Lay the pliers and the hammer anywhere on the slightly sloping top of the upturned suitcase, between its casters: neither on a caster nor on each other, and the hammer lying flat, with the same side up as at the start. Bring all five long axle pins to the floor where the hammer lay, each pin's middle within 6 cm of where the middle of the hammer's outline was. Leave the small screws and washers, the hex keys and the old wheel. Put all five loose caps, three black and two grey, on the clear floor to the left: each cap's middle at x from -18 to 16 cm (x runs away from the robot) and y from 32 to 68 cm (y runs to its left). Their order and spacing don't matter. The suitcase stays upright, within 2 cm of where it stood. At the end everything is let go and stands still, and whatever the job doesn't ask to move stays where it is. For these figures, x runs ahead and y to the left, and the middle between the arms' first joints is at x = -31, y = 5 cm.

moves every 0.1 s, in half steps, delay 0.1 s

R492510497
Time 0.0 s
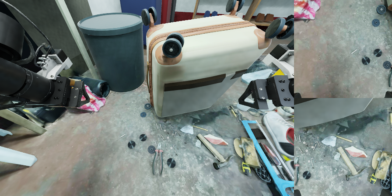C549 R578565295501588547600501496092 L441567301503589546600497497092

R482522495503502500500
R465540488507504499495
R451540485516506497495
R454530488520510495500
R459528494524514494495
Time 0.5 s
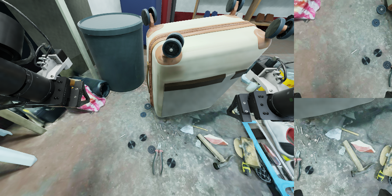C549 R569577291499590544600502498088 L441567301503589546600497497092

R462534499523518496495
R458542498523518496500
R474520504521518497500
R476518506523520498500
R471522507526520499500
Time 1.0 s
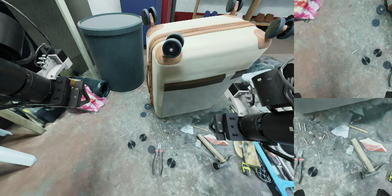C549 R560587287503587549600499495083 L441567301503589546600498497092

R458540498523518498500
R474522501521518500500
R477518507524520500493
R471522507525520501493
R456538496524518500500
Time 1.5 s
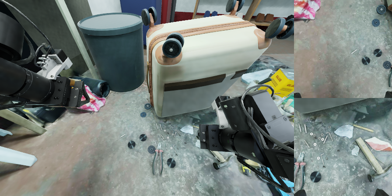C549 R552597285506585552600497493078 L441567301503589546600498497092

R473520503521518503500
R476520506522522504500
R470524505524522503500
R455544498523518501500
R470530503518518502500
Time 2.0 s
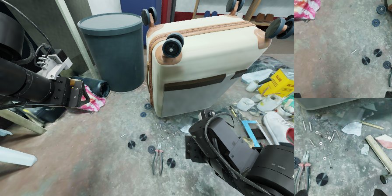C549 R543607281508582557600497491077 L441567301503589546600498497092

R473528506520522504500
R467530505522520504500
R452544497520516501500
R469532501518516502500
R469528504520518504495
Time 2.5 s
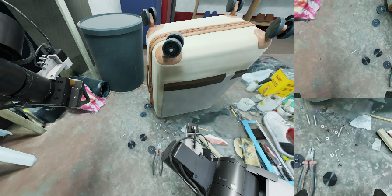C549 R534618278511579560599495488077 L441567301503589546600498497092

R464532502521518505495
R452548495520516501500
R469534498518514502500
R466530501518514505500
R463532501521514505500
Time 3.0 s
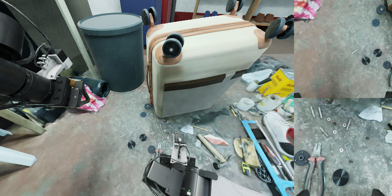C549 R525628275514576563598496483072 L441567301503589546600498497092

R452548495518512502500
R463532498518510502500
R457526503519512507500
R447526504521512508500
R441540500519510507500
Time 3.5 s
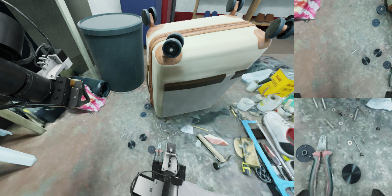C549 R517640272518574565598495479072 L441567301503589546600498497092

R456528502518508505500
R467524505517508507500
R474522510515506505500
R477528510515504502500
R480526507514504501500
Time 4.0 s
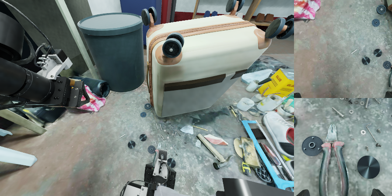C549 R512650270519572566597496476072 L441567301503589546600498497092

R481518509513502502500
R481510509513502502500
R487506509513502502500
R490506509513500499500
R495506510511500498500
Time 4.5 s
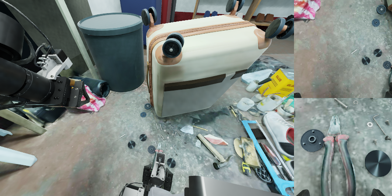C549 R510655270518572567597498475072 L441567301503589546600498497092

R495506510511500498500
R498506510510500496500
R500502508510500496500
R501496507512500495500
R501492507512500495500
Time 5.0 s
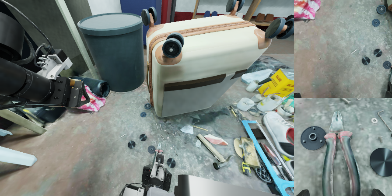C549 R509658270517572567597500475072 L441567301503589546600498497092

R504492507510500493500
R504492507510500493500
R504492507510500493500
R503492506509500495500
R503492506504500496500
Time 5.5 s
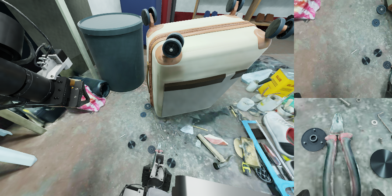C549 R509657271518570570597500475072 L441567301503589546600498497092

R505494503
R507498502
R507498499
R507500499
R506500500
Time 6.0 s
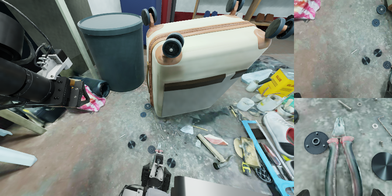C549 R509657272518568571597500475072 L441567301503589546600498497092

hold
hold
hold
hold
hold
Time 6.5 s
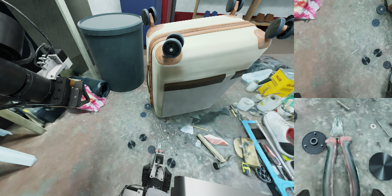C549 R509657271519568571597499476072 L441567301503589546600498497092

R500512508500498500500
R502522517500496500500
R502522517
R502528517500494503500
R501528513500492503500
R501526510500492503500
R500526508500494503500
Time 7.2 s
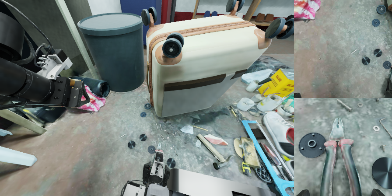C549 R510660274518568571597497477072 L441567301503589546600498497092

R500524508
R501524507
R503524506
R501524504
R501524501
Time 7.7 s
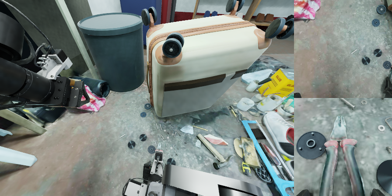C549 R510663275517568571598497479072 L441567301503589546600498497092

R501522501
R501516501
R501512501
R501512501
R503512500
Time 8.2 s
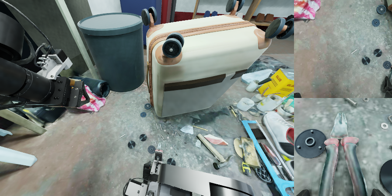C549 R509664275517568571598498479072 L441567301503589546600498497092

R504510502
R504510499
R504510499
R503508497
R504508496
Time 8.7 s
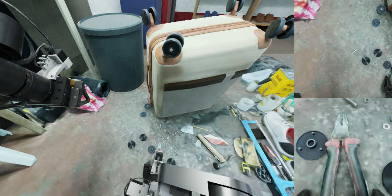C549 R509664276515567572598500479072 L441567301503589546600498497092

R504508496
R506508495
R506508495
R506508495
R506510495496500498492
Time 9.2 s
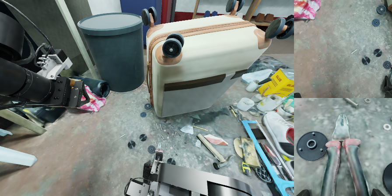C549 R509664276515567573598501479072 L441567301503589546600498497092

R506514495495500497492
R506514495495500497484
R506512492495500497484
R506512492495500497484
R508512491493500498484
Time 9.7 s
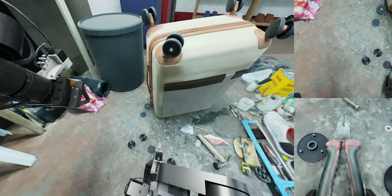C549 R509664277515566574598501480055 L441567301503589546600498497092

R508512491492500497492
R508512491492500497492
R508502491492500497492
R508492491492500497490
R508464491492500497490
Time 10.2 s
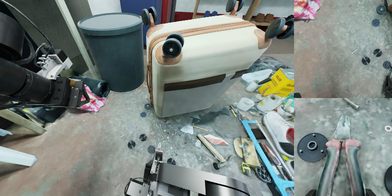C549 R509664277515566574598501480055 L441567301503589546600498497092

R508438491492500497490
R508430491495500497490
R501426499
R497438505508502500490
R497450508510502499490
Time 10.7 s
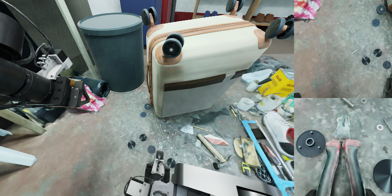C549 R511660274516572568598497480055 L441567301503589546600498497092

R492454509511502503490
R488454514514502506490
R484454515515502508490
R484454515515502508490
R484456515515502508490
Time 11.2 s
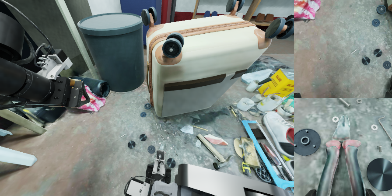C549 R512659274517572567598495480055 L441567301503589546600498497092

R486466515512502505490
R492478512511502503490
R494488508507502502490
R494494505
R493496504
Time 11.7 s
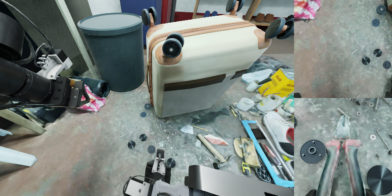C549 R511655276517569571598497479055 L441567301503589546600498497092

R493498501
hold
hold
hold
hold
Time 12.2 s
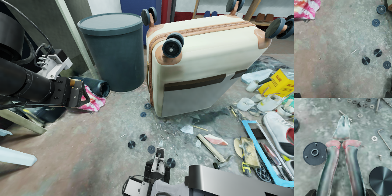C549 R510654276517568571598498479055 L441567301503589546600498497092

R506488500
R511474503
R526438509503498500490
R545410511506496497490
R569392514505494490490
R581386516507492483490
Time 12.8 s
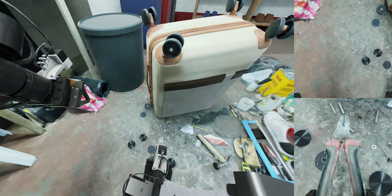C549 R511639278510567574597508479055 L441567301503589546600498497092

R586386515505490479490
R586390512504490475490
R583394512503490473490
R577394511502488472490
R567384515503488476490
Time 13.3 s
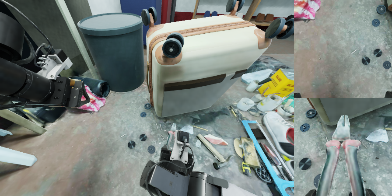C549 R526614281511561578598508481055 L441567301503589546600498497092

R557374519504488480490
R556374520504486483490
R553378520502486482490
R550380517501484483490
R540380518499482487490
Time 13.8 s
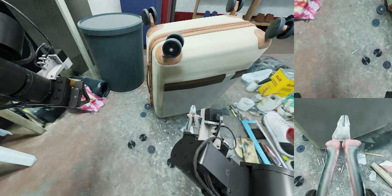C549 R540586286514555582598504481055 L441567301503589546600498497092

R536380519499480490490
R531378520500478492490
R527376521502476493490
R523374522503474495490
R518372526504472496490
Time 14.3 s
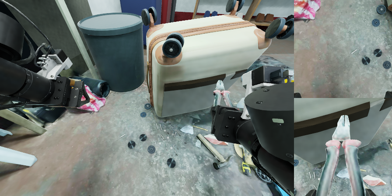C549 R552562288516552584598501481055 L441567301503589546600498497092

R514374533504470496490
R507378547506468497490
R501382561506466497490
R496386582509464498490
R492384599511462498490
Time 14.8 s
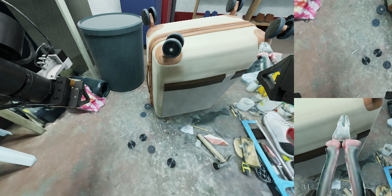C549 R566534292518549585598499480055 L441567301503589546600498497092

R483408610514462498490
R475428613516464499490
R473448613516466499490
R473446586520470501490
R475448592523474501490
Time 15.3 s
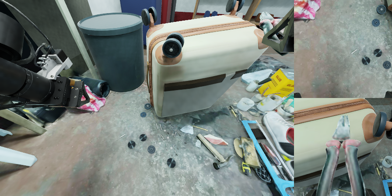C549 R570526308513551585599498487055 L441567301503589546600498497092

R476452602524476500490
R476454623527478500490
R478458611527480500490
R478450616530480500490
R481438619535480501490
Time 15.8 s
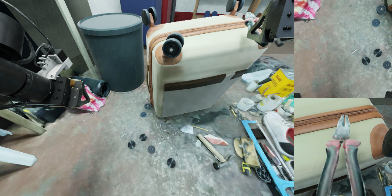C549 R569529320511554583599496489055 L441567301503589546600498497092

R481430632540480499490
R481440614535480501490
R480452609533480500490
R480456598533482500490
R481454595534482502490
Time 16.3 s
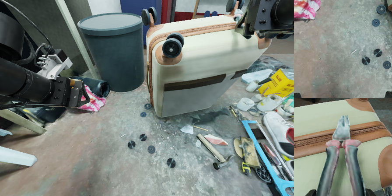C549 R570529333511552585599496490055 L441567301503589546600498497092

R481452592534482502490
R482452588534482502490
R481450581534482502490
R480450574533482500490
R479450570531482502490
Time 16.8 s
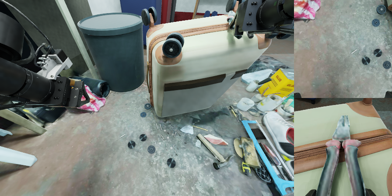C549 R570531340511551585599496490055 L441567301503589546600498497092

R481452568531482502490
R481454568531482502490
R481458568530482500490
R480456564530482500490
R481456560528482502490
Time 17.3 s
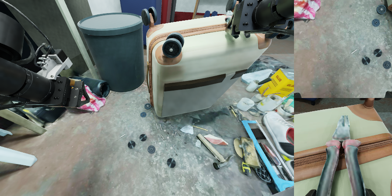C549 R570532343511551585599496490055 L441567301503589546600498497092

R480452556530482503490
R480450553531482502490
R480450553531482502490
R480450553531482502490
R482454549528484502490
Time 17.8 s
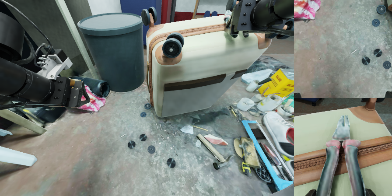C549 R570531345509549587600496492055 L441567301503589546600498497092

R484460542524486503490
R486462532521490503490
R490460522520494501490
R495458512518498500490
R500462508516500499490
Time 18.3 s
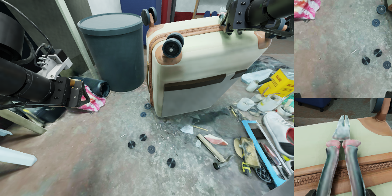C549 R568531350503545589600498498055 L441567301503589546600498497092

R500470506511500501490
R500480503508500500490
R500494500
R500504500
R501510499
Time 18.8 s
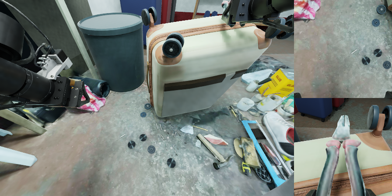C549 R567525351503538593600498498055 L441567301503589546600498497092

R500512497
R500512497
R500510497
R502506496
R500500494
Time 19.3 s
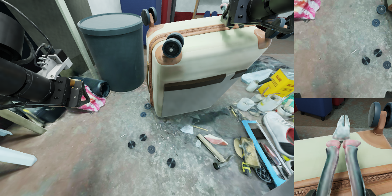C549 R567526351503539592600498498055 L441567301503589546600498497092

R500500494
R500494494
R500494494
R500494494
R500498494500502500490
R502502496497502500490
R500510497494502500490
R500516500493500501490
R500516500493500501490
R500522500492500500490
R501528501490502501490
R500532503489502499490
R500534503487502501490
R500534503487500501490
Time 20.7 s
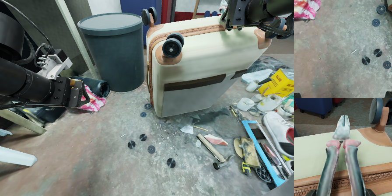C549 R567528352503541591600498498055 L441567301503589546600498497092

R501534504487502501490
R500534503487500501490
R500532503487500501516
R500532503487500501516
R501532504489502499512
R501532504489502499500
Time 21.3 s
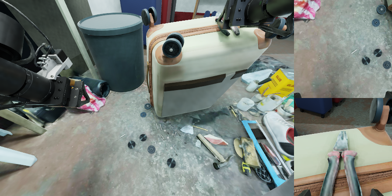C549 R567529351503541591600498498070 L441567301503589546600498497092

R501530504489502499500
R500530503490500501500
R501530504490502501500
R501528504490502501500
R501526504490500501500
R501522504492500500500
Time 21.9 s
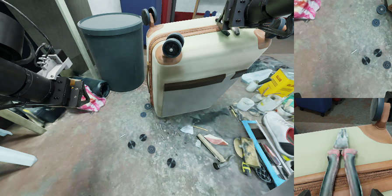C549 R567530351503543590600498498070 L441567301503589546600498497092

R501510501
R500496497
R500494497
R500494497
R500494497
R500494497
R499494499
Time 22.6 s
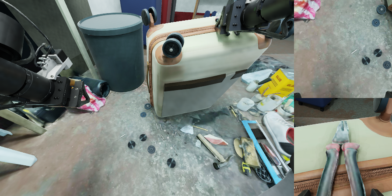C549 R567533352503547588600498498070 L441567301503589546600498497092

R500494500
R500494500
R500494500
R499496501
R500496500
R500484494506502500500 L510510496
R501474486510502502500 L519520494497502500500
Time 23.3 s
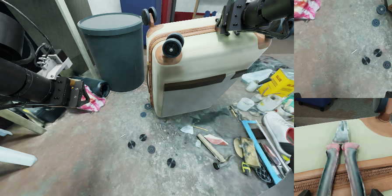C549 R567533352503546589600498498070 L441567301503589545600497497092

R499458463511502503500 L540538488496504501494
R500442443515502505500 L552542483500504503494
R497430430518502505500 L552536483501502504500
R496438412512502505500 L548534484504498504495
R494456403507502505500 L546538491504498504495
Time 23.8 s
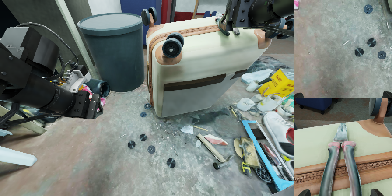C549 R567526345503541591600498498070 L452578297507592538599496490085

R496482399497502505500 L550548490504498504500
R499500423493502504500 L531528496505496503500
R499508423490502504500 L533526498507494505495
R499520421486502505500 L537528496507494505495
R498524405483502505500 L552544489504498504500
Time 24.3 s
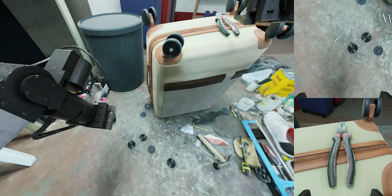C549 R567522330503543590600498498070 L462588293507594534599498487078

R500514419487502504500 L534530493504496502500
R501528421487500504500 L533528498506494500500
R505548425484498503500 L538532498507494502500
R507568421479496503500 L551546491503498503500
R505546439484496503500 L536532495
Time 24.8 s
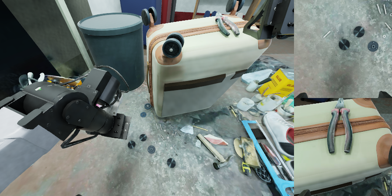C549 R568527318504549587600499496070 L471597290507595531599499483078

R500550449486492502500 L534532499504494502493
R500564455486488502500 L541542501503494503493
R505586452482488500500 L554558492498498504500
R499556463490488501500 L538546498
R496550471493486501500 L538544501503494503500
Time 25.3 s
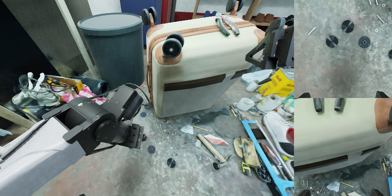C549 R572540309504560580600499496070 L481605286507596528598499480072

R497556476493484501500 L543544499504496502500
R503576476490484501500 L557558492501498504500
R499550484497486500500 L540546497
R498544489500484500500 L540544499503496503500
R499546490501484499500 L543546499503496503500
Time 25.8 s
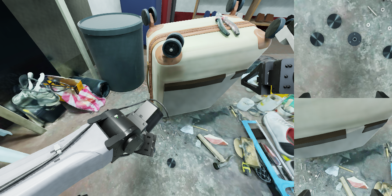C549 R574554304500569572600500500070 L491615284506596525598499478072

R504564486497484500500 L556558493500498503500
R498546491500484500500 L540546497
R499546493500484500500 L540546497501496501500
R500550492501484499500 L544548495501496501500
R505568488497484500500 L556562487500500503500
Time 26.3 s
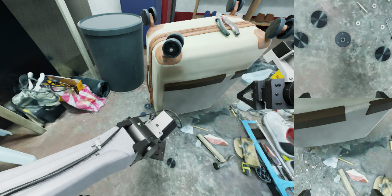C549 R577568301497575566600500504070 L501624281507597523597499476072

R499548490500486500500 L539550492
R497544494501484499500 L540548494503498503500
R499546493503484500500 L546548494503498503500
R503560489499486501500 L556560487501500504500
R499542493501488501500 L543544494
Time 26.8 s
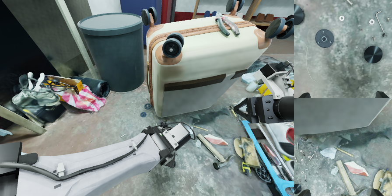C549 R580581298495580560600501508070 L510636277504598519596501473072

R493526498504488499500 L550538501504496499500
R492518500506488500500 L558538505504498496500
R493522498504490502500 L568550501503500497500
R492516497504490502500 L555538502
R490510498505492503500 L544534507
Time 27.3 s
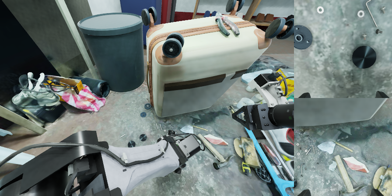C549 R581586297494582557599500511070 L518647274503598517596502472072

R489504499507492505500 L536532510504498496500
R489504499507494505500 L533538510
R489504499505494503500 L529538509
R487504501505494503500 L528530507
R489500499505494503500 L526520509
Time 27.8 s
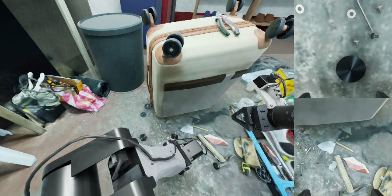C549 R581587297492581558599501512070 L522655274504598517596502472072

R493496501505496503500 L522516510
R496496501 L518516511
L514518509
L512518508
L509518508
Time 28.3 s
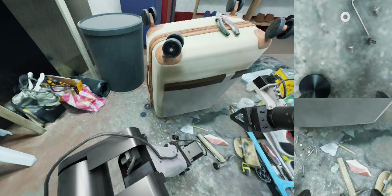C549 R580586297490580560599502514070 L524658275505598518596500472072

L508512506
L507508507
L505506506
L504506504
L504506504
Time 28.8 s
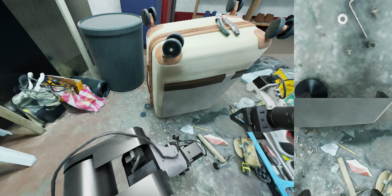C549 R580586297490580560599502514070 L524659275506598518596500472072

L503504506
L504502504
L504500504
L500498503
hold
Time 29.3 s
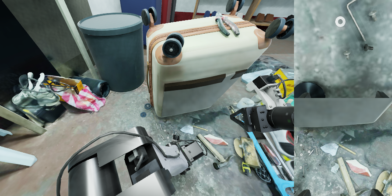C549 R580586297490580560599502514070 L525660276506598519596500473072

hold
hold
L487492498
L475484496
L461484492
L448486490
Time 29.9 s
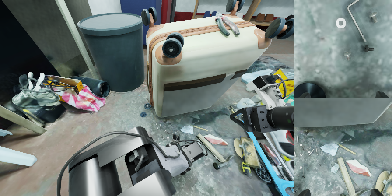C549 R580586297490580560599502514070 L524660275504598519596501473072

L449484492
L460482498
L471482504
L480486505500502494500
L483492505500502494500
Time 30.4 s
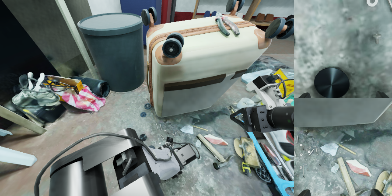C549 R580586297490580560599502514070 L516660273502598518596503474072

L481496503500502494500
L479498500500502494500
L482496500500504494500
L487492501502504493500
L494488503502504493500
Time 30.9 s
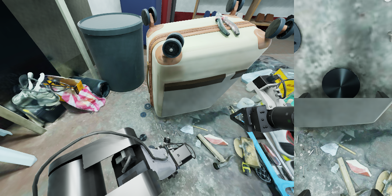C549 R580586297490580560599502514070 L513662273501598518596504474072

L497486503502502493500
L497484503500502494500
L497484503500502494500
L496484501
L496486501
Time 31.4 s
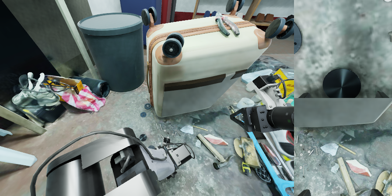C549 R580586297490580560599502514070 L513661274503598519596502473072

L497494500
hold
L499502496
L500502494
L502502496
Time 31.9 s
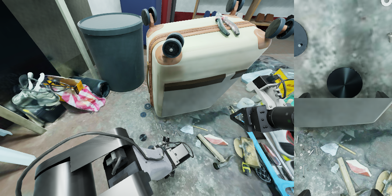C549 R580586297490580560599502514070 L512660274504598519596502473072

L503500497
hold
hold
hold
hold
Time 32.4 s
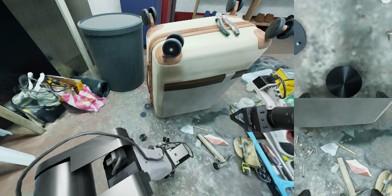C549 R580586297490580560599502514070 L513660273504598519596501472072

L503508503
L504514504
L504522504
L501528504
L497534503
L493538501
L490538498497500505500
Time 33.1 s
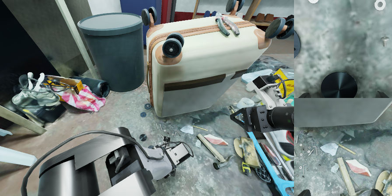C549 R580586297490580560599502514070 L514661275507598520596499473072

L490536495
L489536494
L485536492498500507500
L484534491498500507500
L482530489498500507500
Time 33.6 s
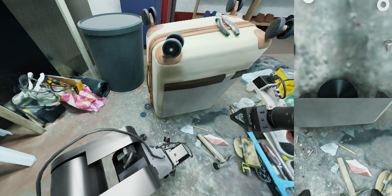C549 R580586297490580560599502514070 L514664275507598520596498473072

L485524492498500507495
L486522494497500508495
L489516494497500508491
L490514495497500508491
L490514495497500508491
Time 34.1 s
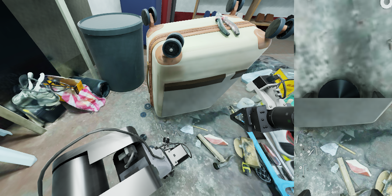C549 R580586297490580560599502514070 L514664275507598520596498473061

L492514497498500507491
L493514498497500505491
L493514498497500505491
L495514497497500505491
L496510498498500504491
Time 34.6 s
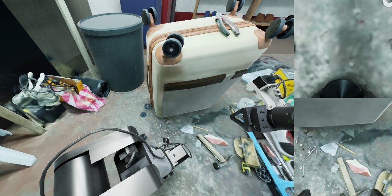C549 R580586297490580560599502514070 L514665275507598520596499473046

L499508499498500504491
L499508499500500503491
L499506499499500501495
L497508497499500501495
L497508497499500501495
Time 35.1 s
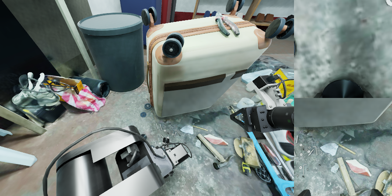C549 R580586297490580560599502514070 L513665275505598519596500473043

L499508499500500500506
L497498497
L499490496
L496472493
L496452490
L496446490
L499440493
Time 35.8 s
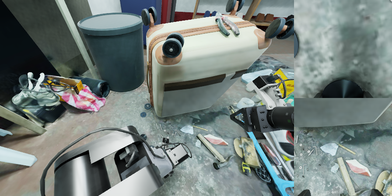C549 R580586297490580560599502514070 L512663274504598518596502473043

L504454496
L504466496
L507472496
L510472499
L511472501
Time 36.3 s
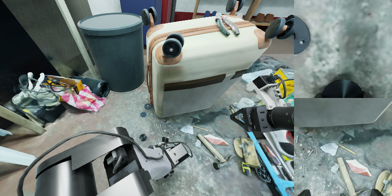C549 R580586297490580560599502514070 L511661273502598518596503473043

L514472501503500495500
L514476501503500495500
L510484502
L503494500
hold
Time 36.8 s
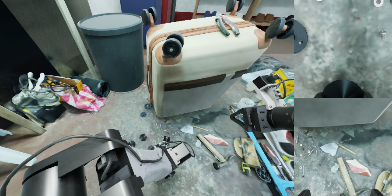C549 R580586297490580560599502514070 L513657273505598519596500472043

hold
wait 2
L491490502
L483480502
L456468502
L429464499
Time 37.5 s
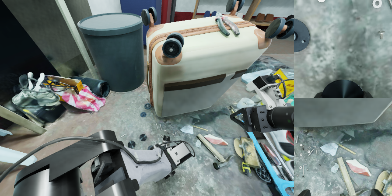C549 R580586297490580560599502514070 L513653274508598521596498473043

L412474495497502505500
L400490493495504510500
L397500490494506511500
L390504488492506509500
L419506487494508508500
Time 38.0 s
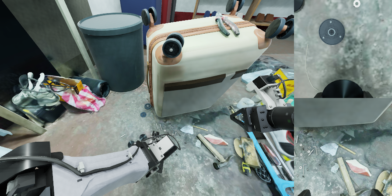C549 R580586297490580560599502514070 L497647276507597522597498476043

L423506486493508507500
L419506487494510505500
L399506486493508507500
L423508486493508507500
L429512483493512507500
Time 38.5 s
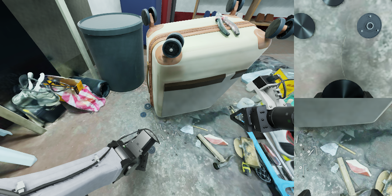C549 R580586297490580560599502514070 L484644277506597523598499478043

L422518482491512505500
L400518482491510505500
L429516481493510504500
L436518480493516504500
L432524478491516502500
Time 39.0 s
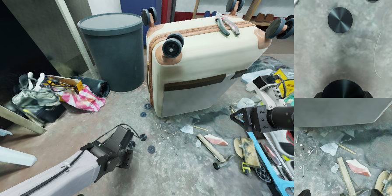C549 R580586297490580560599502514070 L469643278505597523597501477043

L410526481491512502500
L437524478493514501500
L446526479494518500500
L442530480493520498500
L423534483495514497500
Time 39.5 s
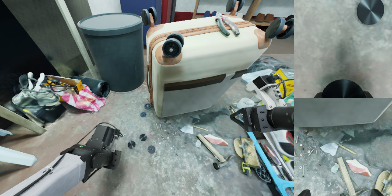C549 R580586297490580560599502514070 L455645277503598521598502479043

L450530486495516497500
L457536488496520496500
L452538492499522496500
L435540496500516497500
L438546499502516496500
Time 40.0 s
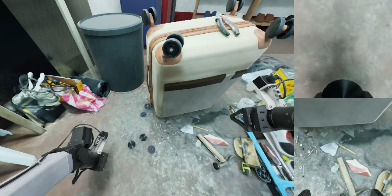C549 R580586297490580560599502514070 L439649275502599517598501481043

L449546506504518496500
L460540512507518496500
L474538518511518498500
L485536522511516498500
L492536521510512499500
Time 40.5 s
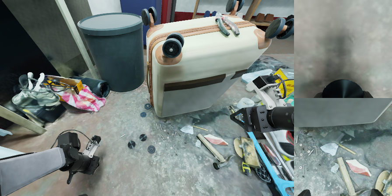C549 R580586297490580560599502514070 L431657274504599515597499476043

L496530514509508498500
L499528511509506498500
L503528506507506496500
L507532499503506495500
L509530495503504495500
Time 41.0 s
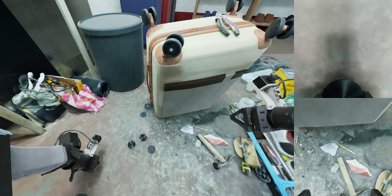C549 R580586297490580560599502514070 L429660276503598517597501474043

L512530492502504493500
L510528491503504495500
L513526488500504494515
L514522485500504494515
L512518486500502494510
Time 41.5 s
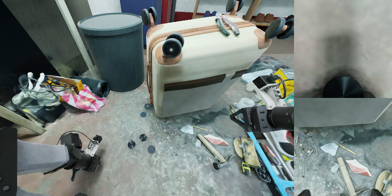C549 R580586297490580560599502514070 L429662277503598518597502474052

L514518485499502493500
L515518484499502493500
L517518482498504491500
L514514485499504493500
L507508493
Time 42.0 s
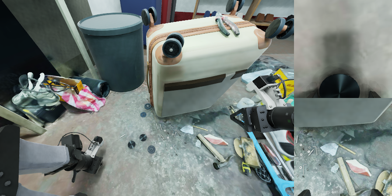C549 R580586297490580560599502514070 L430664276505598517596500473057

L503502500
hold
hold
hold
hold
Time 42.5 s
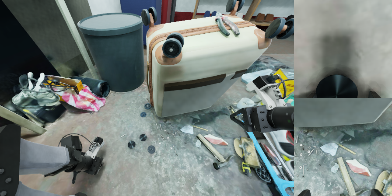C549 R580586297490580560599502514070 L430664276506598519596499472057

L500488497
L500472497
L507438502
L514406504
L541412509497498500505
L566432511493498498505
L584456500488494495500
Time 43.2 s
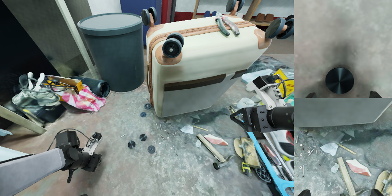C549 R580586297490580560599502514070 L435652279506597524595502468061

L581468497487488498500
L570468509493484504500
L570468521498482507500
L541470522500480508500
L541470528502478509505
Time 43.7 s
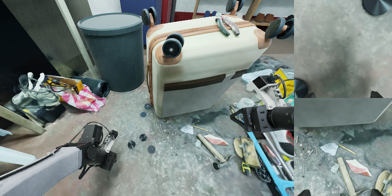C549 R580586297490580560599502514070 L453650278511598517593496464061

L546472531504480507505
L568472533505484509500
L545478527504484507500
L544484528502482509500
L549486531502482509500
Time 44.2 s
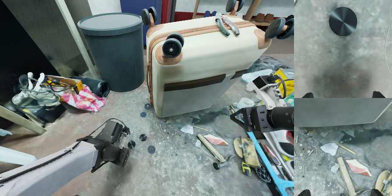C549 R580586297490580560599502514070 L466647281510598517594496468065

L570486536505486509500
L552484534507486507500
L550486535508484506500
L559490539509486508500
L576492542509488508500
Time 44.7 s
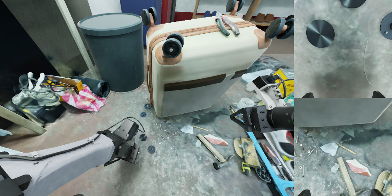C549 R580586297490580560599502514070 L478648283508599513595496469065

L559490539511490506500
L557492543512488505500
L563496543514488504500
L577500547514490504500
L566496543514490501500
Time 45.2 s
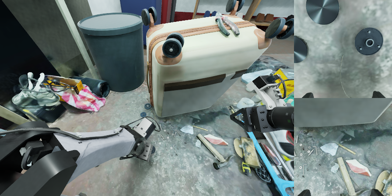C549 R580586297490580560599502514070 L492651286506599512595498468065

L547504544515490502500
L532514539514490504500
L528520537514492504500
L528516537514492501500
L529506538516494499500
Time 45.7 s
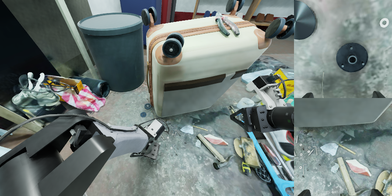C549 R580586297490580560599502514070 L497657287505599511596498471065

L526496538517494501500
L524496535517496501500
L517500533515496502500
L514504533513496502500
L511506530513496502500
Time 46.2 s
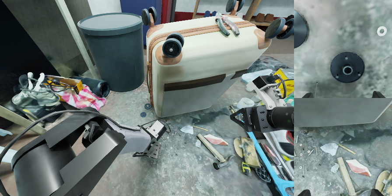C549 R580586297490580560599502514070 L499659288506599512596498471065

L512504532513496502500
L512498532514496501500
L511494530513496502500
L510490529513496502500
L508490527513496502500
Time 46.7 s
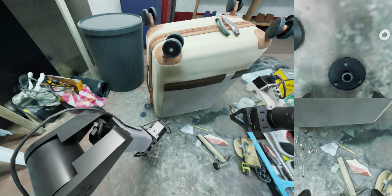C549 R580586297490580560599502514070 L499661289506599513596498471065

L508490527514496504500
L507490526511496503500
L507490523511496503500
L506492516507496502500
L503496506
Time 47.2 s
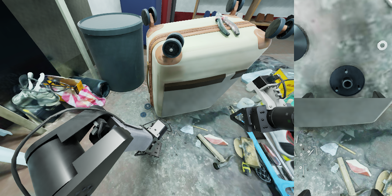C549 R580586297490580560599502514070 L500660292506598517596499472065

L500500500
hold
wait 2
L503508497
L506514497
L506514497
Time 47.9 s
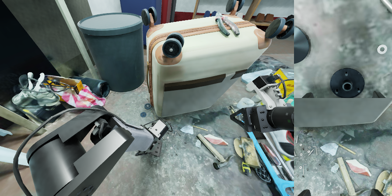C549 R580586297490580560599502514070 L500661292504598518596501473065

L507514499
L508512503
L508510503
L505512503
L507512505
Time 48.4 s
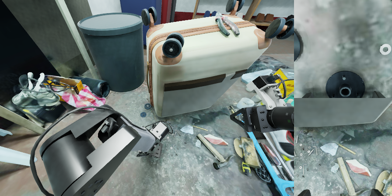C549 R580586297490580560599502514070 L501664292504598517596501473065

L505512503
L503512503
L504506504
L504504504
L501504501
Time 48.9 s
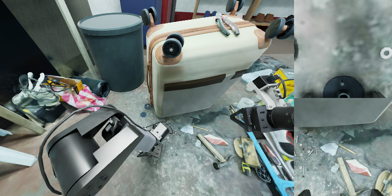C549 R580586297490580560599502514070 L501665292504598518596501473065

L501504501
L501504501
hold
hold
hold
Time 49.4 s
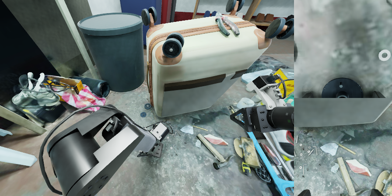C549 R580586297490580560599502514070 L502665292505598518596500473065

L497504497
L497504497
L497504497
L496502496
L496504496
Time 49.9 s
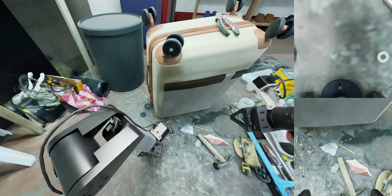C549 R580586297490580560599502514070 L502665293505598519596500473065

L496506496499500501495
L496508496499500501495
L495506497499500501491
L493508495499500501491
L493506493499500501491
L492502491497500503491
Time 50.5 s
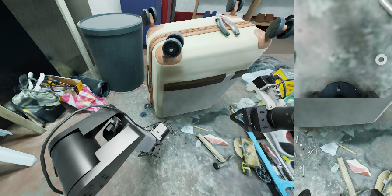C549 R580586297490580560599502514070 L502665293506598520596500473053

L491502490497500503491
L491502490497500503491
L491502487496500504491
L489502488496500504491
L489502488496500504495
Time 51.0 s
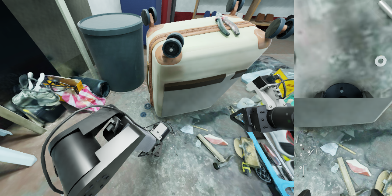C549 R580586297490580560599502514070 L503665294506598520596500473043

L489502488496500504495
L489502488496500504495
L491502490497500503506
L492502491
L492502491
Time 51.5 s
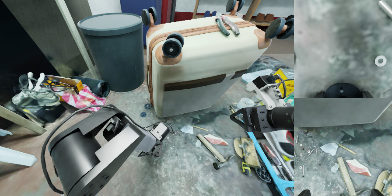C549 R580586297490580560599502514070 L503665294506598520596500473043

L492492488
L492484488
L491466484
L490446482
L495440488
L507436502
L509452508503500495500
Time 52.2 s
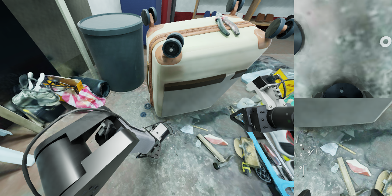C549 R580586297490580560599502514070 L500661290503598517596502473043

L511464509503500495500
L514470512505500493500
L518470517506500492500
L519470518508500491500
L519472518506500492500
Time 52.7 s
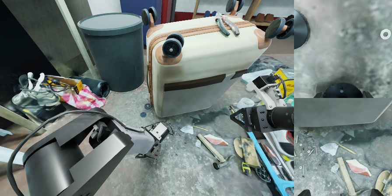C549 R580586297490580560599502514070 L499659289502599517596503473043

L516480515505500493500
L512488511
L509494508
L507496505
L505496503
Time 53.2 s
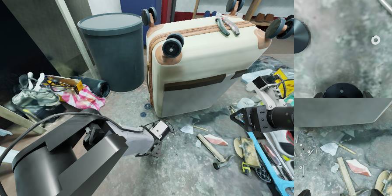C549 R580586297490580560599502514070 L501657290504598518596501473043

L504498502
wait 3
L493490501
L483480502
L457466501
L432462499
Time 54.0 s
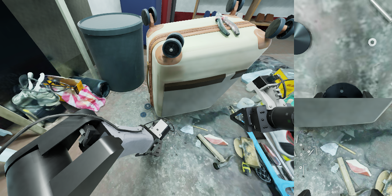C549 R580586297490580560599502514070 L501653292506598521596499474043

L421474490
L408492478493506507500
L404506471490508509500
L395508470490508509500
L426510475493508507500
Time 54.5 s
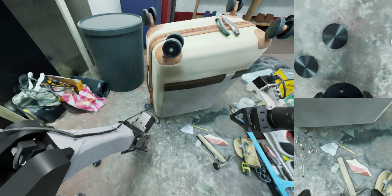C549 R580586297490580560599502514070 L485645294506597523597499477043

L430508476493510504500
L426510478493510504500
L409508477493508504500
L401510476491508505500
L407514474491512502500
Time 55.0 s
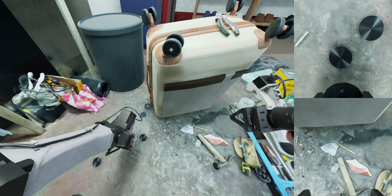C549 R580586297490580560599502514070 L469643295505597523598500478043

L408518472491514502500
L441520470490514501500
L445522472490516501500
L440524476492516500500
L422526476492512500500
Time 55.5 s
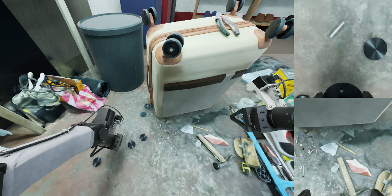C549 R580586297490580560599502514070 L455643295504597523597501477043

L446526473492510500500
L452532473490514498500
L448538474492514497500
L426544475490510495500
L452542476492512497500
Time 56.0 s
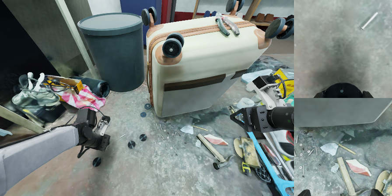C549 R580586297490580560599502514070 L438644293503598521598502479043

L457540488495514497500
L450538499499516496500
L433542501499510496500
L429544507502510496500
L441542515504512499500
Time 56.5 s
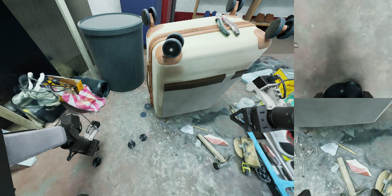C549 R580586297490580560599502514070 L425650289504599516598499478043

L457540515506514497500
L474544513506512497500
L485546511506510497500
L492546509503508497500
L497540508503506497500
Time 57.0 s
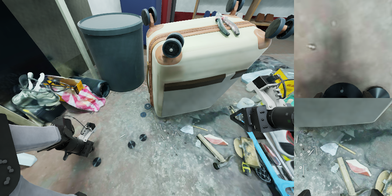C549 R580586297490580560599502514070 L419656291504598517597500475043

L500538506503506497500
L501536504503504497500
L503538500
L506536497
L507538493500502494500
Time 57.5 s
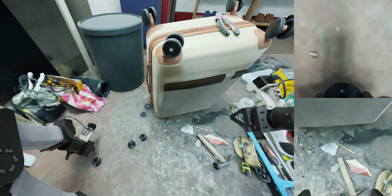C549 R580586297490580560599502514070 L418659292503598519596502474043

L509538492500502494500
L509534489497502494515
L512530486497502494515
L514528485496502493510
L514528485497502494500
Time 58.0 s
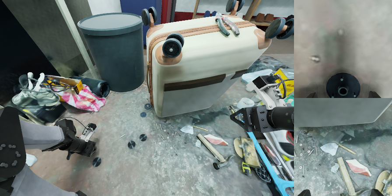C549 R580586297490580560599502514070 L417660293503598519596502474057

L514528485496502493500
L512524484497502494500
L511514488
L505506493
hold
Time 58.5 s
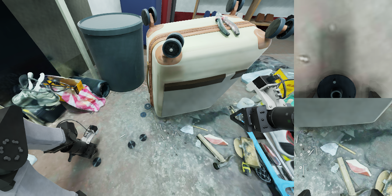C549 R580586297490580560599502514070 L419663291506598518596499473057

hold
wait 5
L501486499
L501472499
L510438502
L517402504
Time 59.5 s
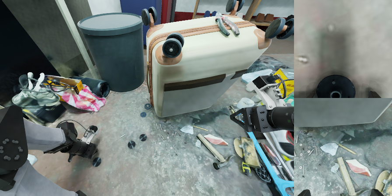C549 R580586297490580560599502514070 L419662291506598518596499473057

L540400515
L564420520
L584446519
L586460515493494498507
L580462514496490501507
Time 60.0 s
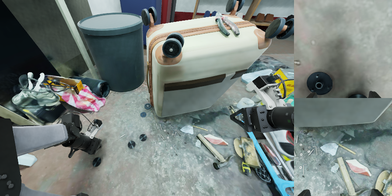C549 R580586297490580560599502514070 L432650295509598519595498468060

L576464515498488504500
L547468514500486506500
L546470515501484507500
L551472518501486507500
L568470525502488509500
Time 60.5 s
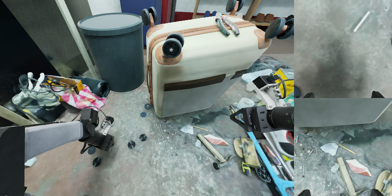C549 R580586297490580560599502514070 L447649296510598516595496468063

L550468525505488509500
L546470531507486507500
L552472534507486507500
L569474538507488507500
L552478534505490509500
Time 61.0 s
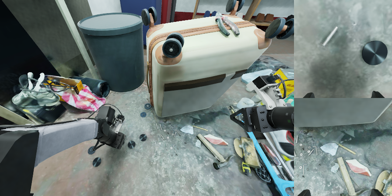C549 R580586297490580560599502514070 L462647299510598517594496467063

L549488531502486509500
L554492530502486509500
L570494534505488509500
L555490528507490507500
L553492533507488507500
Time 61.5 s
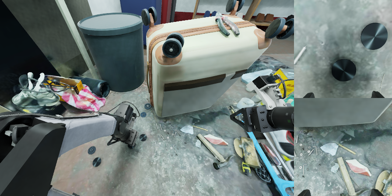C549 R580586297490580560599502514070 L476648301510598515594496467063

L557496537507488507500
L568500543509488508500
L556496536508490506500
L538506533511490506500
L524512535511490506500
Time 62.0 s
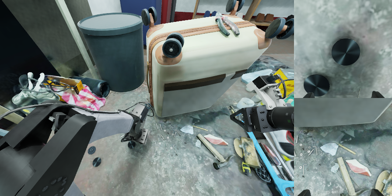C549 R580586297490580560599502514070 L486651303508599513595496469063

L521518535511490506500
L525514540512492505500
L526506544515494502500
L520496544515494502500
L515494540515496502500
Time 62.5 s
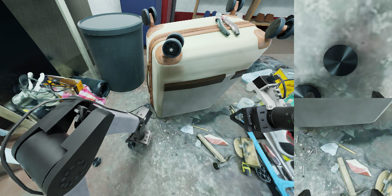C549 R580586297490580560599502514070 L488657303507599511596497471063

L512496537515496502500
L511500536515496502500
L511504533514496504500
L510504532512496505500
L507500529512496505500
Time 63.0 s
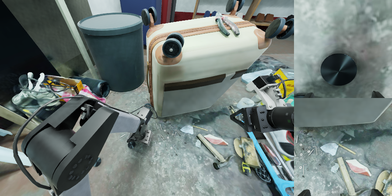C549 R580586297490580560599502514070 L489659304507599513596497471063

L507494529512496505500
L508488530514496504500
L507488529512496505500
L506488527512496505500
L506488527512496505500
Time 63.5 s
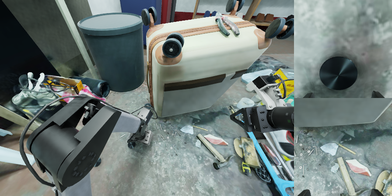C549 R580586297490580560599502514070 L489660305507599513596497472063

L506488524511498503500
L506490522508498503500
L504494513
L501498504
hold
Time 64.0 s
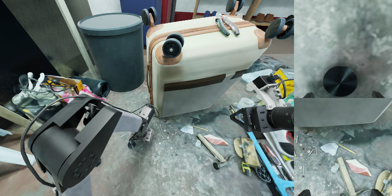C549 R580586297490580560599502514070 L490659308505598519596500473063

L499502496
L499502496
L499502496
L499502496
L499502496
L499502496
L499502496
L499502496
L497512497
L494524500
L494530500
L496528504
L498520504
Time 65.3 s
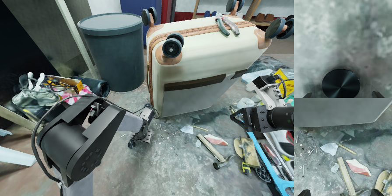C549 R580586297490580560599502514070 L490663308503598517596501473063

L498518504
L496518501
L495520497
L493520495
L492520491
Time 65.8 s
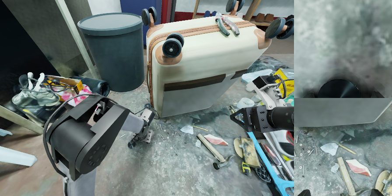C549 R580586297490580560599502514070 L490665309504598518596501473063

L491520490
L491522490
L491520490500500497495
L492516491500500497495
L491512492500500500491
L490508495500500500491
L489508494499500501491
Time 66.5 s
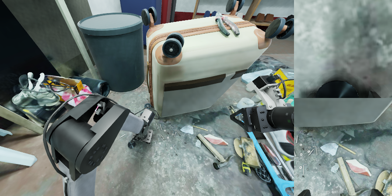C549 R580586297490580560599502514070 L491665309506598519596500473053

L488510492499500501491
L488510492499500501491
L488510492499500501491
L489510491499500501491
L489510491499500501495
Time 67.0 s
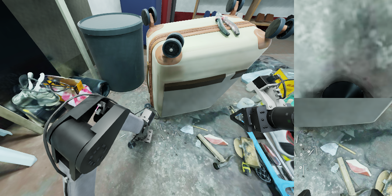C549 R580586297490580560599502514070 L491665309506598519596500473043

L489510491499500501495
L489510491499500501495
L489508491499500501506
L488500489
L488492489
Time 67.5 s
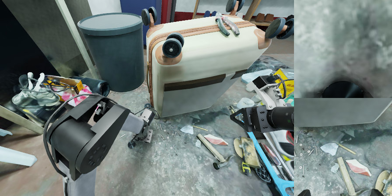C549 R580586297490580560599502514070 L491665309506598519596500473043

L488474487
L488454484
L488446484
L491440490
L493452495
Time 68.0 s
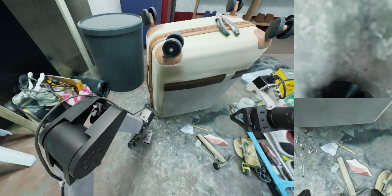C549 R580586297490580560599502514070 L490662308506598519596500473043

L495466494
L495474494
L495474497
L496474498
L497474500
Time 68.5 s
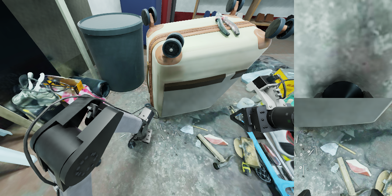C549 R580586297490580560599502514070 L490660307505598518596500473043

L499476501
L497484500
L497494500
hold
hold
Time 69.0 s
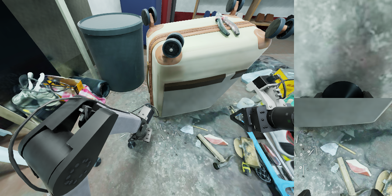C549 R580586297490580560599502514070 L490657307505598519596500473043

hold
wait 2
L491492502
L483482505
L460468509
L441458512
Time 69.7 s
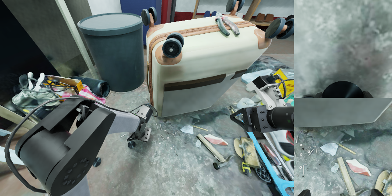C549 R580586297490580560599502514070 L487656308505598519596500473043

L440462508
L436474504496504498500
L433484501494508500500
L426490502493508498500
L426490504495508497500
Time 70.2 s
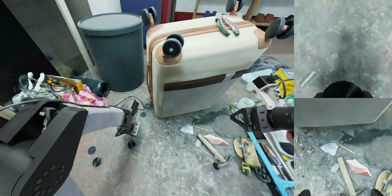C549 R580586297490580560599502514070 L470649313502598521597503477043

L429488507496510496500
L433488509497512494500
L434490513499512493500
L435492521500510492500
L436492528503510492500
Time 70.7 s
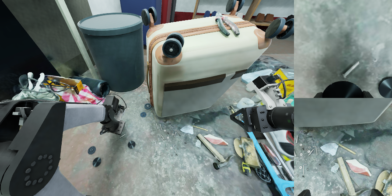C549 R580586297490580560599502514070 L451648313501598517597503477043

L437496535503512492500
L437506538503512492500
L436518533500512492500
L436530528498510491500
L438534526498510491500
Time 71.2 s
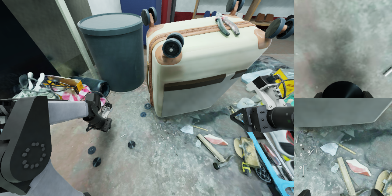C549 R580586297490580560599502514070 L434648317501598519597504477043

L443530529499510490500
L449536530499510490500
L459540529500510492500
L472542523499510490500
L488546519502508490500
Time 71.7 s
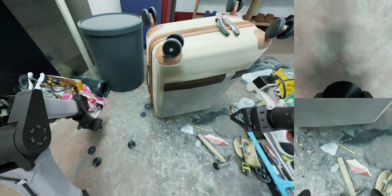C549 R580586297490580560599502514070 L421653320501598518597503476043

L499544523503506492500
L503542524506506492500
L506536527506504492500
L506532527507504493500
L507532526507502493500
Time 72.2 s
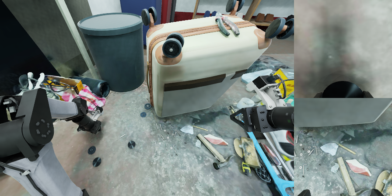C549 R580586297490580560599502514070 L419659319503599515596501474043

L507534526507502493500
L507534523506502492500
L510534520506502492500
L509532519506502492500
L510528520506502492515
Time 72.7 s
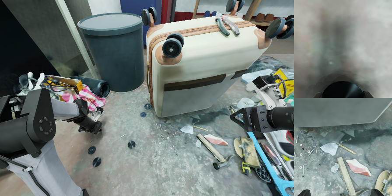C549 R580586297490580560599502514070 L418661320502599516596502473043

L512526516505502490515
L512524513503502492510
L511522515503502492500
L511522515503502492500
L511522515503502492500
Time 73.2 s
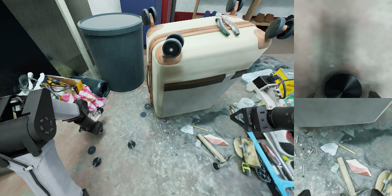C549 R580586297490580560599502514070 L419662320503599516596502473057

L509516513505502493500
L505504517504500496500
L500496518506500497500
L499498511
hold
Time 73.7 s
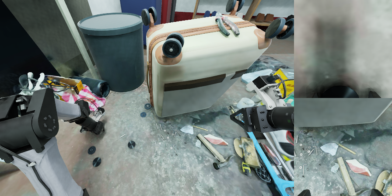C549 R580586297490580560599502514070 L420664322506598518596499473057

L500504494
L500504494
L500502494
L500502494
L500500494
L500500494
L500500494
L500500494
L500500494
L502488496
L502474496
L507440496
L515408492
L538400485501500501505
L559408479504500502505
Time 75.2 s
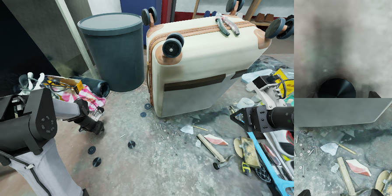C549 R580586297490580560599502514070 L420660321507598517596498473058

L577436463
L589464447
L585474445493496501500
L582472451497494503500
L551474467500494506500
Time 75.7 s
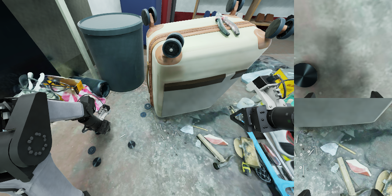C549 R580586297490580560599502514070 L437650315509598517595497470061

L549476467503492506506
L551480467503492506506
L567482458503494506500
L549480477505496506500
L548482481507494507500
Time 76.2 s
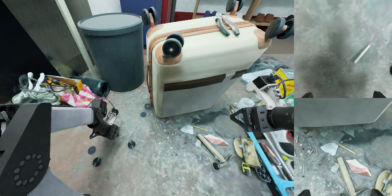C549 R580586297490580560599502514070 L449649307510598514595495470066

L551486479507492507500
L565488471508492509500
L548486481509494508500
L545490487511490506500
L545496487512490505500
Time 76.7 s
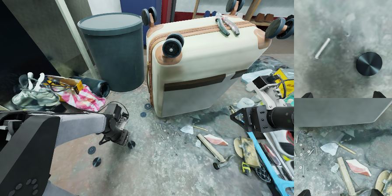C549 R580586297490580560599502514070 L462650301509599513595495470066

L556502482511492506500
L546496488512494505500
L527504503512490505500
L512514511512490505500
L508522509512492505500
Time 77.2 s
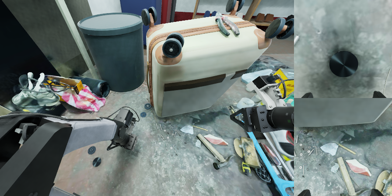C549 R580586297490580560599502514070 L471652297508599514596496471067

L508528506508494506500
L505528503507496507500
L503516506508496506500
L498514507508498506500
L494514505508498506500
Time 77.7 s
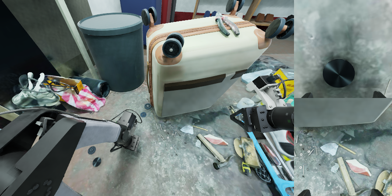C549 R580586297490580560599502514070 L474656297508598515596496472067

L494520505507498507500
L493522504504498507500
L494518505504498507500
L494510505505498506500
L495504507508498506500
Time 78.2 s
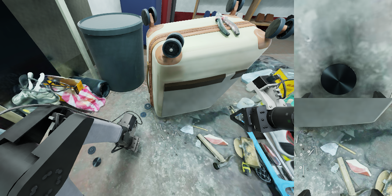C549 R580586297490580560599502514070 L474660297508599515596496472067

L495502507508498506500
L494502503507498507500
L492502500504498507500
L493502498504500507500
L493502498503500506500
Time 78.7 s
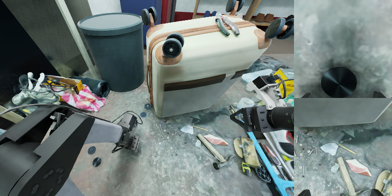C549 R580586297490580560599502514070 L474660298508598517596497473067

L496500501
hold
hold
hold
hold
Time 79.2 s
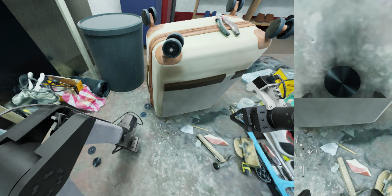C549 R580586297490580560599502514070 L473660298505598518596500473067

hold
L503506503
L501514504
L500522506
L500526503
L500522503
L498520504
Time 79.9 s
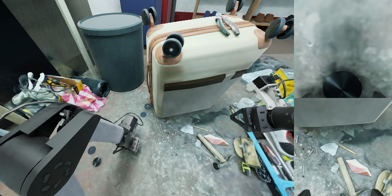C549 R580586297490580560599502514070 L473663298505598518596500473067

L499518501
L497520497
L496518496
L496518493
L496518493
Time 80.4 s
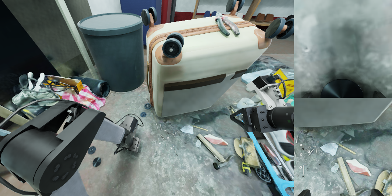C549 R580586297490580560599502514070 L473665299505598518596500473067

L495518491
L495516494500500500495
L495514494500500500495
L496512496499500501491
L495502494499500501491
L496502493497500500491
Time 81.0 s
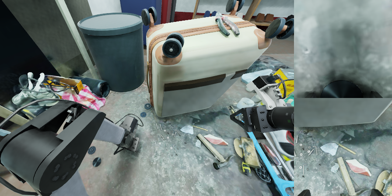C549 R580586297490580560599502514070 L473665299506598520596500473056

L495504491496500501491
L495504491496500501491
L495504491496500501491
L495504491496500501491
L495504491496500501491
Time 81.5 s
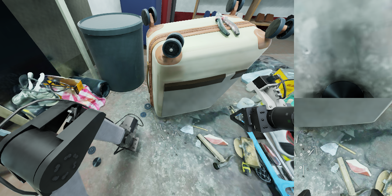C549 R580586297490580560599502514070 L473665299506598520596500473043

L495504491496500501491
L495502491496500501495
L496502493497500500495
L499502493497500500495
L499502493499500501506
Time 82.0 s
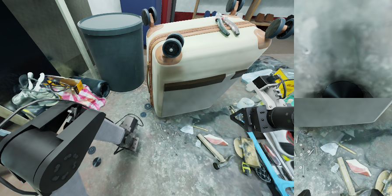C549 R580586297490580560599502514070 L473665299506598520596500473043

L499494493
L498486491
L495466488
L494448487
L495442491
L500446500
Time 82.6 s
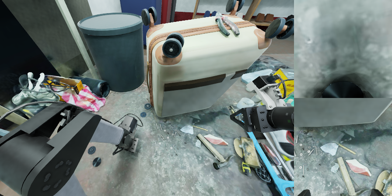C549 R580586297490580560599502514070 L472661297505598518596500473043

L501464501
L501476504
L502480509
L505480514506500497500
L506478516507500496500
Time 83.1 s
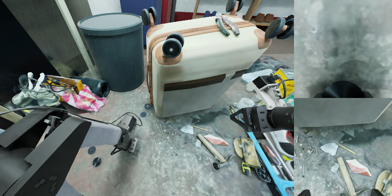C549 R580586297490580560599502514070 L472659295504599515596500473043

L508478517507500496500
L508480517507500496500
L508486515506500497500
L505492512
L504494510
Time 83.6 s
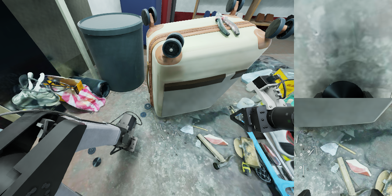C549 R580586297490580560599502514070 L472657296505598517596500473043

L504494510
L505496509
L503496506
hold
hold
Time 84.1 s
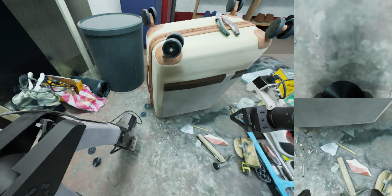C549 R580586297490580560599502514070 L472656297505598518596500473043

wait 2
L491490502
L483480505
L458468510
L436464512
L434470508
L432482502494508500500
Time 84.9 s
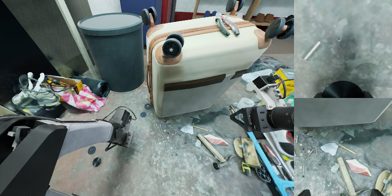C549 R580586297490580560599502514070 L465651300504598522597501477043

L432492502493512498500
L423498504493510498500
L449500503495512497500
L453508505496514496500
L447516504496514496500
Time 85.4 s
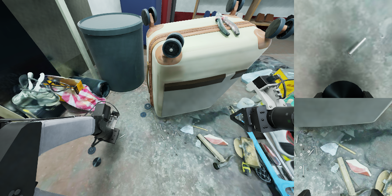C549 R580586297490580560599502514070 L449647304502598521597503477043

L446520503493510495500
L449528503493510495500
L460534501492512494500
L457544501492512494500
L457550503495510494500
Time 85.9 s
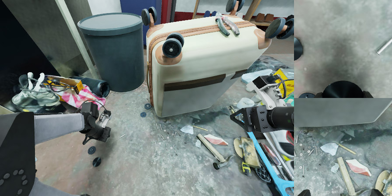C549 R580586297490580560599502514070 L437649306502598521597503476043

L466548504496508496500
L481548506497508494500
L492548512500508494500
L498548513503508495500
L500542508503506495500
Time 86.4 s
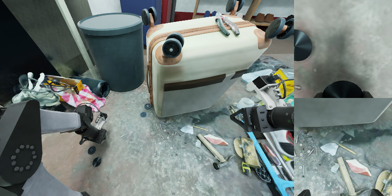C549 R580586297490580560599502514070 L431656305503599517597501475043

L503538506503504495500
L504538502502504493500
L506542497500504494500
L507542493499504493500
L507542493497504494500
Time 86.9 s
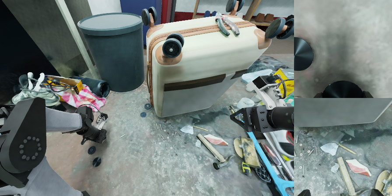C549 R580586297490580560599502514070 L430658307503598519597502474043

L509542489497504494500
L509538489497502494515
L509532489497502494515
L511530485496502493510
L511530482496502493500
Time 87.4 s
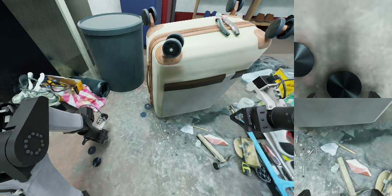C549 R580586297490580560599502514070 L430660308503598520596503474057

L511530482496502493500
L511530482495502494500
L510528481495502494500
L508518485496502496500
L505508493
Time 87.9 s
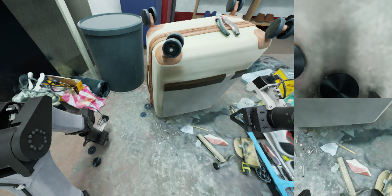C549 R580586297490580560599502514070 L431663306505598518596500473057

hold
hold
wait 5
L500484497
L500470497
L510434505503500500500
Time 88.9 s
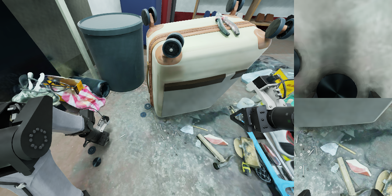C549 R580586297490580560599502514070 L431663306506598518596499473057

L518398514507502499500
L539396535517504495505
L560414551525504491505
L577440559528506489500
L561456547520502490500
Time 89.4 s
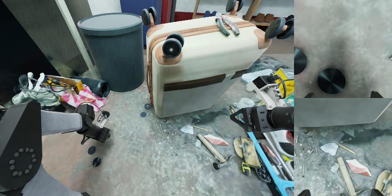C549 R580586297490580560599502514070 L438653309509597524595499468061

L559456554526500490500
L562454563533498489500
L575454575539500489500
L562456566535500491500
L561454571536498489506
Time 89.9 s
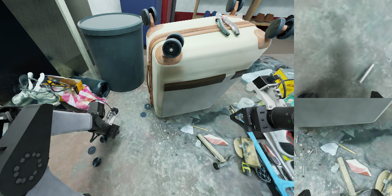C549 R580586297490580560599502514070 L451651316516593533593497464061

L564458574536498489506
L578462578537498488500
L566466564532498490500
L562478563529498490500
L563486564526496490500
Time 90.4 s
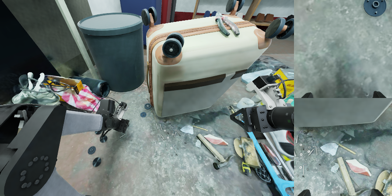C549 R580586297490580560599502514070 L462647325521586546592498462066

L574488571529498490500
L562480566527496492500
L559472578532494493500
L560468591534494493500
L573472599536494492500
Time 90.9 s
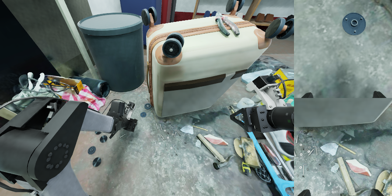C549 R580586297490580560599502514070 L475652330527581551591496458066

L559468590534494493500
L545476583532492493500
L533484578527490494500
L531490577526492496500
L530488570524492497500
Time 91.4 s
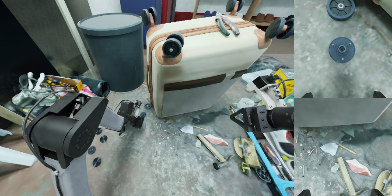C549 R580586297490580560599502514070 L483657338530577556590496457067

L526482565524492497500
L522474561523492496500
L518474556521492497500
L516476553520492495500
L514478552519494497500
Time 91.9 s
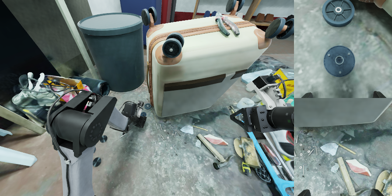C549 R580586297490580560599502514070 L485660341530575559590497457067

L514480549519494497500
L514480549517494498500
L514476546517494498500
L513472545517494498500
L512468543517494498500
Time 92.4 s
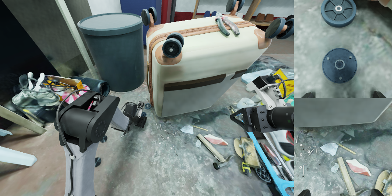C549 R580586297490580560599502514070 L486663342530575559590497457067

L513466542517494498500
L512466540517494498500
L512468540517494498500
L509472535514494498500
L504482523510494499500
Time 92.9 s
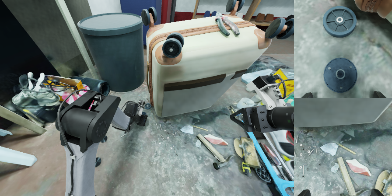C549 R580586297490580560599502514070 L488660346530571563591499458067

L499492511
L499500501
hold
hold
hold
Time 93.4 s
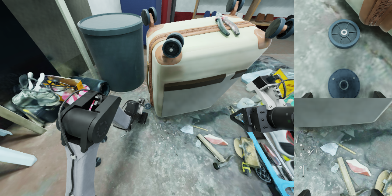C549 R580586297490580560599502514070 L487659348529570566592500460067

L503512503
L504520507
L505522509
L505518509
L505512509
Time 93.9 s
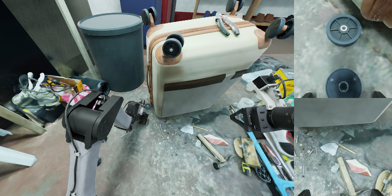C549 R580586297490580560599502514070 L488663348528571565592500460067

L505506509
L504506507
L503508506
L503508506
L501510504
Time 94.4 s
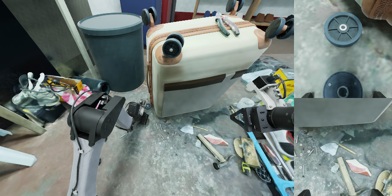C549 R580586297490580560599502514070 L488664349529570565592500460067

L500508500
L500508497
L499508496
L500510494
L499510496
L499508493
L499508493
L499508493
L499508493
L499508493
L499508493
L499508493
L499508493
L499512493496502501495
L499514493496502501495
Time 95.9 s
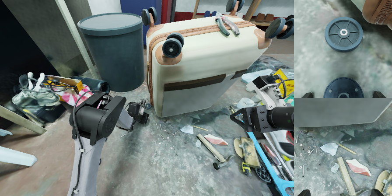C549 R580586297490580560599502514070 L489664351529569567592500460066

L499514493496502501491
L499514493496502501491
L499512490494502500491
L499512490494502500491
L501512489494502500491
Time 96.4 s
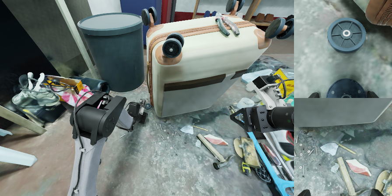C549 R580586297490580560599502514070 L488664351528568568592501461050

L501512489494502500491
L501512489494502500491
L501512489494502500491
L501512489494502500491
L501512489494502500495
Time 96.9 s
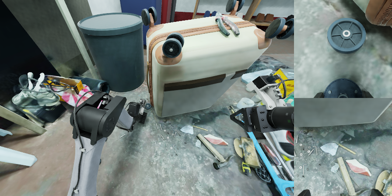C549 R580586297490580560599502514070 L488664351528568568592501461043

L499512490496502498495
L500510492496502498495
L500508492496502498506
L500510492
L500510492
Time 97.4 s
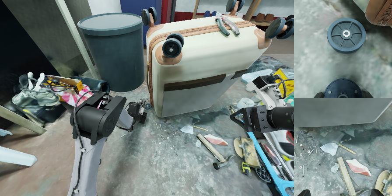C549 R580586297490580560599502514070 L488664351528568568592501461043

L499500487
L497492484
L492472473
L487454461
L485446460
L487440477
L493442498507498499500
L497442511511498498500
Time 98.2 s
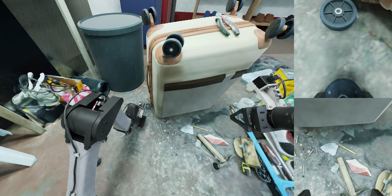C549 R580586297490580560599502514070 L487664343529574561591498459043

L498442518514498498500
L496440520514498498500
L496442520514498498500
L499442520514498498500
L499442525517496498500
L501444531519496497500
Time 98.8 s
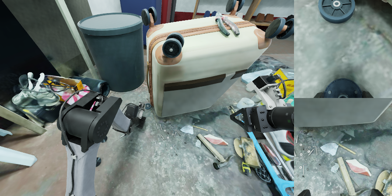C549 R580586297490580560599502514070 L487663341529575560591498459043

L501456528516498497500
L499472523513498499500
L498486515508498500500
L496488514507498499500
L498490513507498499500
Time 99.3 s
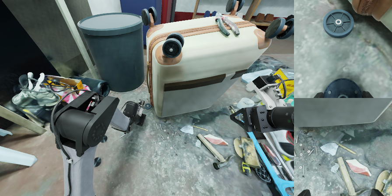C549 R580586297490580560599502514070 L487658343530572563591498459043

L498492510
L500496506
hold
hold
hold
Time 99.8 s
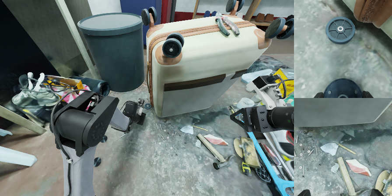C549 R580586297490580560599502514070 L487657345530569565591499459043

L499504499
L499504499
L499504499
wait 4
L489492497
L480480496
L455468492
L436458488
L431460484
L432478475493508501500
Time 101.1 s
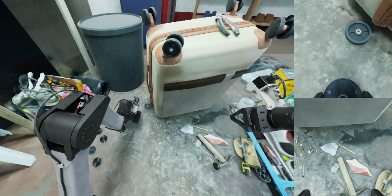C549 R580586297490580560599502514070 L476650346525567569593501465043

L437494468492512500500
L437502463490514498500
L459504467490514498500
L462502470492516497500
L459502472493516495500
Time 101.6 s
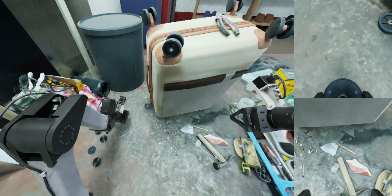C549 R580586297490580560599502514070 L460649344523568569594502466043

L445506469493516495500
L456508472493514495500
L461512471493514495500
L463516471493516495500
L452520468493516493500
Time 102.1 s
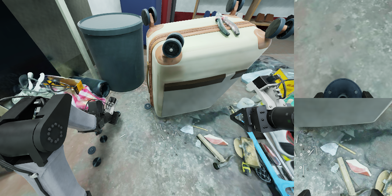C549 R580586297490580560599502514070 L446649342523568569594503465043

L463520471493514493500
L469532474493516493500
L480542478492518491500
L481548479491518490500
L487556482489514491500
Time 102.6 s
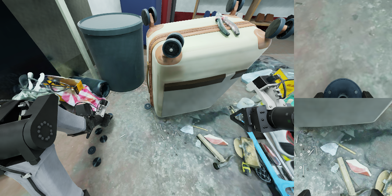C549 R580586297490580560599502514070 L434651339523568569594504465043

L501552489492514491500
L515550492493514490500
L517542495496512490500
L514532501499512493500
L512526505502510493500
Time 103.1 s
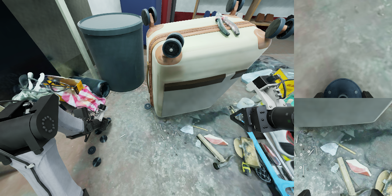C549 R580586297490580560599502514070 L431659336525571566593501464043

L514526506502510493500
L515526505500510492500
L515526505500510492500
L514524506500510492500
L515520505502508493515
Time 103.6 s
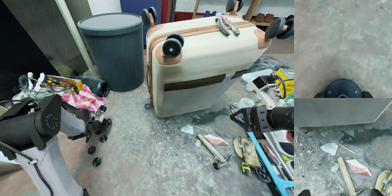C549 R580586297490580560599502514070 L431662337525571566593502463043

L514516504500508492515
L515512502500508492510
L516514499500508492500
L516516499499508490500
L517516498498508491500
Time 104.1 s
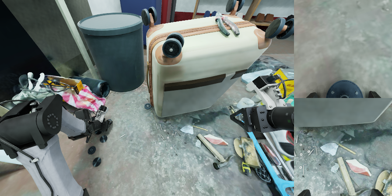C549 R580586297490580560599502514070 L431662337525570567593502463057

L514514498498508491500
L510506499499506496500
L507502499
L504504496
L502506496
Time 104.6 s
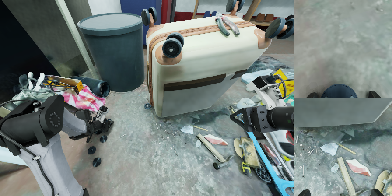C549 R580586297490580560599502514070 L432663338529569566592500460057

L502506496
L502506496
L500504494
L502504496
hold
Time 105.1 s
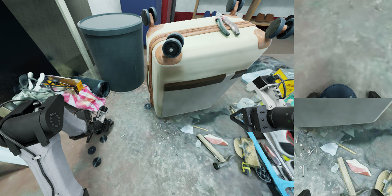C549 R580586297490580560599502514070 L432664337530569566591499459057

hold
hold
R503512497501498499500 L499484499
R503526495503494500500 L499470499
R505550490506490500493 L497440497
R505562490510484499493 L495408497
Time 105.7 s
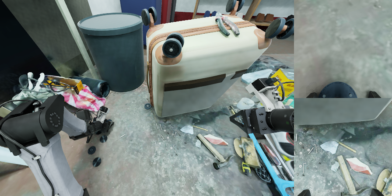C549 R580591295489581557599504514067 L433664336531571564591497459057

R506560495516478499500 L492388500
R506558500520474498494 L482388483500496503500
R505558503521472497494 L478402463494494503500
R503562503521470497500 L473412449489494502500
R501542507520474495500 L480436454491496502500
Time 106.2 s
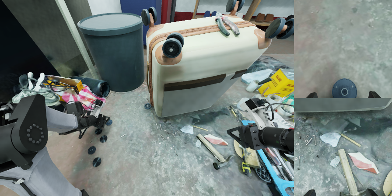C549 R582607291482579558597506523058 L429645335528571565592499462057

R503546506520476495500 L479444446489496502500
R504556504520476498500 L475444439487494504500
R504574499517476501500 L468434432486494505500
R501556501514478501500 L473438446490494507500
R501552501517478498500 L472440445490496507500
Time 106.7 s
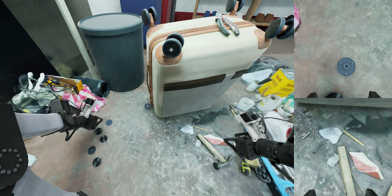C549 R584620289475576560595506532058 L424635325525576560594496466057

R504554502519478497500 L471438443488494508500
R503572495516478499500 L460428437487492509500
R499556499513482499500 L466434450492494509500
R500554500514482498500 L469434447491496511500
R503556500517482498500 L469440439487496509500
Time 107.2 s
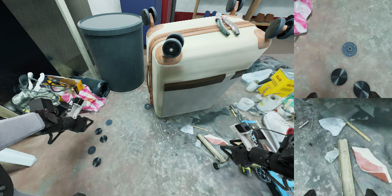C549 R585632288470573561592505540058 L418626317522579557595496469057

R502574493514482501500 L464430430485494511500
R497558494514484501500 L469438444488494511500
R496550501516486497500 L474438440488494511500
R497550505516488497500 L475440434485494508500
R493562501513490499500 L467432425484494509500
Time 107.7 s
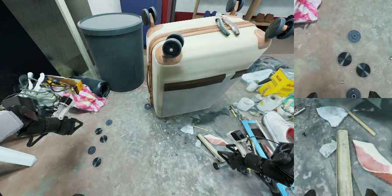C549 R586645286466571561589504545058 L411616307518584552596496473057

R494550500510492502500 L474438438487496509500
R494532503510494499500 L481442439487496509500
R497516505511494498500 L488450441487498506500
R491514502508496500500 L486452443488496508500
R485516498507496505500 L486452448491496508500
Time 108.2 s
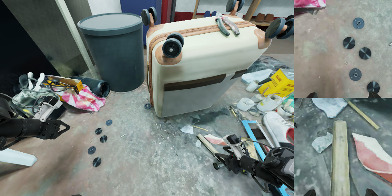C549 R588652287466571562588500547058 L405608299515587547597496477057

R482514495504496507500 L494456454491498508500
R482512495504496507500 L495460461491498508500
R482506495504496507500 L496464466494498508500
R482504495504498507500 L498468467494498508500
R482502495504498507500 L496470469494498508500
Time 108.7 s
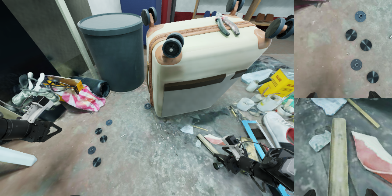C549 R588654287467571562588499548058 L403604294513589544598496478057

R481502493502498509500 L495468470494498508500
R479502492502498509500 L495466470497498508500
R481502493502498509500 L497472473497498508500
R488502495501498507500 L501478477497498505500
R494500500 L504478483498500507500
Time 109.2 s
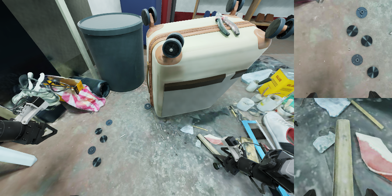C549 R586654286464569563588502548058 L401602292513590542598496479057

L502478485498500507500
L502478485498498507500
L502480485498498507500
L502482487498498507500
L500488492
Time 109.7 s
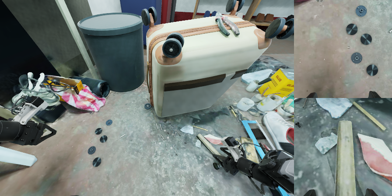C549 R585654286463568563587502549058 L402600291511590542598498479057

L499494496
hold
hold
hold
hold
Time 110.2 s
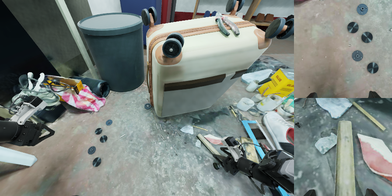C549 R586654286464568564587502549058 L402599290510591541598499479057

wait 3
R497508505
R494514514
R492522524
R494526532
R501518528502504496500
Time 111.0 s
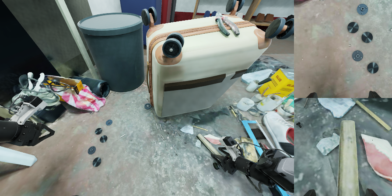C549 R583657288461568562586505550058 L402599290510591541598499479057

R508518527502506493500
R513518526502506493500
R509520522500506494500
R510520518500506494500
R513516518502506493500
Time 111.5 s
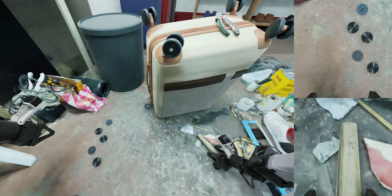C549 R582661291461568562587505550058 L402599290510591541598499479057

R511514515502504493500
R509516513502504493500
R511516512502504493500
R509516510500504494500
R509516508499502493500
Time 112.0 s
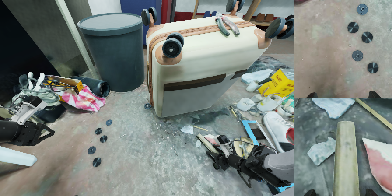C549 R582662292461567563587505548058 L402599290510591541598499479057

R511516506498502491500
R510514505498502489500
R510514502498502489500
R510514502498500489500
R508514500498500489500
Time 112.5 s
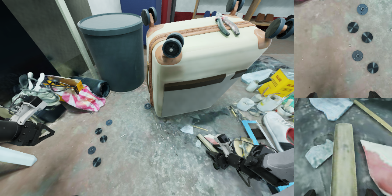C549 R582663293461566564588506548058 L402599290510591541598499479057

R508514500498500489500
R510514499498500489500
R510514499496500490500
R509514498496500490500
R510514499496500490500
R510514499496500490500
R509514498496500490500
R509514498496500490500
R509510498496500490491
R507506499498500489491
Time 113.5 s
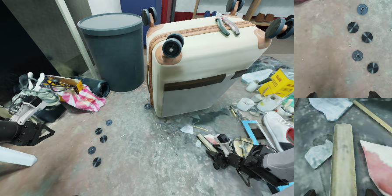C549 R582663293460566564588506548054 L402599290510591541598499479057

R510506499498500489482
R510504499498500489482
R511504498498500489482
R509504498499500490482
R504502499499500493482
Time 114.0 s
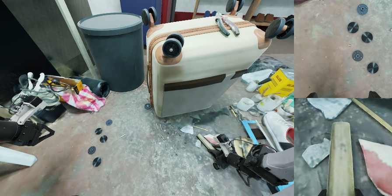C549 R583663293462567564588504548031 L402599290510591541598499479057

R504502499499500493491
R503502497499500493491
R503492497499500493491
R503482497499500493490
R503458497499500493490
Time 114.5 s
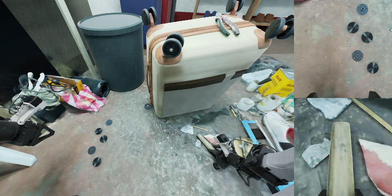C549 R583663293462567564588504548031 L402599290510591541598499479057

R506432500499500493490
R500428500
R490438498
R483466493500498508490
R485478495500498508490
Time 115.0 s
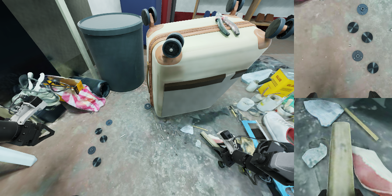C549 R585655293467570563588500547031 L402599290510591541598499479057

R490480501503498506490
R494478505507498502490
R497476508508498500490
R498476510510498502490
R497478508508498503490
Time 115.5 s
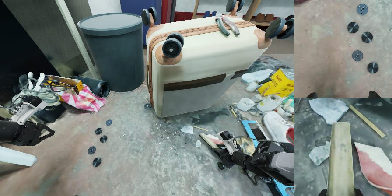C549 R584654292466571562588501547031 L402599290510591541598499479057

R494486505507498505490
R494490505505498503490
R496492504
R498494504
R499496501
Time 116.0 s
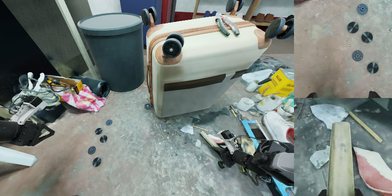C549 R584653293465569563588501548031 L402599290510591541598499479057

hold
hold
hold
R497486500
R493472498501502501490
R485432498505504503490
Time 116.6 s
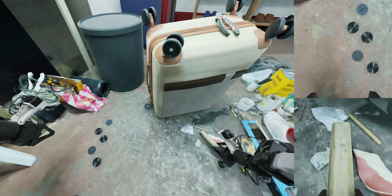C549 R584651293465568564588500548031 L402599290510591541598499479057

R472404496505504506490
R459380491505506512490
R452374489503508519490
R451374485499510523490
R457372488497510524490
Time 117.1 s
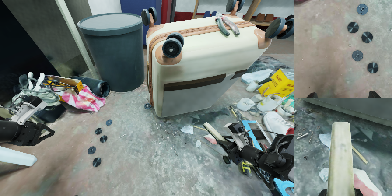C549 R580628293468562571588492547031 L402599290510591541598499479057

R463362495500512521490
R466358495500512521490
R466358495502512520490
R468358497502512520490
R469356498502512517490
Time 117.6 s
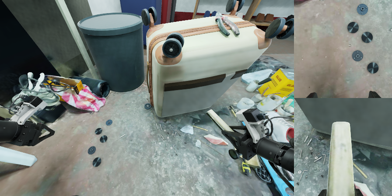C549 R571598292466555577590495543031 L402599290510591541598499479057

R470352500503514516490
R474350501505514514490
R477350502506516513490
R484352503507518510490
R487352504507520507490
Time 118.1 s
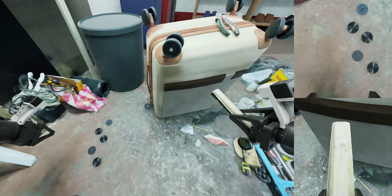C549 R563571291463548580590499543030 L402599290510591541598499479057

R490352507507522507490
R495354512507524507490
R497356524507524507490
R499362538507526507490
R498366561508528506490
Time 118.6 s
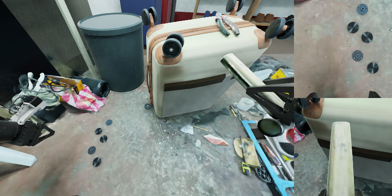C549 R553538288461539583590499543031 L402599290510591541598499479057

R497368578512530505490
R497382607514532504490
R499394630517534504490
R504422636518534502490
R510440634520534501490
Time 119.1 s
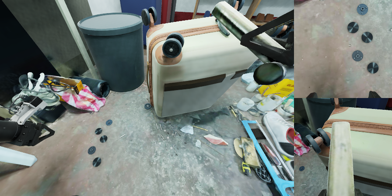C549 R544523301459539583590501544031 L402599290510591541598499479057

R512440624525532501490
R516420599534528502490
R511414603540524502490
R507416609540522502490
R499420625540520502490
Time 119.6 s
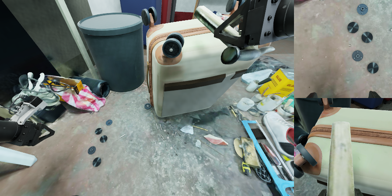C549 R541524317464543583592500540031 L402599290510591541598499479057

R502426611537520502490
R502430611535520503490
R501426612538520503490
R496418622541520504490
R501424606538520503490
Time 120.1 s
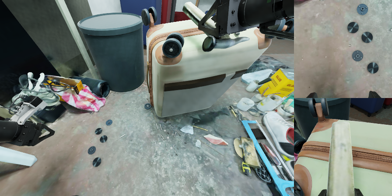C549 R536525332464541584591498540030 L402599290510591541598499479057

R504436601535520503490
R506442591535520503490
R505438587535520503490
R505438584535518503490
R508436578535518503490
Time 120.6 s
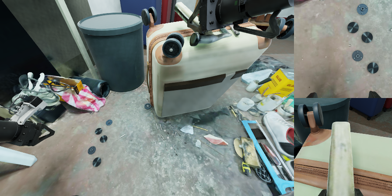C549 R533527343464541584591498540030 L402599290510591541598499479057

R512436570534518505490
R512436564534520505490
R512438559534520505490
R512440559532520503490
R512444559532518503490
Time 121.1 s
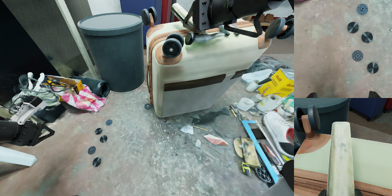C549 R532528347464541584591497540030 L402599290510591541598499479057

R512448562531518505490
R514448557531518505490
R516444553531518505490
R516442550531518505490
R516444550530520503490
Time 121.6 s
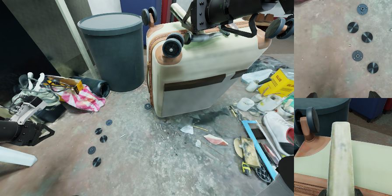C549 R532528349464540584591497540030 L402599290510591541598499479057

R517444549530520503490
R516442548530518503490
R516442542531518505490
R515440532528514504490
R512442522525512504490
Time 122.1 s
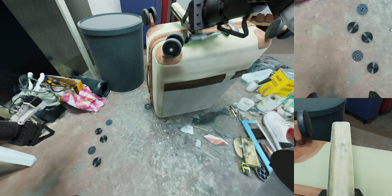C549 R532528353468538587593495536030 L402599290510591541598499479057

R506454513520506504490
R502466511517504504490
R500478508511500503490
R498488504507500502490
hold
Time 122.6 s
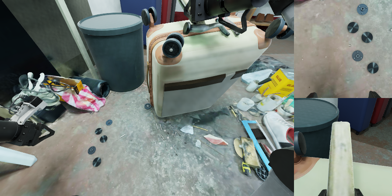C549 R534521356471527592595493531030 L402599290510591541598499479057

R499506499
R499508496
R500506494
R500502494
R499496493
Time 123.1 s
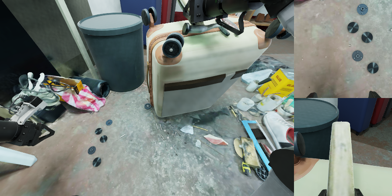C549 R534523356471528592595493532030 L402599290510591541598499479057

R500490492
R500490492
R500490492
R500490492
R502494493500500500490
R500500494
R499506496496500498490
R500514497493500498490
R499512499
R500518500493500498490
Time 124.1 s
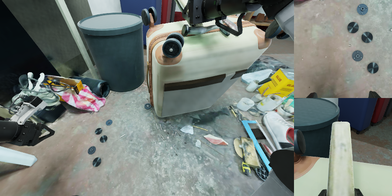C549 R533523356471529591595493532031 L402599290510591541598499479057

R500524500492500497490
R499526501489500497490
R500532503489500497490
R500534503488500495490
R500534503488500495490
R500534503488500495490
R500532503489500497520
R501530504489500497520
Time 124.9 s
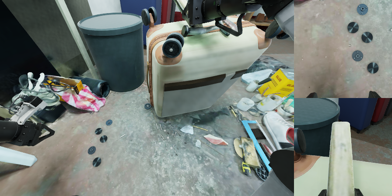C549 R533524356471530591594493532035 L402599290510591541598499479057

R501530504489500497514
R500532503488500495500
R501536504488500495500
R500540506486500496500
R498542507486502496500
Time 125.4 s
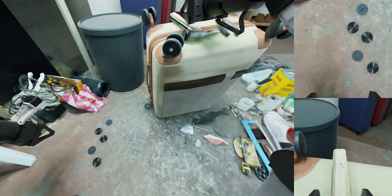C549 R533522356471529591594493532049 L402599290510591541598499479057

R500538508489500497500
R498530510492502497500
R498526510493500498500
R498522510
R500516508
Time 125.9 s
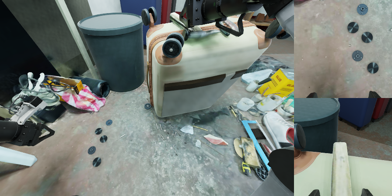C549 R533526356472533590595494532049 L402599290510591541598499479057

R500508506
R501502501
hold
R503490495503502503500
R505476485505502506500
R514454455509504513500
R524434425512504519500
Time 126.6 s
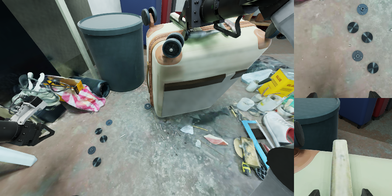C549 R533527356472534590595494532049 L402599290510591541598499479057

R532434398509504516500
R536432387508504512500
R538436383507502510500
R532450410505502509500
R530466411501502507500
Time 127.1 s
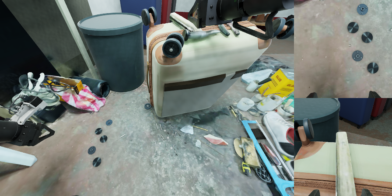C549 R538521340473532591595497530049 L402599290510591541598499479057

R526478409497500505500
R530484395494498505500
R526474409
R522480405498498504500
R520492402497496503500
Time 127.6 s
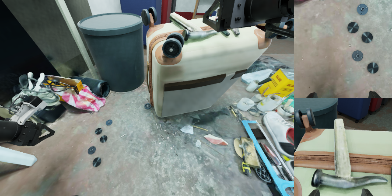C549 R542520327473535590596498529049 L402599290510591541598499479057

R521510395493496501500
R517500415
R508512423497496500495
R502532431496494498495
R501556429492494497500
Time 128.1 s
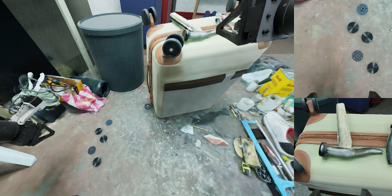C549 R545527314474542587596500529045 L402599290510591541598499479057

R502530442496494498500
R495526456501494499495
R489534467501494499495
R485558471500492497500
R487522482507494499500
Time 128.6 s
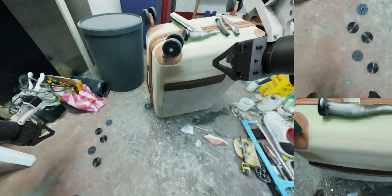C549 R545542307474553581595501531040 L402599290510591541598499479057

R486514491513494499494
R485512498516496499494
R482534498513494499500
R489512499516496499500
R490510504516498499500
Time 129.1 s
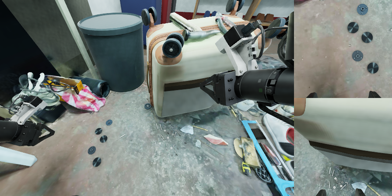C549 R541560305472561574594502535035 L402599290510591541598499479057

R486512505516498499500
R483530502511496498500
R489512502513498499500
R490512507513498499492
R485518508514498501492
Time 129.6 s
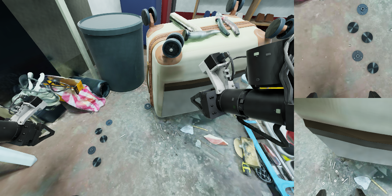C549 R539572305472565570593500537031 L402599290510591541598499479057

R483538508510496499500
R487518506511498501500
R487512512511498501500
R484518515511496501500
R479544513504496499500
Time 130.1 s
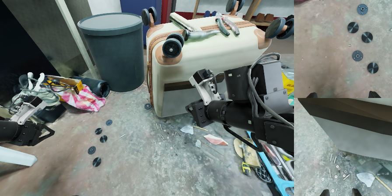C549 R536584305472569567592499539027 L402599290510591541598499479057

R484532512504496499500
R482534516504496499500
R482536519504496499500
R478554517500494497500
R482538516
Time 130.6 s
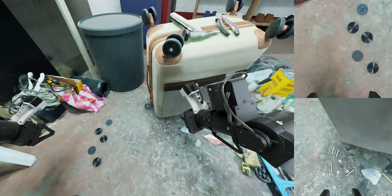C549 R533597304472575561591499542027 L402599290510591541598499479057

R483536518503496497495
R480538520503496497495
R476556519499494496500
R482542516500494497500
R482540516500494497500
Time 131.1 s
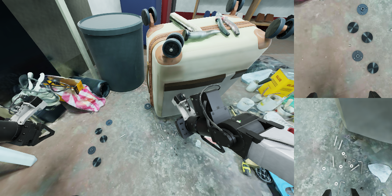C549 R530613304474582551589500545023 L402599290510591541598499479057

R480540520500494497500
R475560517496492496500
R481546515499494496500
R481546515499494496500
R479546519499494496500
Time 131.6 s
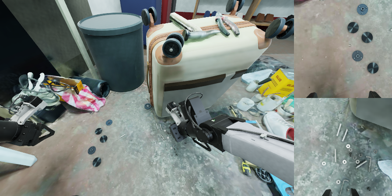C549 R528625304476587544588500548023 L402599290510591541598499479057

R476564519495492494500
R482546516496494496500
R481544517497494497500
R478546520499492499500
R473562521496492496500
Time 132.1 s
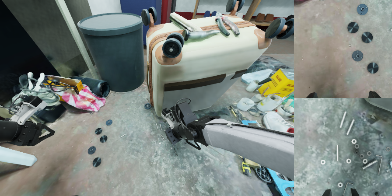C549 R526639304479592534586500551023 L402599290510591541598499479057

R476544521499494499500
R476530530504494502500
R475518541510496505500
R474520542510496505500
R475520535510496505500
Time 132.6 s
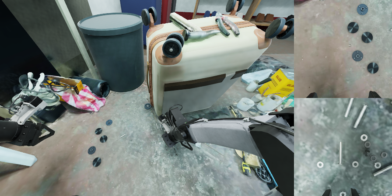C549 R524652303482595526585501553023 L402599290510591541598499479057

R476512533510496505500
R477506534510496505500
R478502533510498505500
R480500531510498505500
R481500530510498505500
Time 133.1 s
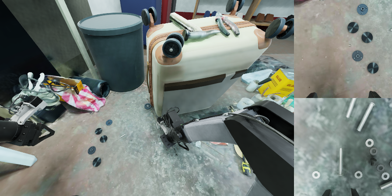C549 R523658305482595526584501554023 L402599290510591541598499479057

R481500530510498505500
R482502527510498505500
R482494527510498505500
R483490526510498505500
R484486525507498505500
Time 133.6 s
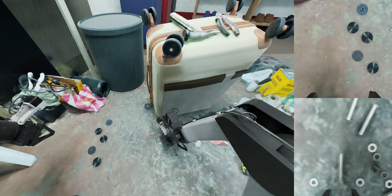C549 R522661305482595527584501554023 L402599290510591541598499479057

R486488523507498505500
R486488520505498503500
R486488520505498503500
R489490518505498503500
R492494509
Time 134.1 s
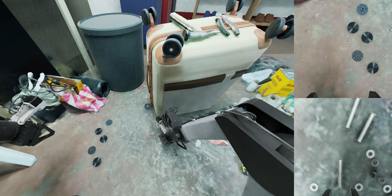C549 R521660308481594529584501554023 L402599290510591541598499479057

R497498503
hold
hold
R493508504500502500500
R491516505500506500500
R491518508500506500500
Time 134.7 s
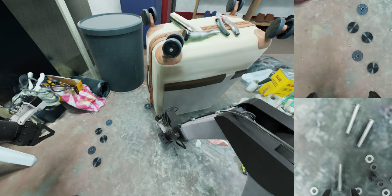C549 R520660309480594529583500555023 L402599290510591541598499479057

R495516507500508500500
R498512510501510501500
R498510510501512501500
R501512507501510501500
R501512507501510501500
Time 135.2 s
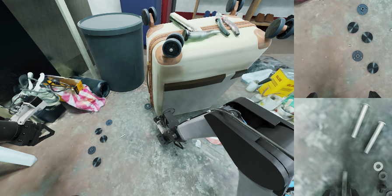C549 R519664309480594529583501555023 L402599290510591541598499479057

R503510506501510501500
R504510504500508500500
R504506504500508500500
R503504503500508500500
R504504502500508500500
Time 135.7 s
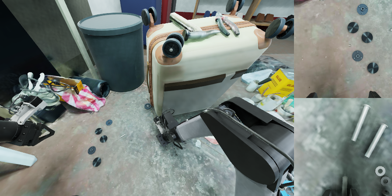C549 R518665310480593530584501555023 L402599290510591541598499479057

R506504500499508499500
R507504499499508499500
R507504499499508499500
R506504497499506499500
R506504497
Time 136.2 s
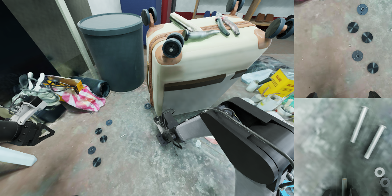C549 R518665310480593531585501553023 L402599290510591541598499479057

R506504497
R506504497
R504504496
R504504496
R504504496
R504506496499500499495
R504510496499500499495
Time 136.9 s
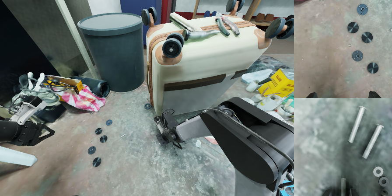C549 R518665310481593531585501552021 L402599290510591541598499479057

R504510496499500499491
R504510496499500499492
R506510495499500499493
R506510495497500497495
R508500491497500497495
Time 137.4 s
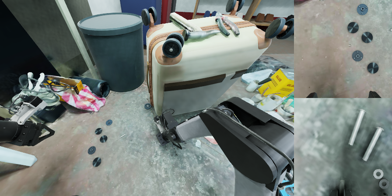C549 R518665311480593532585501552006 L402599290510591541598499479057

R511492488497500497495
R514472482497500497495
R517454477
R517446477
R511438482497500500506
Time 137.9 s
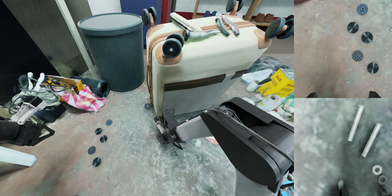C549 R520663309482594530586500552005 L402599290510591541598499479057

R505450490
R503462489
R502470493
R499470496
R499468499
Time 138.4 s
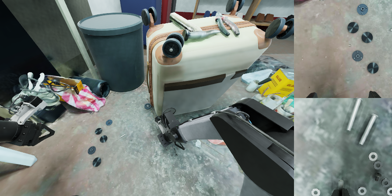C549 R520661307483594529586499552005 L402599290510591541598499479057

R497468500504500504500
R496470501504500504500
R496482498
R500496494
R502504493
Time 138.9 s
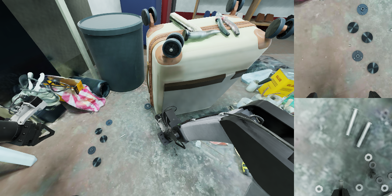C549 R520657308482593531586499552005 L402599290510591541598499479057

R500502494
hold
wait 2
R506490495
R515482487
R537468475501504501500
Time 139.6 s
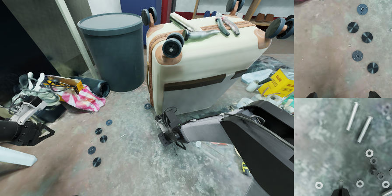C549 R521656306482594530586499552005 L402599290510591541598499479057

R555460472501512501500
R558464472500514500500
R565474477497524500500
R573486477497534500500
R561496481496530498500
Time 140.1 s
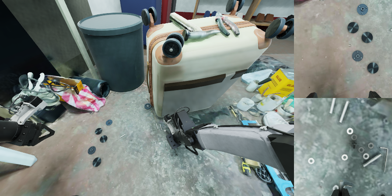C549 R532649301484593534591500541005 L402599290510591541598499479057

R565494482496534498500
R572492487499540499500
R591490485500548497500
R599490484499552496500
R569496490499538496500
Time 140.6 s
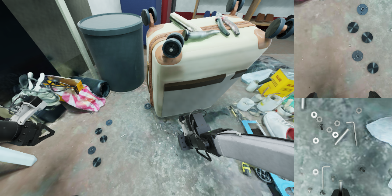C549 R546646298492593536599502516005 L402599290510591541598499479057

R569500487497536494500
R577504482497538494500
R572502484497534494500
R577502484497534494500
R579506486499534496500
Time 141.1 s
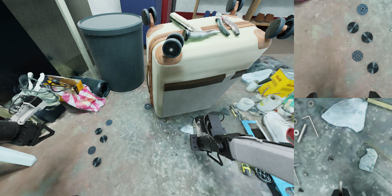C549 R559646295500593536600502493005 L402599290510591541598499479057

R576508483499532496500
R580512482499534496500
R581512486500532494500
R584512489502532496500
R587516492503532495500
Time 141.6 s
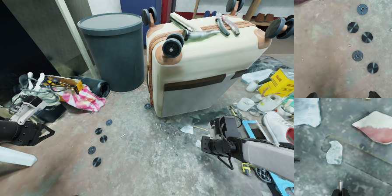C549 R573648290508594532596502472005 L402599290510591541598499479057

R588518496505530493500
R589522498505528493500
R584532497503524495500
R575536500503518495500
R561534502503512495500
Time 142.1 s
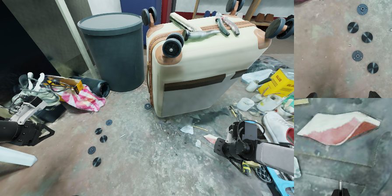C549 R590652286516594529585501447005 L402599290510591541598499479057

R542536508505504493500
R529536514505500493500
R520538514505498493500
R519530515505496493500
R516524515506496495500
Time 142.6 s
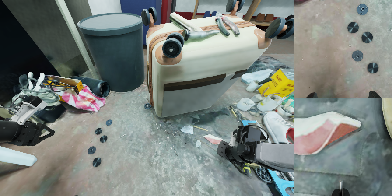C549 R595658285518595527582501443005 L402599290510591541598499479057

R513522515506496495500
R511524512503496495500
R508524509502494496500
R509522510502494496500
R508522509503494495500
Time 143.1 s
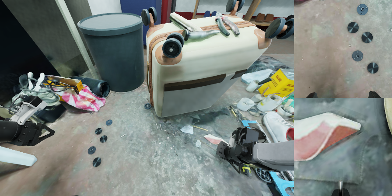C549 R596662286519594528582501442005 L402599290510591541598499479057

R508518509502494496500
R507514507502494496500
R508510509502494496500
R508508509502496496500
R508510506502496496500
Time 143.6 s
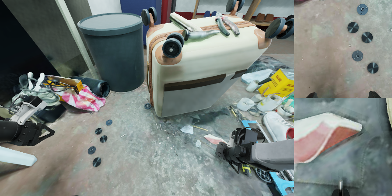C549 R596663286519594529582501443005 L402599290510591541598499479057

R508510506502496496500
R505508506500496497514
R504504504501496499511
R503500503501498499506
R503500503
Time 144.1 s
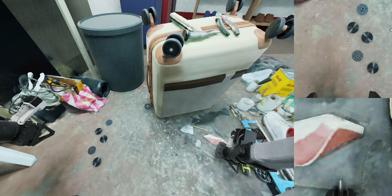C549 R596664287520593529583500444017 L402599290510591541598499479057

hold
hold
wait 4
R499486499
R499472499
R491438502500498500500
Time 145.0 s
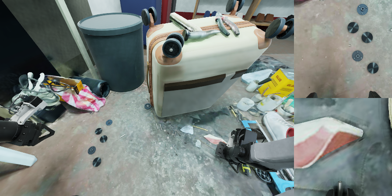C549 R596664287520593530583500444016 L402599290510591541598499479057

R484406506504496499500
R457412517510488499500
R431436522511480498500
R414466518508478500500
R410480511510480502500
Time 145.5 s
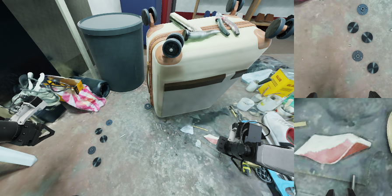C549 R589650293519589541589502455016 L402599290510591541598499479057

R416482511513484499500
R421478520519484497500
R426474531524486494500
R430470541530488495500
R428466548533488495500
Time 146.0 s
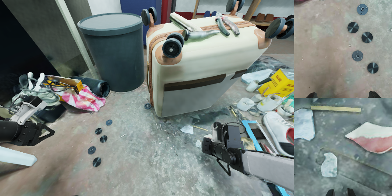C549 R570650294510587548596503473016 L402599290510591541598499479057

R454468541529496496500
R454470541527496497500
R448476541526496496500
R427482541526488496500
R450484534521494497500
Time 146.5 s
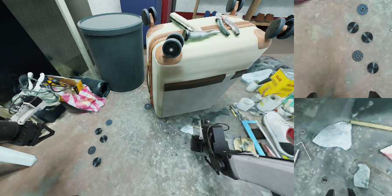C549 R557647300505581559599503487016 L402599290510591541598499479057

R451480541526498499500
R442478546527496500500
R422480551528492499500
R442474549525496501500
R440466559530498503500
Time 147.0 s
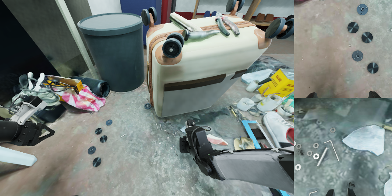C549 R545650302501577564600501498016 L402599290510591541598499479057

R433466563531498502500
R414474563531492502500
R436474552527498503500
R439474555527498506500
R433476557528498504500
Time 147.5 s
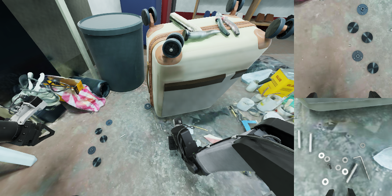C549 R533651309496571570600499506016 L402599290510591541598499479057

R417484561528494504500
R432480550525496504500
R454488547521500505500
R469496546520502504500
R472504547517502504500
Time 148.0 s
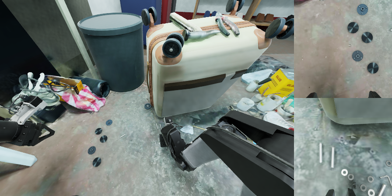C549 R523654314492566574599499511016 L402599290510591541598499479057

R472504541517500504500
R474494540517500504500
R475486535517500504500
R480484531514500504500
R483488529514500504500
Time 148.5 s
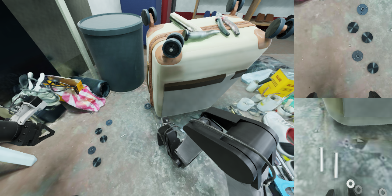C549 R521659318492565576599499512016 L402599290510591541598499479057

R486494526511502503500
R486498526511502503500
R487494525511502503500
R487488525511502503500
R489482523511502503500
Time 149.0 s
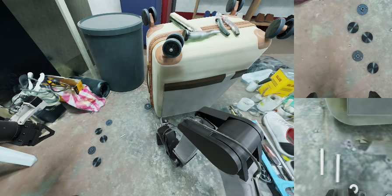C549 R520662319492564576599499512016 L402599290510591541598499479057

R487480522511502503500
R489480521510502502500
R490482519510502502500
R490482519510502502500
R494486514508502500500
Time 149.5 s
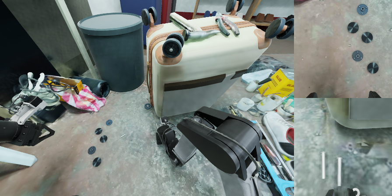C549 R519661321491563577599499512016 L402599290510591541598499479057

R497490508
R500496503
hold
hold
hold
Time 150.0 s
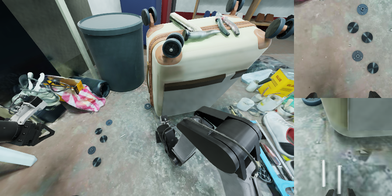C549 R519659322492560579599499511016 L402599290510591541598499479057

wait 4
R498508507
R496514514
R498516515
R499516511
R504514510500498503500
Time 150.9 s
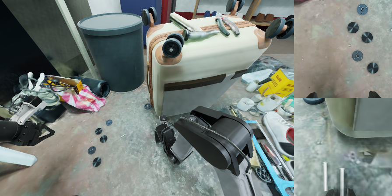C549 R518662324492560579599498512016 L402599290510591541598499479057

R502512509
R501512507
R500512508
R500512508
R501512507
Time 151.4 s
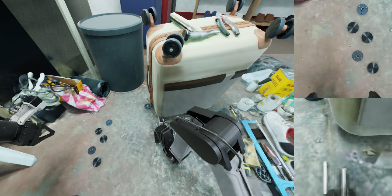C549 R517664324492560580599498512016 L402599290510591541598499479057

R503510503
R506510500
R506510497
R506510497
R506510497494498500500
R506510497
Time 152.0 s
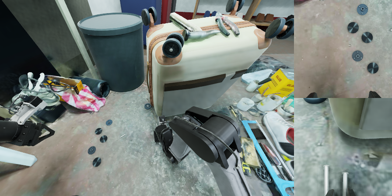C549 R517664326491558581599499512016 L402599290510591541598499479057

R506510497
R504510496
R503508495
R503508495
R503508495
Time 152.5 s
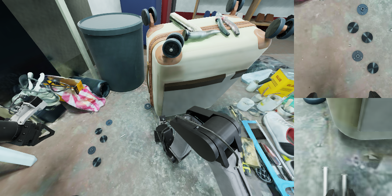C549 R517664326490559580599500513016 L402599290510591541598499479057

R503508495
R503508495
R503512495496500498495
R503514495496500498495
R505514493496500498494
R506514495496502498495
R508506488497502497495
R511496482497502497495
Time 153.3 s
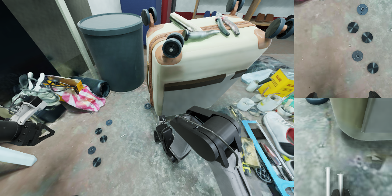C549 R516664326488559580599501514005 L402599290510591541598499479057

R513476470497502497495
R515458457
R514450458497502497506
R504444475
R495450491507504502500
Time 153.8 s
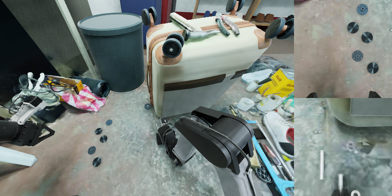C549 R520663320490563577599498514005 L402599290510591541598499479057

R495458497508504503500
R497464500510506505500
R497464503510506505500
R497460505511506506500
R495460507511506506500
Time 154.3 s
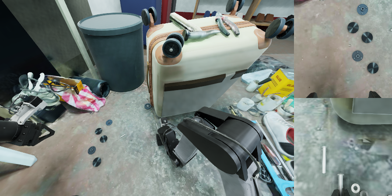C549 R520662319490565576599497515005 L402599290510591541598499479057

R494464508511506506500
R495476507508504506500
R500490503505504503500
R500494503
R497492505
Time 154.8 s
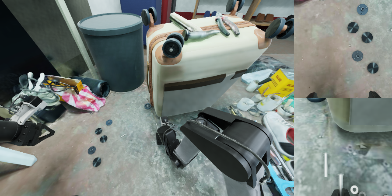C549 R520658319492562578599498512005 L402599290510591541598499479057

R494492505
R494492505
R496494504
R497496503
hold
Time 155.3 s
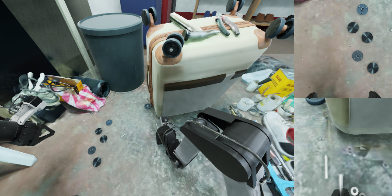C549 R519657320491560579599499512005 L402599290510591541598499479057

hold
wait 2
R510490496
R519478491
R543466483494506500500
R562462476490510501500
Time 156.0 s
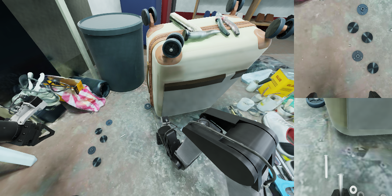C549 R520654319491559580599500512005 L402599290510591541598499479057

R575474470483514499500
R587498459473520500500
R589516450466522501500
R589524444463524501500
R591528440462526502500
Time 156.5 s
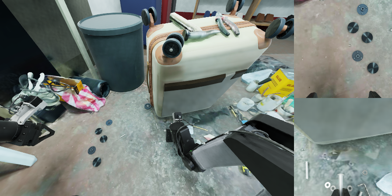C549 R535643316500561579600504497005 L402599290510591541598499479057

R590528438460526503500
R591530434460526503500
R593534433460526503500
R592538429459524505500
R590540427459524505500
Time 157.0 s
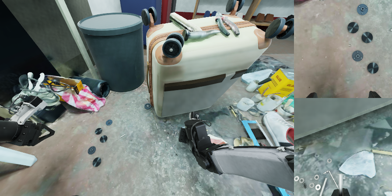C549 R551641310511569571598506479005 L402599290510591541598499479057

R563538435463516504500
R560540435464514505500
R564542434466514507500
R580542431466518507500
R559536439470510505500
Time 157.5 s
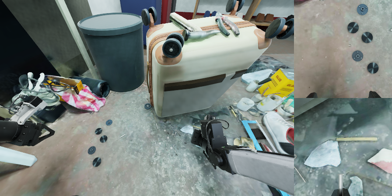C549 R569643303522578559591505459005 L402599290510591541598499479057

R551538440470506505500
R553540439468504507500
R569542436468508507500
R548538443471504507500
R541542444473500508500
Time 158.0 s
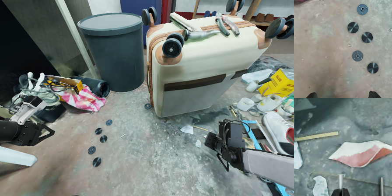C549 R583646297527582550586504448005 L402599290510591541598499479057

R537548445471500510500
R538552447472502511500
R522562453474498510500
R507562466480494510500
R500556476484492509500
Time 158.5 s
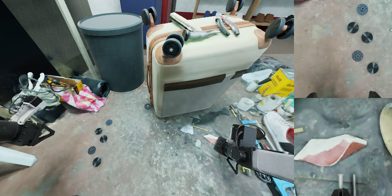C549 R593652290528587540582500442005 L402599290510591541598499479057

R498544483490494507500
R496538487493494507500
R493536490494494505500
R492538488493494507500
R491538487493494507500
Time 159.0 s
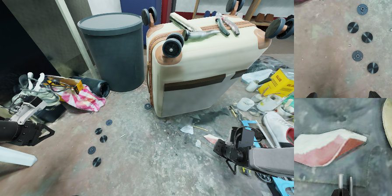C549 R594657290528588538582499442005 L402599290510591541598499479057

R491532487493494507500
R489530485493494507500
R489532485493494507500
R490530482493494507500
R488528481491494508500
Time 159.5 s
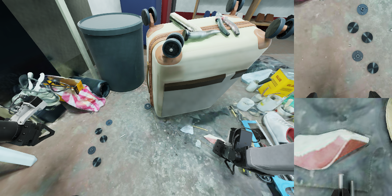C549 R594659290528588539582499442005 L402599290510591541598499479057

R490522482491494508500
R490522482491494508500
R490522482491494508500
R490522482490494507500
R489520485491496505514
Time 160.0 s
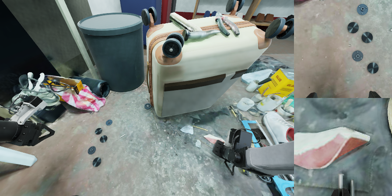C549 R594660289527588538582500443005 L402599290510591541598499479057

R492514488494496505511
R495508491496498504506
R497504494
R496502496
R497502494
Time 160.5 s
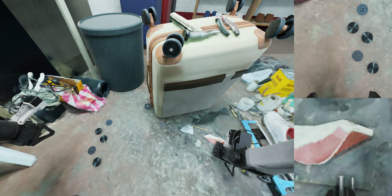C549 R593662289525589537583500444016 L402599290510591541598499479057

R497502494
R497502494
R497502494
R497502497
hold
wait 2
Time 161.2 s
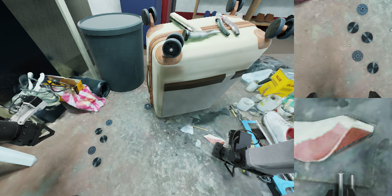C549 R593662288524590536583500444016 L402599290510591541598499479057

hold
R501484501
R501470501
R490440509504496499500
R478412520510492496500
R453422531516484497500
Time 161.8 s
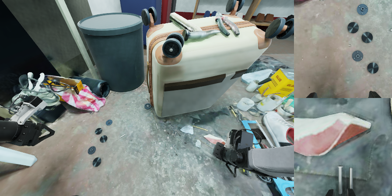C549 R591656287524590537584500446016 L402599290510591541598499479057

R432446535516476497500
R426472529513476499500
R425480527514478498504
R426478529519480497500
R430474536523480496500
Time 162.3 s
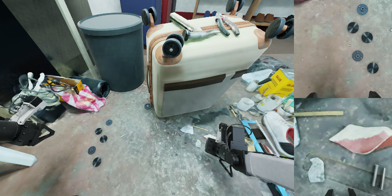C549 R575650292515587547594503466020 L402599290510591541598499479057

R434468546529482496500
R435462556533484495500
R432460561536482495500
R429466561534484496500
R427472560533484498500
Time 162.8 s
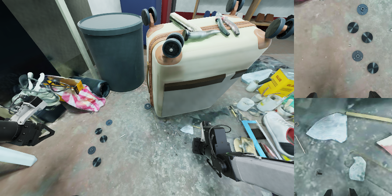C549 R560648297506583556599504483020 L402599290510591541598499479057

R425474560533484498500
R447468558531492499500
R445464565533494500500
R437460573534494502500
R416462578535488503500
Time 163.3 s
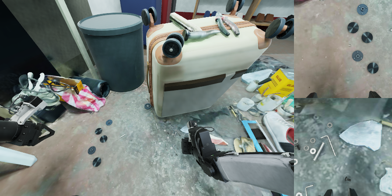C549 R548650300500579561600502498020 L402599290510591541598499479057

R437462567534492505500
R437464567532494506500
R430466568532492506500
R412468573534488505500
R431466564531492505500
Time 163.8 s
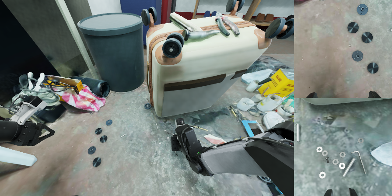C549 R533651307491574567599501512020 L402599290510591541598499479057

R433468563531494505500
R427472565531492505500
R416478568531488505500
R432476559528490504500
R449482557525494504500
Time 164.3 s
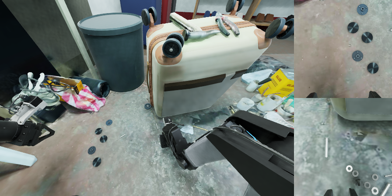C549 R521653313486570570598500519020 L402599290510591541598499479057

R462490556525496504500
R465498553522498504500
R468498548522498504500
R466488546521498505500
R469480544521498505500
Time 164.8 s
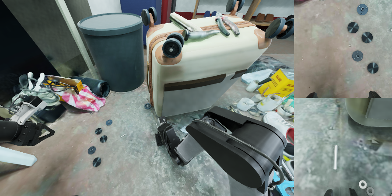C549 R516659318484568572597499523020 L402599290510591541598499479057

R474478540521498505500
R478482536518500505500
R480488534518500505500
R483488534518500505500
R483488534518500505500
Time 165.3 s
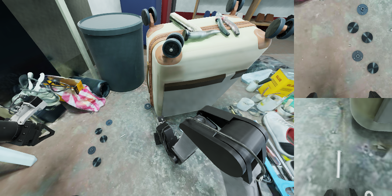C549 R515662320483566573597499523020 L402599290510591541598499479057

R483480532518500505500
R483474532517500507500
R484472530517500507500
R484472530515500505500
R486472529515500505500
R484474527515500505500
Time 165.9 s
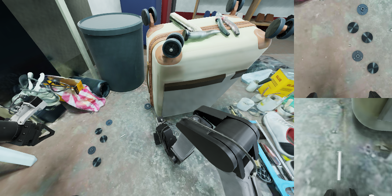C549 R514662321483565574597499524020 L402599290510591541598499479057

R489478523514500504500
R493484517511502503500
R497490508507502502500
R501494504
hold
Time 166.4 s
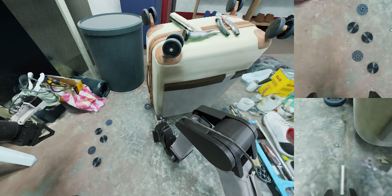C549 R513659324481560577597500523020 L402599290510591541598499479057

hold
R500502497
R500504497
R500504497
R500504497
hold
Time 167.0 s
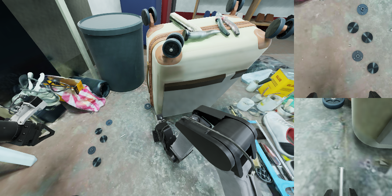C549 R513659324482560578597500523020 L402599290510591541598499479057

hold
R497510505
R497516511
R495516512500502500500
R496512514
R498508513
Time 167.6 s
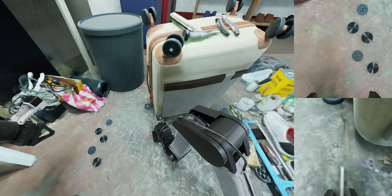C549 R513662325483561577597499523020 L402599290510591541598499479057

R498508513
R499508511
R499508511
R501506510
R503510506
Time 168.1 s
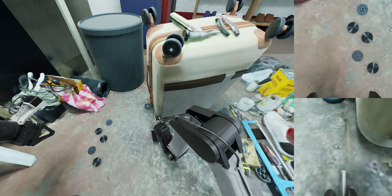C549 R512664327482560578597499523020 L402599290510591541598499479057

R505510503
R506510500
R507510499
R507510499
R507510499
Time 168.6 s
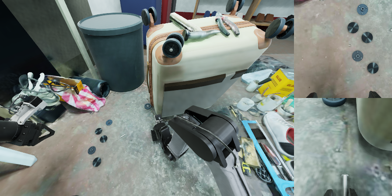C549 R511664328482558579597500523020 L402599290510591541598499479057

R507510499
R506510497
R506510495
R504510496
R504510496
R503510495
R503508495
R503508495
R503512495496500498495
R503514495496500498495
R503514495496500498492
R503514492495500497493
R505514490495500497494
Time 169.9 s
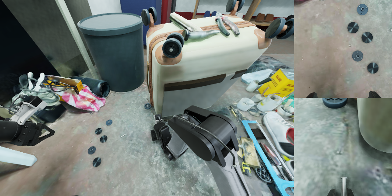C549 R511664328481558579597500523009 L402599290510591541598499479057

R506514489495502497495
R508506485495502497495
R510498481495502497495
R514476468495502497500
R519456459495502497500
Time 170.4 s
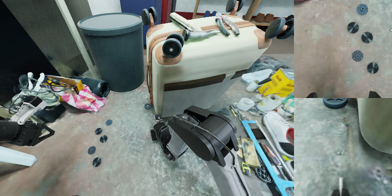C549 R511664328481558579597500523005 L402599290510591541598499479057

R516446461496502498506
R504442475
R493444495508502506500
R487444506511502509500
R485444513515504511500
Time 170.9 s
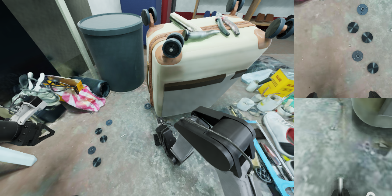C549 R515664320485566574597496523005 L402599290510591541598499479057

R485444516515504511500
R485444516515504511500
R485444516514502512500
R485448516514502512500
R488460516511502509500
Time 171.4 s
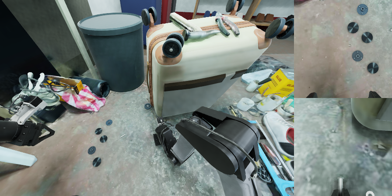C549 R514660320484564576597497523005 L402599290510591541598499479057

R491476511508502506500
R495488507505500503500
R497490505
R497492505
R497492505
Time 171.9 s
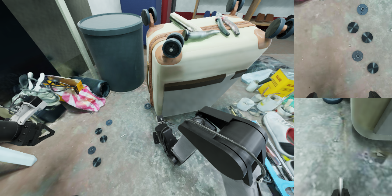C549 R514658321484562577598498522005 L402599290510591541598499479057

R497492505
R498496504
hold
hold
hold
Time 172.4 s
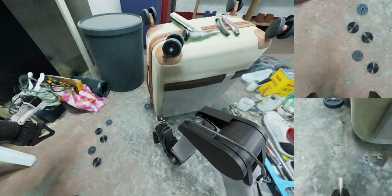C549 R513657322483560578598499522005 L402599290510591541598499479057

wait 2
R509492492
R518484484
R538470471497504500500
R552462465496508501500
R556464463493510501500
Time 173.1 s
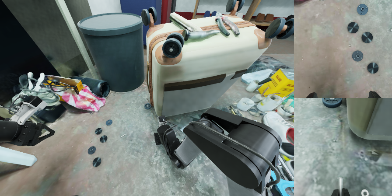C549 R516653318483560578598500522005 L402599290510591541598499479057

R573482464484520501500
R584502459473526500500
R584516459470528500500
R590522454466532498500
R592526450463534498500
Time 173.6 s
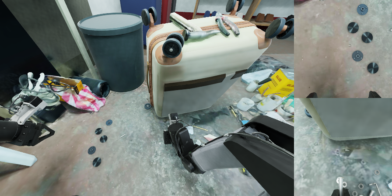C549 R529644314491562578600505508005 L402599290510591541598499479057

R586528449465532497500
R591528445465532497500
R595534441463532498500
R594534440463532498500
R593534438463530501500
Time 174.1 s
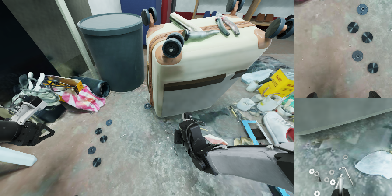C549 R544642310504569572599506489005 L402599290510591541598499479057

R590536436463528501500
R591538434462528502500
R587542433461526505500
R583544431463524506500
R580544431464522508500
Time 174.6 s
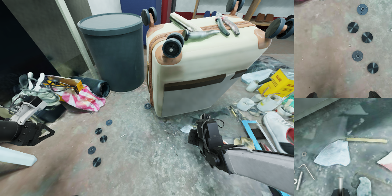C549 R565643304518577560593505465005 L402599290510591541598499479057

R550540439470512505500
R547538442470510505500
R553540442470508505500
R567542440468512507500
R567548440471512507500
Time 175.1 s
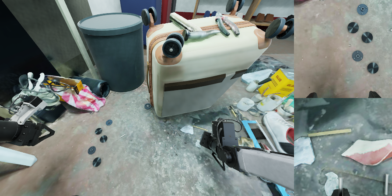C549 R580646298525583550586504450005 L402599290510591541598499479057

R550554445471508507500
R535558450471504510500
R515562460475498509500
R504556472483496508500
R497552481487494506500
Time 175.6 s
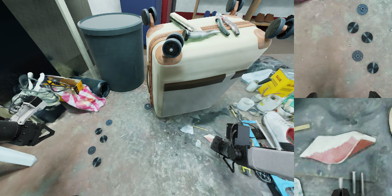C549 R589653292528588540582500443005 L402599290510591541598499479057

R497544484490496507500
R496538487493496507500
R495536488493496507500
R491538487493496507500
R489538485491496505500
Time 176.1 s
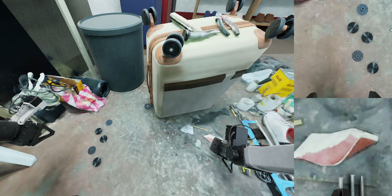C549 R590657292527588539582500443005 L402599290510591541598499479057

R490536482491496505500
R491534484491496505500
R491530484491496505500
R490526482491496505500
R490524482490496507500
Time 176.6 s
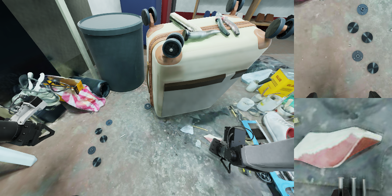C549 R590659292528587540582500443005 L402599290510591541598499479057

R488524481490496507500
R488524481490496507500
R488524481490496507500
R488522481490496507514
R492514485493498504511
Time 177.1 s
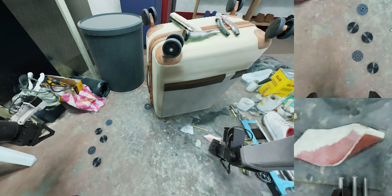C549 R590661291526588539583500444007 L402599290510591541598499479057

R496508490494498503506
R498506491
R499504493
R499504493
R499504493
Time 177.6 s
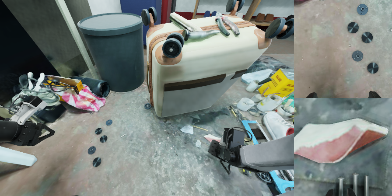C549 R589661291525589538583500445016 L402599290510591541598499479057

R497504494
R499502496
hold
hold
hold
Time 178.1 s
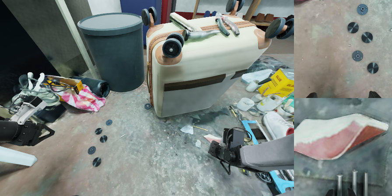C549 R589662289524590536583500445016 L402599290510591541598499479057

R501498504
R501498504
R501498504
R501498504
R501498504
R501498504
R501498504
R501482504
R501466504
R490440504503494500500
R480416507506486497500
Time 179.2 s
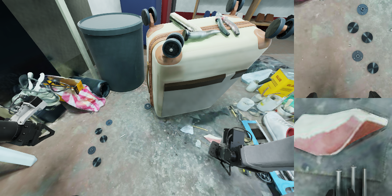C549 R589660289524591535583499445016 L402599290510591541598499479057

R456428502504470499500
R431454492499456501500
R416482484494446503504
R412494477494444503500
R411498475494442503505
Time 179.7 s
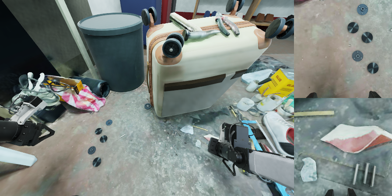C549 R580649291518588543593500462018 L402599290510591541598499479057

R412496477497442503500
R412492482499442501500
R412492480501442501500
R412492480501440501500
R415492480501442501500
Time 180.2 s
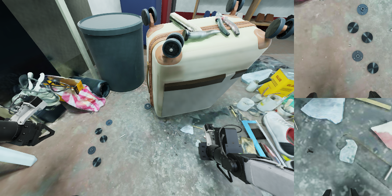C549 R563647289499589546600500501022 L402599290510591541598499479057

R415492483501442501506
R413492484501442501506
R413492490503442503505
R412488498503442503500
R410486508504442504500
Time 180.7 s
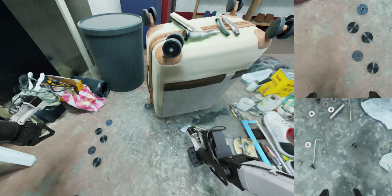C549 R547647286483589542593500537029 L402599290510591541598499479057

R407484513504442504500
R406486515504440504500
R404486516505440506500
R404488519505440506500
R403488520507440507500
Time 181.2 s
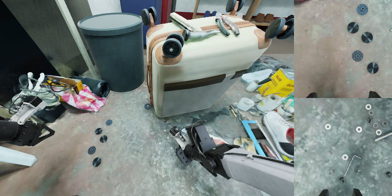C549 R531647288469590533574501567029 L402599290510591541598499479057

R401486524505440509500
R401486524505440509500
R401488524504438507500
R401492519501438507500
R404496516500438506505
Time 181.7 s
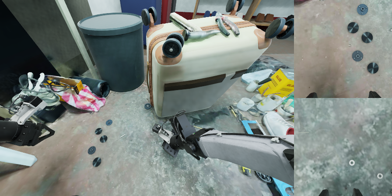C549 R513646295458588522547500588029 L402599290510591541598499479057

R404498513497438505505
R433500501497452505500
R435500499496452504500
R432502502496450504500
R438502502496458504500
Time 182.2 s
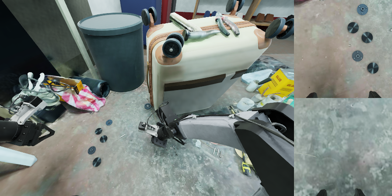C549 R499646302452587510519500598034 L402599290510591541598499479057

R432502502494456505500
R432504499493452504500
R441504497491458502500
R437506495491454502500
R437506492489450502500
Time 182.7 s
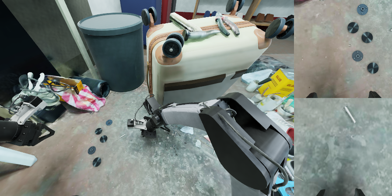C549 R487647308450587500495497600034 L402599290510591541598499479057

R445506493489458502500
R444508488489456502500
R441508485486452499500
R447506486487460501500
R446514481486456499500
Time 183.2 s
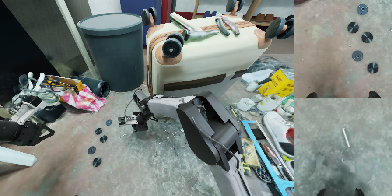C549 R475647316450586490473495596034 L402599290510591541598499479057

R449518473482454498500
R452518479483460499500
R467534463482466498500
R483540448479474495500
R481540455482478498500
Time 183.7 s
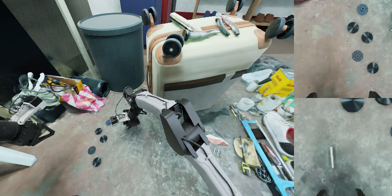C549 R464651319454587480452495587034 L402599290510591541598499479057

R482536459483482499500
R484528464486486499500
R489524464486490499500
R492522464486492499500
R492522464486494499500
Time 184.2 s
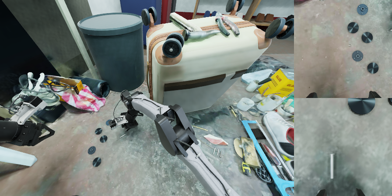C549 R461656318456587476447497584034 L402599290510591541598499479057

R491524465486494499500
R491526465487496501500
R492522467487496501500
R493516468487496501500
R495516470487496501500
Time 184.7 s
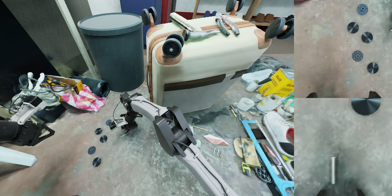C549 R461658317457587475446497584034 L402599290510591541598499479057

R495516470487496501500
R495514470487496501500
R494512473489496502500
R494508476490498501500
R497502481493498501500
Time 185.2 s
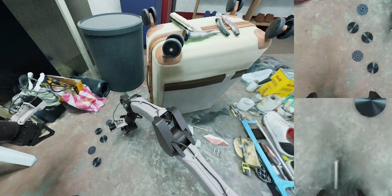C549 R460660316457586472445499584034 L402599290510591541598499479057

R501500489
R505502493
R506502497
R504504499
R504504499
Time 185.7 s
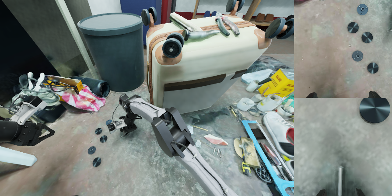C549 R459660314457585470444501583034 L402599290510591541598499479057

R504504499
R504502499
R506502500
hold
R501496504
R500496506
R500496506
R494504503
R490510501
R490510501
R490516501
R487522501501502501500
R486524499
R486528499
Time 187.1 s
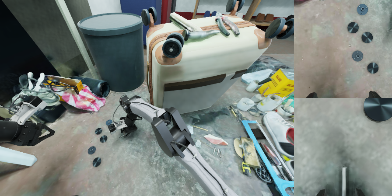C549 R460661313457585469444503583034 L402599290510591541598499479057

R484528501
R484528501
R486528499
R484522501
R486518502
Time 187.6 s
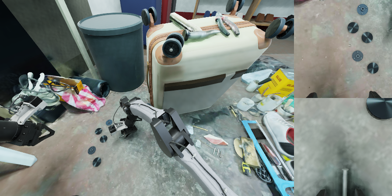C549 R460664312458585468444503583034 L402599290510591541598499479057

R486516502
R486516502
R486516502
R487516501
R489512502
R491508502
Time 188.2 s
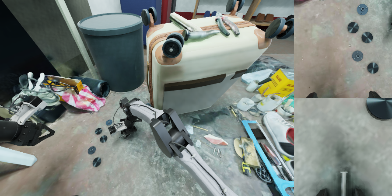C549 R459665313457585469444502583034 L402599290510591541598499479057

R496508501
R499506501
R500506500
R501506499
R501506499
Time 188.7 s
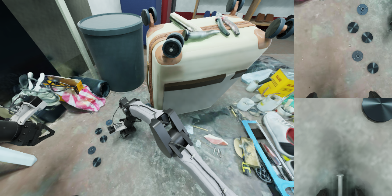C549 R458665313455584470445501584034 L402599290510591541598499479057

R500506500
R501506499
R501506499
R503506500
R503506500
R503506500
R504506499
R504508499500500497495
R504512499500500497495
R503510500500500497491
R503510500502500496491
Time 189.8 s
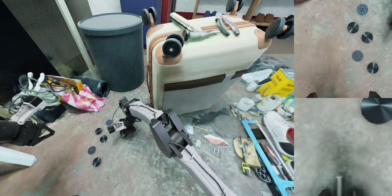C549 R458665313455584469445501584027 L402599290510591541598499479057

R504510502502500496491
R506510500502500496491
R505510503503500497491
R505510503503500497492
R505510503503500497494
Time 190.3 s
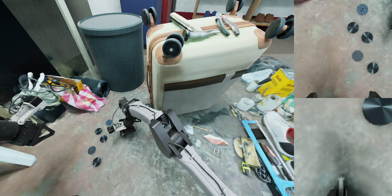C549 R457665312456584469445502583012 L402599290510591541598499479057

R507510502503500497495
R510502505502500496495
R514494506502500496495
R519474512
R524454518
R527446518503500497506
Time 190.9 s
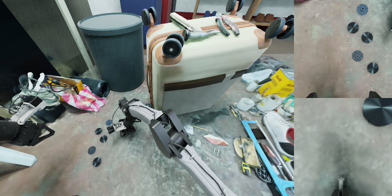C549 R457665312456584469445502583005 L402599290510591541598499479057

R527440518
R523440514
R523442514
R520442514
R518442514
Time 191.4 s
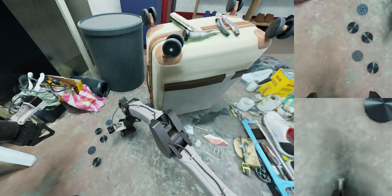C549 R458665312458585469444502583005 L402599290510591541598499479057

R518442514
R518442514
R515442514
R505444512
R492446509504500507500
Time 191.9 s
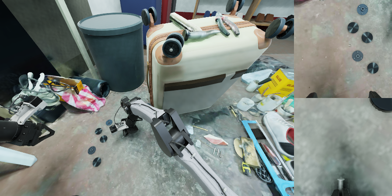C549 R463664313460586467445506583005 L402599290510591541598499479057

R484452506505498509500
R483470502504500507500
R489492497
R493506495
R497514494
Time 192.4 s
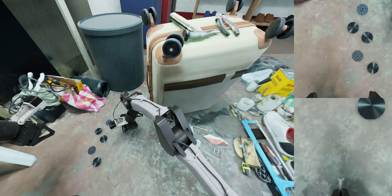C549 R462656315458586471445501583005 L402599290510591541598499479057

R499512496
R499514496
R496510498
R496508501
R497508503
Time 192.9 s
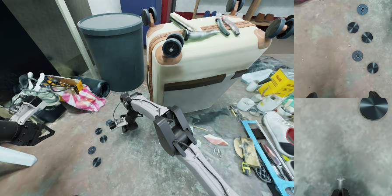C549 R462656315457585470445502583005 L402599290510591541598499479057

R499508501
R500508500
R501508499
R501506499
R501506499
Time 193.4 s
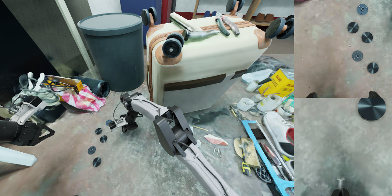C549 R461657315456585470445501584005 L402599290510591541598499479057

R501506499
R501506499
R501506499
R501504499
R501504499
R501504499
R501504499
R501504499
R511492498
R520482495
R545468487500508500500
R556442485505516503500
R545416505514520509500
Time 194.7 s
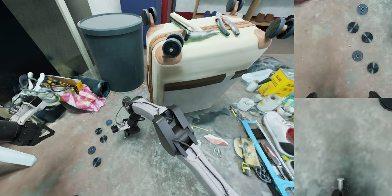C549 R467662308461585464447511584005 L402599290510591541598499479057

R534410526523532514500
R540430523522542513500
R559454500517550507500
R562462503518554505500
R560460513521556505500
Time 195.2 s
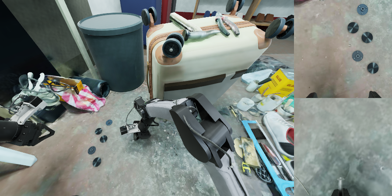C549 R483654300455585474469512594005 L402599290510591541598499479057

R558456520524558506500
R558456520522560504500
R563460516521560503500
R564462518521560503500
R569464516521560503500
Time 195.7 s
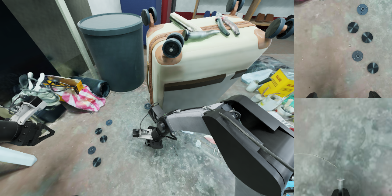C549 R498651293451587492503511599005 L402599290510591541598499479057

R570466518520560501500
R570466518520560501500
R571468519520562501500
R574472520518562500500
R575474521520562498500
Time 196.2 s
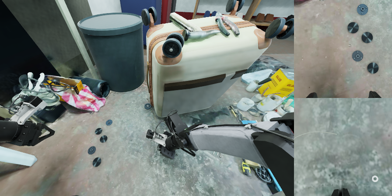C549 R512649288453588508534510594005 L402599290510591541598499479057

R578476524519562497500
R579478523519560497500
R581478524519560497500
R582480526517560498500
R582482526516562497500
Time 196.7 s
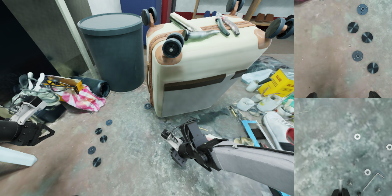C549 R527648285461589524564507576005 L402599290510591541598499479057

R583484527516562497500
R583486527516560494500
R585488529516560494500
R586488530516560494500
R588490532515560492500
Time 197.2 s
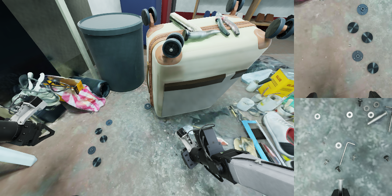C549 R542649284474590536589507546005 L402599290510591541598499479057

R589490533516560491500
R589490536516560491500
R590490537516560491500
R591490539516560491500
R591492539515560489500
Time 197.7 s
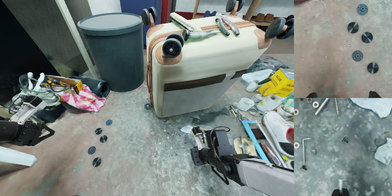C549 R557650287490590542599505512005 L402599290510591541598499479057

R592500533512560489500
R593500532511560488500
R596496535511560488500
R596490541513558488500
R592488546515556487500
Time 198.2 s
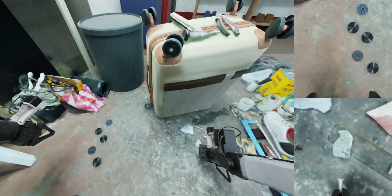C549 R570655287505592539597504477005 L402599290510591541598499479057

R589486549516552485500
R583492544515548484500
R580496541515544484500
R567504539515536484500
R559506539515528484500
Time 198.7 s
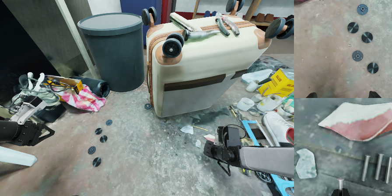C549 R580659289516592535588502453005 L402599290510591541598499479057

R550504538515522484500
R545494538518516484500
R540490539518512484500
R536490537517510482500
R532494530514508485500
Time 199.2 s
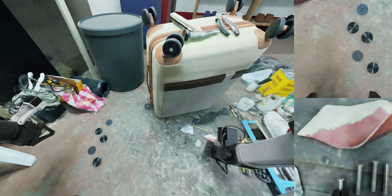C549 R583663290519592535585502448005 L402599290510591541598499479057

R533496527512508484500
R531494529512508484500
R531496526512508484500
R528494523511506485500
R527492518509506486500
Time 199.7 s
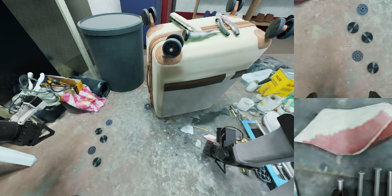C549 R583665292520591537585503447005 L402599290510591541598499479057

R525490516508506488500
R525490513505506488500
R523490511505506488500
R523490511505506488500
R523490511506506489514
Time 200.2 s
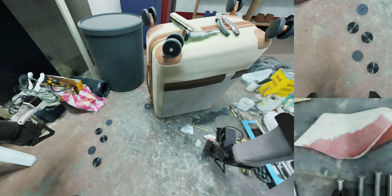C549 R584665292522590537584502446005 L402599290510591541598499479057

R518492511505504490511
R514492509505502493506
R507494507
R503496506
hold
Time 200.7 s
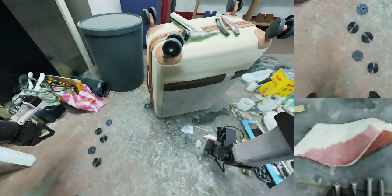C549 R587664293526588538583499445016 L402599290510591541598499479057

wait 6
R499484499
R499470499
R489436502
R477412502497498503500
R450428502491496505500
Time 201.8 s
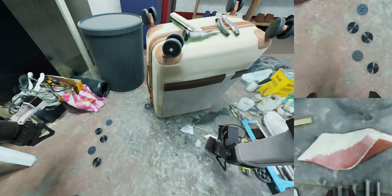C549 R587655297527586543583501445016 L402599290510591541598499479057

R423462492481496506500
R406496479473496508500
R435508467474500507500
R445504474480504505505
R439504482481504503505
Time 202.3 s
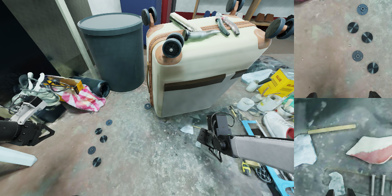C549 R573648301522588542587502450018 L402599290510591541598499479057

R420498494483500502500
R440504492484502501500
R446512484482504500500
R444516483480506499500
R424514490480502499500
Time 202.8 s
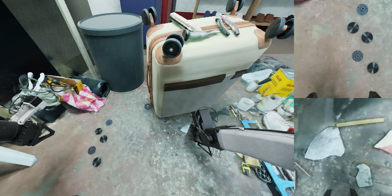C549 R558646305518590540589503454020 L402599290510591541598499479057

R443512487485502498500
R448516487485504498500
R448522487483504496500
R437526492483502496500
R451522487486502496500
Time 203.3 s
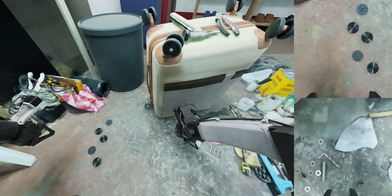C549 R543648310514591538590504457020 L402599290510591541598499479057

R474532483486504494500
R491540481486506494500
R494548484486504494500
R494542487489502494500
R492532491493502495500
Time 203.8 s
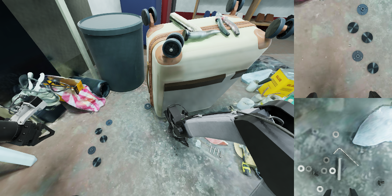C549 R538654310516593533590501456020 L402599290510591541598499479057

R493524495
R495522497
R497522497
R499524496
R500524497
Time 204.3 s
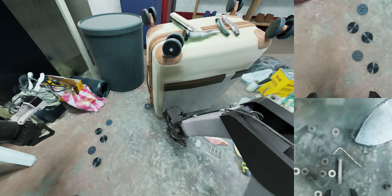C549 R538657310516593533590501455020 L402599290510591541598499479057

R500520494
R502514493
R502510493
R502508490
R503508489496500496500
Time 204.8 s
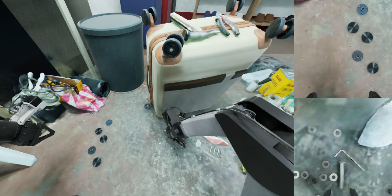C549 R537659311515593534589501455020 L402599290510591541598499479057

R503510489496500496500
R503508489496500496500
R502508490
R502504493
R502502493
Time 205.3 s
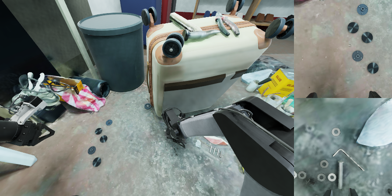C549 R537660311517593533590500455020 L402599290510591541598499479057

R503502495
R503502495
R502500496
R499508499497502500500
R497516500
R497514500
R496512501500502500500
R494510505
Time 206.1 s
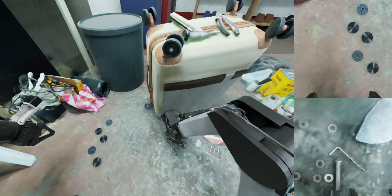C549 R538662310518593531589498455021 L402599290510591541598499479057

R493510507
R495510507
R495508512505502503500
R495508515505502503500
R495508515505502503500
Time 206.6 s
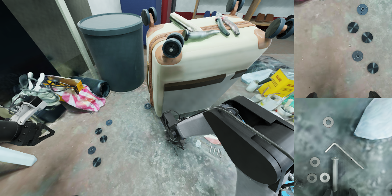C549 R538665308519594529589496454021 L402599290510591541598499479057

R495504515505502503500
R495504512
R497504511
R497504508
R497504508
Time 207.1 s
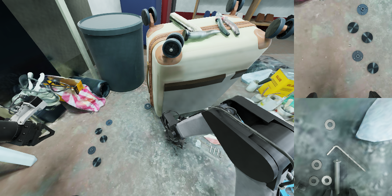C549 R537665309519593530588497453021 L402599290510591541598499479057

R497504508
R498504504
R499504501
R500504500
R500504497
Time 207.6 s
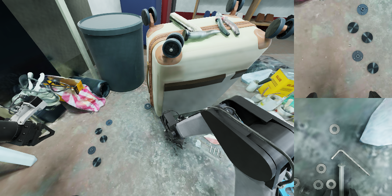C549 R537665311518593532588499453021 L402599290510591541598499479057

R502504496
R499504496
R499504496
R499504496
R500504497
R500504497
R499508496499498501495
R499510496499498501495
R500510494497498500491
R502510490496498498493
R502510487494498500494
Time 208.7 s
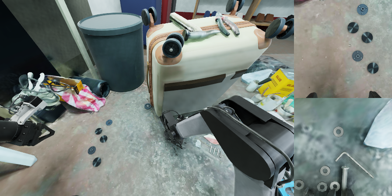C549 R536665312517592534588500453011 L402599290510591541598499479057

R505510485493498498495
R505502482493500498495
R503492479492498497495
R503474473492500497500
R500452470493500498500
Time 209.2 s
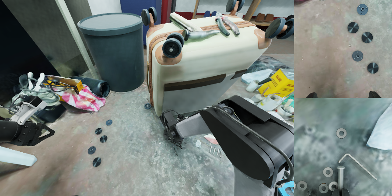C549 R536665312517592535588501453005 L402599290510591541598499479057

R500446470493500498506
R497438473
R497446481
R498458483
R501466486
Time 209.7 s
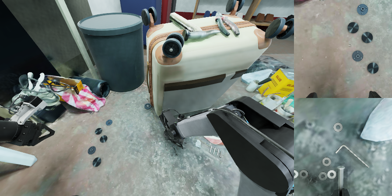C549 R536661310518593532588500452005 L402599290510591541598499479057

R499468487
R499468490
R498468491
R497470494
R499480493
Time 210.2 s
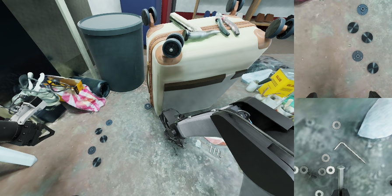C549 R535658309517593532588500453005 L402599290510591541598499479057

R502492493
R502500493
R502504496
hold
hold
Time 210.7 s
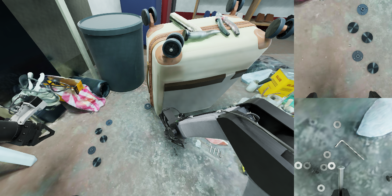C549 R536657308518593531588499453005 L402599290510591541598499479057

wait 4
R510490493
R518482484
R540468475
R558458475503502500500
R569458473
R582472475499502499500
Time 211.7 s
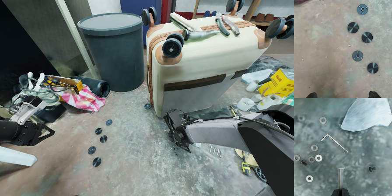C549 R541652303517593533587501451005 L402599290510591541598499479057

R583486476497500497500
R589494477496500498500
R564494488
R563496495500496500500
R564500496
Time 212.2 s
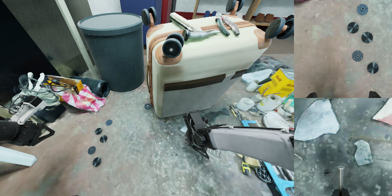C549 R559650297520594529584499446005 L402599290510591541598499479057

R576504491501496499500
R574504498506496500500
R560502510510494499500
R560510513511492501500
R560516516511492501500
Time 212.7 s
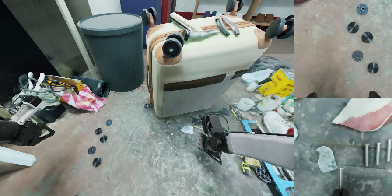C549 R572652291521595524581496442005 L402599290510591541598499479057

R551514518511492501500
R534522523510490499500
R520532522509488498500
R516538518507490499500
R516530518507492499500
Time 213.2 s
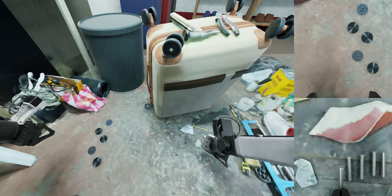C549 R580657290521594526582498442005 L402599290510591541598499479057

R514520525510494499500
R510518526510494499500
R506520522507494499500
R506524516506496500500
R506518516506496500500
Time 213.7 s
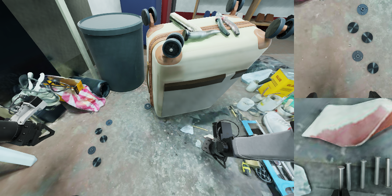C549 R581661291520594527582498443005 L402599290510591541598499479057

R506516516507496499500
R506516516507496499500
R508514515504496499500
R506512513
R506506516504496499500
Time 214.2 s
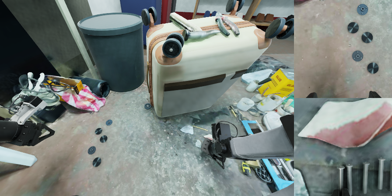C549 R581663291520594527582499443005 L402599290510591541598499479057

R506506516504496499500
R508506515504496499500
R508506515504496499500
R506504513504496499514
R504500513506498500511
R502498511504498499506
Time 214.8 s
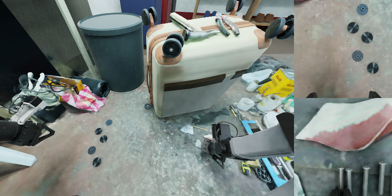C549 R581664292520594529583499444017 L402599290510591541598499479057

R500498506
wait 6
R501490499
R501478499
R501448499
R499418499
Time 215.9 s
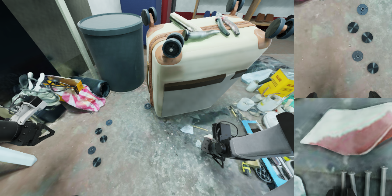C549 R581663293520593530583499445016 L402599290510591541598499479057

R495388491
R489380475
R483394454489502502500
R476408441484502503500
R479438441481504503500
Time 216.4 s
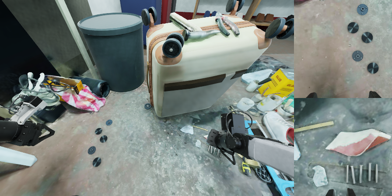C549 R581641295521590537584503446016 L402599290510591541598499479057

R483458445481506503500
R491478457484506501500
R496488469489506499500
R500488479494506500500
R502484487
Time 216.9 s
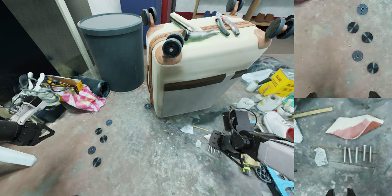C549 R578636289519594530584500446016 L402599290510591541598499479057

R503484492
R503482495
R503486497
R503490497
R500496497
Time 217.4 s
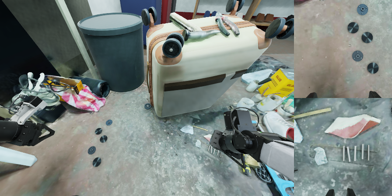C549 R578634288520593530583501444016 L402599290510591541598499479057

hold
hold
hold
hold
hold
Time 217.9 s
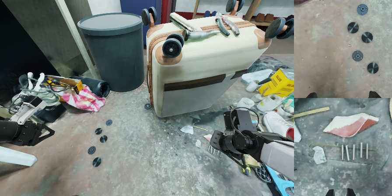C549 R578634288520593530583500444016 L402599290510591541598499479057

hold
hold
hold
hold
hold
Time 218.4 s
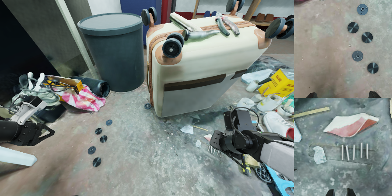C549 R578634288520593530583500444016 L402599290510591541598499479057

hold
hold
hold
hold
hold
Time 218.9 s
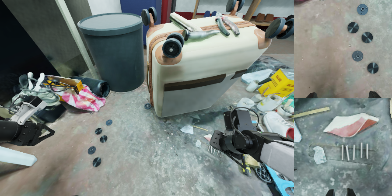C549 R578634288520593530583500444016 L402599290510591541598499479057

done
